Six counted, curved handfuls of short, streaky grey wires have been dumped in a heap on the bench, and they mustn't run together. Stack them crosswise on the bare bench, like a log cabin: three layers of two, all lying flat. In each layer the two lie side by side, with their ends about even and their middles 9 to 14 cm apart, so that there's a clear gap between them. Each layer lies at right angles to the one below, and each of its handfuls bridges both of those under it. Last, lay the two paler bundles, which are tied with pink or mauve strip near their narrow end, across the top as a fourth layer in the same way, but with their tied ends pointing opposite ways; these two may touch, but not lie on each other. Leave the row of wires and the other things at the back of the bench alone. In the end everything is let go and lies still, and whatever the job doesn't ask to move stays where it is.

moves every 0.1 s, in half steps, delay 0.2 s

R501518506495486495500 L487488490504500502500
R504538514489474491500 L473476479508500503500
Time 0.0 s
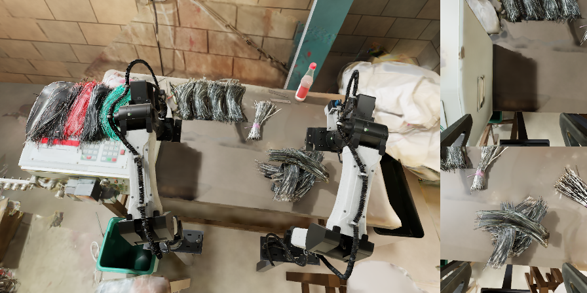C559 R583663354500588547600502497094 L458666363504590544600499493094

R504548518486464488500 L459458465517502506500
R504550520484460488500 L454442451525504507500
R502538518489462489500 L463436448527506507500
R502534516491456489500 L471434447527510505500
R500538516489452489500 L474436451523514505500
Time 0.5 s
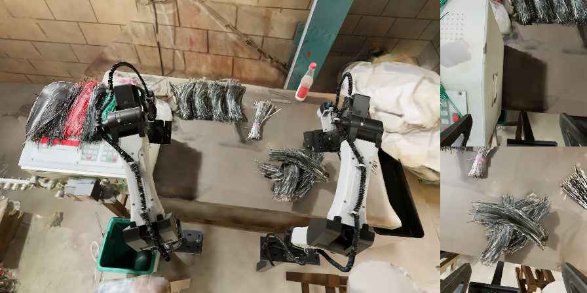C559 R584670355498592540599498511094 L450663359499587549600503497094

R500544516487446490500 L488452465516514502500
R500548516485444490500 L510468479512516501500
R498548514485442492500 L527482489508516497500
R497546512485442494500 L525484491506512497500
R497544510485440496500 L523484491506510497500
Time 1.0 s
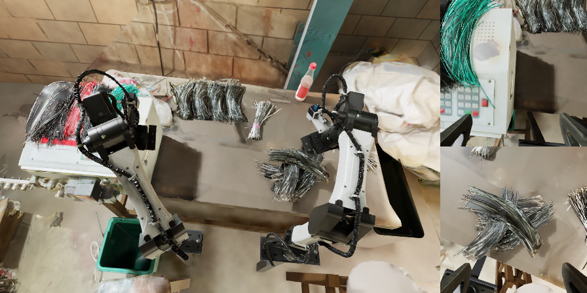C559 R585677358495595530592492539094 L442655353496582558600507498094

R495544511486440498500 L521484491506508497500
R495544509486440500500 L517484492506506497500
R495542509486440502500 L511488495
R495540509486442504500 L506494497
R495536509489446505500
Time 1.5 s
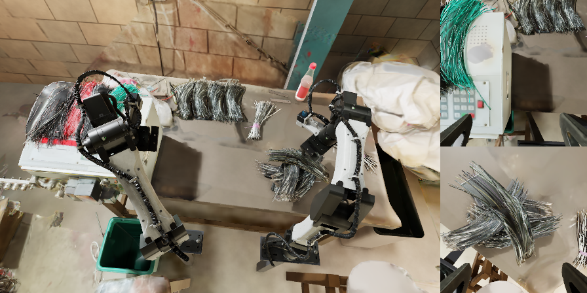C559 R586686361492598518573494568094 L444654352500580559600505493094

R493524507493456507500
R493514505497464506500
R493508505499470506500
R493508507499476508500
R493512507497478508500
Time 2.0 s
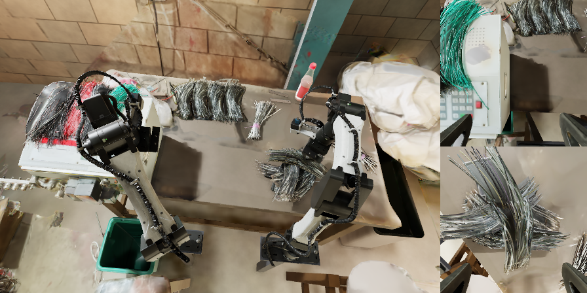C559 R586693363489599508552499585094 L445653352501580560600505492094

R493512509497480508500
R495510509497480508500
R495506507499484508500
R493500505501488508500
R492496501501492508500
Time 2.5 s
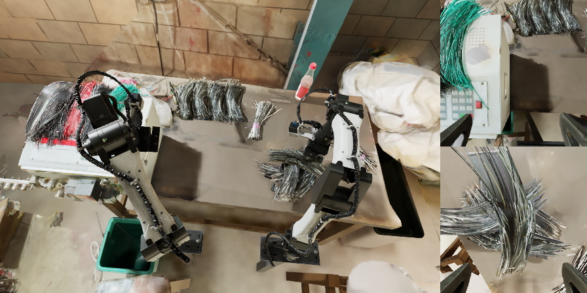C559 R587697364487599504541501591094 L445653352501580560600505492094

R492496501499496508500
R492496499499498508500
R492496499499498508500
R492496497499498506500
R493496495
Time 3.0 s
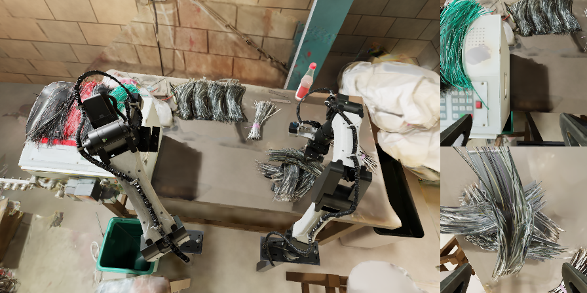C559 R587697365486599505538501592094 L445653352501580560600505492094

R493498493
R495500493
R497500490
R497500492
R499500494
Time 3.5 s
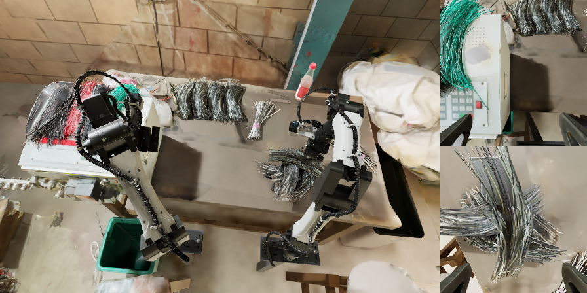C559 R586697365484599505537501593094 L445653352501580560600505492094

hold
hold
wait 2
R506518503493500505495
R513534507485500510495
R511556509476496517494
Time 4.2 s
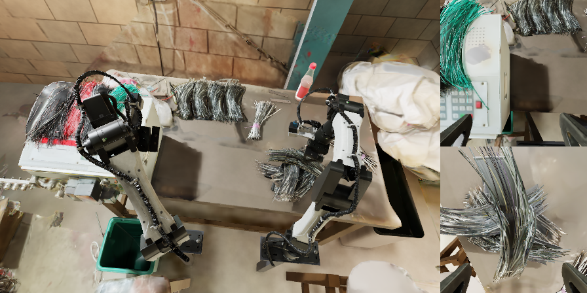C559 R586697365483599504537503593093 L445653352501580560600505492094

R503568508471492524494
R482570502475488523494
R466566498480486519494
R459552493489488511494
R459546491493490509494
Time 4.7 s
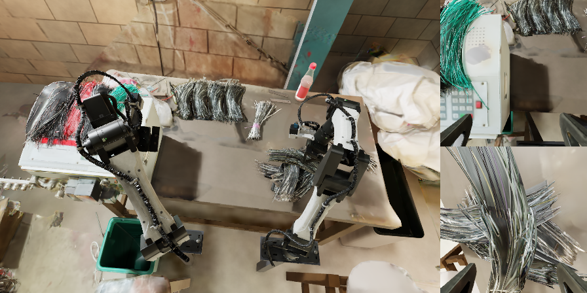C559 R588709367474596489534520592083 L445653352501580560600505492094

R463548492497492504500
R473544497500494504500
R490534499502500502494
R500520502502502502495
R502512502502502500494
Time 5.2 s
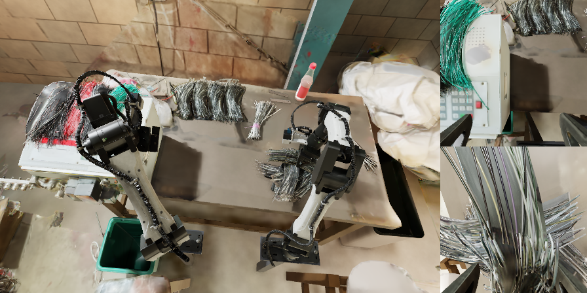C559 R583716365471594483529526592075 L445653352501580560600505492094

R500512500502502500494
R496510500502500500494
R496510498500500500494
R496510497500500502494
R496510497500502502494
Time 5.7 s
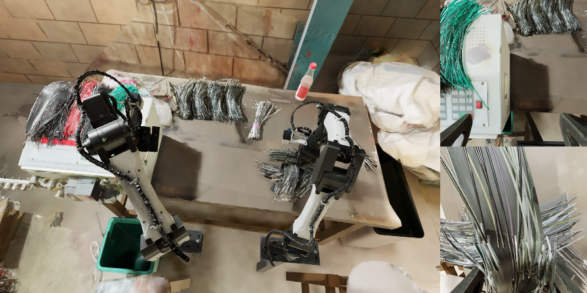C559 R583717366471594484529525592064 L445653352501580560600505492094

R496510497500502502494
R498504498500500500494
R498500502502500500494
R500498502502500500494
R500498502502502500494
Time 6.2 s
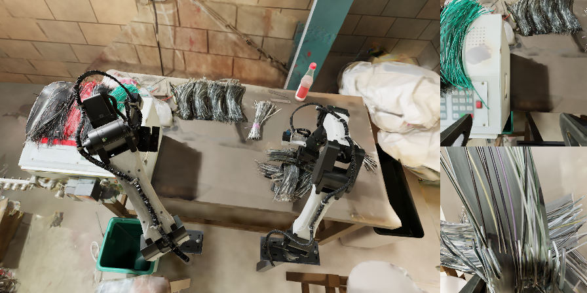C559 R583718365470594483529526592053 L445653352501580560600505492094

R500498500500500500494
R498498500500500500495
R500496500500500500495
R500474500500500500507
R500452500
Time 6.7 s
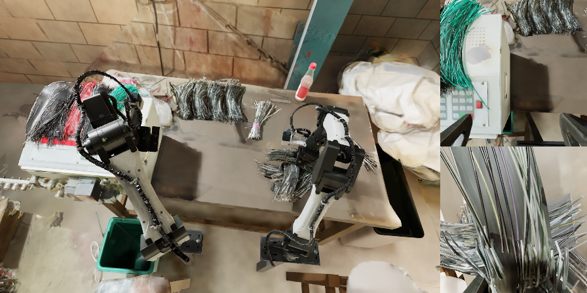C559 R583718366470594484529525592049 L445653352501580560600505492094

R488414501502510500500
R478380503504520500500
R448376500502532502500
R421378497502538502500
R429412493498530504500
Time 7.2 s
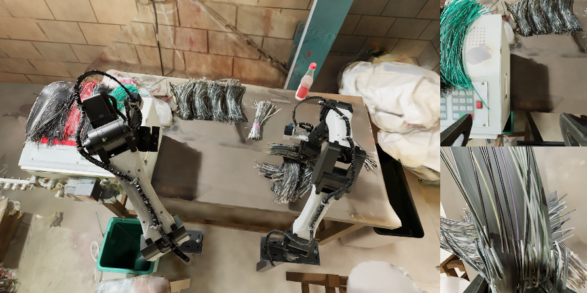C559 R583710369470595488534522591049 L445653352501580560600505492094

R454442489497522504500
R484468488496516502500
R497476490496512500500
R497476492498508500500
R499476492
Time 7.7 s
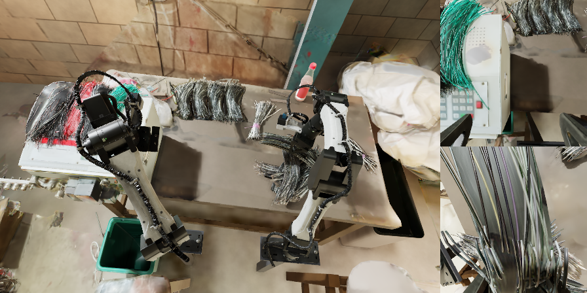C559 R573700369468595493544522587049 L445653352501580560600505492094

R499478494
R499482494
R497486490
R499490490
R499494490
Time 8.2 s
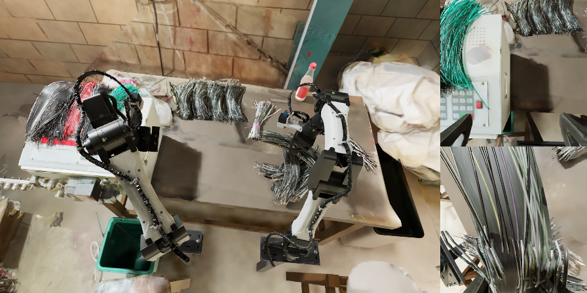C559 R573698369468595494547521586049 L445653352501580560600505492094

R499498490
R499500490
R499500490
R499500490
R499500490
R499500490
R497500490
R497500490
R497500490
R471502495494508499500
R446504501492516497500
R422506507489528493500
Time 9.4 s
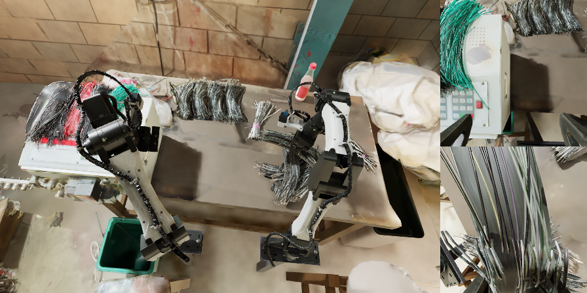C559 R573697369469595495548520586049 L445653352501580560600505492094

R405510514489536491500
R423514515493536491500
R430518525495544489500
R434522534498550484500
R448522540504542485500
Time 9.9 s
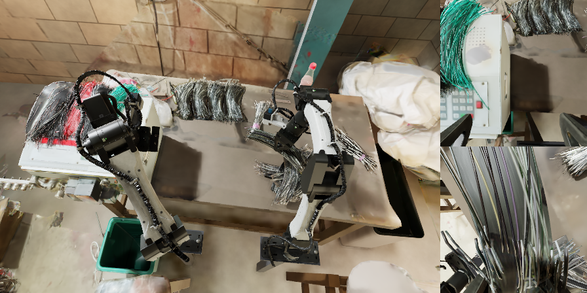C559 R558696369469595491559527576049 L445653352501580560600505492094

R443524549508544483500
R441526562512550482500
R430526571514556480500
R417526581518558482500
R417528593522562483500
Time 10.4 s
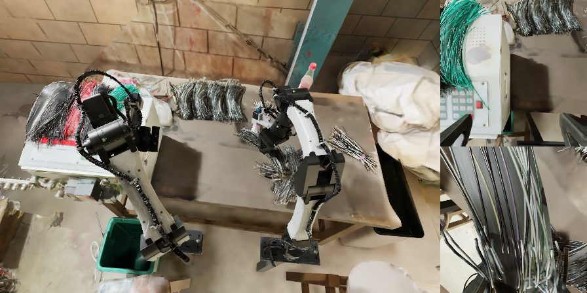C559 R545696366474596486578529556049 L445653352501580560600505492094

R417536601524564485500
R418542605525566487500
R414542607529566488500
R410538608531566490500
R406536608534566494500
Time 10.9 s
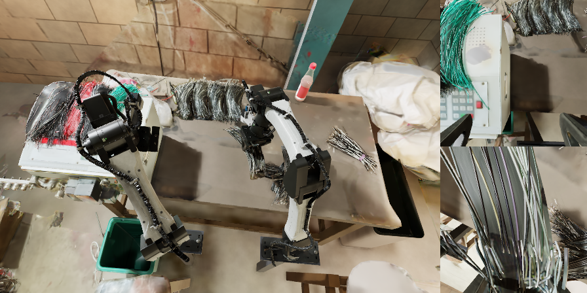C559 R530696367481598490594521528049 L445653352501580560600505492094

R402534609536566496500
R400536607536566500500
R398534607538564501500
R396534607539564503500
R392532608539566505500
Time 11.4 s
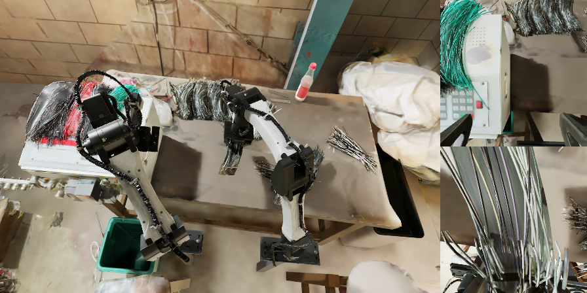C559 R516698371486599498599513494049 L445653352501580560600505492094

R388532606537566506500
R387544602535566506500
R391558596533566506500
R415586581526564501500
R434604574524564499500
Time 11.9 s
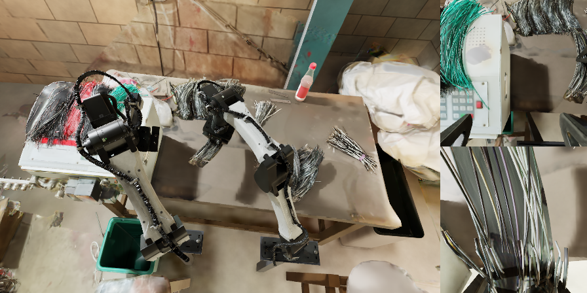C559 R499699378488599509591515462049 L445653352501580560600505492094

R452588572524550501500
R459596576526546501500
R463610575526544499500
R462612571524538497500
R462626567519534492500
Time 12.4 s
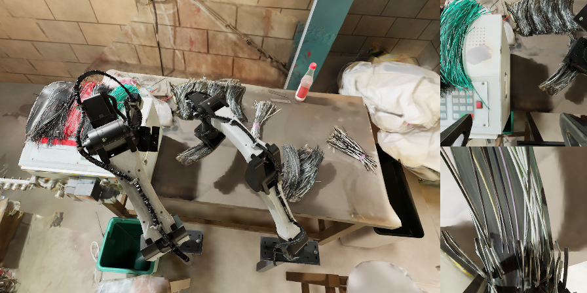C559 R495710379496599510576510436049 L445653352501580560600505492094

R462630565515530488500
R462606565517522492500
R467588558519514494500
R476572547517506494500
R476568547519502494500
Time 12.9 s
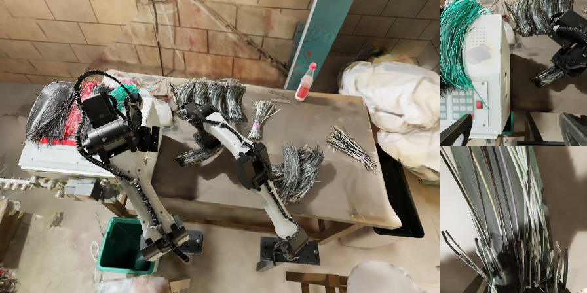C559 R493726381504600504564501423049 L445653352501580560600505492094

R474576550519502494500
R477572545519500494500
R477562545520500496500
R475548545522500497500
R475546545522500499500
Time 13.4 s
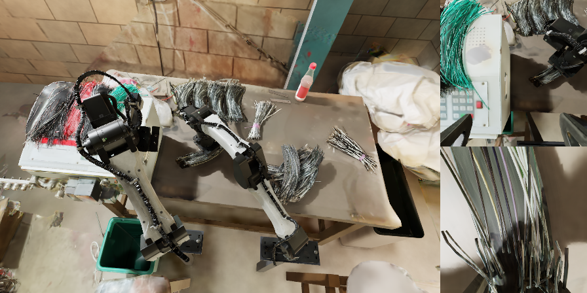C559 R493731381507600502562497422049 L445653352501580560600505492094

R475548545522500497500
R475548545522500497500
R475544545522500499522
R475528543523500503522
R473508546523500509513
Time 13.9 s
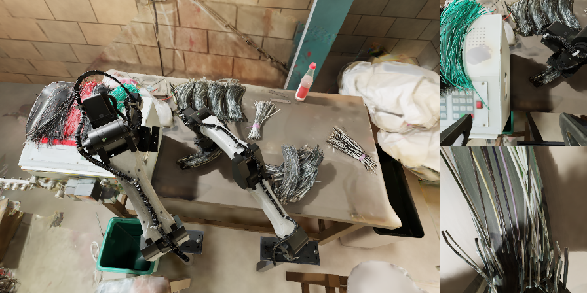C559 R494735381511599502562495422053 L445653352501580560600505492094

R477504539517500510500
R481504528513500510500
R485504522509500509500
R488502516507500507500
R488490514507500507500
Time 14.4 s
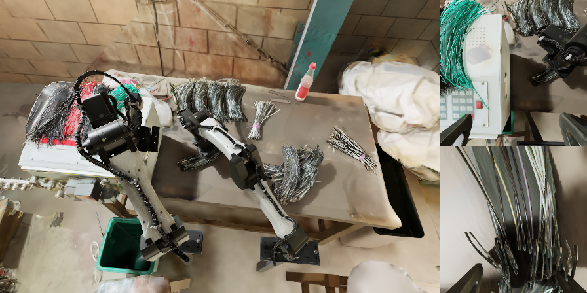C559 R492738385511599509562500422070 L445653352501580560600505492094

R493466509507500507500
R497444504509500509500
R508404499509496509523
R518364496513494510523
R553348486511488509513
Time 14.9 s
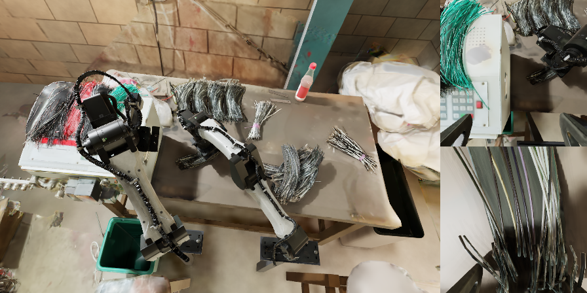C559 R491738386509599511562503422075 L445653352501580560600505492094

R589356467506482501500
R614378460500476496500
R619396469499474494500
R617410470497470492500
R616414460495466491500
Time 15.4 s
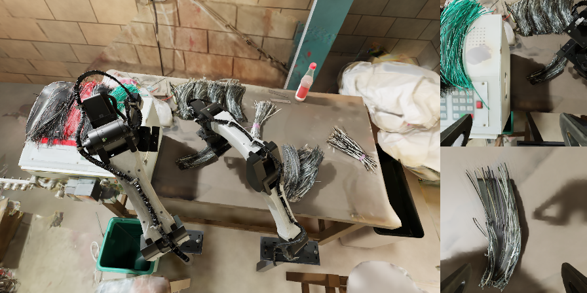C559 R502716382506599516566508425093 L445653352501580560600505492094

R619412453495464491500
R624408447493464491500
R628406442493466491500
R628410438493468491500
R619420437491470491500
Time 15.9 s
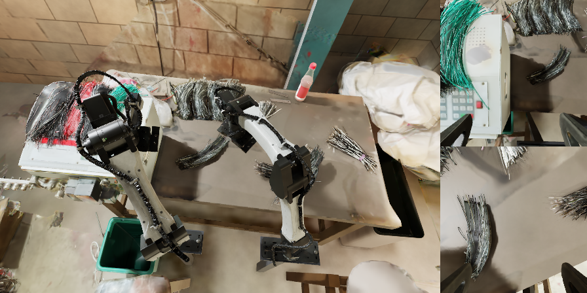C559 R524701378506598517576506435093 L445653352501580560600505492094

R611426436491472493500
R574450449491476493500
R541472455489480495500
R514488464490484497500
R507494471490488497500
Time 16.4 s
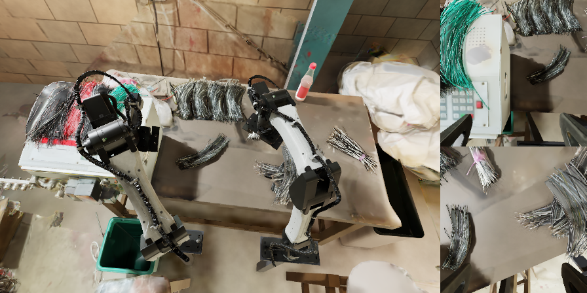C559 R544688372507598518582504443093 L445653352501580560600505492094

R505494473492490499500
R505494473492492499500
R503494477494494501500
R502492484
R499490488
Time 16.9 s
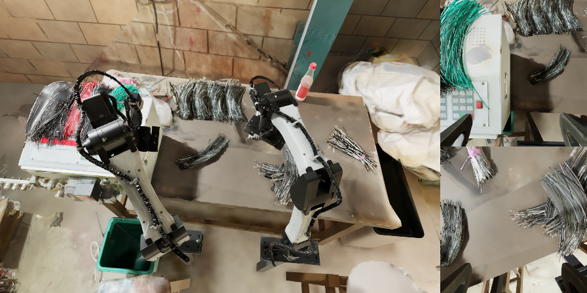C559 R545688370509598515584501447093 L445653352501580560600505492094

R497494494
R496498498
R496500500
hold
hold
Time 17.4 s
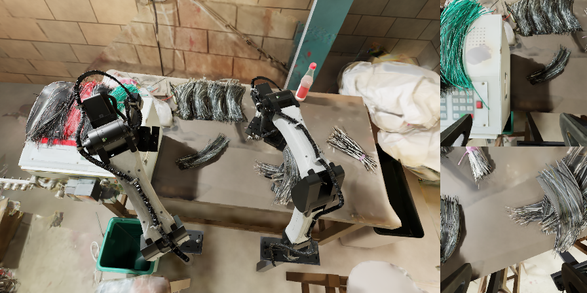C559 R546687368508599514585501448093 L445653352501580560600505492094

hold
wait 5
R521508493502496500500
R540514483500490500500
R559518475502482500500
R572514479506476501500
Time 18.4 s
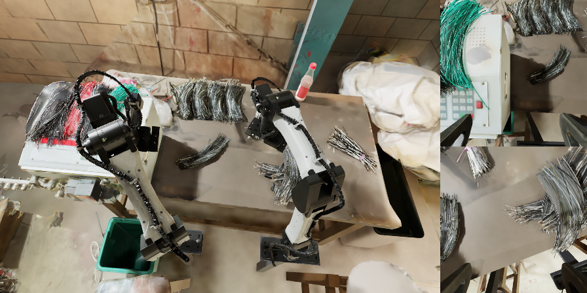C559 R546688366508599512586500449093 L445653352501580560600505492094

R565514486508472503500
R559516489510466503500
R552518494510466503500
R546518496508468503500
R539512503510470501500
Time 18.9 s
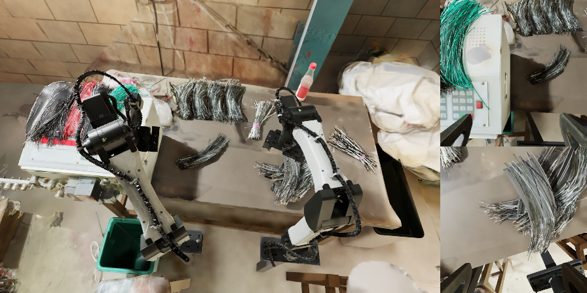C559 R561692357506599510590499457093 L445653352501580560600505492094

R520506512510478501500
R516506512508480501500
R516504512508484501500
R521506508508488501500
R519506508508490501500
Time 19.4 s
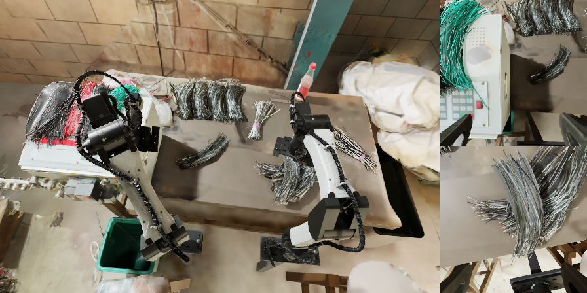C559 R568694354504599512595500469093 L445653352501580560600505492094

R515504508508490501500
R513504510508490501500
R515504510508492501500
R513504510508492501500
R510502513508494501500
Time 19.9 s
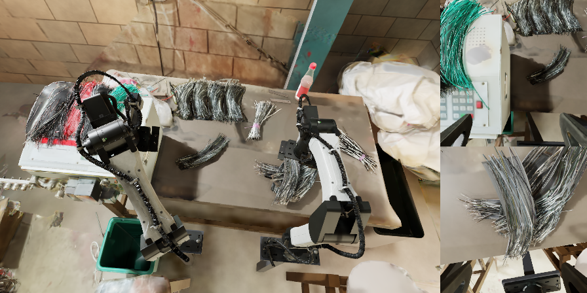C559 R572695352504599512596500473093 L445653352501580560600505492094

R504500516506494501500
R500500518506496501500
R500500518506496501500
R500500518506498501500
R500500518506498501500
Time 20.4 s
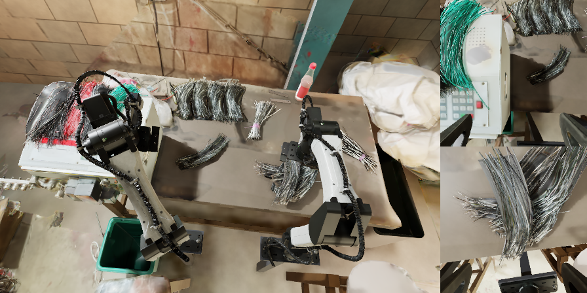C559 R573696352504599512597500475093 L445653352501580560600505492094

R502500516506498501500
R501500512
R501500508
hold
hold
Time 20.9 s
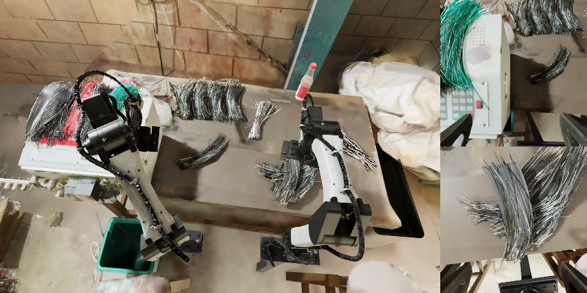C559 R573695353503599515597501476093 L445653352501580560600505492094

hold
hold
R502522496504500498495
R505542491508498497495
R507568489517494494494
R509570495527492493494
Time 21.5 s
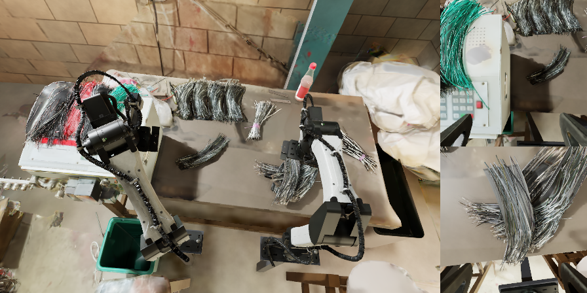C559 R573698353503599516597501476090 L445653352501580560600505492094

R509554507533492492494
R515552524533494492494
R518556536531498490494
R519554538523500491495
R515540539517500494500
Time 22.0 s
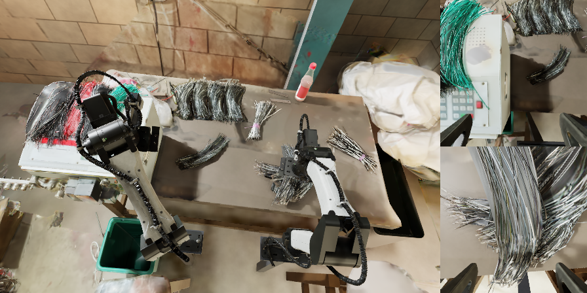C559 R574714349503597524598501480080 L445653352501580560600505492094

R515524540515500494500
R514526535511500495500
R504524520505498495495
R497514512503496496495
R497506510502498496494
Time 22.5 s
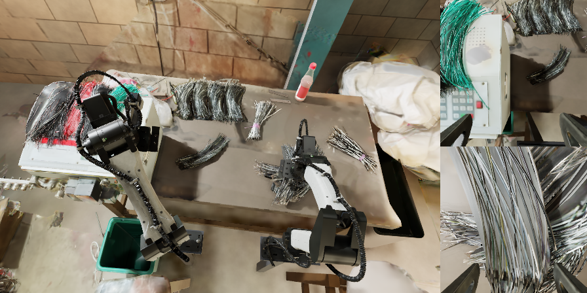C559 R575721353504595532598502481075 L445653352501580560600505492094

R499506506502500496494
R500506504500500496494
R500506504500500496494
R500508502500500496494
R500508502500500496494
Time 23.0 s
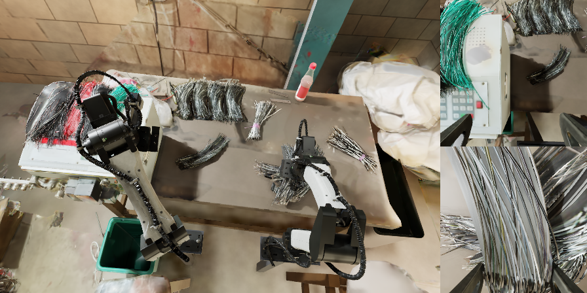C559 R576722354505594533598502481065 L445653352501580560600505492094

R502506500500500496494
R504506500498500496494
R504504500498502498494
R502502500500502498494
R502498500500500500494
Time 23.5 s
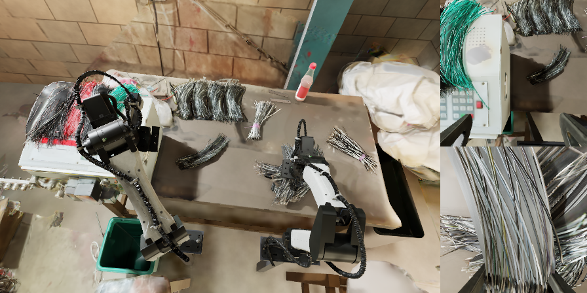C559 R575723354505594533598501482054 L445653352501580560600505492094

R502498500500500500494
R502498500500500500495
R500498500502500500495
R500476500500500500507
R500454500
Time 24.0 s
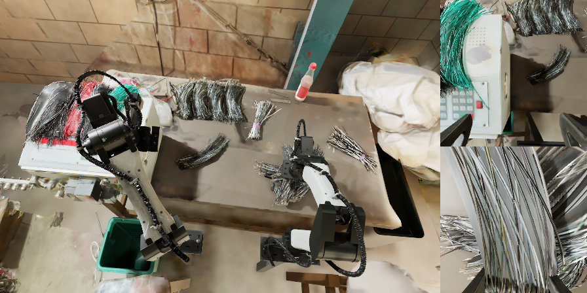C559 R575723354506594532598500482050 L445653352501580560600505492094

R490414501500510500500
R479378507502520500500
R453372510504532500500
R434388500502542502500
R454432483496536502500
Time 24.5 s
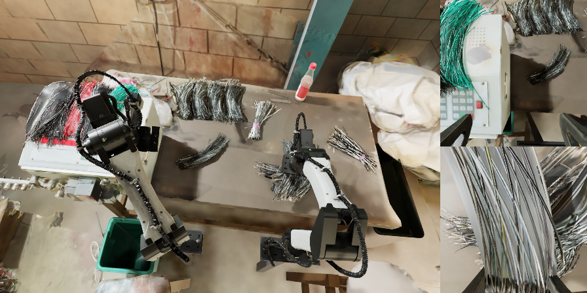C559 R573713357507594533598499480050 L445653352501580560600505492094

R485468478492530501500
R509492477490524499500
R512494484494516499500
R509488493498510498500
R508486497500508500500
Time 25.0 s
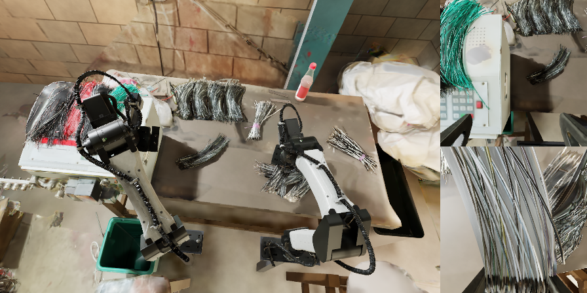C559 R565703357511594532595500468050 L445653352501580560600505492094

R506486499
R502488502
R502494500
hold
hold
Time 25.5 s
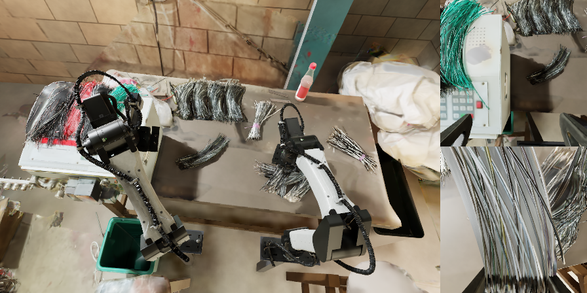C559 R565702356512594531593500464050 L445653352501580560600505492094

hold
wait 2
R474500505500502500500
R451502508498506502500
R425506513497510504500
R411512513495514507500
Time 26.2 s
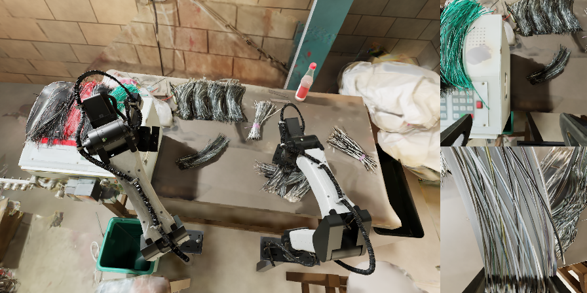C559 R565701356512594531593500463050 L445653352501580560600505492094

R414514508493520505500
R416514506493524505500
R416512506493526505500
R416514504491526505500
R416516502491528505500
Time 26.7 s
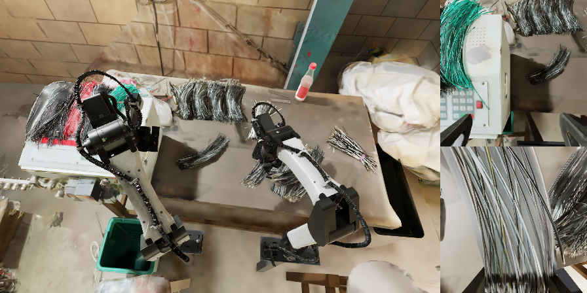C559 R547702360510595529590503457050 L445653352501580560600505492094

R417516500488528503500
R417518496486528504500
R417518496486528504500
R416520492486528504500
R416522490484528504500
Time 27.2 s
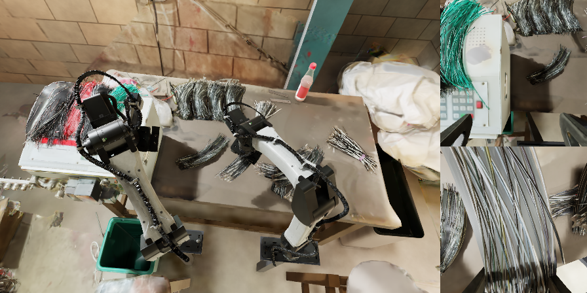C559 R529703364510596525583506445050 L445653352501580560600505492094

R420540486482526502500
R425558483480526502500
R435570478478524503500
R457584475480522502500
R475592475482520502500
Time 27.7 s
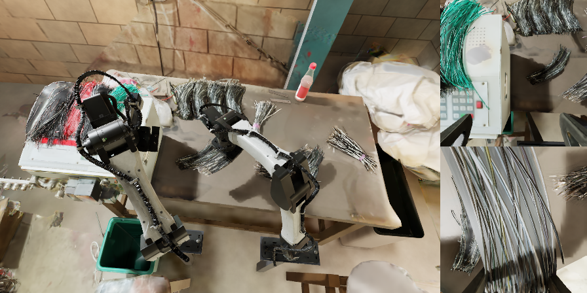C559 R512707368510597521574507433050 L445653352501580560600505492094

R485598478484520504500
R489616477484516504500
R489626479484512502500
R490600481486508502500
R490582485490504503500
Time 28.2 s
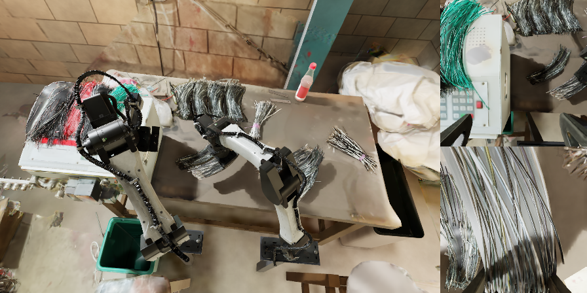C559 R509721367511598514565504424050 L445653352501580560600505492094

R492570485492502503500
R498568480492502501500
R499570478490500501500
R501562476488500499500
R501550476488500499500
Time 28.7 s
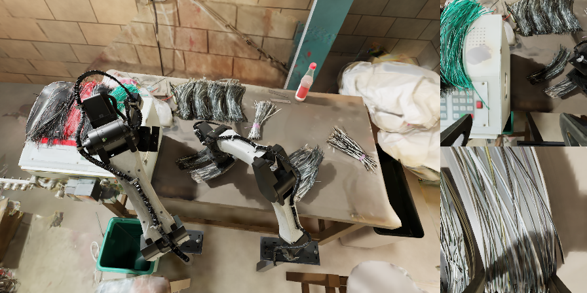C559 R508731368510599514563505422050 L445653352501580560600505492094

R501540476488500499500
R503536473488500497500
R505536471488498497500
R505536471488498497500
R505532475488500497522
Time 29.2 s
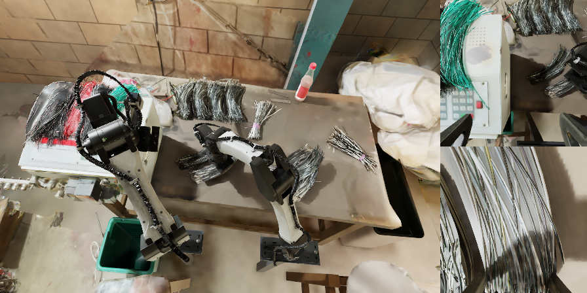C559 R507734368509599514562506422050 L445653352501580560600505492094

R502522482492500499522
R499508490496500500513
R499502494
hold
hold
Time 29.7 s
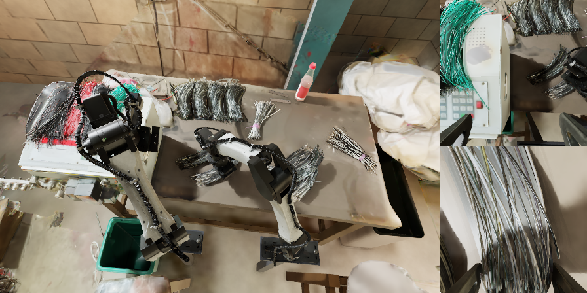C559 R508738365510599509562501422071 L445653352501580560600505492094

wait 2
R500476498
R500454498
R510414499500498498522
R516376500502498500522
R551362502504498502512
R589360499
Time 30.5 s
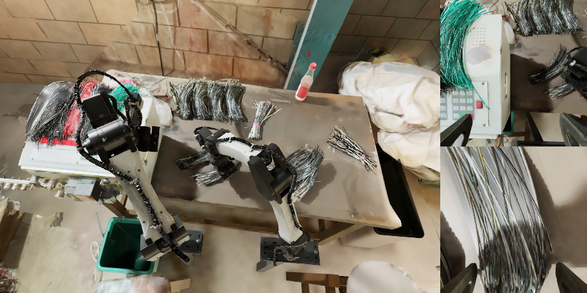C559 R509735364511599507562499422087 L445653352501580560600505492094

R619368498504498500500
R636386494
R639406485497492492500
R635412480495490491500
R633412480497488492500
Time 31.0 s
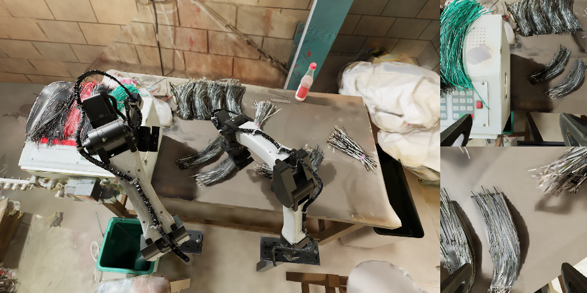C559 R523715367508599511559504419093 L445653352501580560600505492094

R633408480499488492500
R633404480501488492500
R631404480501486492500
R619404484501486494500
R611402489503486496500
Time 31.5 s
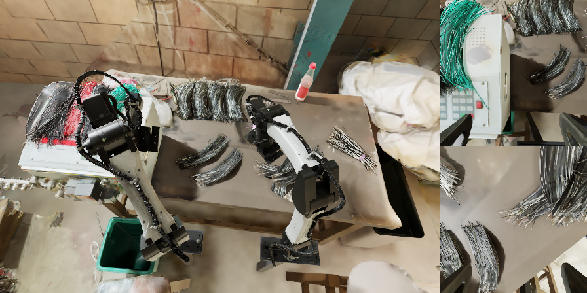C559 R548702366510599509558501419093 L445653352501580560600505492094

R573420487505486495500
R540442483505486495500
R516456482503486496500
R508460487506488497500
R509462491508490497500
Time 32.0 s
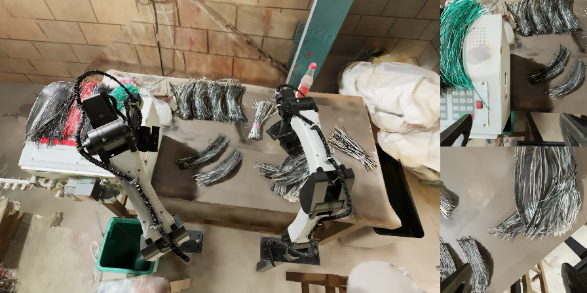C559 R564694366511599508559500419093 L445653352501580560600505492094

R507462493508492497500
R507464495508494497500
R506474497506498497500
R506488497
R506500499
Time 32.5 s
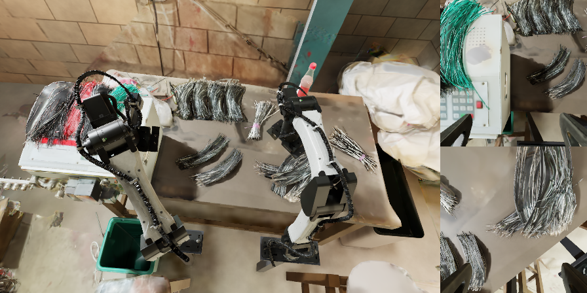C559 R564690365511599510562501422093 L445653352501580560600505492094

R504504502
R502504504
R502504504
R500504504
R500504504
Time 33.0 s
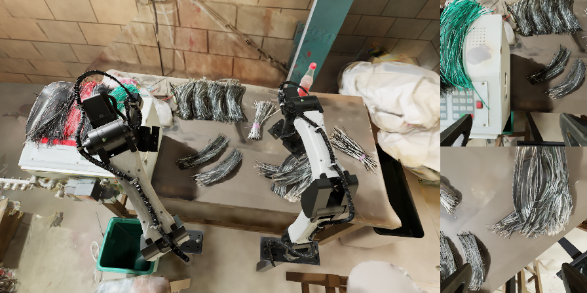C559 R564689364512599511563501422093 L445653352501580560600505492094

R500504504
R500504502
R500504502
R498504502
R524516499500504500500
R550528496500508500500
R571540491500512500500
R577540489502512502500
R566530492508510501500
R550522498510506501500
R538518501508502501500
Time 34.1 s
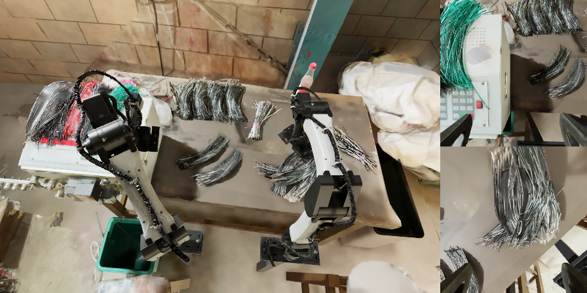C559 R576695362514599506555497417093 L445653352501580560600505492094

R531516502508500501500
R526516501506500501500
R520514500506500501500
R518510500506500501500
R514508500506500501500
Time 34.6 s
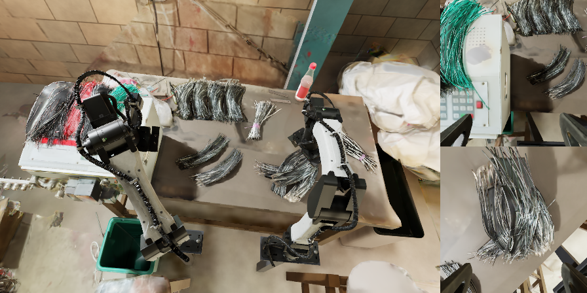C559 R584699361514599507551498414093 L445653352501580560600505492094

R514508498
R514508496
R512508497
R506504497
hold
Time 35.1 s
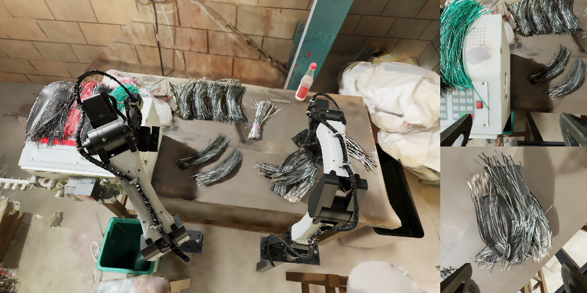C559 R588700361515599507550498414093 L445653352501580560600505492094

hold
hold
hold
hold
hold
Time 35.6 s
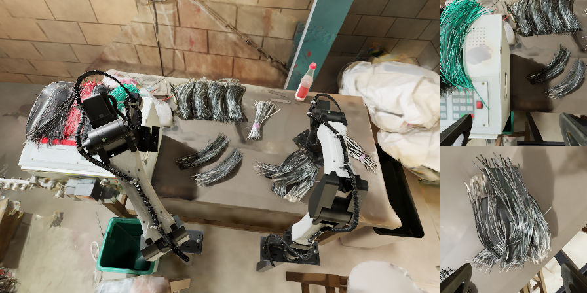C559 R588701361515599507551499414093 L445653352501580560600505492094

R496502502
R496504502
R496502500
hold
hold
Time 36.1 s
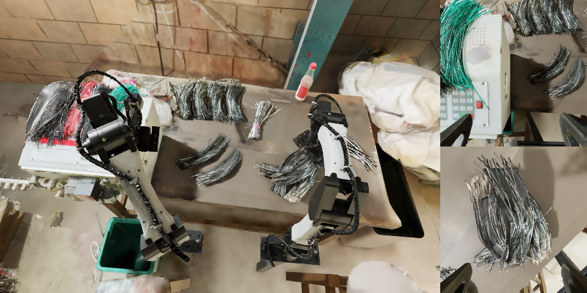C559 R588701361514599509551500414093 L445653352501580560600505492094

hold
hold
R509520495504500500495
R519540490512498497495
R523564489521488491494
R520570502533480486494
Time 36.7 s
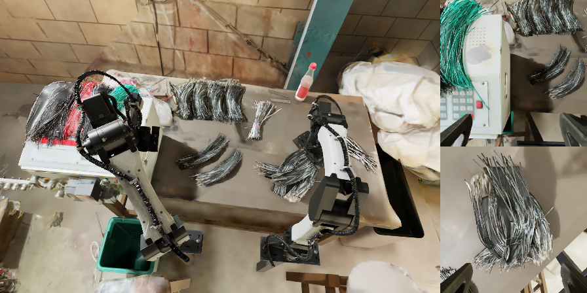C559 R588703360514599509551501414090 L445653352501580560600505492094

R515544522533480486494
R519540542531484486494
R525544553531486486494
R523550544523490489495
R521542538515494492500
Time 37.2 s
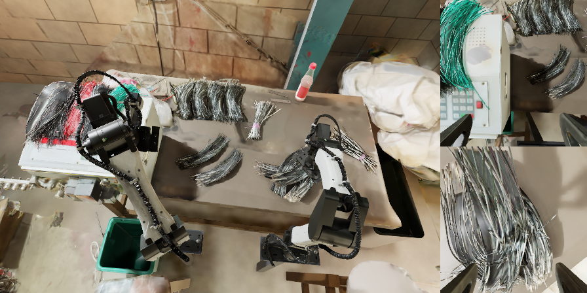C559 R591716355516597520558507419080 L445653352501580560600505492094

R519524544515496494500
R517526540512498497500
R505528528504496498495
R494524521500494500495
R492514519500494500494
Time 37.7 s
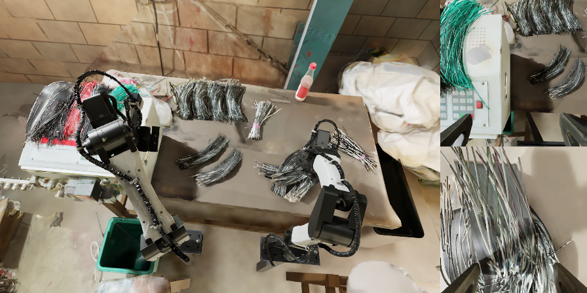C559 R593723359519594529561512421075 L445653352501580560600505492094

R495514513500496500494
R495514511498496500494
R495514511498496500494
R497514508498498500494
R497516508496498498494
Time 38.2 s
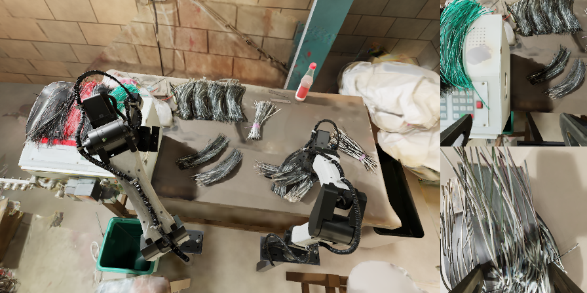C559 R593723360519593530561513422065 L445653352501580560600505492094

R497514506496498498494
R498510502496498498494
R502500502500500498494
R504496502502500498494
R504496502502500498494
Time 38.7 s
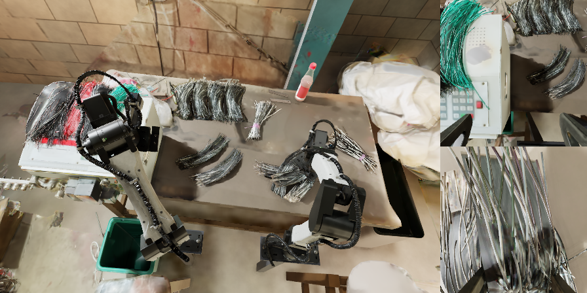C559 R593726361518594529562512423054 L445653352501580560600505492094

R504496502502500498494
R504496502502502498494
R504496502502502498495
R504496502502502498507
R504474502
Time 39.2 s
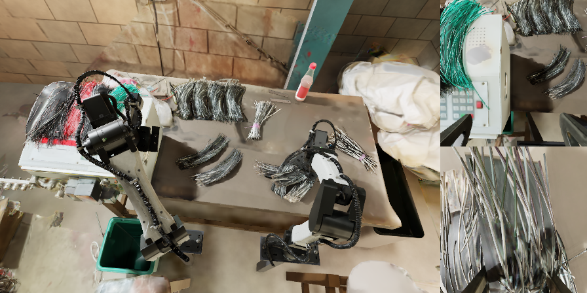C559 R593726361518594529563512423051 L445653352501580560600505492094

R502452502
R490414503500492498500
R478376505502482500500
R450368506504470500500
R425382499502462502500
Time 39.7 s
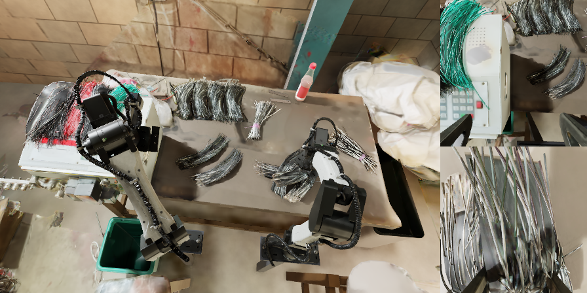C559 R593721362518594528564510424051 L445653352501580560600505492094

R434430486496470502500
R459464481493482505500
R483482480495494505500
R490480487499498506500
R491476495
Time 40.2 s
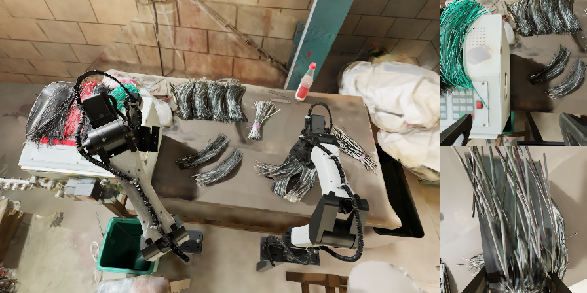C559 R584707363515594532576510435051 L445653352501580560600505492094

R492476497503498506500
R492476499505498505500
R494480501504498503500
R496488500
R496496500
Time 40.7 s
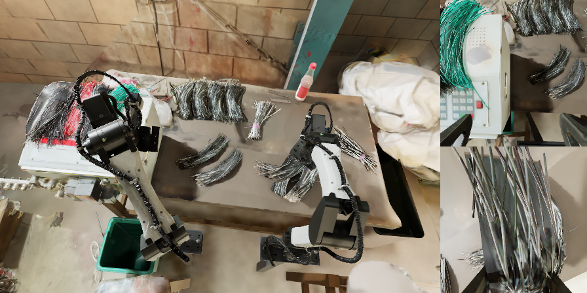C559 R583705362514594531576510436051 L445653352501580560600505492094

hold
hold
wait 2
R474504505498494498500
R448504506496488498500
R423506509494480497500
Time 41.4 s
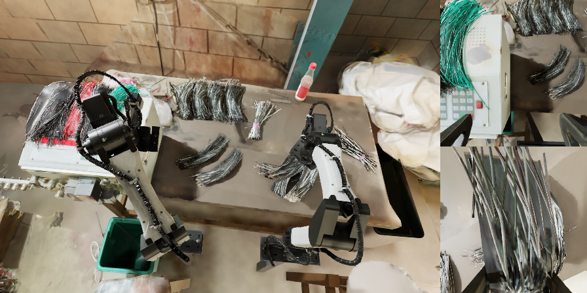C559 R583704362513594532576511436051 L445653352501580560600505492094

R416508508491478495500
R418514508489480493500
R452518504489492491500
R454522504487490490500
R448522504487486490500
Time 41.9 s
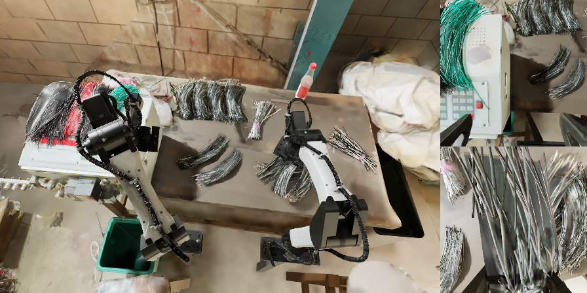C559 R565703364506594533587511453051 L445653352501580560600505492094

R436520508486480488500
R429522509487476490500
R430522506486474488500
R442522505486478488500
R440522503486472486500
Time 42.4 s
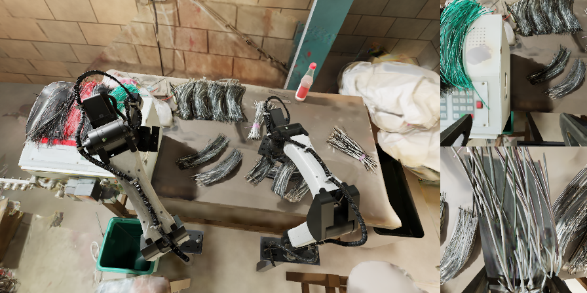C559 R551703366502596529594508467051 L445653352501580560600505492094

R436524504486468486500
R446524503486470486500
R440526503486468486500
R436528502486464486500
R446526501486468488500
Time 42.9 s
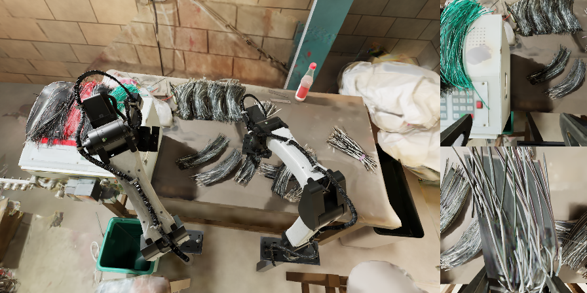C559 R536704368499596526599504486051 L445653352501580560600505492094

R439528499486464488500
R436530500485462490500
R441530499487466490500
R431532496485464492500
R429534495485462490500
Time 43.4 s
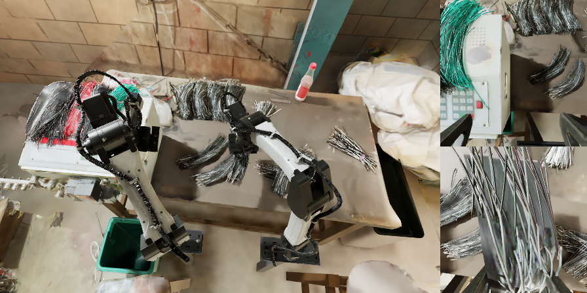C559 R522704370497597523600501508051 L445653352501580560600505492094

R437532496485466492500
R431536494485464492500
R429536493485462492500
R433534494485464492500
R426538491485462492500
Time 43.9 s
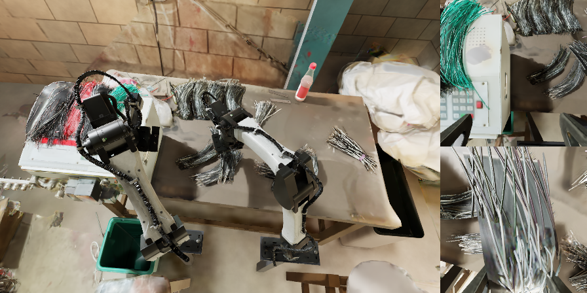C559 R508704371494598520595500530051 L445653352501580560600505492094

R426542491485462490500
R426544491485464490500
R434568488485464490500
R446590484485464490500
R454602485485464490500
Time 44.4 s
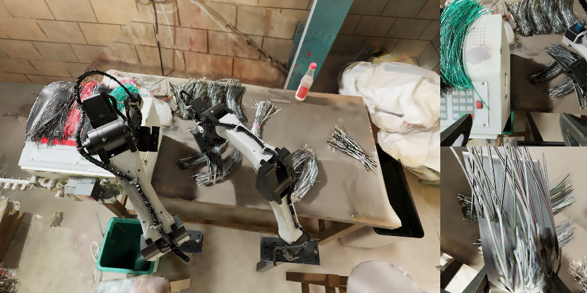C559 R492705374489598518586500551051 L445653352501580560600505492094

R467614492487466493500
R475620497492470497500
R484610498496476498500
R490608497496484497500
R490598499496490498500
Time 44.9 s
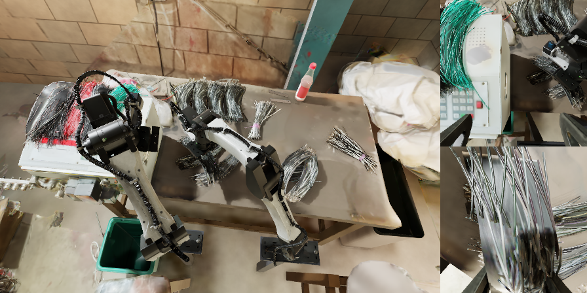C559 R486718372490599510575501566051 L445653352501580560600505492094

R490594499496494498500
R495596495494496497500
R499584492491496495500
R499570490491498495500
R501560490491498495500
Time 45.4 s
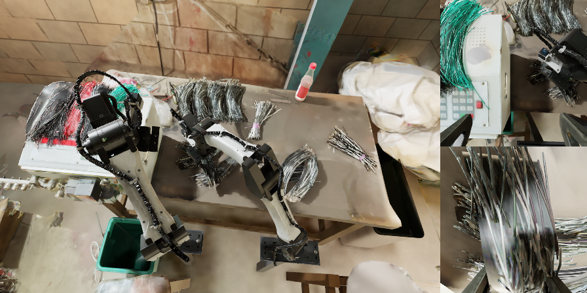C559 R485727372489599511572500570051 L445653352501580560600505492094

R503556488491498495500
R504556485491498495500
R504556485491498493500
R507552487491500493522
R503534490493500495522
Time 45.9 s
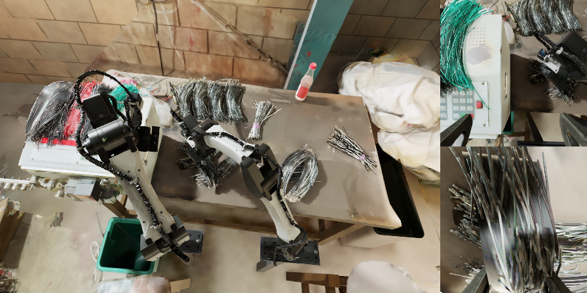C559 R484730373488599511571501570051 L445653352501580560600505492094

R501514494498500498513
R502504496
R502504496
R502504496
R502502496
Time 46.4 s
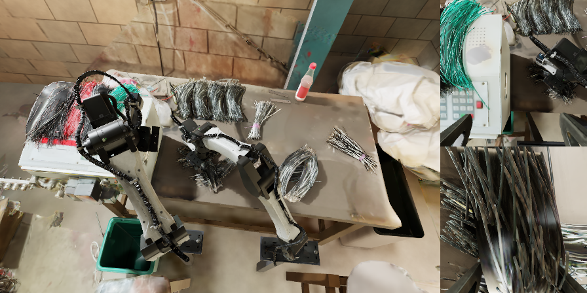C559 R485735372490599508571501570072 L445653352501580560600505492094

hold
R502478496
R502454496
R512416497500508500522
R520378500500514500522
R559364501500528500512
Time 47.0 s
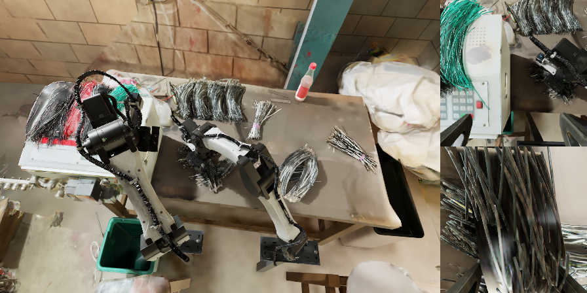C559 R485734371491599508571501570077 L445653352501580560600505492094

R593356503502540502500
R587384500502536502500
R595398501504538500500
R591418499502538500500
R592430493500538496500
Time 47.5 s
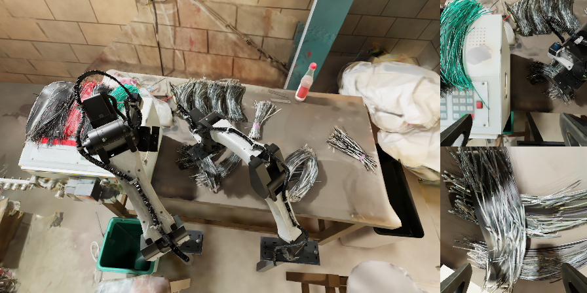C559 R493719372491599508579502561093 L445653352501580560600505492094

R594422495502542498500
R600412498506546499500
R596416496506542499500
R596416496508542497500
R598418496507544495500
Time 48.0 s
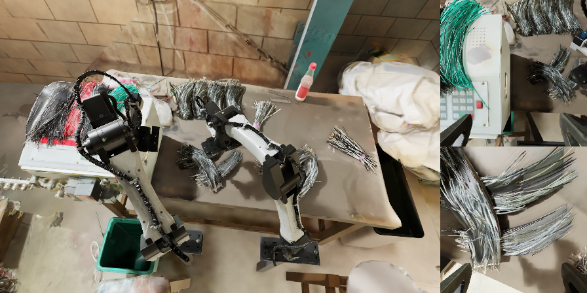C559 R506712372493599507590503544093 L445653352501580560600505492094

R592428493505540495500
R598426492505544495500
R602422490505544495500
R595426488505542493500
R601424488507542493500
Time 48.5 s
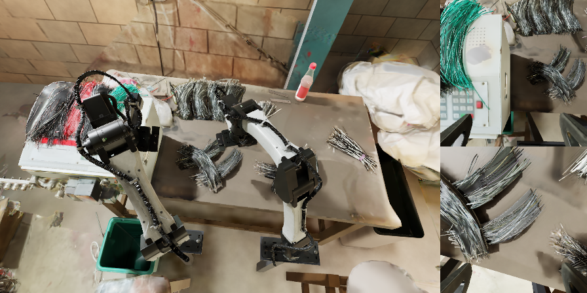C559 R519704373494599510597504523093 L445653352501580560600505492094

R603422488507542493500
R601420488507540495500
R605416487509540495500
R601414486509538495500
R593412487511536495500
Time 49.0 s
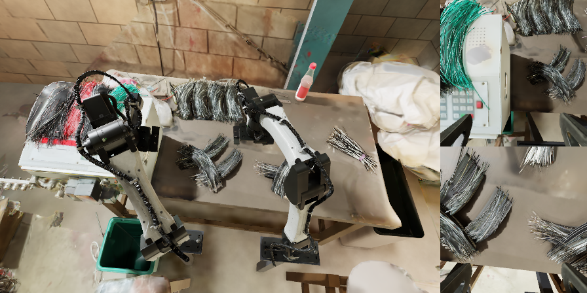C559 R535698373497599510600503501093 L445653352501580560600505492094

R579414488514530496500
R569420488514524496500
R561426487511520495500
R555428487511518495500
R551432488511516495500
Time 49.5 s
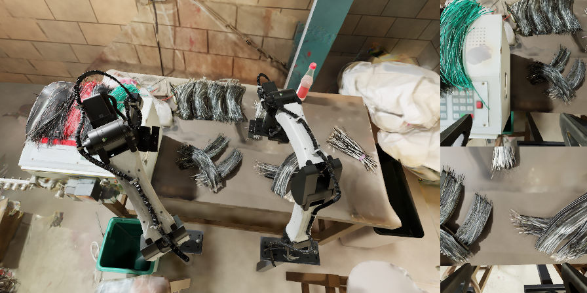C559 R547692373499599511599502485093 L445653352501580560600505492094

R547436486511514495500
R544438485511514495500
R542438485511514495500
R543436487511514495500
R543434487511512495500
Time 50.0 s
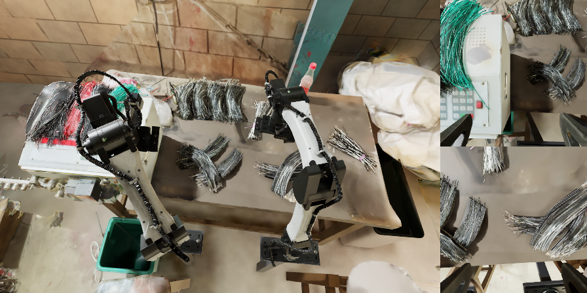C559 R552690374500599510598502480093 L445653352501580560600505492094

R537438487511512495500
R532446484511510495500
R526452485509508495500
R526452485509508495500
R526452485509508495500
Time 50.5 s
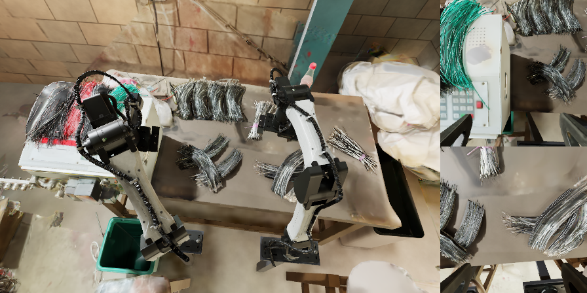C559 R554688374500599511598503478093 L445653352501580560600505492094

R526452485509508495500
R523454487509506495500
R515466490508506497500
R507484495
R504502498
R500508504
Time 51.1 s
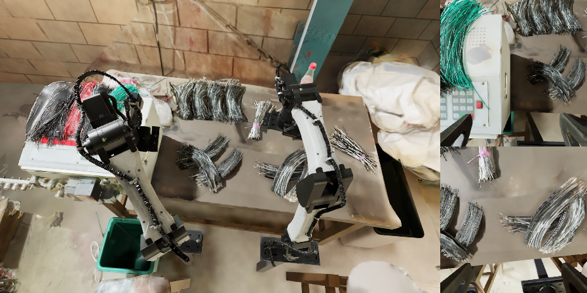C559 R557681372502599516597502475093 L445653352501580560600505492094

R498508504
R498508504
R498508504
R498508504
R498508504
R498508504
R498508504
R498508504
R516528498498508500500
R533548492498518500500
R549564486500530500500
R553554490508538501500
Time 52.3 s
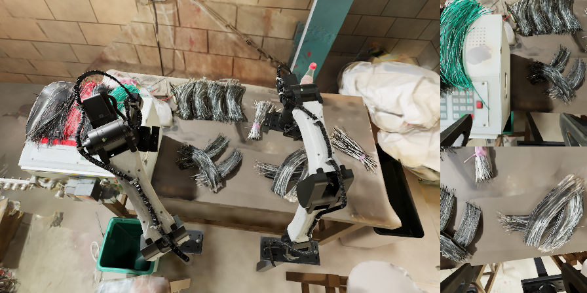C559 R559683371503599513596501472093 L445653352501580560600505492094

R538522499516530500500
R537516504520532498500
R535520504518530498500
R536526498514530498500
R529514503512524499500
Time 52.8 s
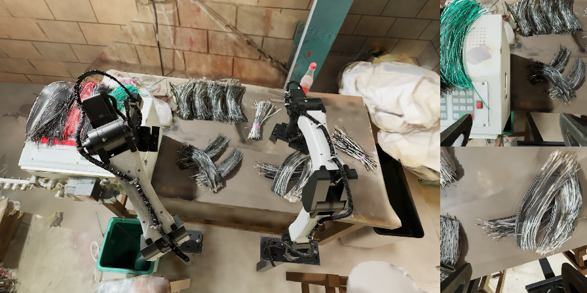C559 R568696368506599508589499454093 L445653352501580560600505492094

R523508505514518498500
R519504504514514498500
R518506498512512497500
R518502500512510497500
R514498500512510497500
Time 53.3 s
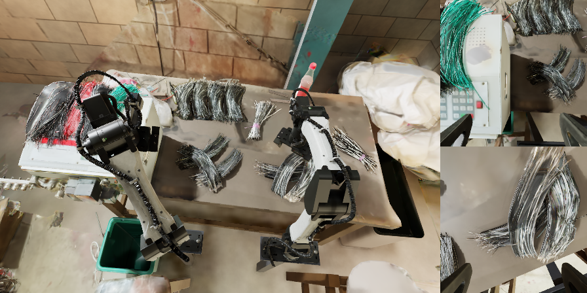C559 R573703367507599508581499442093 L445653352501580560600505492094

R514498500510508497500
R514498500510508497500
R514498498510508497500
R512496499510506499500
R508490499510504499500
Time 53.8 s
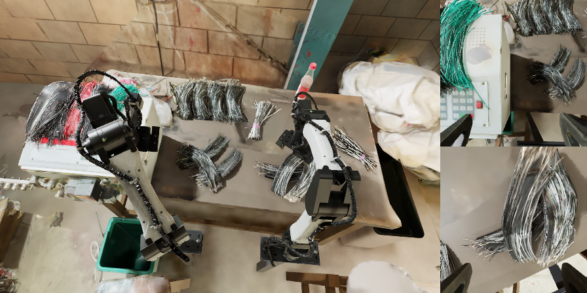C559 R576706366508599509578499437093 L445653352501580560600505492094

R504486502510502499500
R502484502508500499500
R500486500508500497500
R500486498508500497500
R500488498506500499500
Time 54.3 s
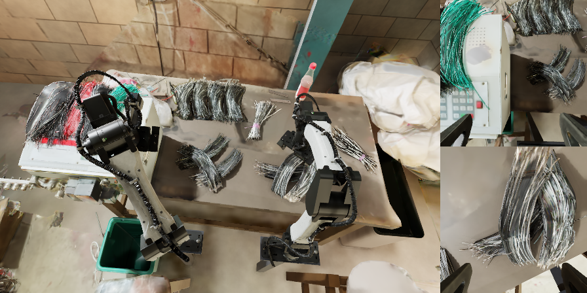C559 R577707366509599509577499436093 L445653352501580560600505492094

R500492500
hold
hold
hold
R489522495503496496495
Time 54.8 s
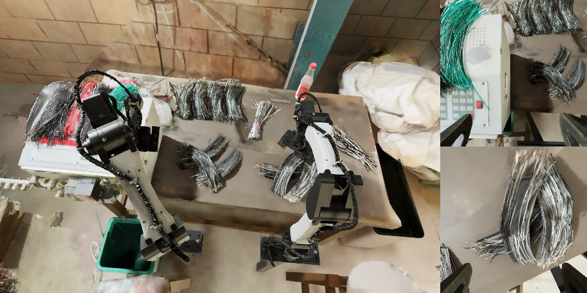C559 R577705366509599512576501435093 L445653352501580560600505492094

R481540490507494493495
R480564482515494488494
R479570490524492485494
R486558504529494486494
R496558521529496486494
R502562534529498488494
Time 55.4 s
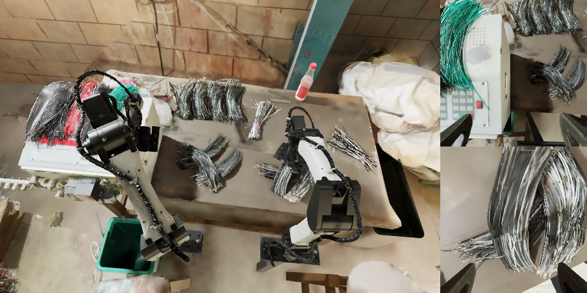C559 R574717359514598515579498439084 L445653352501580560600505492094

R502544532523498491495
R512532533518502496500
R523524540516506496500
R526530531510506497500
R524542519502506498500
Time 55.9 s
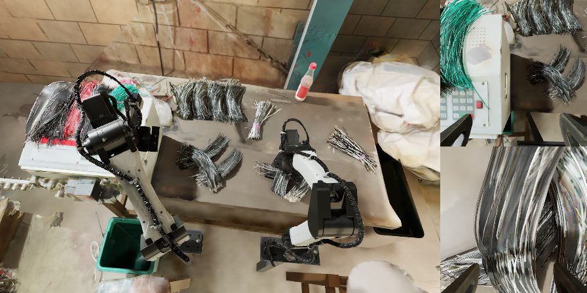C559 R574727360518595526579501439077 L445653352501580560600505492094

R510536513498500498495
R495526509498496498495
R493516507498494498494
R496516502496496498494
R498516500496496498494
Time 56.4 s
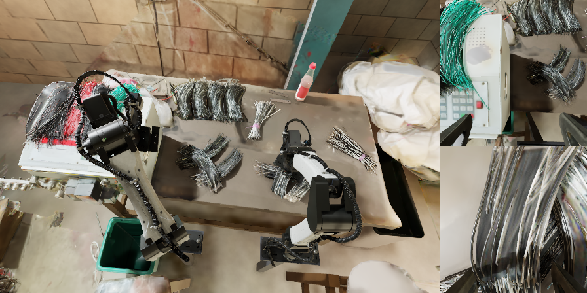C559 R577730364519594529577504437071 L445653352501580560600505492094

R498516500496496498494
R498516500496496498494
R498516498494496499494
R498516498494496499494
R498512498496496498494
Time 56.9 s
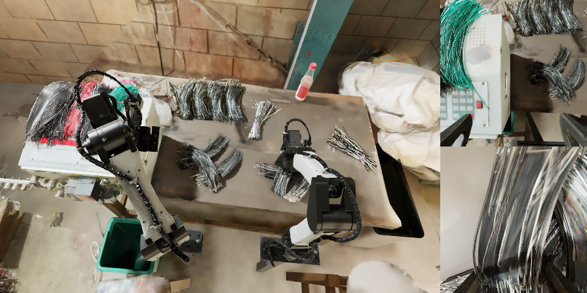C559 R577730364519594529577504437061 L445653352501580560600505492094

R498504500498496498494
R498502500500498498494
R500502498500498498494
R500500498500498500494
R502500498498500500494
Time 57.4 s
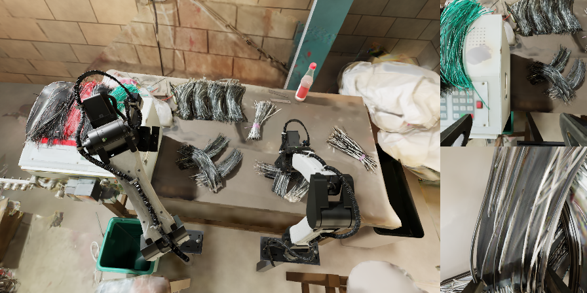C559 R577732364520594528578502438052 L445653352501580560600505492094

R502500498498500500495
R502500498500500500507
R502478498
R502456498
R490416503500492500500
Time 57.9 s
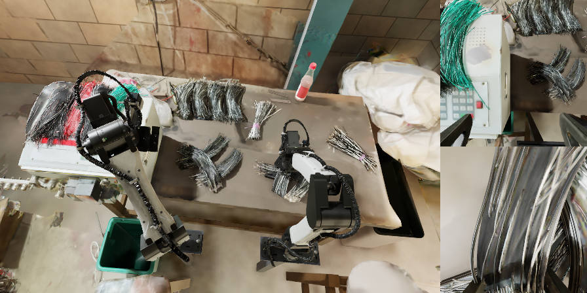C559 R577732364520594528579502438050 L445653352501580560600505492094

R479376509500482502500
R452364522506472501500
R428372525506464503500
R438416507502472504500
R465450494498484504500
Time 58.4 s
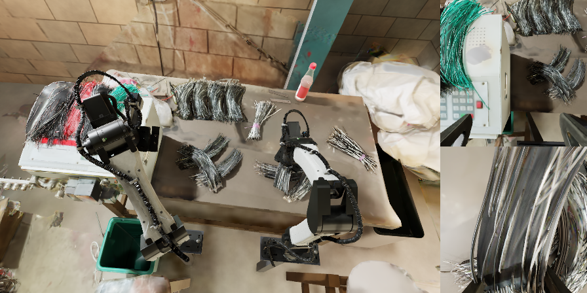C559 R573719367518594530584501446050 L445653352501580560600505492094

R489470489498494504500
R493470495501498506500
R492468503505498505500
R493468505507500507500
R493468507507500507500
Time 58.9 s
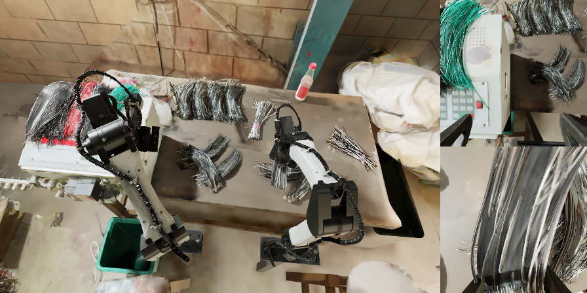C559 R568715366517595528589498454050 L445653352501580560600505492094

R495474507507500505500
R497482504
R498494502
hold
hold
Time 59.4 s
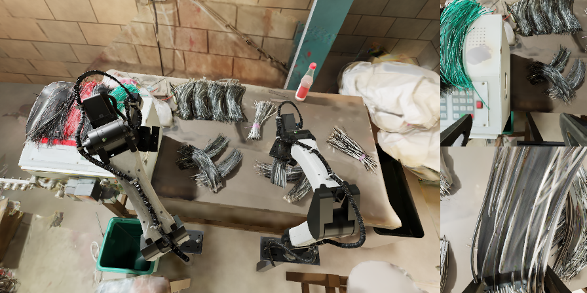C559 R567711367514594531589502455050 L445653352501580560600505492094

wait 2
R475502509498492498500
R450504516494484499500
R424506525490472497500
R413518527485466496500
R431528516481470494500
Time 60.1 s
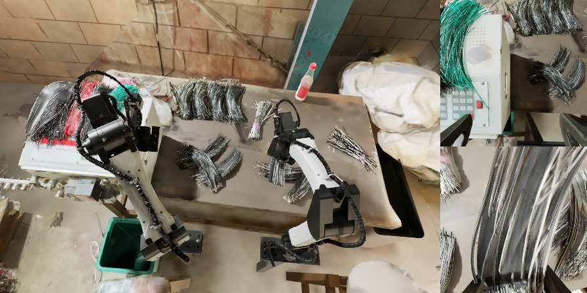C559 R562708369512594532591503459050 L445653352501580560600505492094

R433530512479464494500
R429528515479460492500
R443526511483466494500
R437530510481462494500
R434530508479458494500
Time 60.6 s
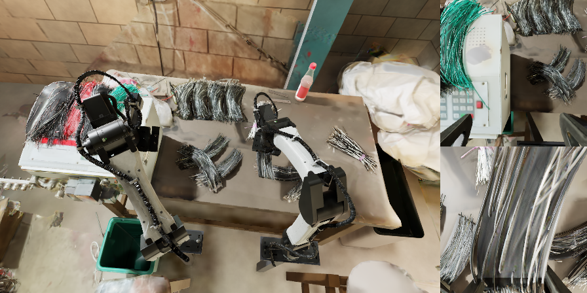C559 R547708374507595529598499479050 L445653352501580560600505492094

R421530516479452494500
R413532517479446494500
R413534513477444495500
R417536510477444495500
R415538510477444495500
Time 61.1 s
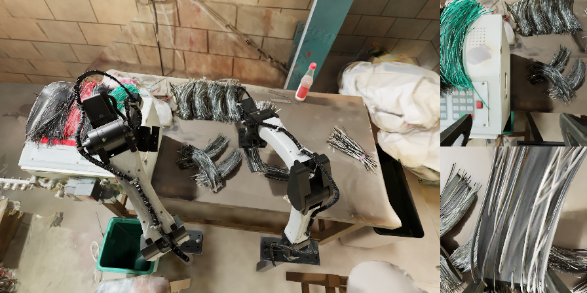C559 R533709380501597525600498506050 L445653352501580560600505492094

R414540506477444497500
R439538499481458496500
R443554495481458496500
R443568497481458496500
R446568501483462496500
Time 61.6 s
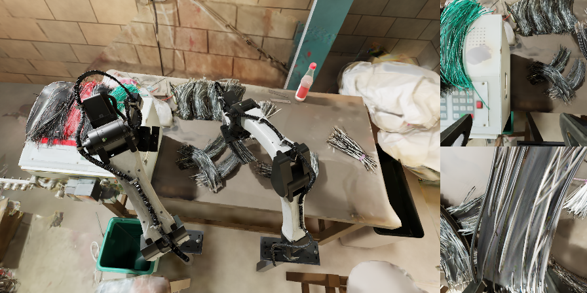C559 R517709385494598520593498536050 L445653352501580560600505492094

R457592495483464496500
R471606491486466498500
R481598494488474499500
R485604494490482499500
R489604493490488499500
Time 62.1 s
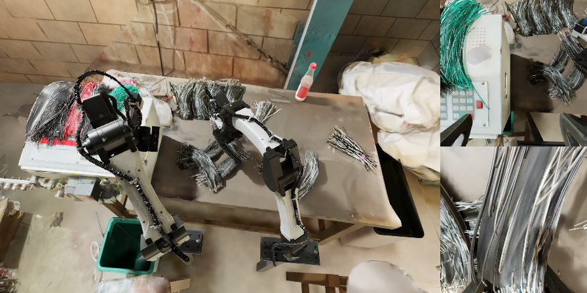C559 R510717385492599513584500554050 L445653352501580560600505492094

R491600493492492499500
R493594493492494499500
R493580493492496499500
R495566493492496499500
R495558491492496497500
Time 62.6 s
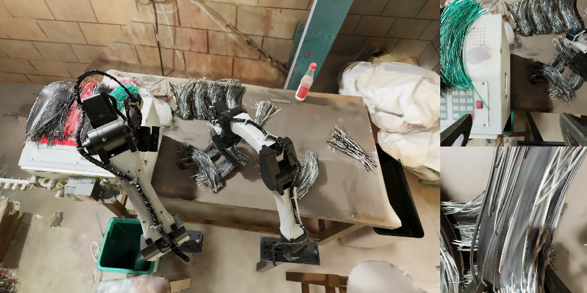C559 R509726385491599512581500558050 L445653352501580560600505492094

R497558488492496497500
R498558486490498497500
R498558486490498497500
R500552484489498495522
R499532488494498497522
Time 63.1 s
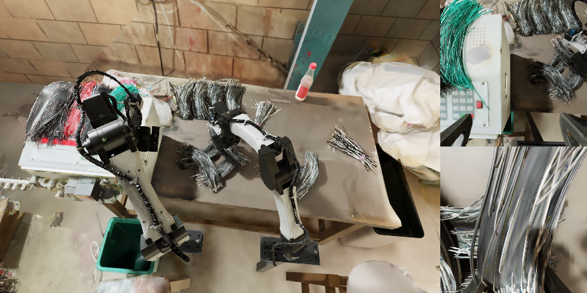C559 R509729386490599512581501558050 L445653352501580560600505492094

R497510494498498500513
R496498498
hold
hold
hold
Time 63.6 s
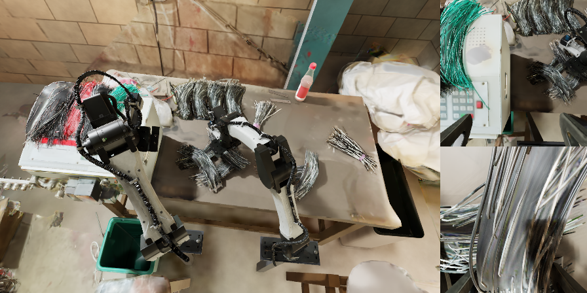C559 R509734385492599509581502559071 L445653352501580560600505492094

hold
R502474498
R502448498
R513408494500508500522
R525368493502516500522
R550370484502526500512
R574376477504534500500
R589388473504538500500
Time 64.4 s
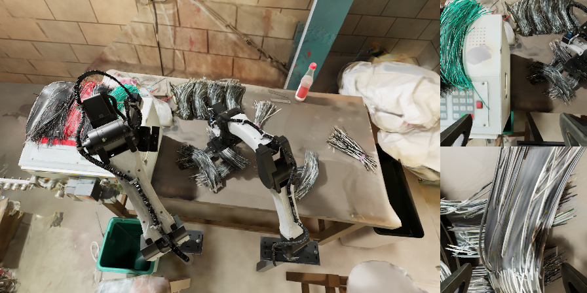C559 R509728384492599507581502558093 L445653352501580560600505492094

R580420476502534498500
R581438472500536496500
R583446468498538496500
R592440465500542496500
R599426468503546496500
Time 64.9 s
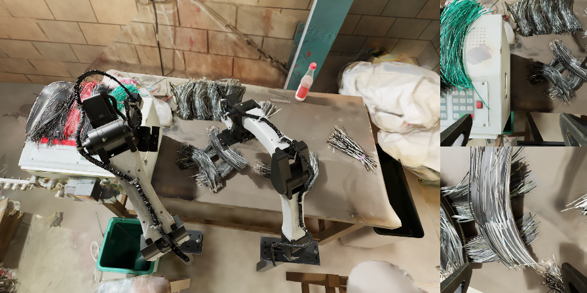C559 R520714381492599509589503545093 L445653352501580560600505492094

R601420470505548495500
R595426468505546495500
R596432464503546494500
R598436460501548494500
R594438462501546494500
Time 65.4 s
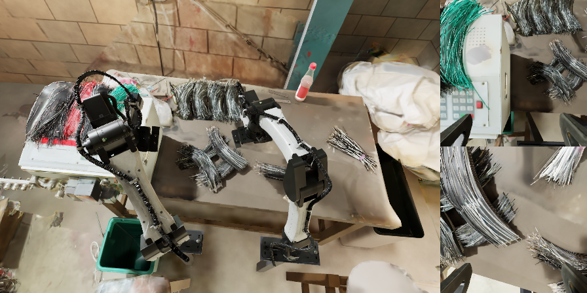C559 R534705377493599511597504524093 L445653352501580560600505492094

R596438460503546494500
R598436458503544492500
R599438456503544492500
R601436454503544492500
R599436454503542492500
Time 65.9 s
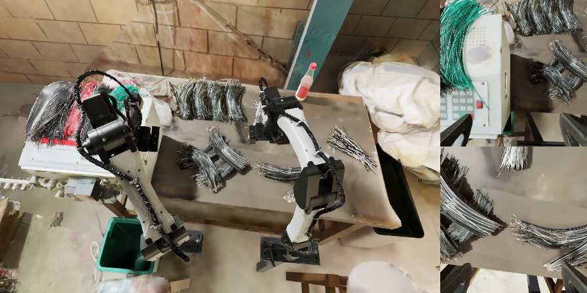C559 R548697374496599513600504501093 L445653352501580560600505492094

R591438455501538494500
R578442460503532494500
R564444466505528493500
R555442471507522493500
R549440474509520493500
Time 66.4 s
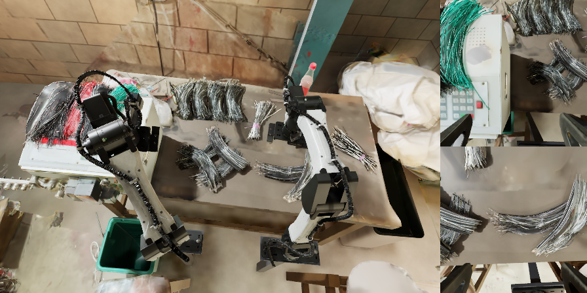C559 R563691369499599512598503481093 L445653352501580560600505492094

R547442476509518493500
R542446477509516493500
R538450479507514493500
R536450480507514493500
R536450480509514493500
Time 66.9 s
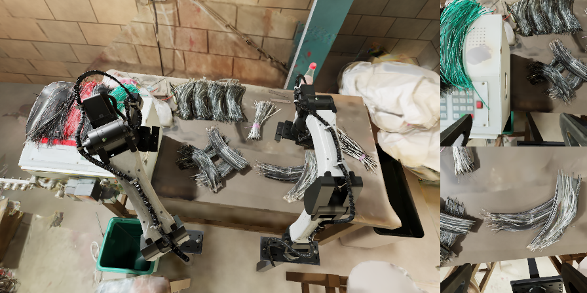C559 R569688367500599512597504475093 L445653352501580560600505492094

R536452478507512493500
R532456478507510493500
R526456481509510493500
R520460483509508493500
R518460484509506493500
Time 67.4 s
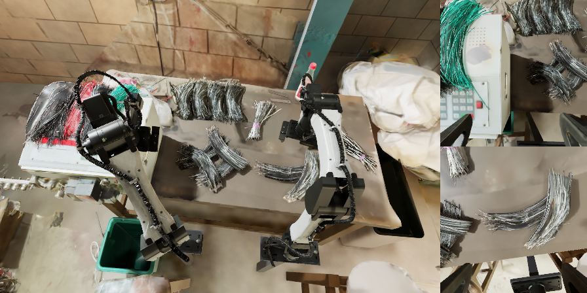C559 R572686366500599512596503471093 L445653352501580560600505492094

R518460484509506493500
R518462484507506493500
R518464486507506493500
R513478490505506493500
R507494495
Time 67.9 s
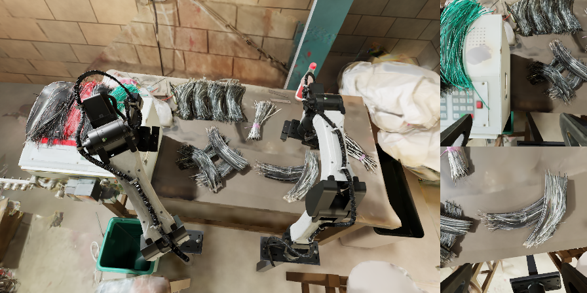C559 R573683365501599515595503470093 L445653352501580560600505492094

R504504500
R500506502
R498506502
R498506504
R498506504
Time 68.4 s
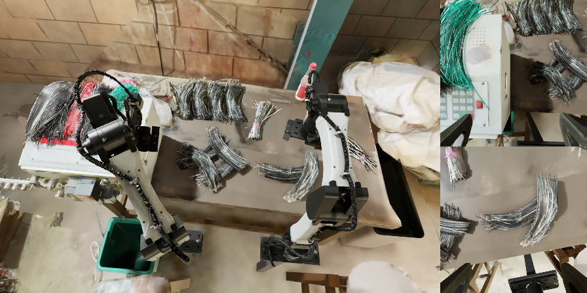C559 R574680363504599517595501468093 L445653352501580560600505492094

R498506502
R498506502
R498506502
R500506502
R500506502
R516526500498502502500
R530548496498504500500
R545568492498508502500
R552568496504508502500
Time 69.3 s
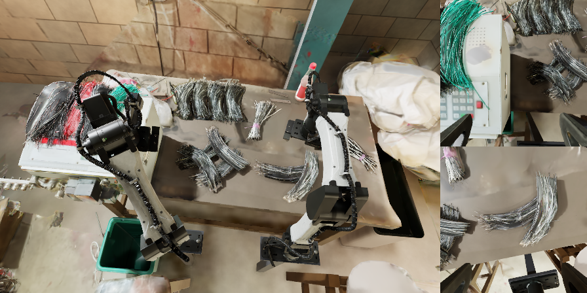C559 R575683363504599514594501466093 L445653352501580560600505492094

R551556504512506501500
R549550508518506498500
R546546511518504498500
R542540511518504498500
R536530514516502498500
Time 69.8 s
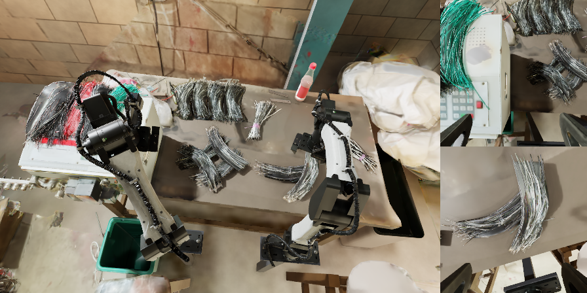C559 R586699359505600507590499456093 L445653352501580560600505492094

R528522513516498498500
R522516513514496498500
R517514510512496499500
R515510508512496501500
R513508507510496501500
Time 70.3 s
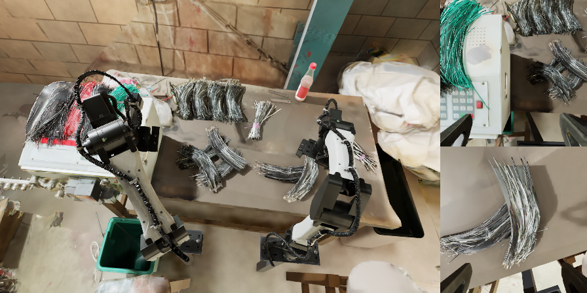C559 R593707358506599509587499451093 L445653352501580560600505492094

R511508507510494501500
R507508507510494501500
R507510505508494501500
R505506505508494501500
R501500508508494501500
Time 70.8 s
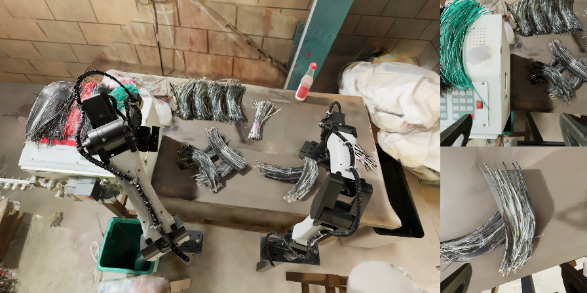C559 R596710358507599510586499450093 L445653352501580560600505492094

R499498508508494501500
R497498506508494501500
R497498504506494503500
R497498504506494503500
R497494504506494501500
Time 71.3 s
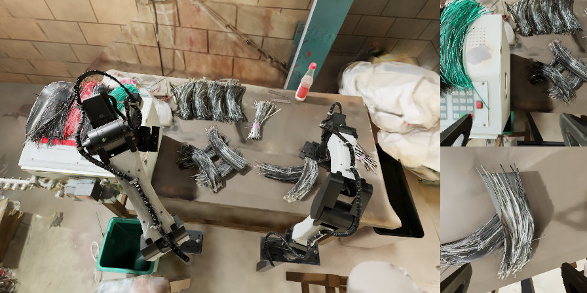C559 R597711359508599511586499449093 L445653352501580560600505492094

R497494504506496501500
R496494502
R498496502
hold
hold
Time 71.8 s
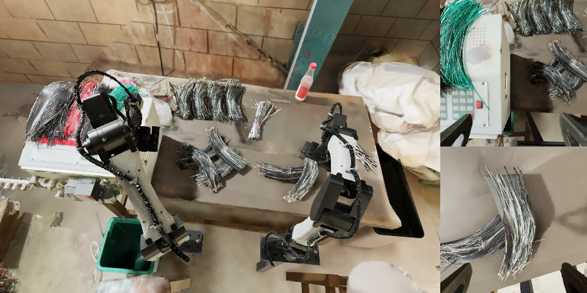C559 R596710359507599514588501452093 L445653352501580560600505492094

hold
R505518489504502500495
R510536481508502499495
R509558475518500498494
R508568485528496495494
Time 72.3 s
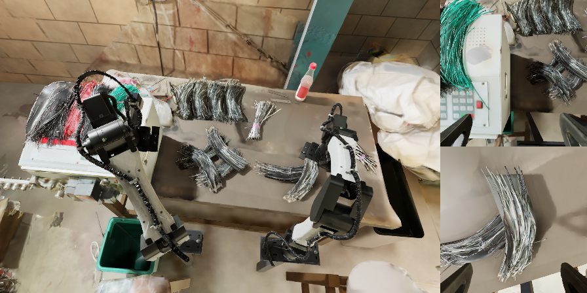C559 R596712358506599515587502451090 L445653352501580560600505492094

R506552501529494492494
R509548523527494493494
R515546540525494493494
R513546541519496494495
R513542537512496497500
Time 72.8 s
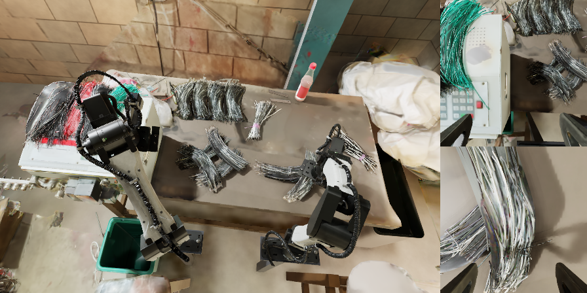C559 R596726351507597523588505452080 L445653352501580560600505492094

R510536535508498497500
R506538530
R498530520502496500495
R494522517500496500495
R495516513500496500494
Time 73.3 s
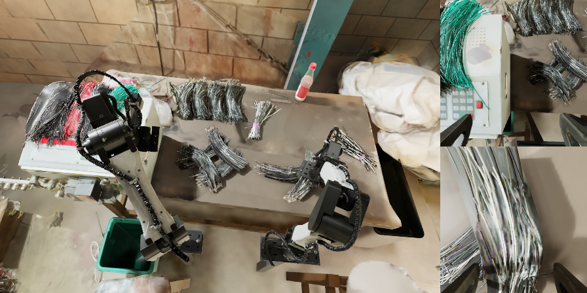C559 R598732355509595530588507454075 L445653352501580560600505492094

R495516509498498500494
R493516505496498502494
R492516503496498502494
R492516503496498502494
R492518503496498502494
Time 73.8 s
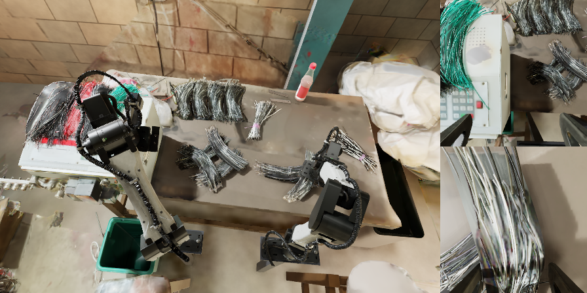C559 R598732356509594532589507454065 L445653352501580560600505492094

R492516503496498502494
R496510502496498500494
R498502502498500500494
R500500502500500500494
R502498502500500500494
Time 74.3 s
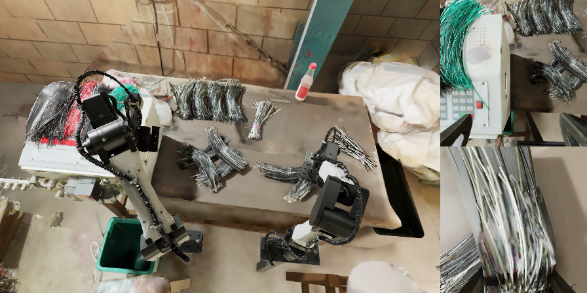C559 R597734356508595530589507455054 L445653352501580560600505492094

R502498502500500500494
R502498502500500500494
R502498502500500500495
R502498502500500500507
R502482502
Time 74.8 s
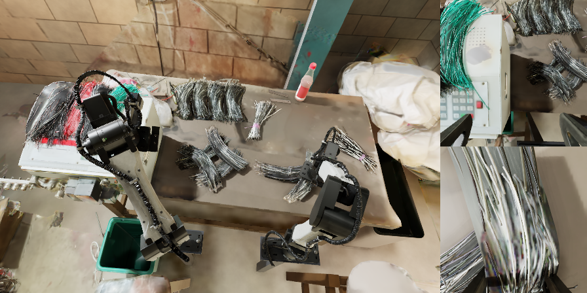C559 R597734356508595530589507455050 L445653352501580560600505492094

R502464502
R498430502500504500500
R497400504502508498500
R473380511504518498500
R451374512504530498500
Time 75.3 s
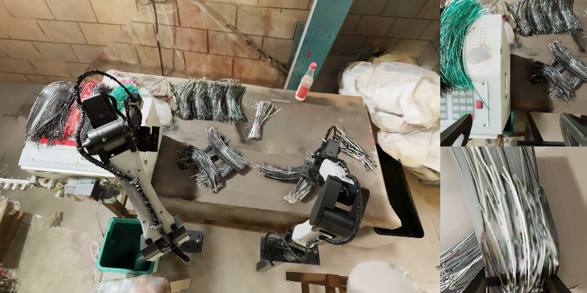C559 R597732357507596528589507455050 L445653352501580560600505492094

R436388506500536498500
R439406495498540498500
R470436484496536498500
R495456476498528496500
R513468478499522494500
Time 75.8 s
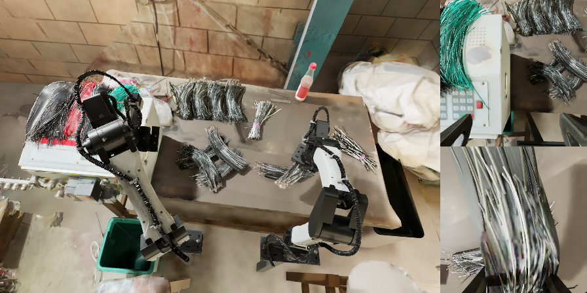C559 R585714363508595530585509448050 L445653352501580560600505492094

R514470484501516494500
R517468490505512493500
R515466492505510493500
R512468497507508493500
R508476499505506495500
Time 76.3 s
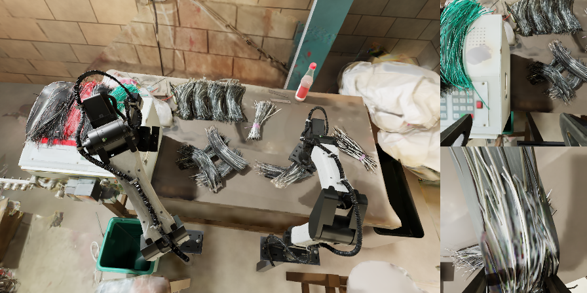C559 R584712361510596526581507442050 L445653352501580560600505492094

R506490499
hold
hold
hold
hold
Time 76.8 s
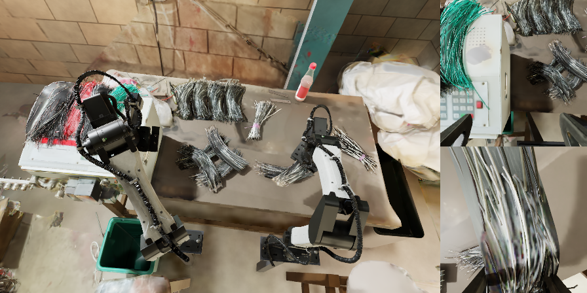C559 R585708360514595528579507439050 L445653352501580560600505492094

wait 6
R475504509
R450504516
R426504521498504502500
R414508524497506504500
R416512520495512505500
R419514516492514503500
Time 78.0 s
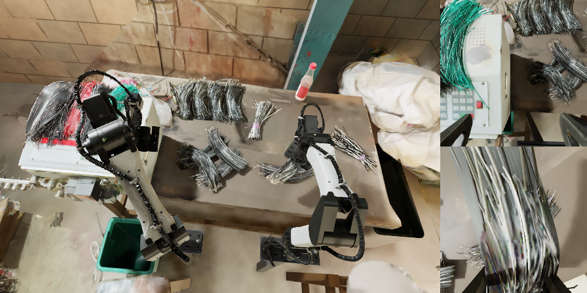C559 R577708363512595530580508441050 L445653352501580560600505492094

R419514514490516503500
R419514514490516503500
R448514506492514501500
R448516504492514501500
R442516503490514499500
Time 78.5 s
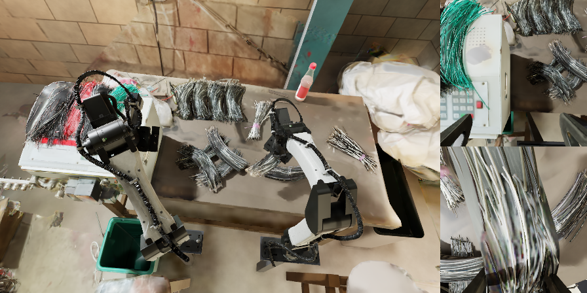C559 R559708369509595529578511439050 L445653352501580560600505492094

R423516511490512501500
R442516505490510499500
R446518503490512499500
R444518501490514499500
R424518507490512499500
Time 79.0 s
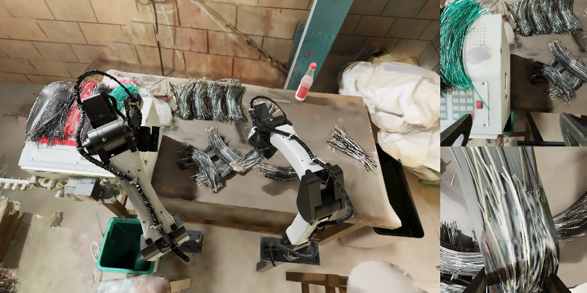C559 R546708373508596528575513435050 L445653352501580560600505492094

R443520499490508499500
R445520499490510499500
R445520499488512499500
R426520507488512499500
R441524499488508499500
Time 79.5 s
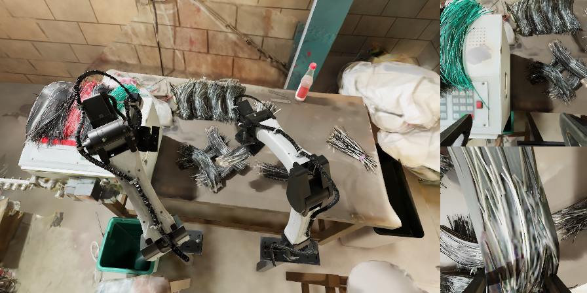C559 R533708377506596527571514431050 L445653352501580560600505492094

R445526493488508499500
R443524493488510499500
R424522503488510501500
R439526495488506499500
R442530491488506499500
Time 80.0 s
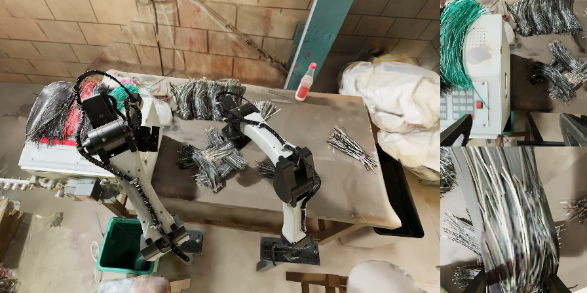C559 R519707382504596527568517428050 L445653352501580560600505492094

R442530489486508500500
R423528499488508501500
R439530491486506500500
R442542487484506498500
R444550487482506498500
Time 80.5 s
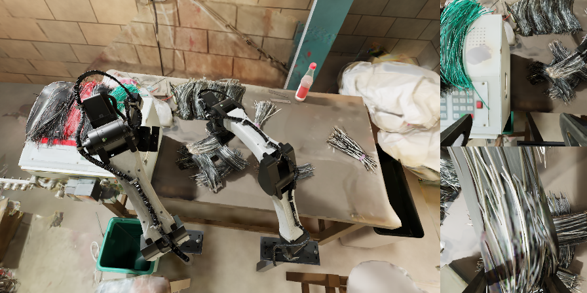C559 R504707387501596529565522427050 L445653352501580560600505492094

R431554494484506500500
R442580485479506496500
R459604475475504493500
R484592470475504491500
R497580472477502491500
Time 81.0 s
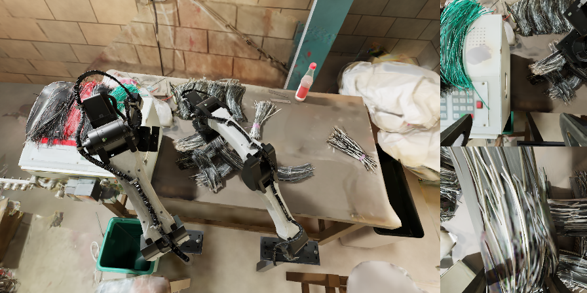C559 R491712391498596528562523425050 L445653352501580560600505492094

R499566476481502492500
R499560478483500492500
R501566478483500492500
R501558478483500492500
R501548478485500494500
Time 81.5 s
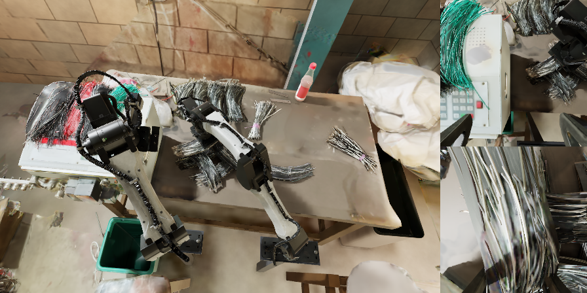C559 R490722390502597522561517423050 L445653352501580560600505492094

R499542478487500493500
R499536478487500495500
R499536478487500495500
R501536478487500495500
R502534480487498495522
R502528482489498495522
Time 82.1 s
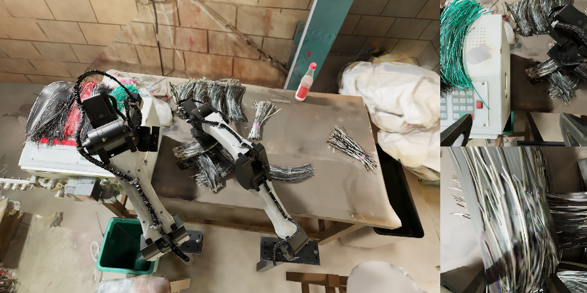C559 R490724390503598521561515422050 L445653352501580560600505492094

R502520484491498495513
R504514485493498495500
R505506491
R503500496
R504500500
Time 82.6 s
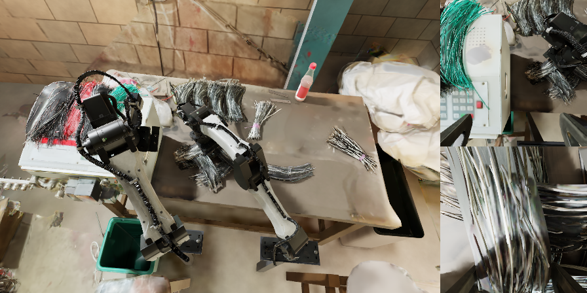C559 R490728387504599516562510422071 L445653352501580560600505492094

hold
R500476504504500503500
R500452504509500507500
R512416501511504511522
R526380497516508512522
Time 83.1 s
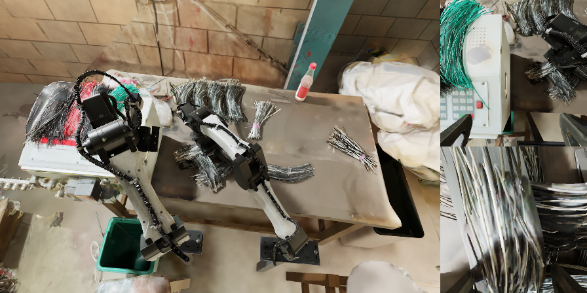C559 R490728387505599515562509422071 L445653352501580560600505492094

R552374494516512512512
R571382489513516510500
R589410487509520507500
R592436497507522507500
R590452497507522505500
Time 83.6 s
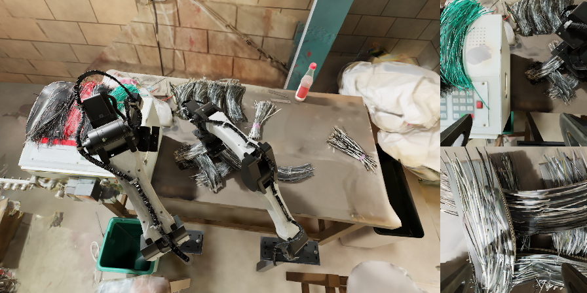C559 R497718382506599515559509420093 L445653352501580560600505492094

R584452498507522505500
R580448496509522507500
R582446494511522507500
R585450490509522507500
R585456490511524507500
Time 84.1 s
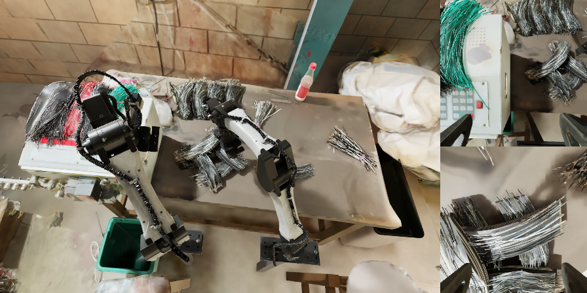C559 R516715378511599508549501413093 L445653352501580560600505492094

R586460492511524505500
R585466490511524505500
R586468492513524505500
R587472489513522505500
R587472489514522502500
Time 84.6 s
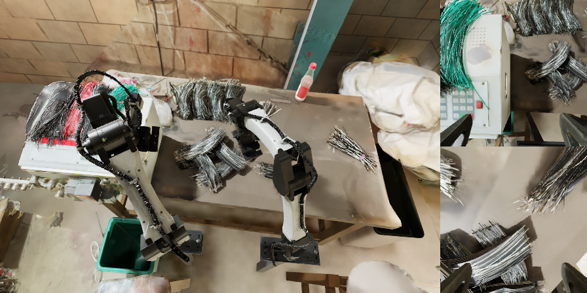C559 R534713373514599502536497407093 L445653352501580560600505492094

R587476489514520502500
R589478489514520502500
R589480489516518500500
R591482489516516500500
R585484490516510498500
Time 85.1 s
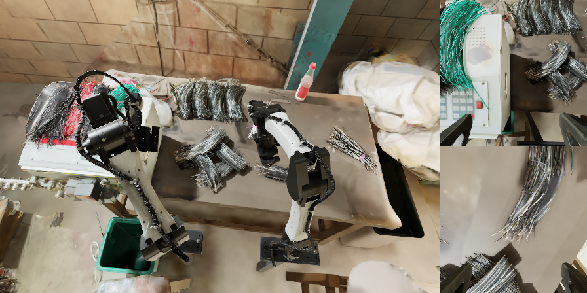C559 R552714368515599497520494402093 L445653352501580560600505492094

R580484494516508498500
R564482498516504496500
R557482501516502496500
R549482502516500496500
R547480502515498494500
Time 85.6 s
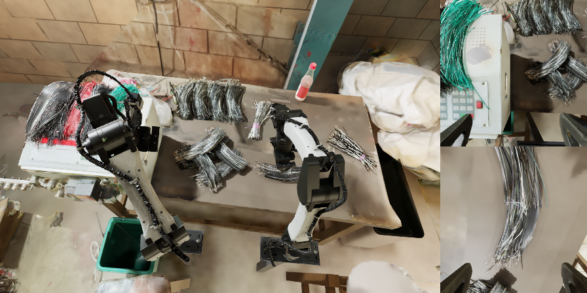C559 R566715364514599495509494401093 L445653352501580560600505492094

R543478503517498494500
R537478504517498494500
R535478504515498494500
R535478506515498494500
R535480504515498492500
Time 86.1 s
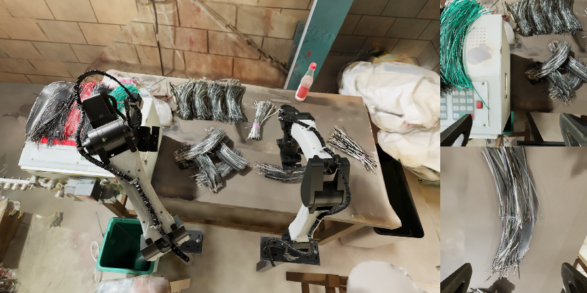C559 R572716363514599495507494400093 L445653352501580560600505492094

R534480502515498492500
R529478505515498492500
R525476507515498492500
R521476510515496492500
R519476508515496492500
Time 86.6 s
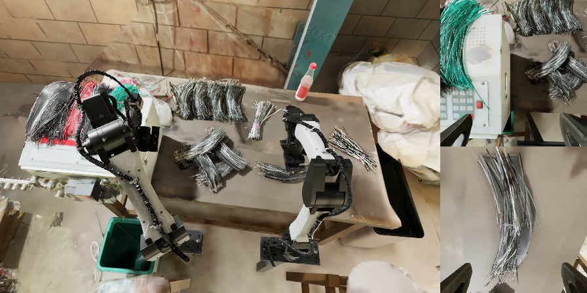C559 R575717362513599495505494400093 L445653352501580560600505492094

R519476508515498492500
R519476508515498492500
R517478508513498494500
R513486507509498495500
R506496503
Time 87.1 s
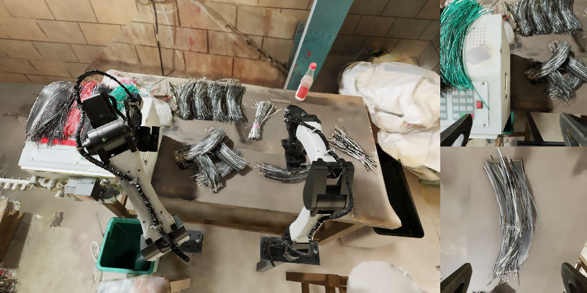C559 R576715362515599499506498400093 L445653352501580560600505492094

hold
hold
hold
hold
hold
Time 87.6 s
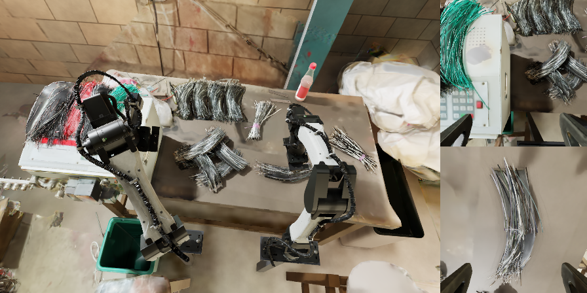C559 R578713363517599502507501400093 L445653352501580560600505492094

R494520497498500502495
R489540493498500502495
R489566491498502504494
R491580495501504508494
R493568505505506507494
R497568510505506507494
R502574514505508509494
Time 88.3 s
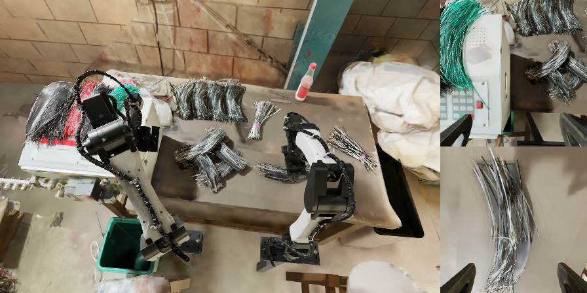C559 R578723359517599499507498400084 L445653352501580560600505492094

R503576510503508508495
R501572508499506508500
R495556513501504508500
R493548513501504508500
R487538508499500508495
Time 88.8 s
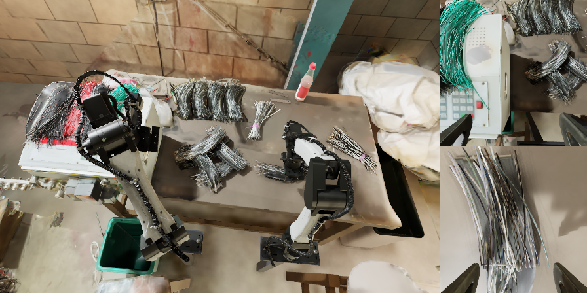C559 R579733359517599502504501400076 L445653352501580560600505492094

R480530504497498508495
R480524500495498509494
R482522498495498509494
R483522496493500509494
R483522496493500509494
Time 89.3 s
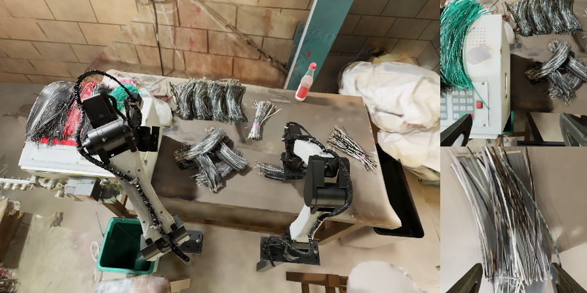C559 R580736361517598504504504400069 L445653352501580560600505492094

R483522496493500509494
R485522496493500507494
R488518497495500507494
R490508499498500504494
R492502501500500502494
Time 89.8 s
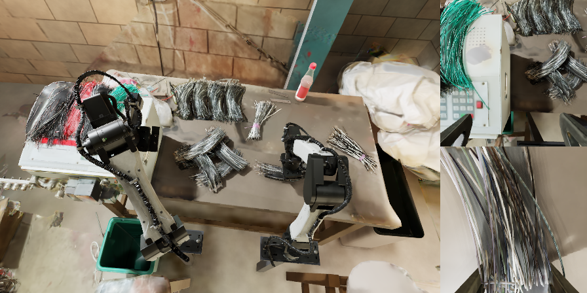C559 R579738360515599502504501400058 L445653352501580560600505492094

R494500501500500502494
R498500498500500500494
R500500498498500500494
R500500498500500500494
R500500498500500500495
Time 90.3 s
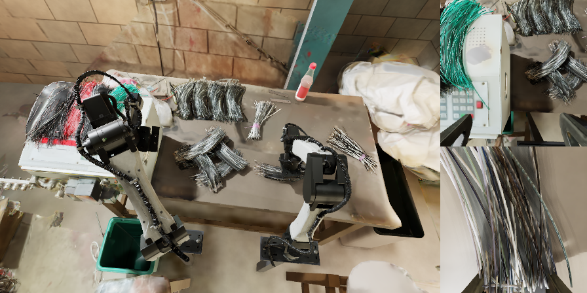C559 R578739361513599502504501400051 L445653352501580560600505492094

R500500498500500500507
R500480498
R500462498
R496424498500496500500
R490386501500492500500
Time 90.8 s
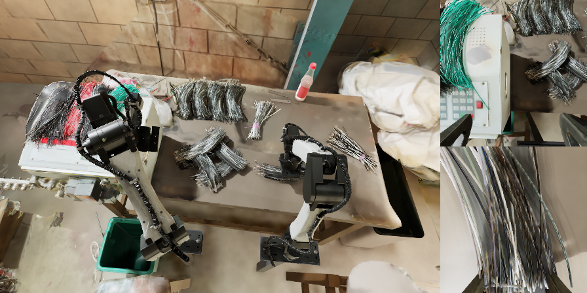C559 R578739361513599502504501400050 L445653352501580560600505492094

R469358508504482500500
R448346506506472499500
R439360493502470498500
R440376483496472498500
R467412480496482498500
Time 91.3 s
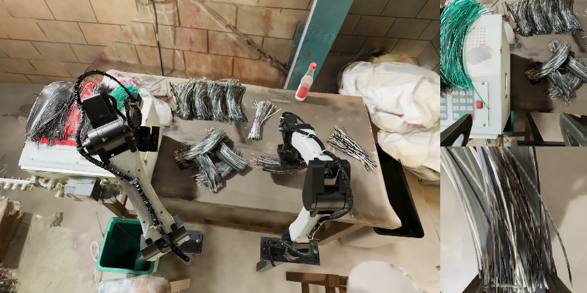C559 R571722364512599504513503401050 L445653352501580560600505492094

R489440479496490498500
R506462479
R508464487
R505464495
R506464499506498499500
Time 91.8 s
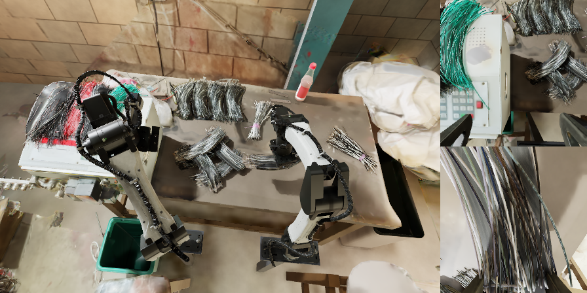C559 R564713362512599501522498402050 L445653352501580560600505492094

R506468501508498499500
R506474501506500499500
R504486502
R504498502
R502504502
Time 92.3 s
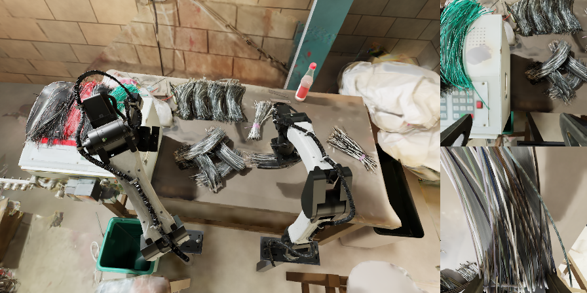C559 R564709361512599504524501403050 L445653352501580560600505492094

R502504502
R502506502
R502504502
R502504502
R502504502
R502504502
R502504502
R502504500
R474506503500496498500
R446506505500492498500
R422508505500488498500
R406510509500488500500
R408510509500490500500
R438508505
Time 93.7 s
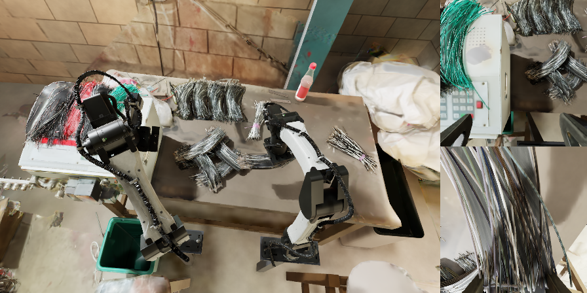C559 R556709362512599505531501405050 L445653352501580560600505492094

R438508505498494500500
R432508506498492500500
R412508507498488500500
R430510500498490500500
R433510498496492498500
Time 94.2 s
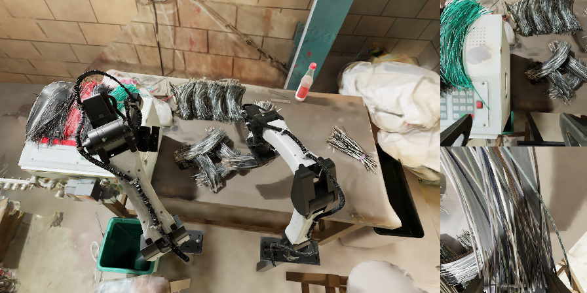C559 R541709364511599507540502409050 L445653352501580560600505492094

R432510500496492498500
R416510502498488498500
R433512496496490498500
R437516496496492498500
R435520498496492497500
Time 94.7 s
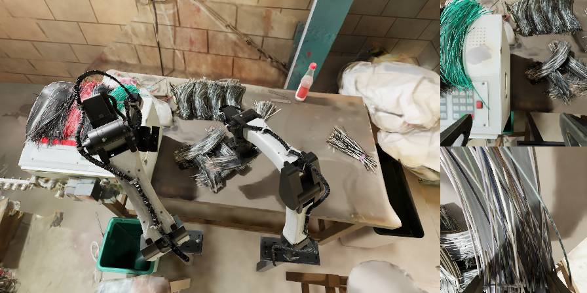C559 R525710365510599509551503414050 L445653352501580560600505492094

R419524500496490497500
R435522496496492497500
R455544493496494497500
R471566493496496497500
R477566497
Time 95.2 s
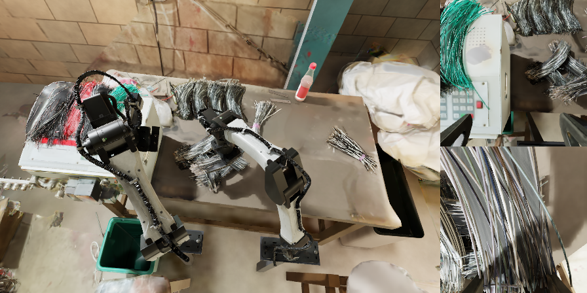C559 R511712365509599510560503420050 L445653352501580560600505492094

R482576498
R488574497
R490570499
R492566499
R492552501
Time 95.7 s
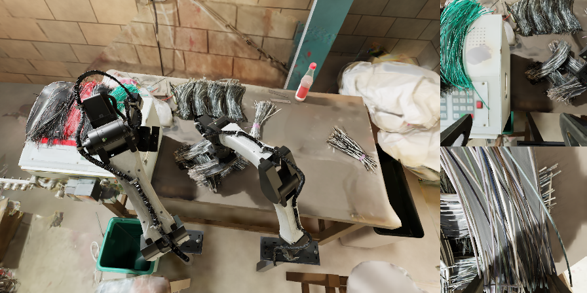C559 R509720365510599509561501421050 L445653352501580560600505492094

R492540499
R494532499
R496530497
R497530494
R497530492
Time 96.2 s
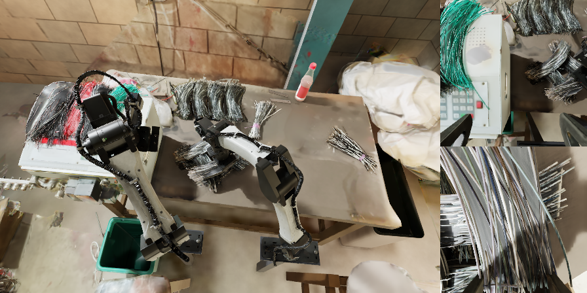C559 R509724366509599510561502421050 L445653352501580560600505492094

R497526492498502498522
R497516494498502498522
R498506498500502500513
hold
hold
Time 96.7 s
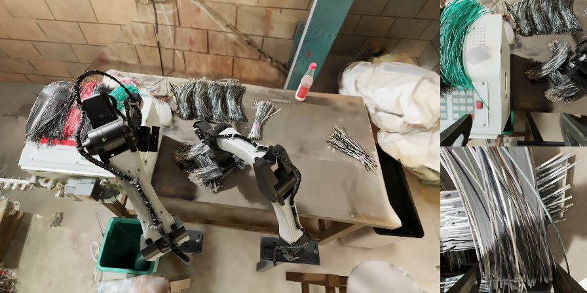C559 R508728365510599509561501421071 L445653352501580560600505492094

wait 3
R502478498
R502456498
R516418502500506500522
R529384505502512500522
R560394509504518500512
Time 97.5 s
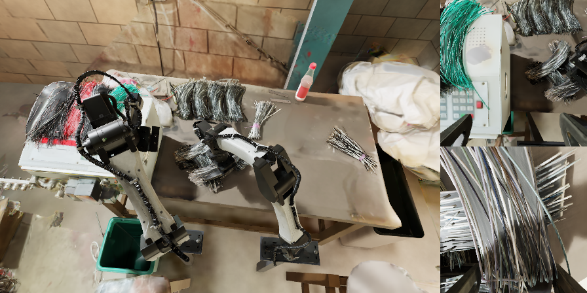C559 R508727365510599508560501420076 L445653352501580560600505492094

R588416508504522498500
R610432509504524498500
R585446504504518498500
R581454500504518500500
R583458500506518499500
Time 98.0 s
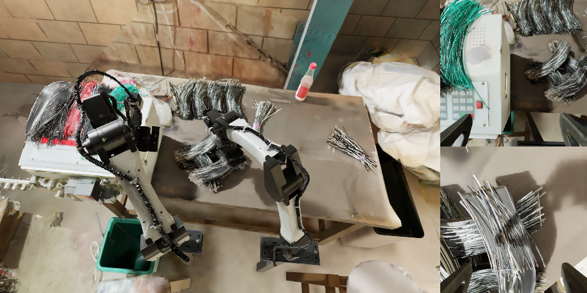C559 R518717369512599508551501414093 L445653352501580560600505492094

R595456503508522499500
R575452507510518501500
R574452513514520502500
R576456513514520502500
R588458513514524500500
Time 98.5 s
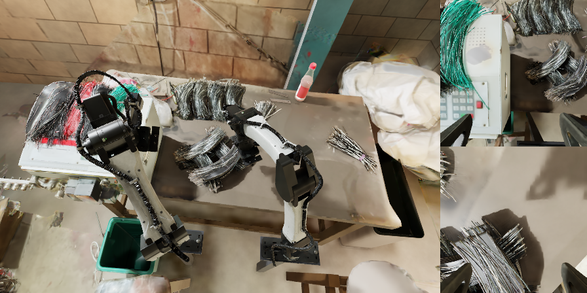C559 R533715370515599506539500408093 L445653352501580560600505492094

R568458516514520502500
R571458518516522502500
R573460517516522502500
R587460520518528502500
R571460518518522500500
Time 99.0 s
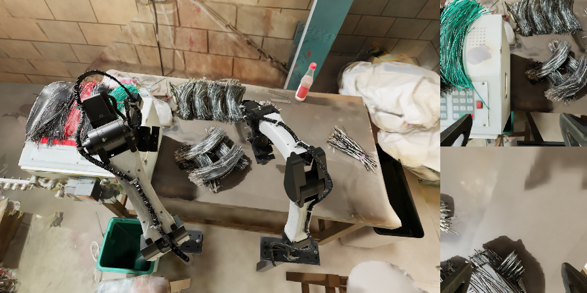C559 R547714372517598506526501403093 L445653352501580560600505492094

R573460517518524500500
R573462517518524500500
R585462518520528500500
R599462520522534499500
R599462520522534497500
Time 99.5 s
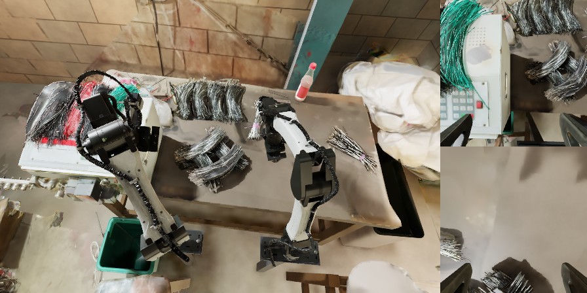C559 R561713375519598506510504401093 L445653352501580560600505492094

R593462521522532497500
R591462521524532497500
R594464525524532497500
R594464527524532497500
R596466529524532497500
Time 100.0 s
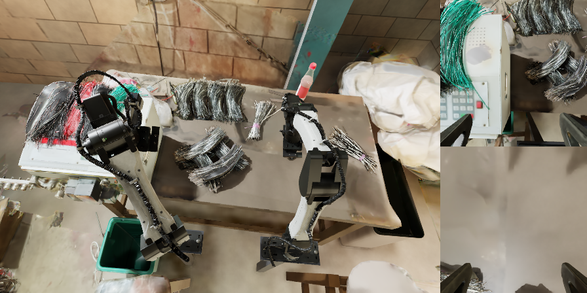C559 R579713377522597507488509401093 L445653352501580560600505492094

R597468535524532495500
R597470539524532495500
R598478543524532495500
R599482538522532495500
R601482538522532495500
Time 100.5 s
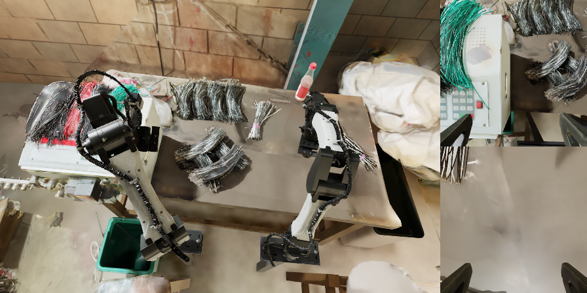C559 R597712379524597509467517407093 L445653352501580560600505492094

R575478533520522496500
R575478533519520494500
R579478533520522496500
R595480539520526496500
R578480531518522496500
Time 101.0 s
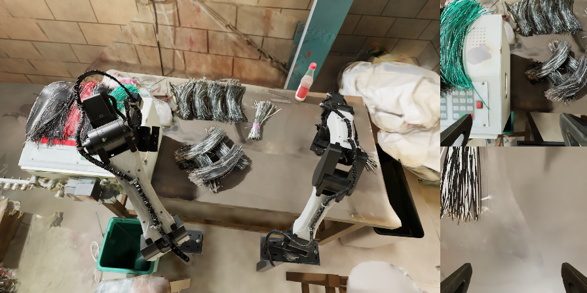C559 R612713382527596510452522415093 L445653352501580560600505492094

R580482529518522496500
R580480529518520496500
R593480535520524496500
R574480525518518496500
R577482521516518498500
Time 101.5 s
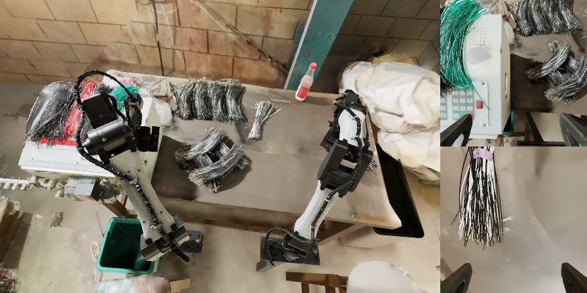C559 R627715386530595511440528425093 L445653352501580560600505492094

R578480525516516498500
R582480530518518498500
R571486518512516501500
R556488509510512503500
R543486509508508503500
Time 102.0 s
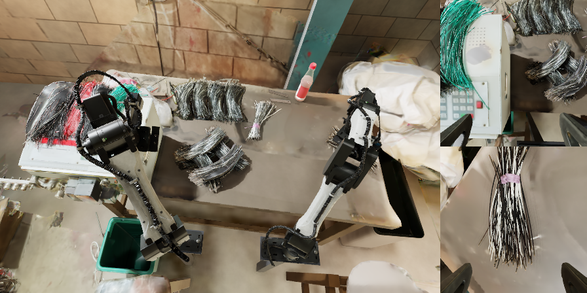C559 R642715390534593514433534435093 L445653352501580560600505492094

R535484508508506503500
R529484507508506503500
R525484505506506503500
R523486505507504505500
R523486505506504503500
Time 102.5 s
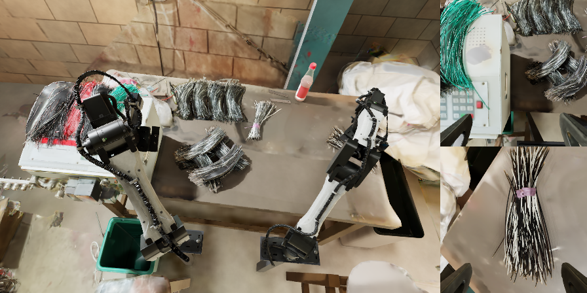C559 R650716392535593514429536439093 L445653352501580560600505492094

R522486501507504505500
R522486499507504505500
R516484502506502503500
R510486501506502503500
R504486502504500503500
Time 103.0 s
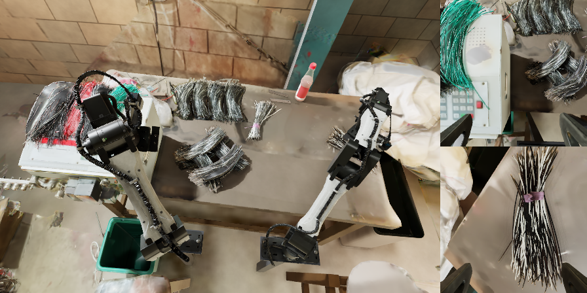C559 R654716393536592514427537442093 L445653352501580560600505492094

R504484502504500503500
R504484502506500503500
R504484502506500503500
R504486502506500503500
R504486502
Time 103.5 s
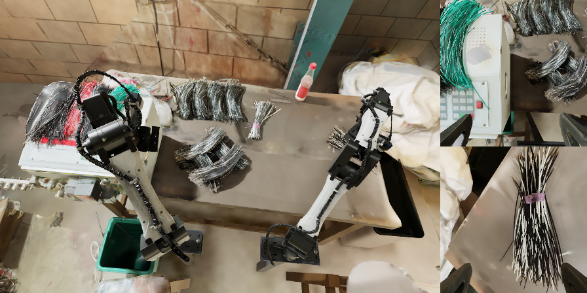C559 R654716393535593514427536442093 L445653352501580560600505492094

R502490502
R498496500
R498496500
hold
hold
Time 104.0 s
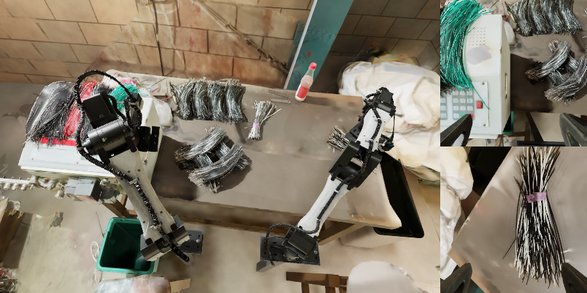C559 R655715393534593516426537443093 L445653352501580560600505492094

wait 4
R507516489496500502495
R511536478495500507495
R507564475492494513494
R501590474488490520494
R498582486490486517494
R500590500494486515495
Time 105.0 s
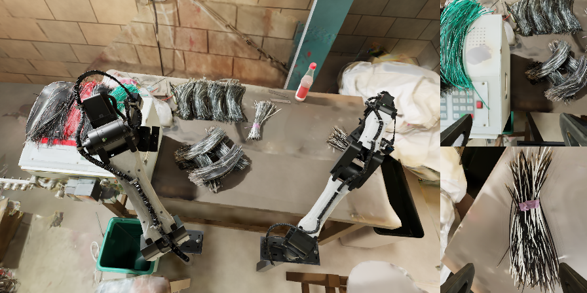C559 R655719389530595513424531443086 L445653352501580560600505492094

R498606504493486513500
R503604506495490511500
R507594505497492506500
R509574509498494504500
R509564509
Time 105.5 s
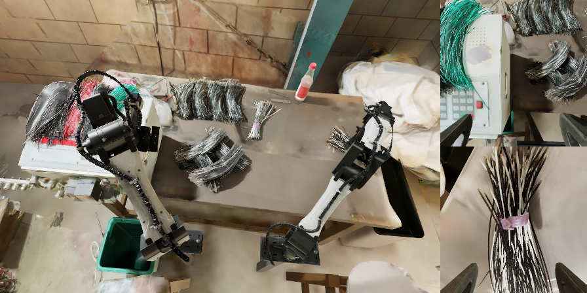C559 R655731388521597511425523438080 L445653352501580560600505492094

R500552514498494500495
R490542519500492500495
R488534516498492500494
R493532509498494500494
R491532507498494502494
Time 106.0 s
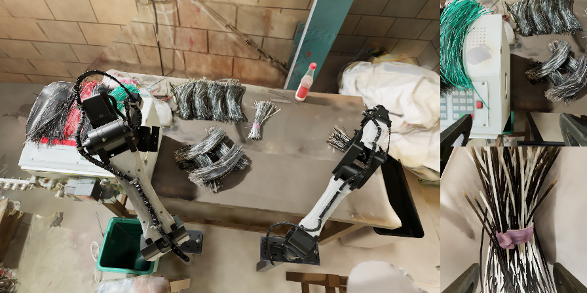C559 R656736389521597511425523438075 L445653352501580560600505492094

R491532507498494502494
R491532505496494502494
R491532505496494502494
R491530505496494502494
R491526505496496502494
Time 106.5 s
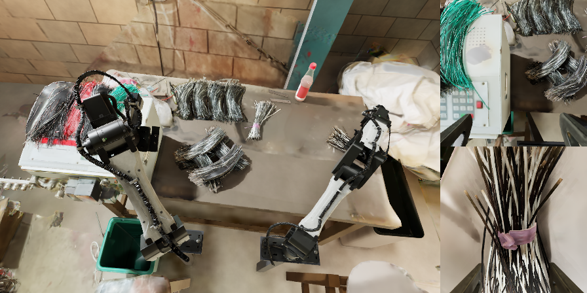C559 R657737389521597512425524438065 L445653352501580560600505492094

R492524503498496502494
R494522501498498502494
R494522501498500502494
R496522500498500502494
R496520498498500502494
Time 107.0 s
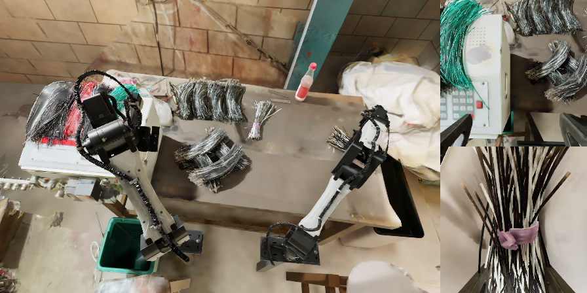C559 R656737390521597512427524436054 L445653352501580560600505492094

R496520498498502502494
R496520498498502502494
R498520496498502502494
R498520496498502502494
R498518496498502502494
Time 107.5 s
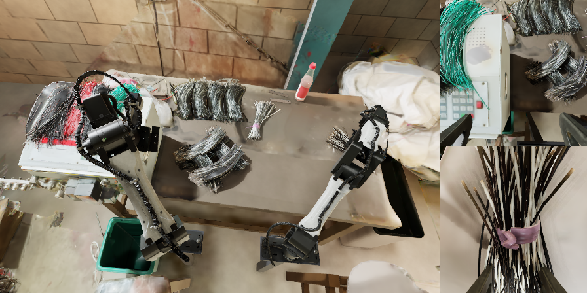C559 R656738390521597512427524435044 L445653352501580560600505492094

R498520496498502502495
R498520496498502502495
R498498496498502502507
R498478496
R492438497498496502500
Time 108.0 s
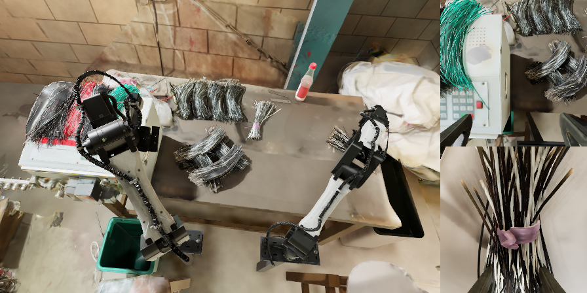C559 R656738390521597512427524435043 L445653352501580560600505492094

R486398500500492502500
R464362498502482500500
R443340495506474497500
R446370488504478498500
R444350487507480495500
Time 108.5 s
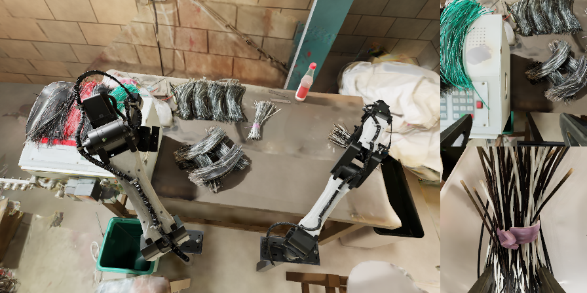C559 R654731391519597512431522432043 L445653352501580560600505492094

R446336486511482493500
R460360483509488493500
R474386483509492495500
R488414483507498495500
R496426482507500495500
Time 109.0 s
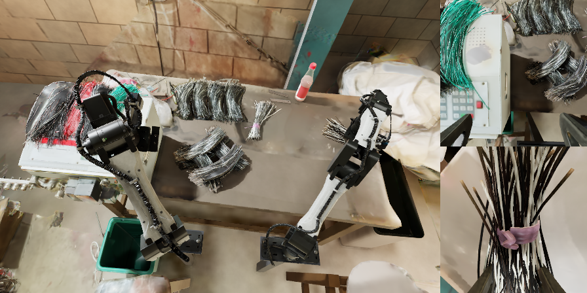C559 R644718392518597515440522423043 L445653352501580560600505492094

R498428484507502495500
R498428484507502495500
R498428486509502495500
R501434492509502495500
R504448498509502495500
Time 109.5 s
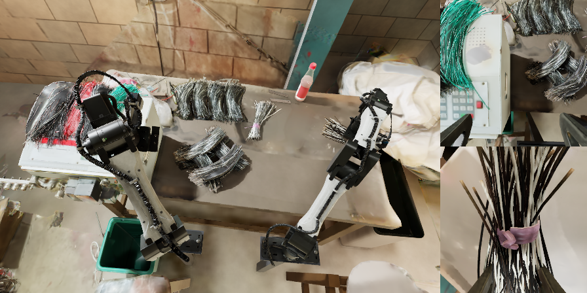C559 R643716391517598514441521422043 L445653352501580560600505492094

R504476502506500497500
R502498504
R503506506
R504506503
R504506503
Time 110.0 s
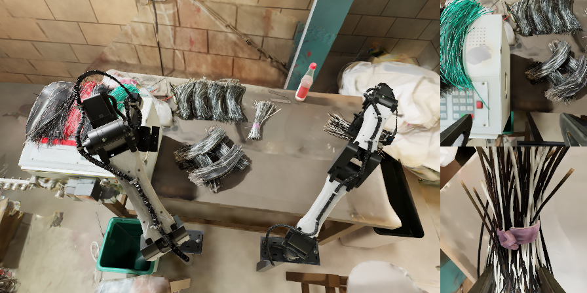C559 R642707390519597518441526423043 L445653352501580560600505492094

R504506503
R504504503
R504504503
R504504503
R504506503
R502506502
R502508502
R502508500
R476508499496490500500
R449508498492480499500
R421508495488468499500
R403490498490460497500
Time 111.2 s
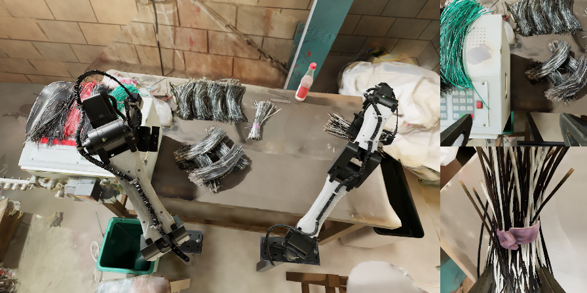C559 R642708390518597517442525422043 L445653352501580560600505492094

R418468506497464494500
R420462504499460492500
R423470497497458492500
R414484488491452495500
R406486491489446495500
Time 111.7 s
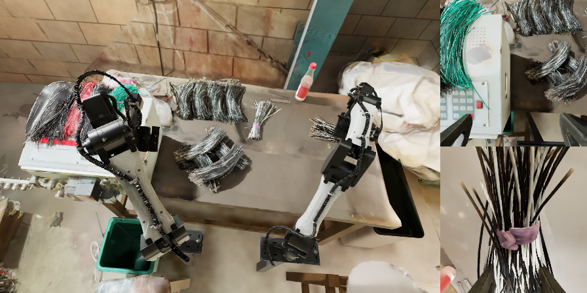C559 R627710390514598514461518410043 L445653352501580560600505492094

R407486493489444495500
R412484488490444497500
R416484486492444497500
R415486482490444499500
R415486478488444499500
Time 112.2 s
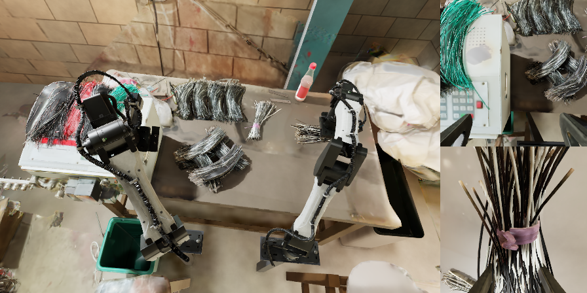C559 R610709391510599512492513401043 L445653352501580560600505492094

R413488478488444501500
R412490472486444502500
R412490468484444504500
R413488466486442504500
R415488466486442504500
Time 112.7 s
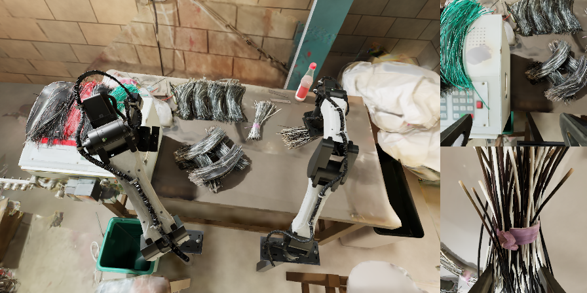C559 R596709392507599511526509404043 L445653352501580560600505492094

R415488464486442504500
R417488464487442506500
R417488464487442506500
R417488464487442506500
R419488463487442506500
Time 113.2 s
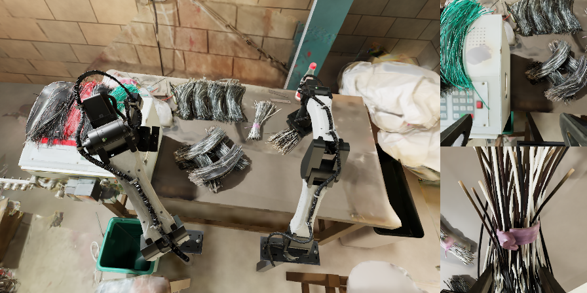C559 R581709392502600508557506418043 L445653352501580560600505492094

R419486465489442505500
R420486469491442507500
R420486471491442507500
R420484475493442507500
R418486476493442507500
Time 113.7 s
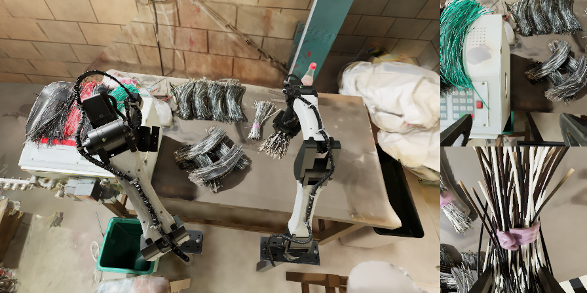C559 R567709390497600504582505443043 L445653352501580560600505492094

R418492476491442509500
R418500474489442509500
R418504474489442509500
R418514474489442507500
R416520474487442508500
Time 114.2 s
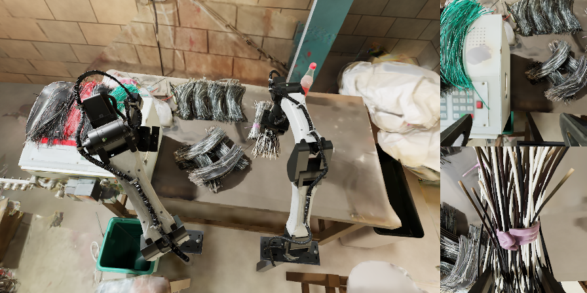C559 R552704390492600504596509475043 L445653352501580560600505492094

R416518474489442507500
R415516476491442509500
R414514474491442509500
R410514475491442509500
R406516473493442509500
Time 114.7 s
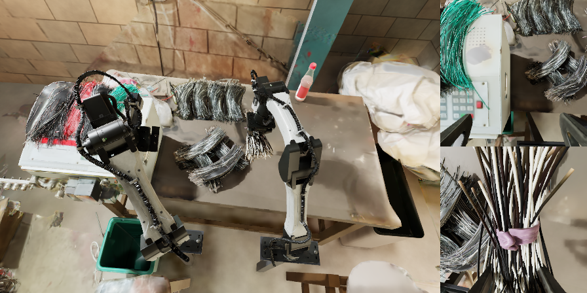C559 R537704389486599502599513510043 L445653352501580560600505492094

R404518471493444509500
R402518470491444509500
R402526474491446509500
R402536472491446509500
R428538468489458505500
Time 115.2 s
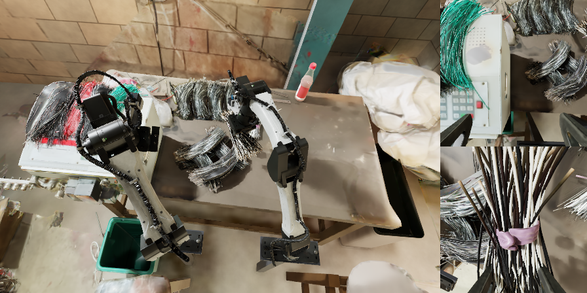C559 R520704388481598500588517543043 L445653352501580560600505492094

R450552468486466502500
R467560474486474500500
R475564477486480500500
R477566479486484500500
R479568478484488498500
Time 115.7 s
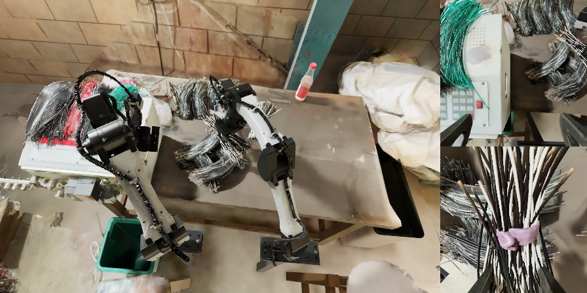C559 R509708387478598496576520562043 L445653352501580560600505492094

R482564482486490500500
R484562482486494500500
R485554480488496499500
R485552480488496499500
R486550482488496499500
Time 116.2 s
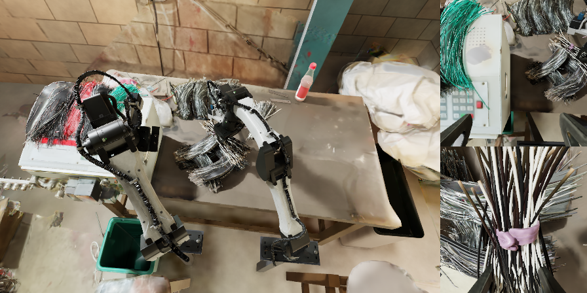C559 R508715386479598492573521565043 L445653352501580560600505492094

R486548482488496499500
R487548479488496497500
R487548477486496498500
R489546475486496498500
R489542475488496497500
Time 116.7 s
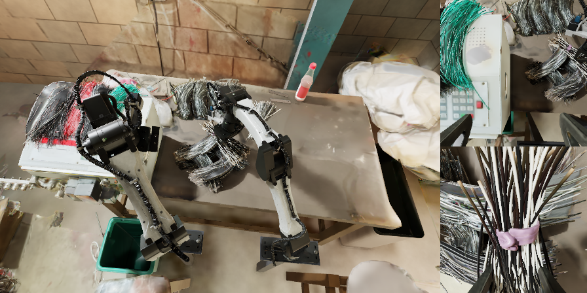C559 R508717387479598492573521565043 L445653352501580560600505492094

R489538475488496499500
R489534477488498499500
R487530477488498499500
R488524481490498499500
R492522485492498499500
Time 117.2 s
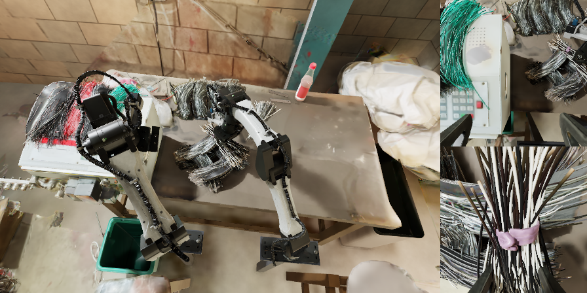C559 R507720386480597490573522565043 L445653352501580560600505492094

R499514490494500499500
R503506496
hold
hold
hold
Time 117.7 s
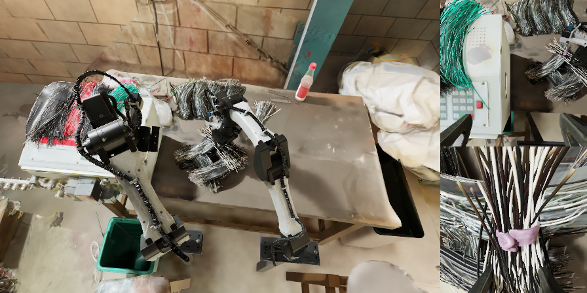C559 R506722384480597487572524566043 L445653352501580560600505492094

hold
hold
hold
R504500500500502498526
R502500500500500498526
R502500500500500500516
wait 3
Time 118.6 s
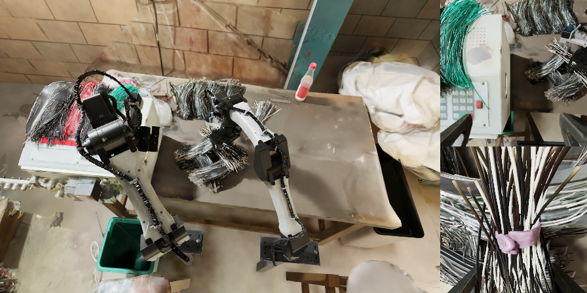C559 R506723384480597486572524565069 L445653352501580560600505492094

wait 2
R500472502504500502500
R500448502506500503500
R507414511512510503525
R515380520521520504525
R533386538524532499513
R556402550526540495500
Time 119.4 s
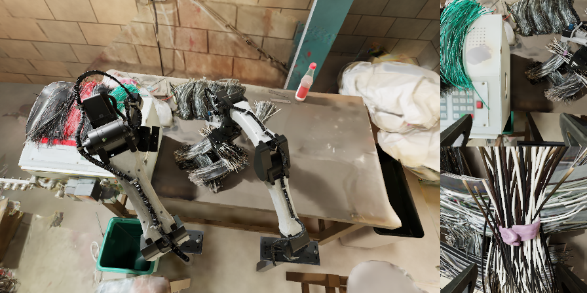C559 R505719384479597488572524565086 L445653352501580560600505492094

R558420545524536495500
R565428551525540493500
R564428559527544493500
R565430569532548494500
R566430579535552494500
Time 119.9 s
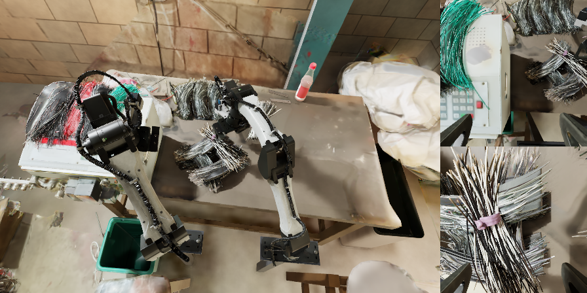C559 R513713391480598497584519551093 L445653352501580560600505492094

R568436582538556495500
R567438587542556497500
R565442589542556497500
R567446587540558497500
R567452589540558499500
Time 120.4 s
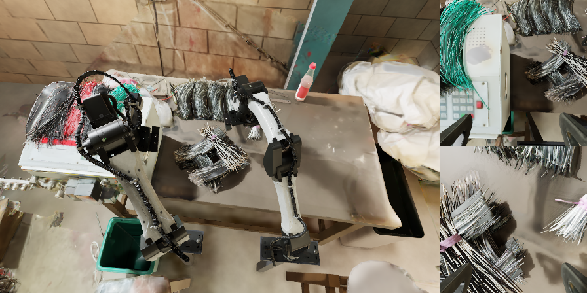C559 R524712401486598510596511526093 L445653352501580560600505492094

R569460588540558501500
R571470588540558501500
R571468590541558503500
R572462596543556503500
R568462595541552503500
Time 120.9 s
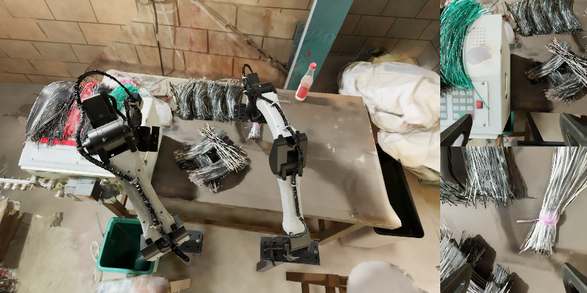C559 R536715413492597524600509496093 L445653352501580560600505492094

R561470585535544504500
R542476565528532501500
R535484560524526499500
R531488559522522499500
R533490558522520499500
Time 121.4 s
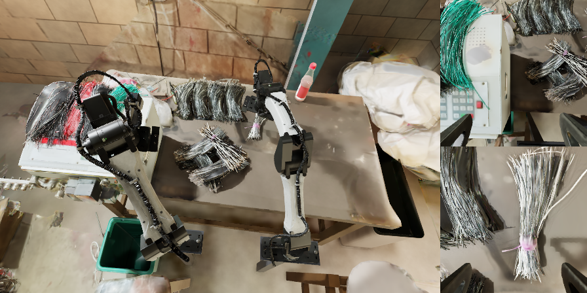C559 R545714423496593537595514474093 L445653352501580560600505492094

R535486556522520497500
R535480554522518497500
R531476553522516497500
R526476551522516497500
R528478549522516497500
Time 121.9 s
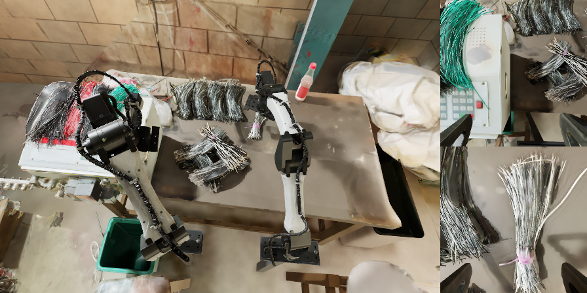C559 R549717427498592539593516467093 L445653352501580560600505492094

R528478549522516495500
R526476545520514496500
R523478540518512496500
R518476536518510496500
R518474534517510494500
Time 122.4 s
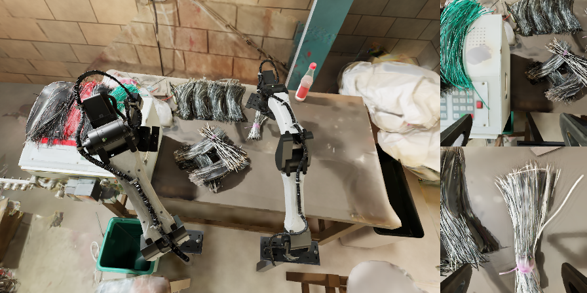C559 R550717429498591542592518464093 L445653352501580560600505492094

R516474534517508494500
R518474532515508494500
R514476531516508496500
R511482521510506497500
R507492511506504497500
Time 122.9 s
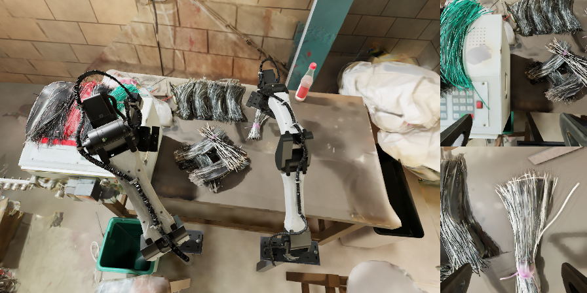C559 R551716432500589545591519463093 L445653352501580560600505492094

R502498504
hold
R500504496
R499504494
R497504494
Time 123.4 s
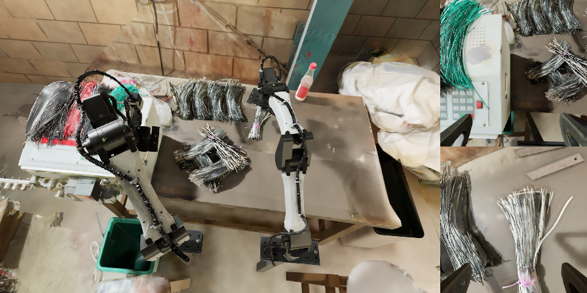C559 R553714434503587549590519461093 L445653352501580560600505492094

R499506494
R499504494
R499504494
R498500496
hold
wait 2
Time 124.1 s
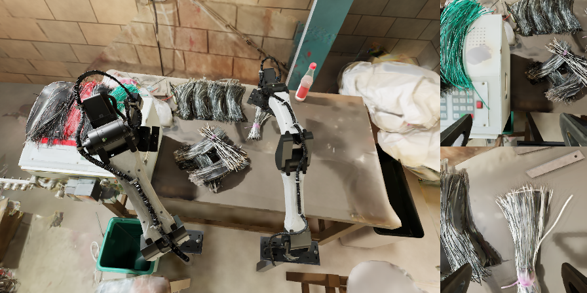C559 R553715434503587549590518461093 L445653352501580560600505492094

R501516492496498502495
R502536484492498503495
R508558479486496504494
R512558482487496506494
R511540493493496507494
R504556502493494507495
R497574504491492507500
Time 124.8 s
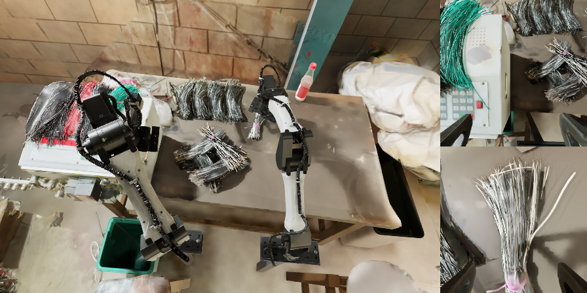C559 R555725430503591540590515459084 L445653352501580560600505492094

R489576511495490505500
R490578513495490505500
R492562513497492504500
R492550515498492504500
R481534512498490502495
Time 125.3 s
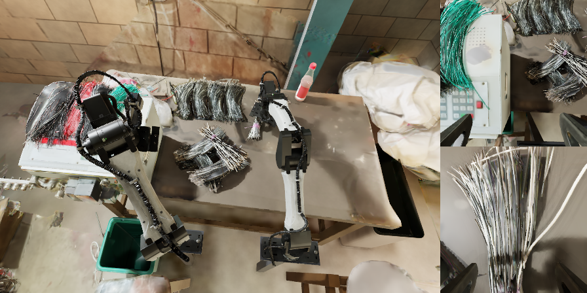C559 R556735430502593537590515458080 L445653352501580560600505492094

R471524510500488502495
R473524507498490502494
R480524504498490502494
R480524502496490502494
R480524502497492504494
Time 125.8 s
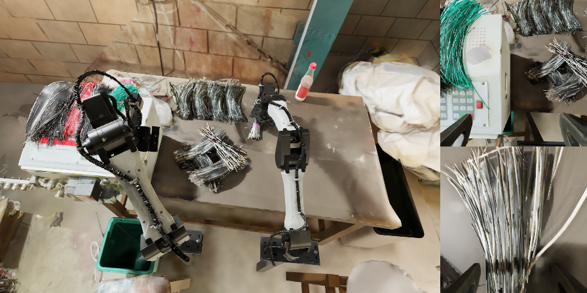C559 R556737432502593538590515459073 L445653352501580560600505492094

R480522502497492504494
R480522502497492504494
R482522500496492502494
R483522496496494502494
R485522494496494502494
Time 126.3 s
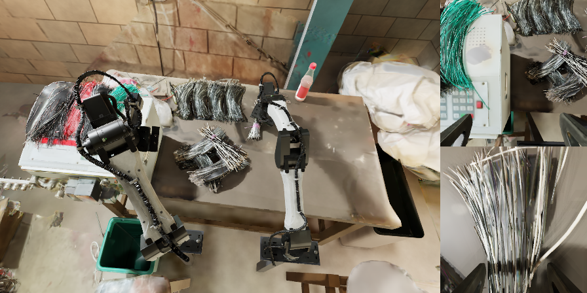C559 R556737433501592539590516460063 L445653352501580560600505492094

R485520494494496503494
R489520493494496501494
R491520491494498501494
R494520487494498501494
R496518486494500501494
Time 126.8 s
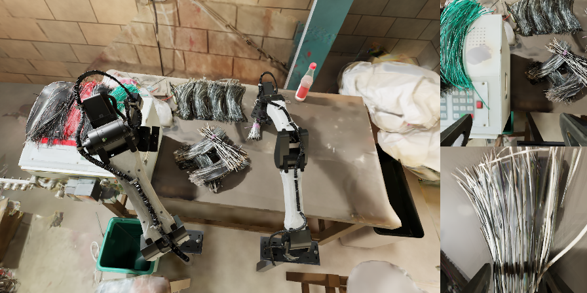C559 R554738434500592540591516462052 L445653352501580560600505492094

R496518486494500501494
R498518486494500501494
R498518486492500501494
R498518486492500501494
R498518486492500501494
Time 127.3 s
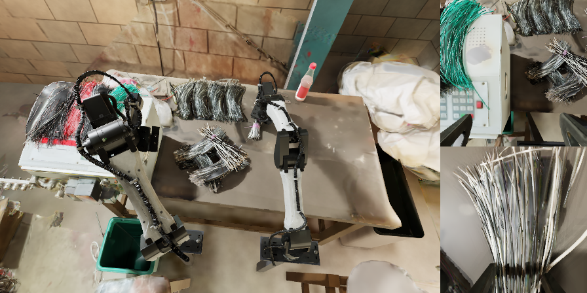C559 R554738434500592540591516463042 L445653352501580560600505492094

R498516486494500501495
R498518486494500501495
R498498486492500501507
R498476486494500501500
R494436483494496501500
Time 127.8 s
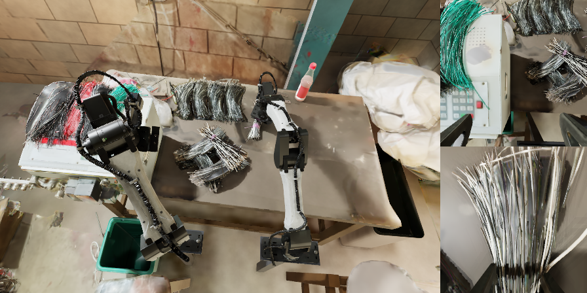C559 R554738434500592540591516463041 L445653352501580560600505492094

R490394481496492502500
R474360467500482502500
R465328462508474499500
R479342474514480498500
R495338493522488497500
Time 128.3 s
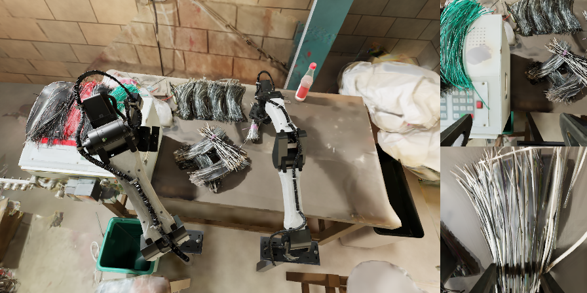C559 R550736429496595531593515467041 L445653352501580560600505492094

R512342513530496498507
R522352519530500498500
R524362519528502499500
R508338503528496499507
R504342503528496499500
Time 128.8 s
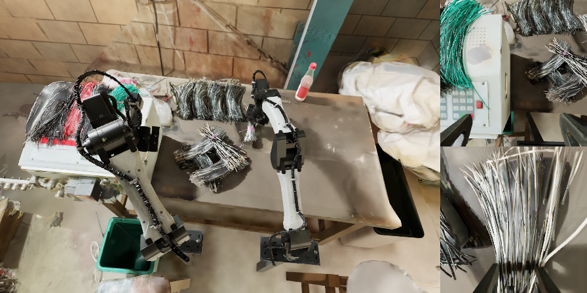C559 R545732425493596527596514474037 L445653352501580560600505492094

R503358506528496501500
R491366495522492499507
R493402491516494500500
R500500500500500500500
R500500500500500500507
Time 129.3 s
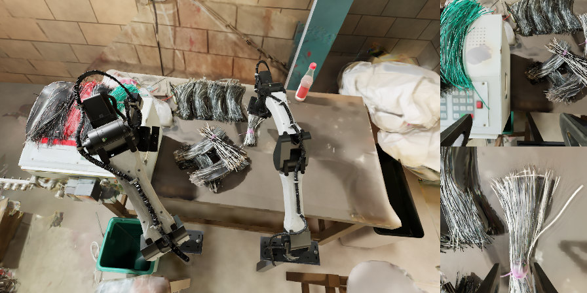C559 R545718424492594534596516479033 L445653352501580560600505492094

hold
R502498502
R504498502500502500507
R504496502
R504498502
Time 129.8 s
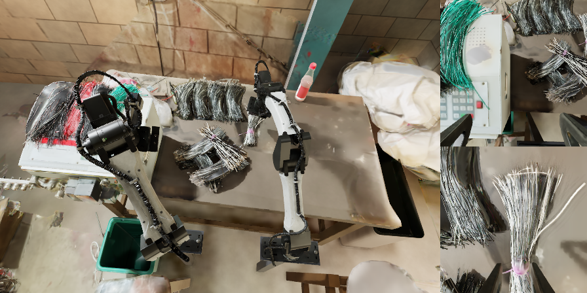C559 R544718424491594533596516479029 L445653352501580560600505492094

R504496502502502500507
R504496503
R504496503
R504496503502502500507
R504496503
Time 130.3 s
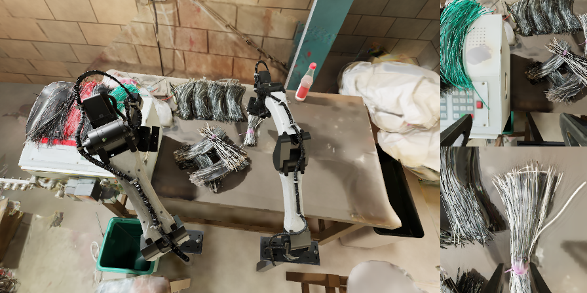C559 R544718424491594533596516479025 L445653352501580560600505492094

R502496504
R502496502502500500507
R500496502
hold
R500496502502500500514
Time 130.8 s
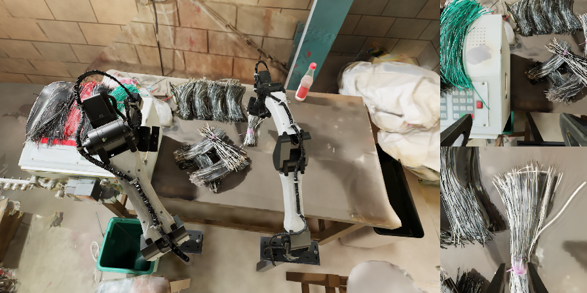C559 R544718424491594533596516479021 L445653352501580560600505492094

hold
R500496502502500500494
R500496502502500500494
R500496502502500500494
R500494502
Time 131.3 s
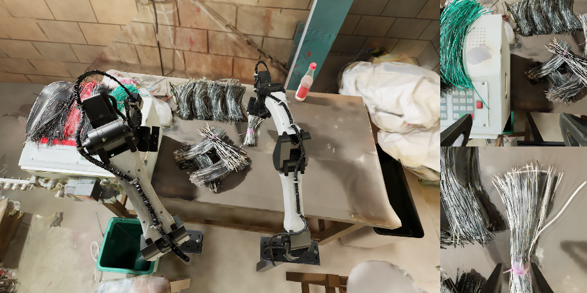C559 R544718424491594533596516479026 L445653352501580560600505492094

R500494502502500500495
R500492502
R500494502
R500494500
R500494500
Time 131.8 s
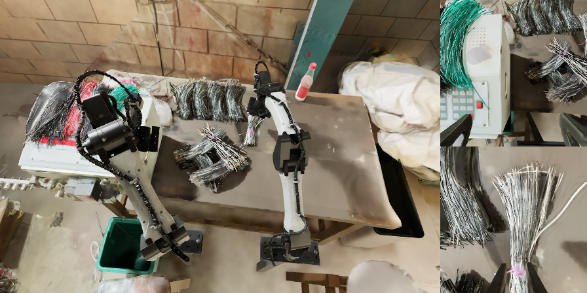C559 R544718424491594533596516479020 L445653352501580560600505492094

R494510497500500498540
R487528492498502496540
R487554492495504493527
R485568494495508491506
R488548501499508492500
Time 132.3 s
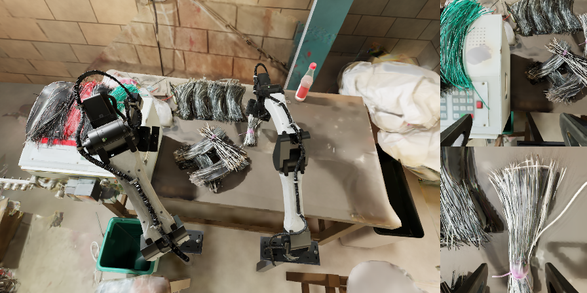C559 R544722423492595531597515479061 L445653352501580560600505492094

R493554509499508494500
R500566514497508494500
R504574514495508495500
R505584509493506495500
R507578507493506495500
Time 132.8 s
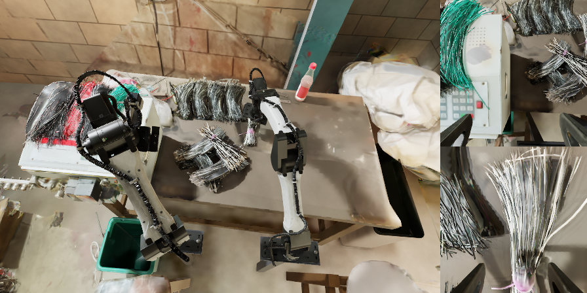C559 R542728424494595532597514478065 L445653352501580560600505492094

R507564507495506495500
R517554506495508495495
R525550503493510495495
R522546499494508497494
R514542498494506497494
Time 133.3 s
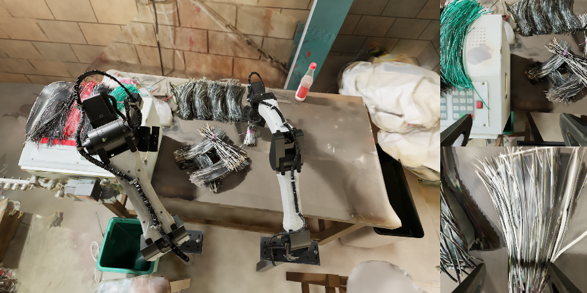C559 R542734425495595531596513477062 L445653352501580560600505492094

R514540498494506497494
R512540497494506497494
R510540497494506497494
R510540497494506497494
R510538497494504497494
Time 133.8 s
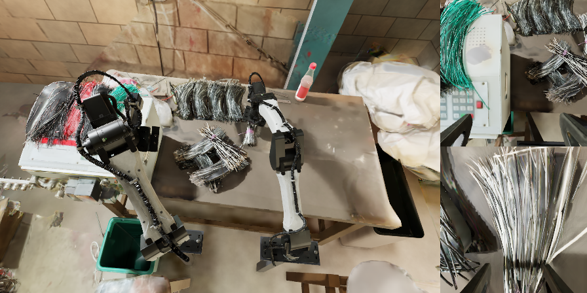C559 R543735426495595532596513476052 L445653352501580560600505492094

R505528495496504498494
R506510497498502498494
R504510498498502498494
R502510498498500500494
R500510496498500500494
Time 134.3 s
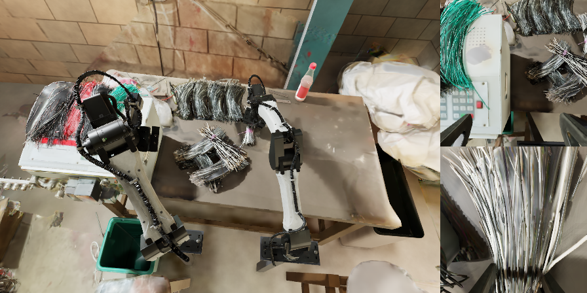C559 R544738426497595530596511474041 L445653352501580560600505492094

R500508496498500500494
R500508496498500500495
R500508496498500500495
R500488496498500500507
R500468496
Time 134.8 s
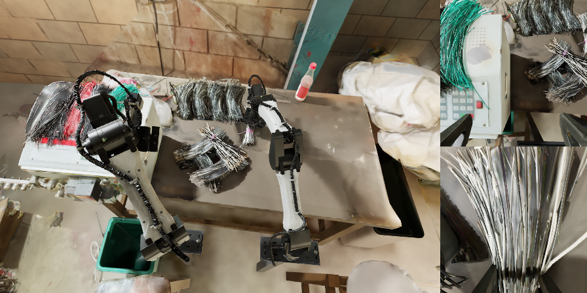C559 R544738426498595530596511474038 L445653352501580560600505492094

R495428493498494500500
R489388489500490500500
R473352473504480502500
R455328459510470503500
R461354458508472503500
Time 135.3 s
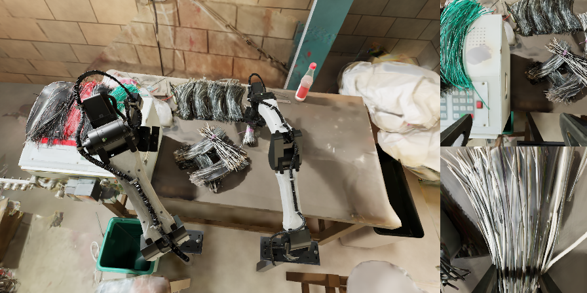C559 R544735425498596528596510474038 L445653352501580560600505492094

R464362468513476505500
R454346469517476506500
R462366472515480506500
R453348463517476506500
R460358469517478506500
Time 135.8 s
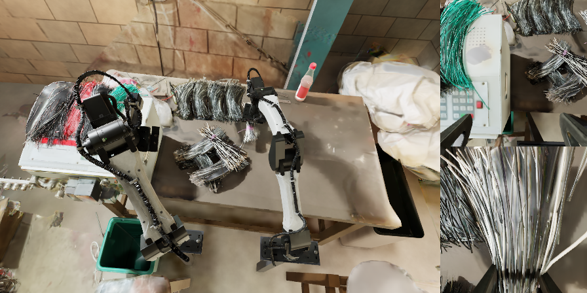C559 R541726421497596526598509481038 L445653352501580560600505492094

R467370474515482506500
R475386479515484506500
R482400484513488505500
R482400488515488504500
R482400488515488506500
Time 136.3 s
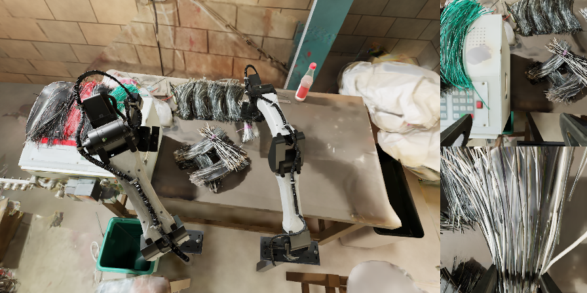C559 R538720419495596527599509486038 L445653352501580560600505492094

R483400494517490506500
R484404500519494506500
R488424503517496504500
R496458502510498503500
R500494502
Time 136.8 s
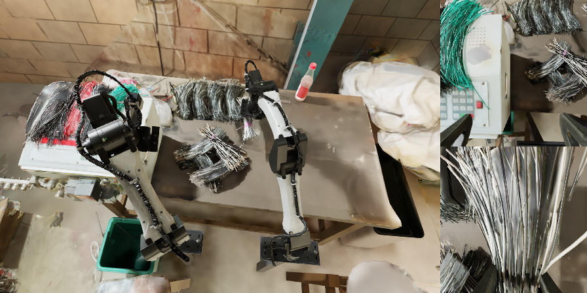C559 R536711417492595530599511491038 L445653352501580560600505492094

R504518502
R504522502
R502522502
R504522502
R504522502
R504520502
R502518504
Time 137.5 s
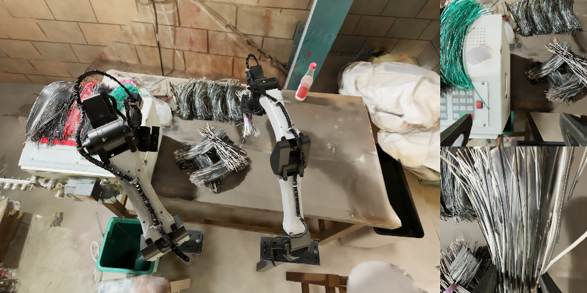C559 R535705417491594534599512493038 L445653352501580560600505492094

R501512506
R501512506
R480512488498496500500
R462512470496490498500
R446506450496482498500
R426478440502474500500
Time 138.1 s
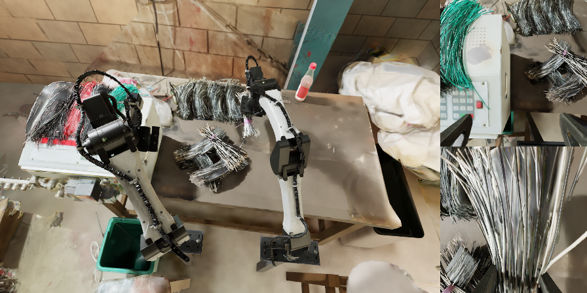C559 R535708416491595532599511493038 L445653352501580560600505492094

R423450443508470501500
R423428447515466504500
R427426448515466504500
R437440449511468505500
R435450445508466503500
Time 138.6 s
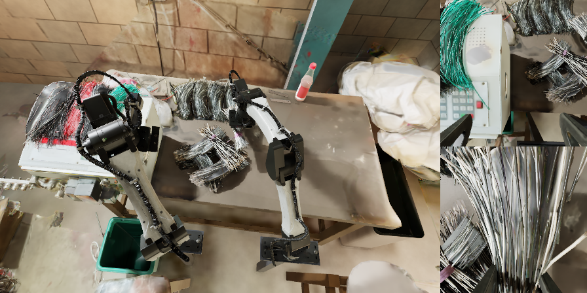C559 R523714404490597523599508508038 L445653352501580560600505492094

R432458440506462503500
R441458445506466503500
R437454443507464505500
R437450443507462507500
R443450448507466507500
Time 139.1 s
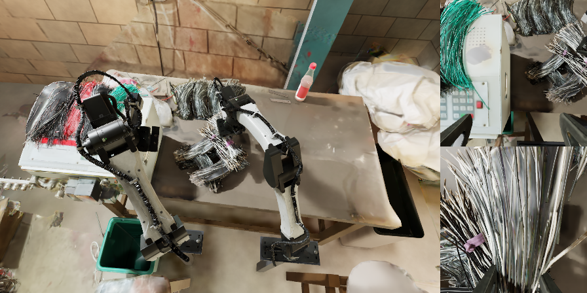C559 R511714393486597518595508529038 L445653352501580560600505492094

R438452441507466507500
R436454437507464507500
R436456437507466507500
R434464435507466509500
R434472437507466509500
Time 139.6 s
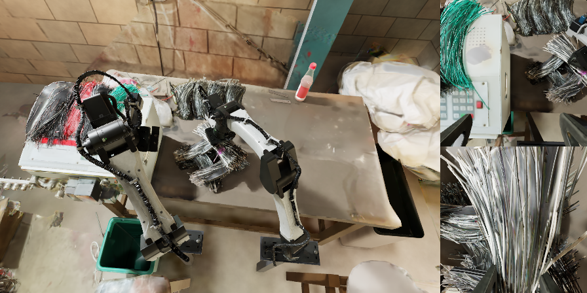C559 R499713382482597514587509548038 L445653352501580560600505492094

R438478441507470509500
R453492457507476511500
R469500474507482511500
R480500486507488511500
R483488496509490511500
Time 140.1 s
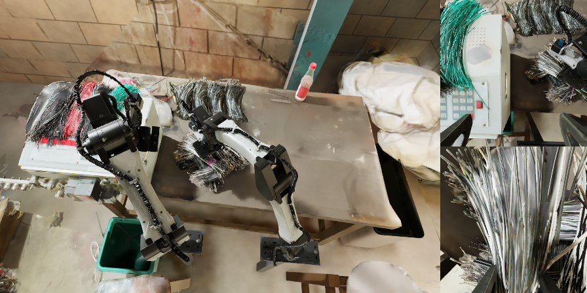C559 R489718371479597509577511564038 L445653352501580560600505492094

R482482498509492511500
R487484495507494509500
R489486493507496507500
R491486491505496505500
R493490489503496506500
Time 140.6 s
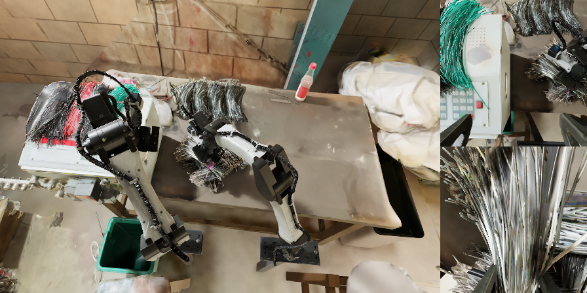C559 R488723371477597511574511566038 L445653352501580560600505492094

R493494489502496504500
R494500487
R494500487
R494498487
R494498487
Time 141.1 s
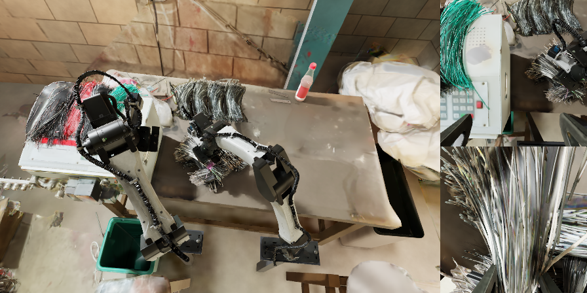C559 R487724371475596512574511566038 L445653352501580560600505492094

R494498487
R494498487
R494498487
R495498489
R497498488
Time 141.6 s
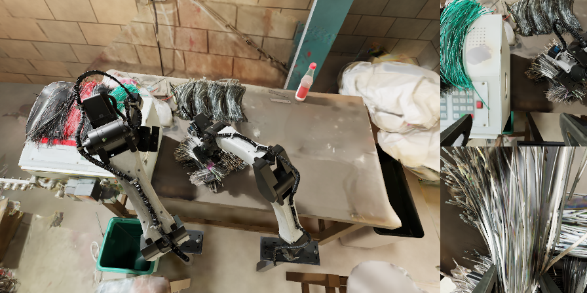C559 R487724371475596513574511566038 L445653352501580560600505492094

R497498488
R499500490
R501500492
R503500494
R505500495
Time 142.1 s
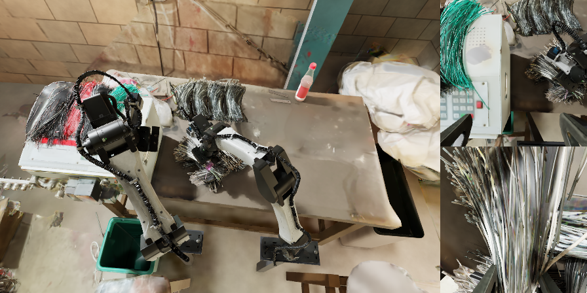C559 R486723371474596513573511568038 L445653352501580560600505492094

R505500495
R505500495
R503500496
R503500496
R502500496
R502500498
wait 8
R504500500500500500526
R504500500500500500526
R502498504502502500515
R496490515506502501500
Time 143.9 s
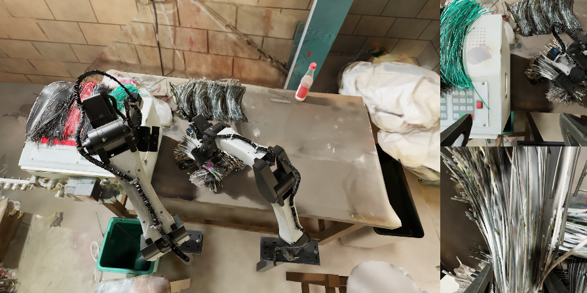C559 R486724369474596510572512568056 L445653352501580560600505492094

R494490517508502503500
R494490517508502503500
R494490517508502503500
R494490517508502503500
R494464515506502503500
R495438513506500503500
R506396513506502499530
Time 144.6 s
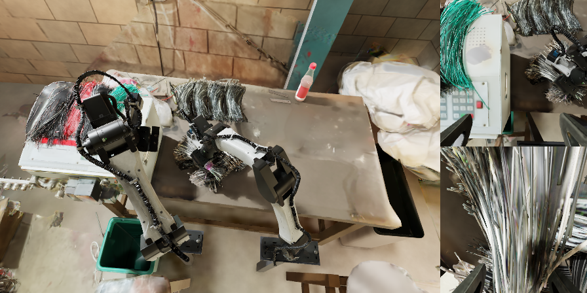C559 R487725368475596509572513568063 L445653352501580560600505492094

R521368508505502493530
R557360501504502485516
R590370493501502478500
R609390489499502474500
R618406490497502472500
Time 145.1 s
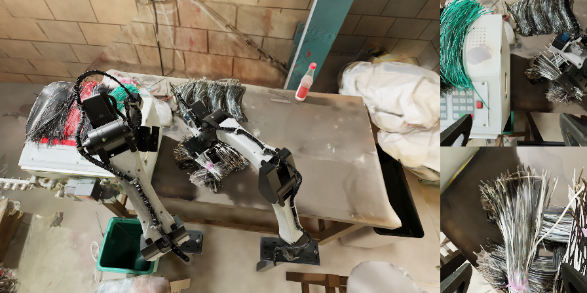C559 R485704372472595515572510568093 L445653352501580560600505492094

R589444487495500476500
R558474483494498483500
R536496480492498487500
R525500487495498491500
R519498492497498492500
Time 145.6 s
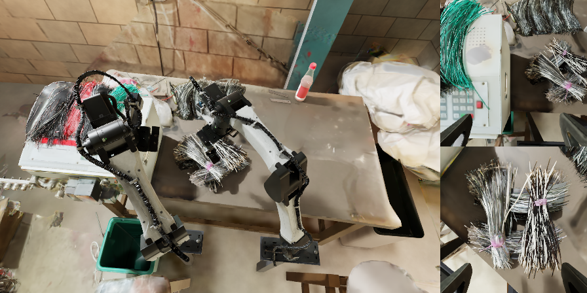C559 R499690372480597517575504567093 L445653352501580560600505492094

R515496494499498492500
R513496494
R508494497
R504494502
R500494502
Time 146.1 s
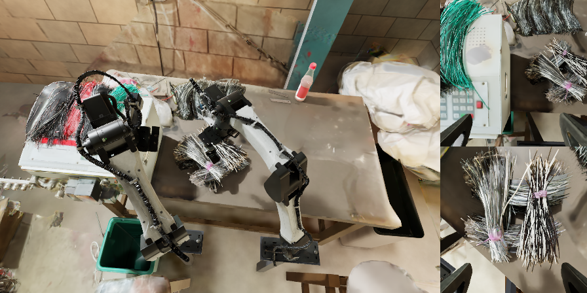C559 R501690371484598514574502567093 L445653352501580560600505492094

R498496502
hold
hold
hold
hold
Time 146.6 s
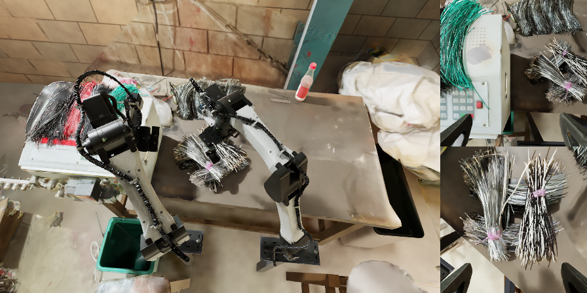C559 R501690371484598515574502568093 L445653352501580560600505492094

hold
hold
hold
hold
hold
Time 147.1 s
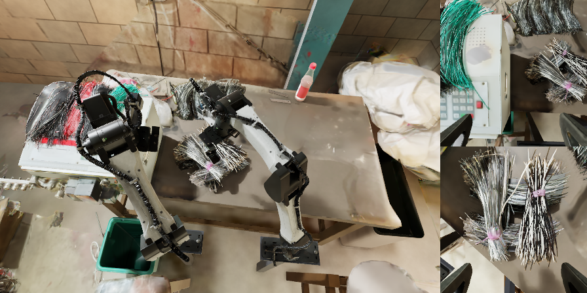C559 R501690371484598515574502568093 L445653352501580560600505492094

hold
hold
hold
hold
hold
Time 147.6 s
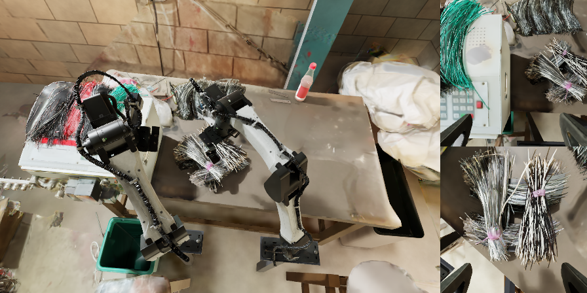C559 R501690371484598515574502568093 L445653352501580560600505492094

done
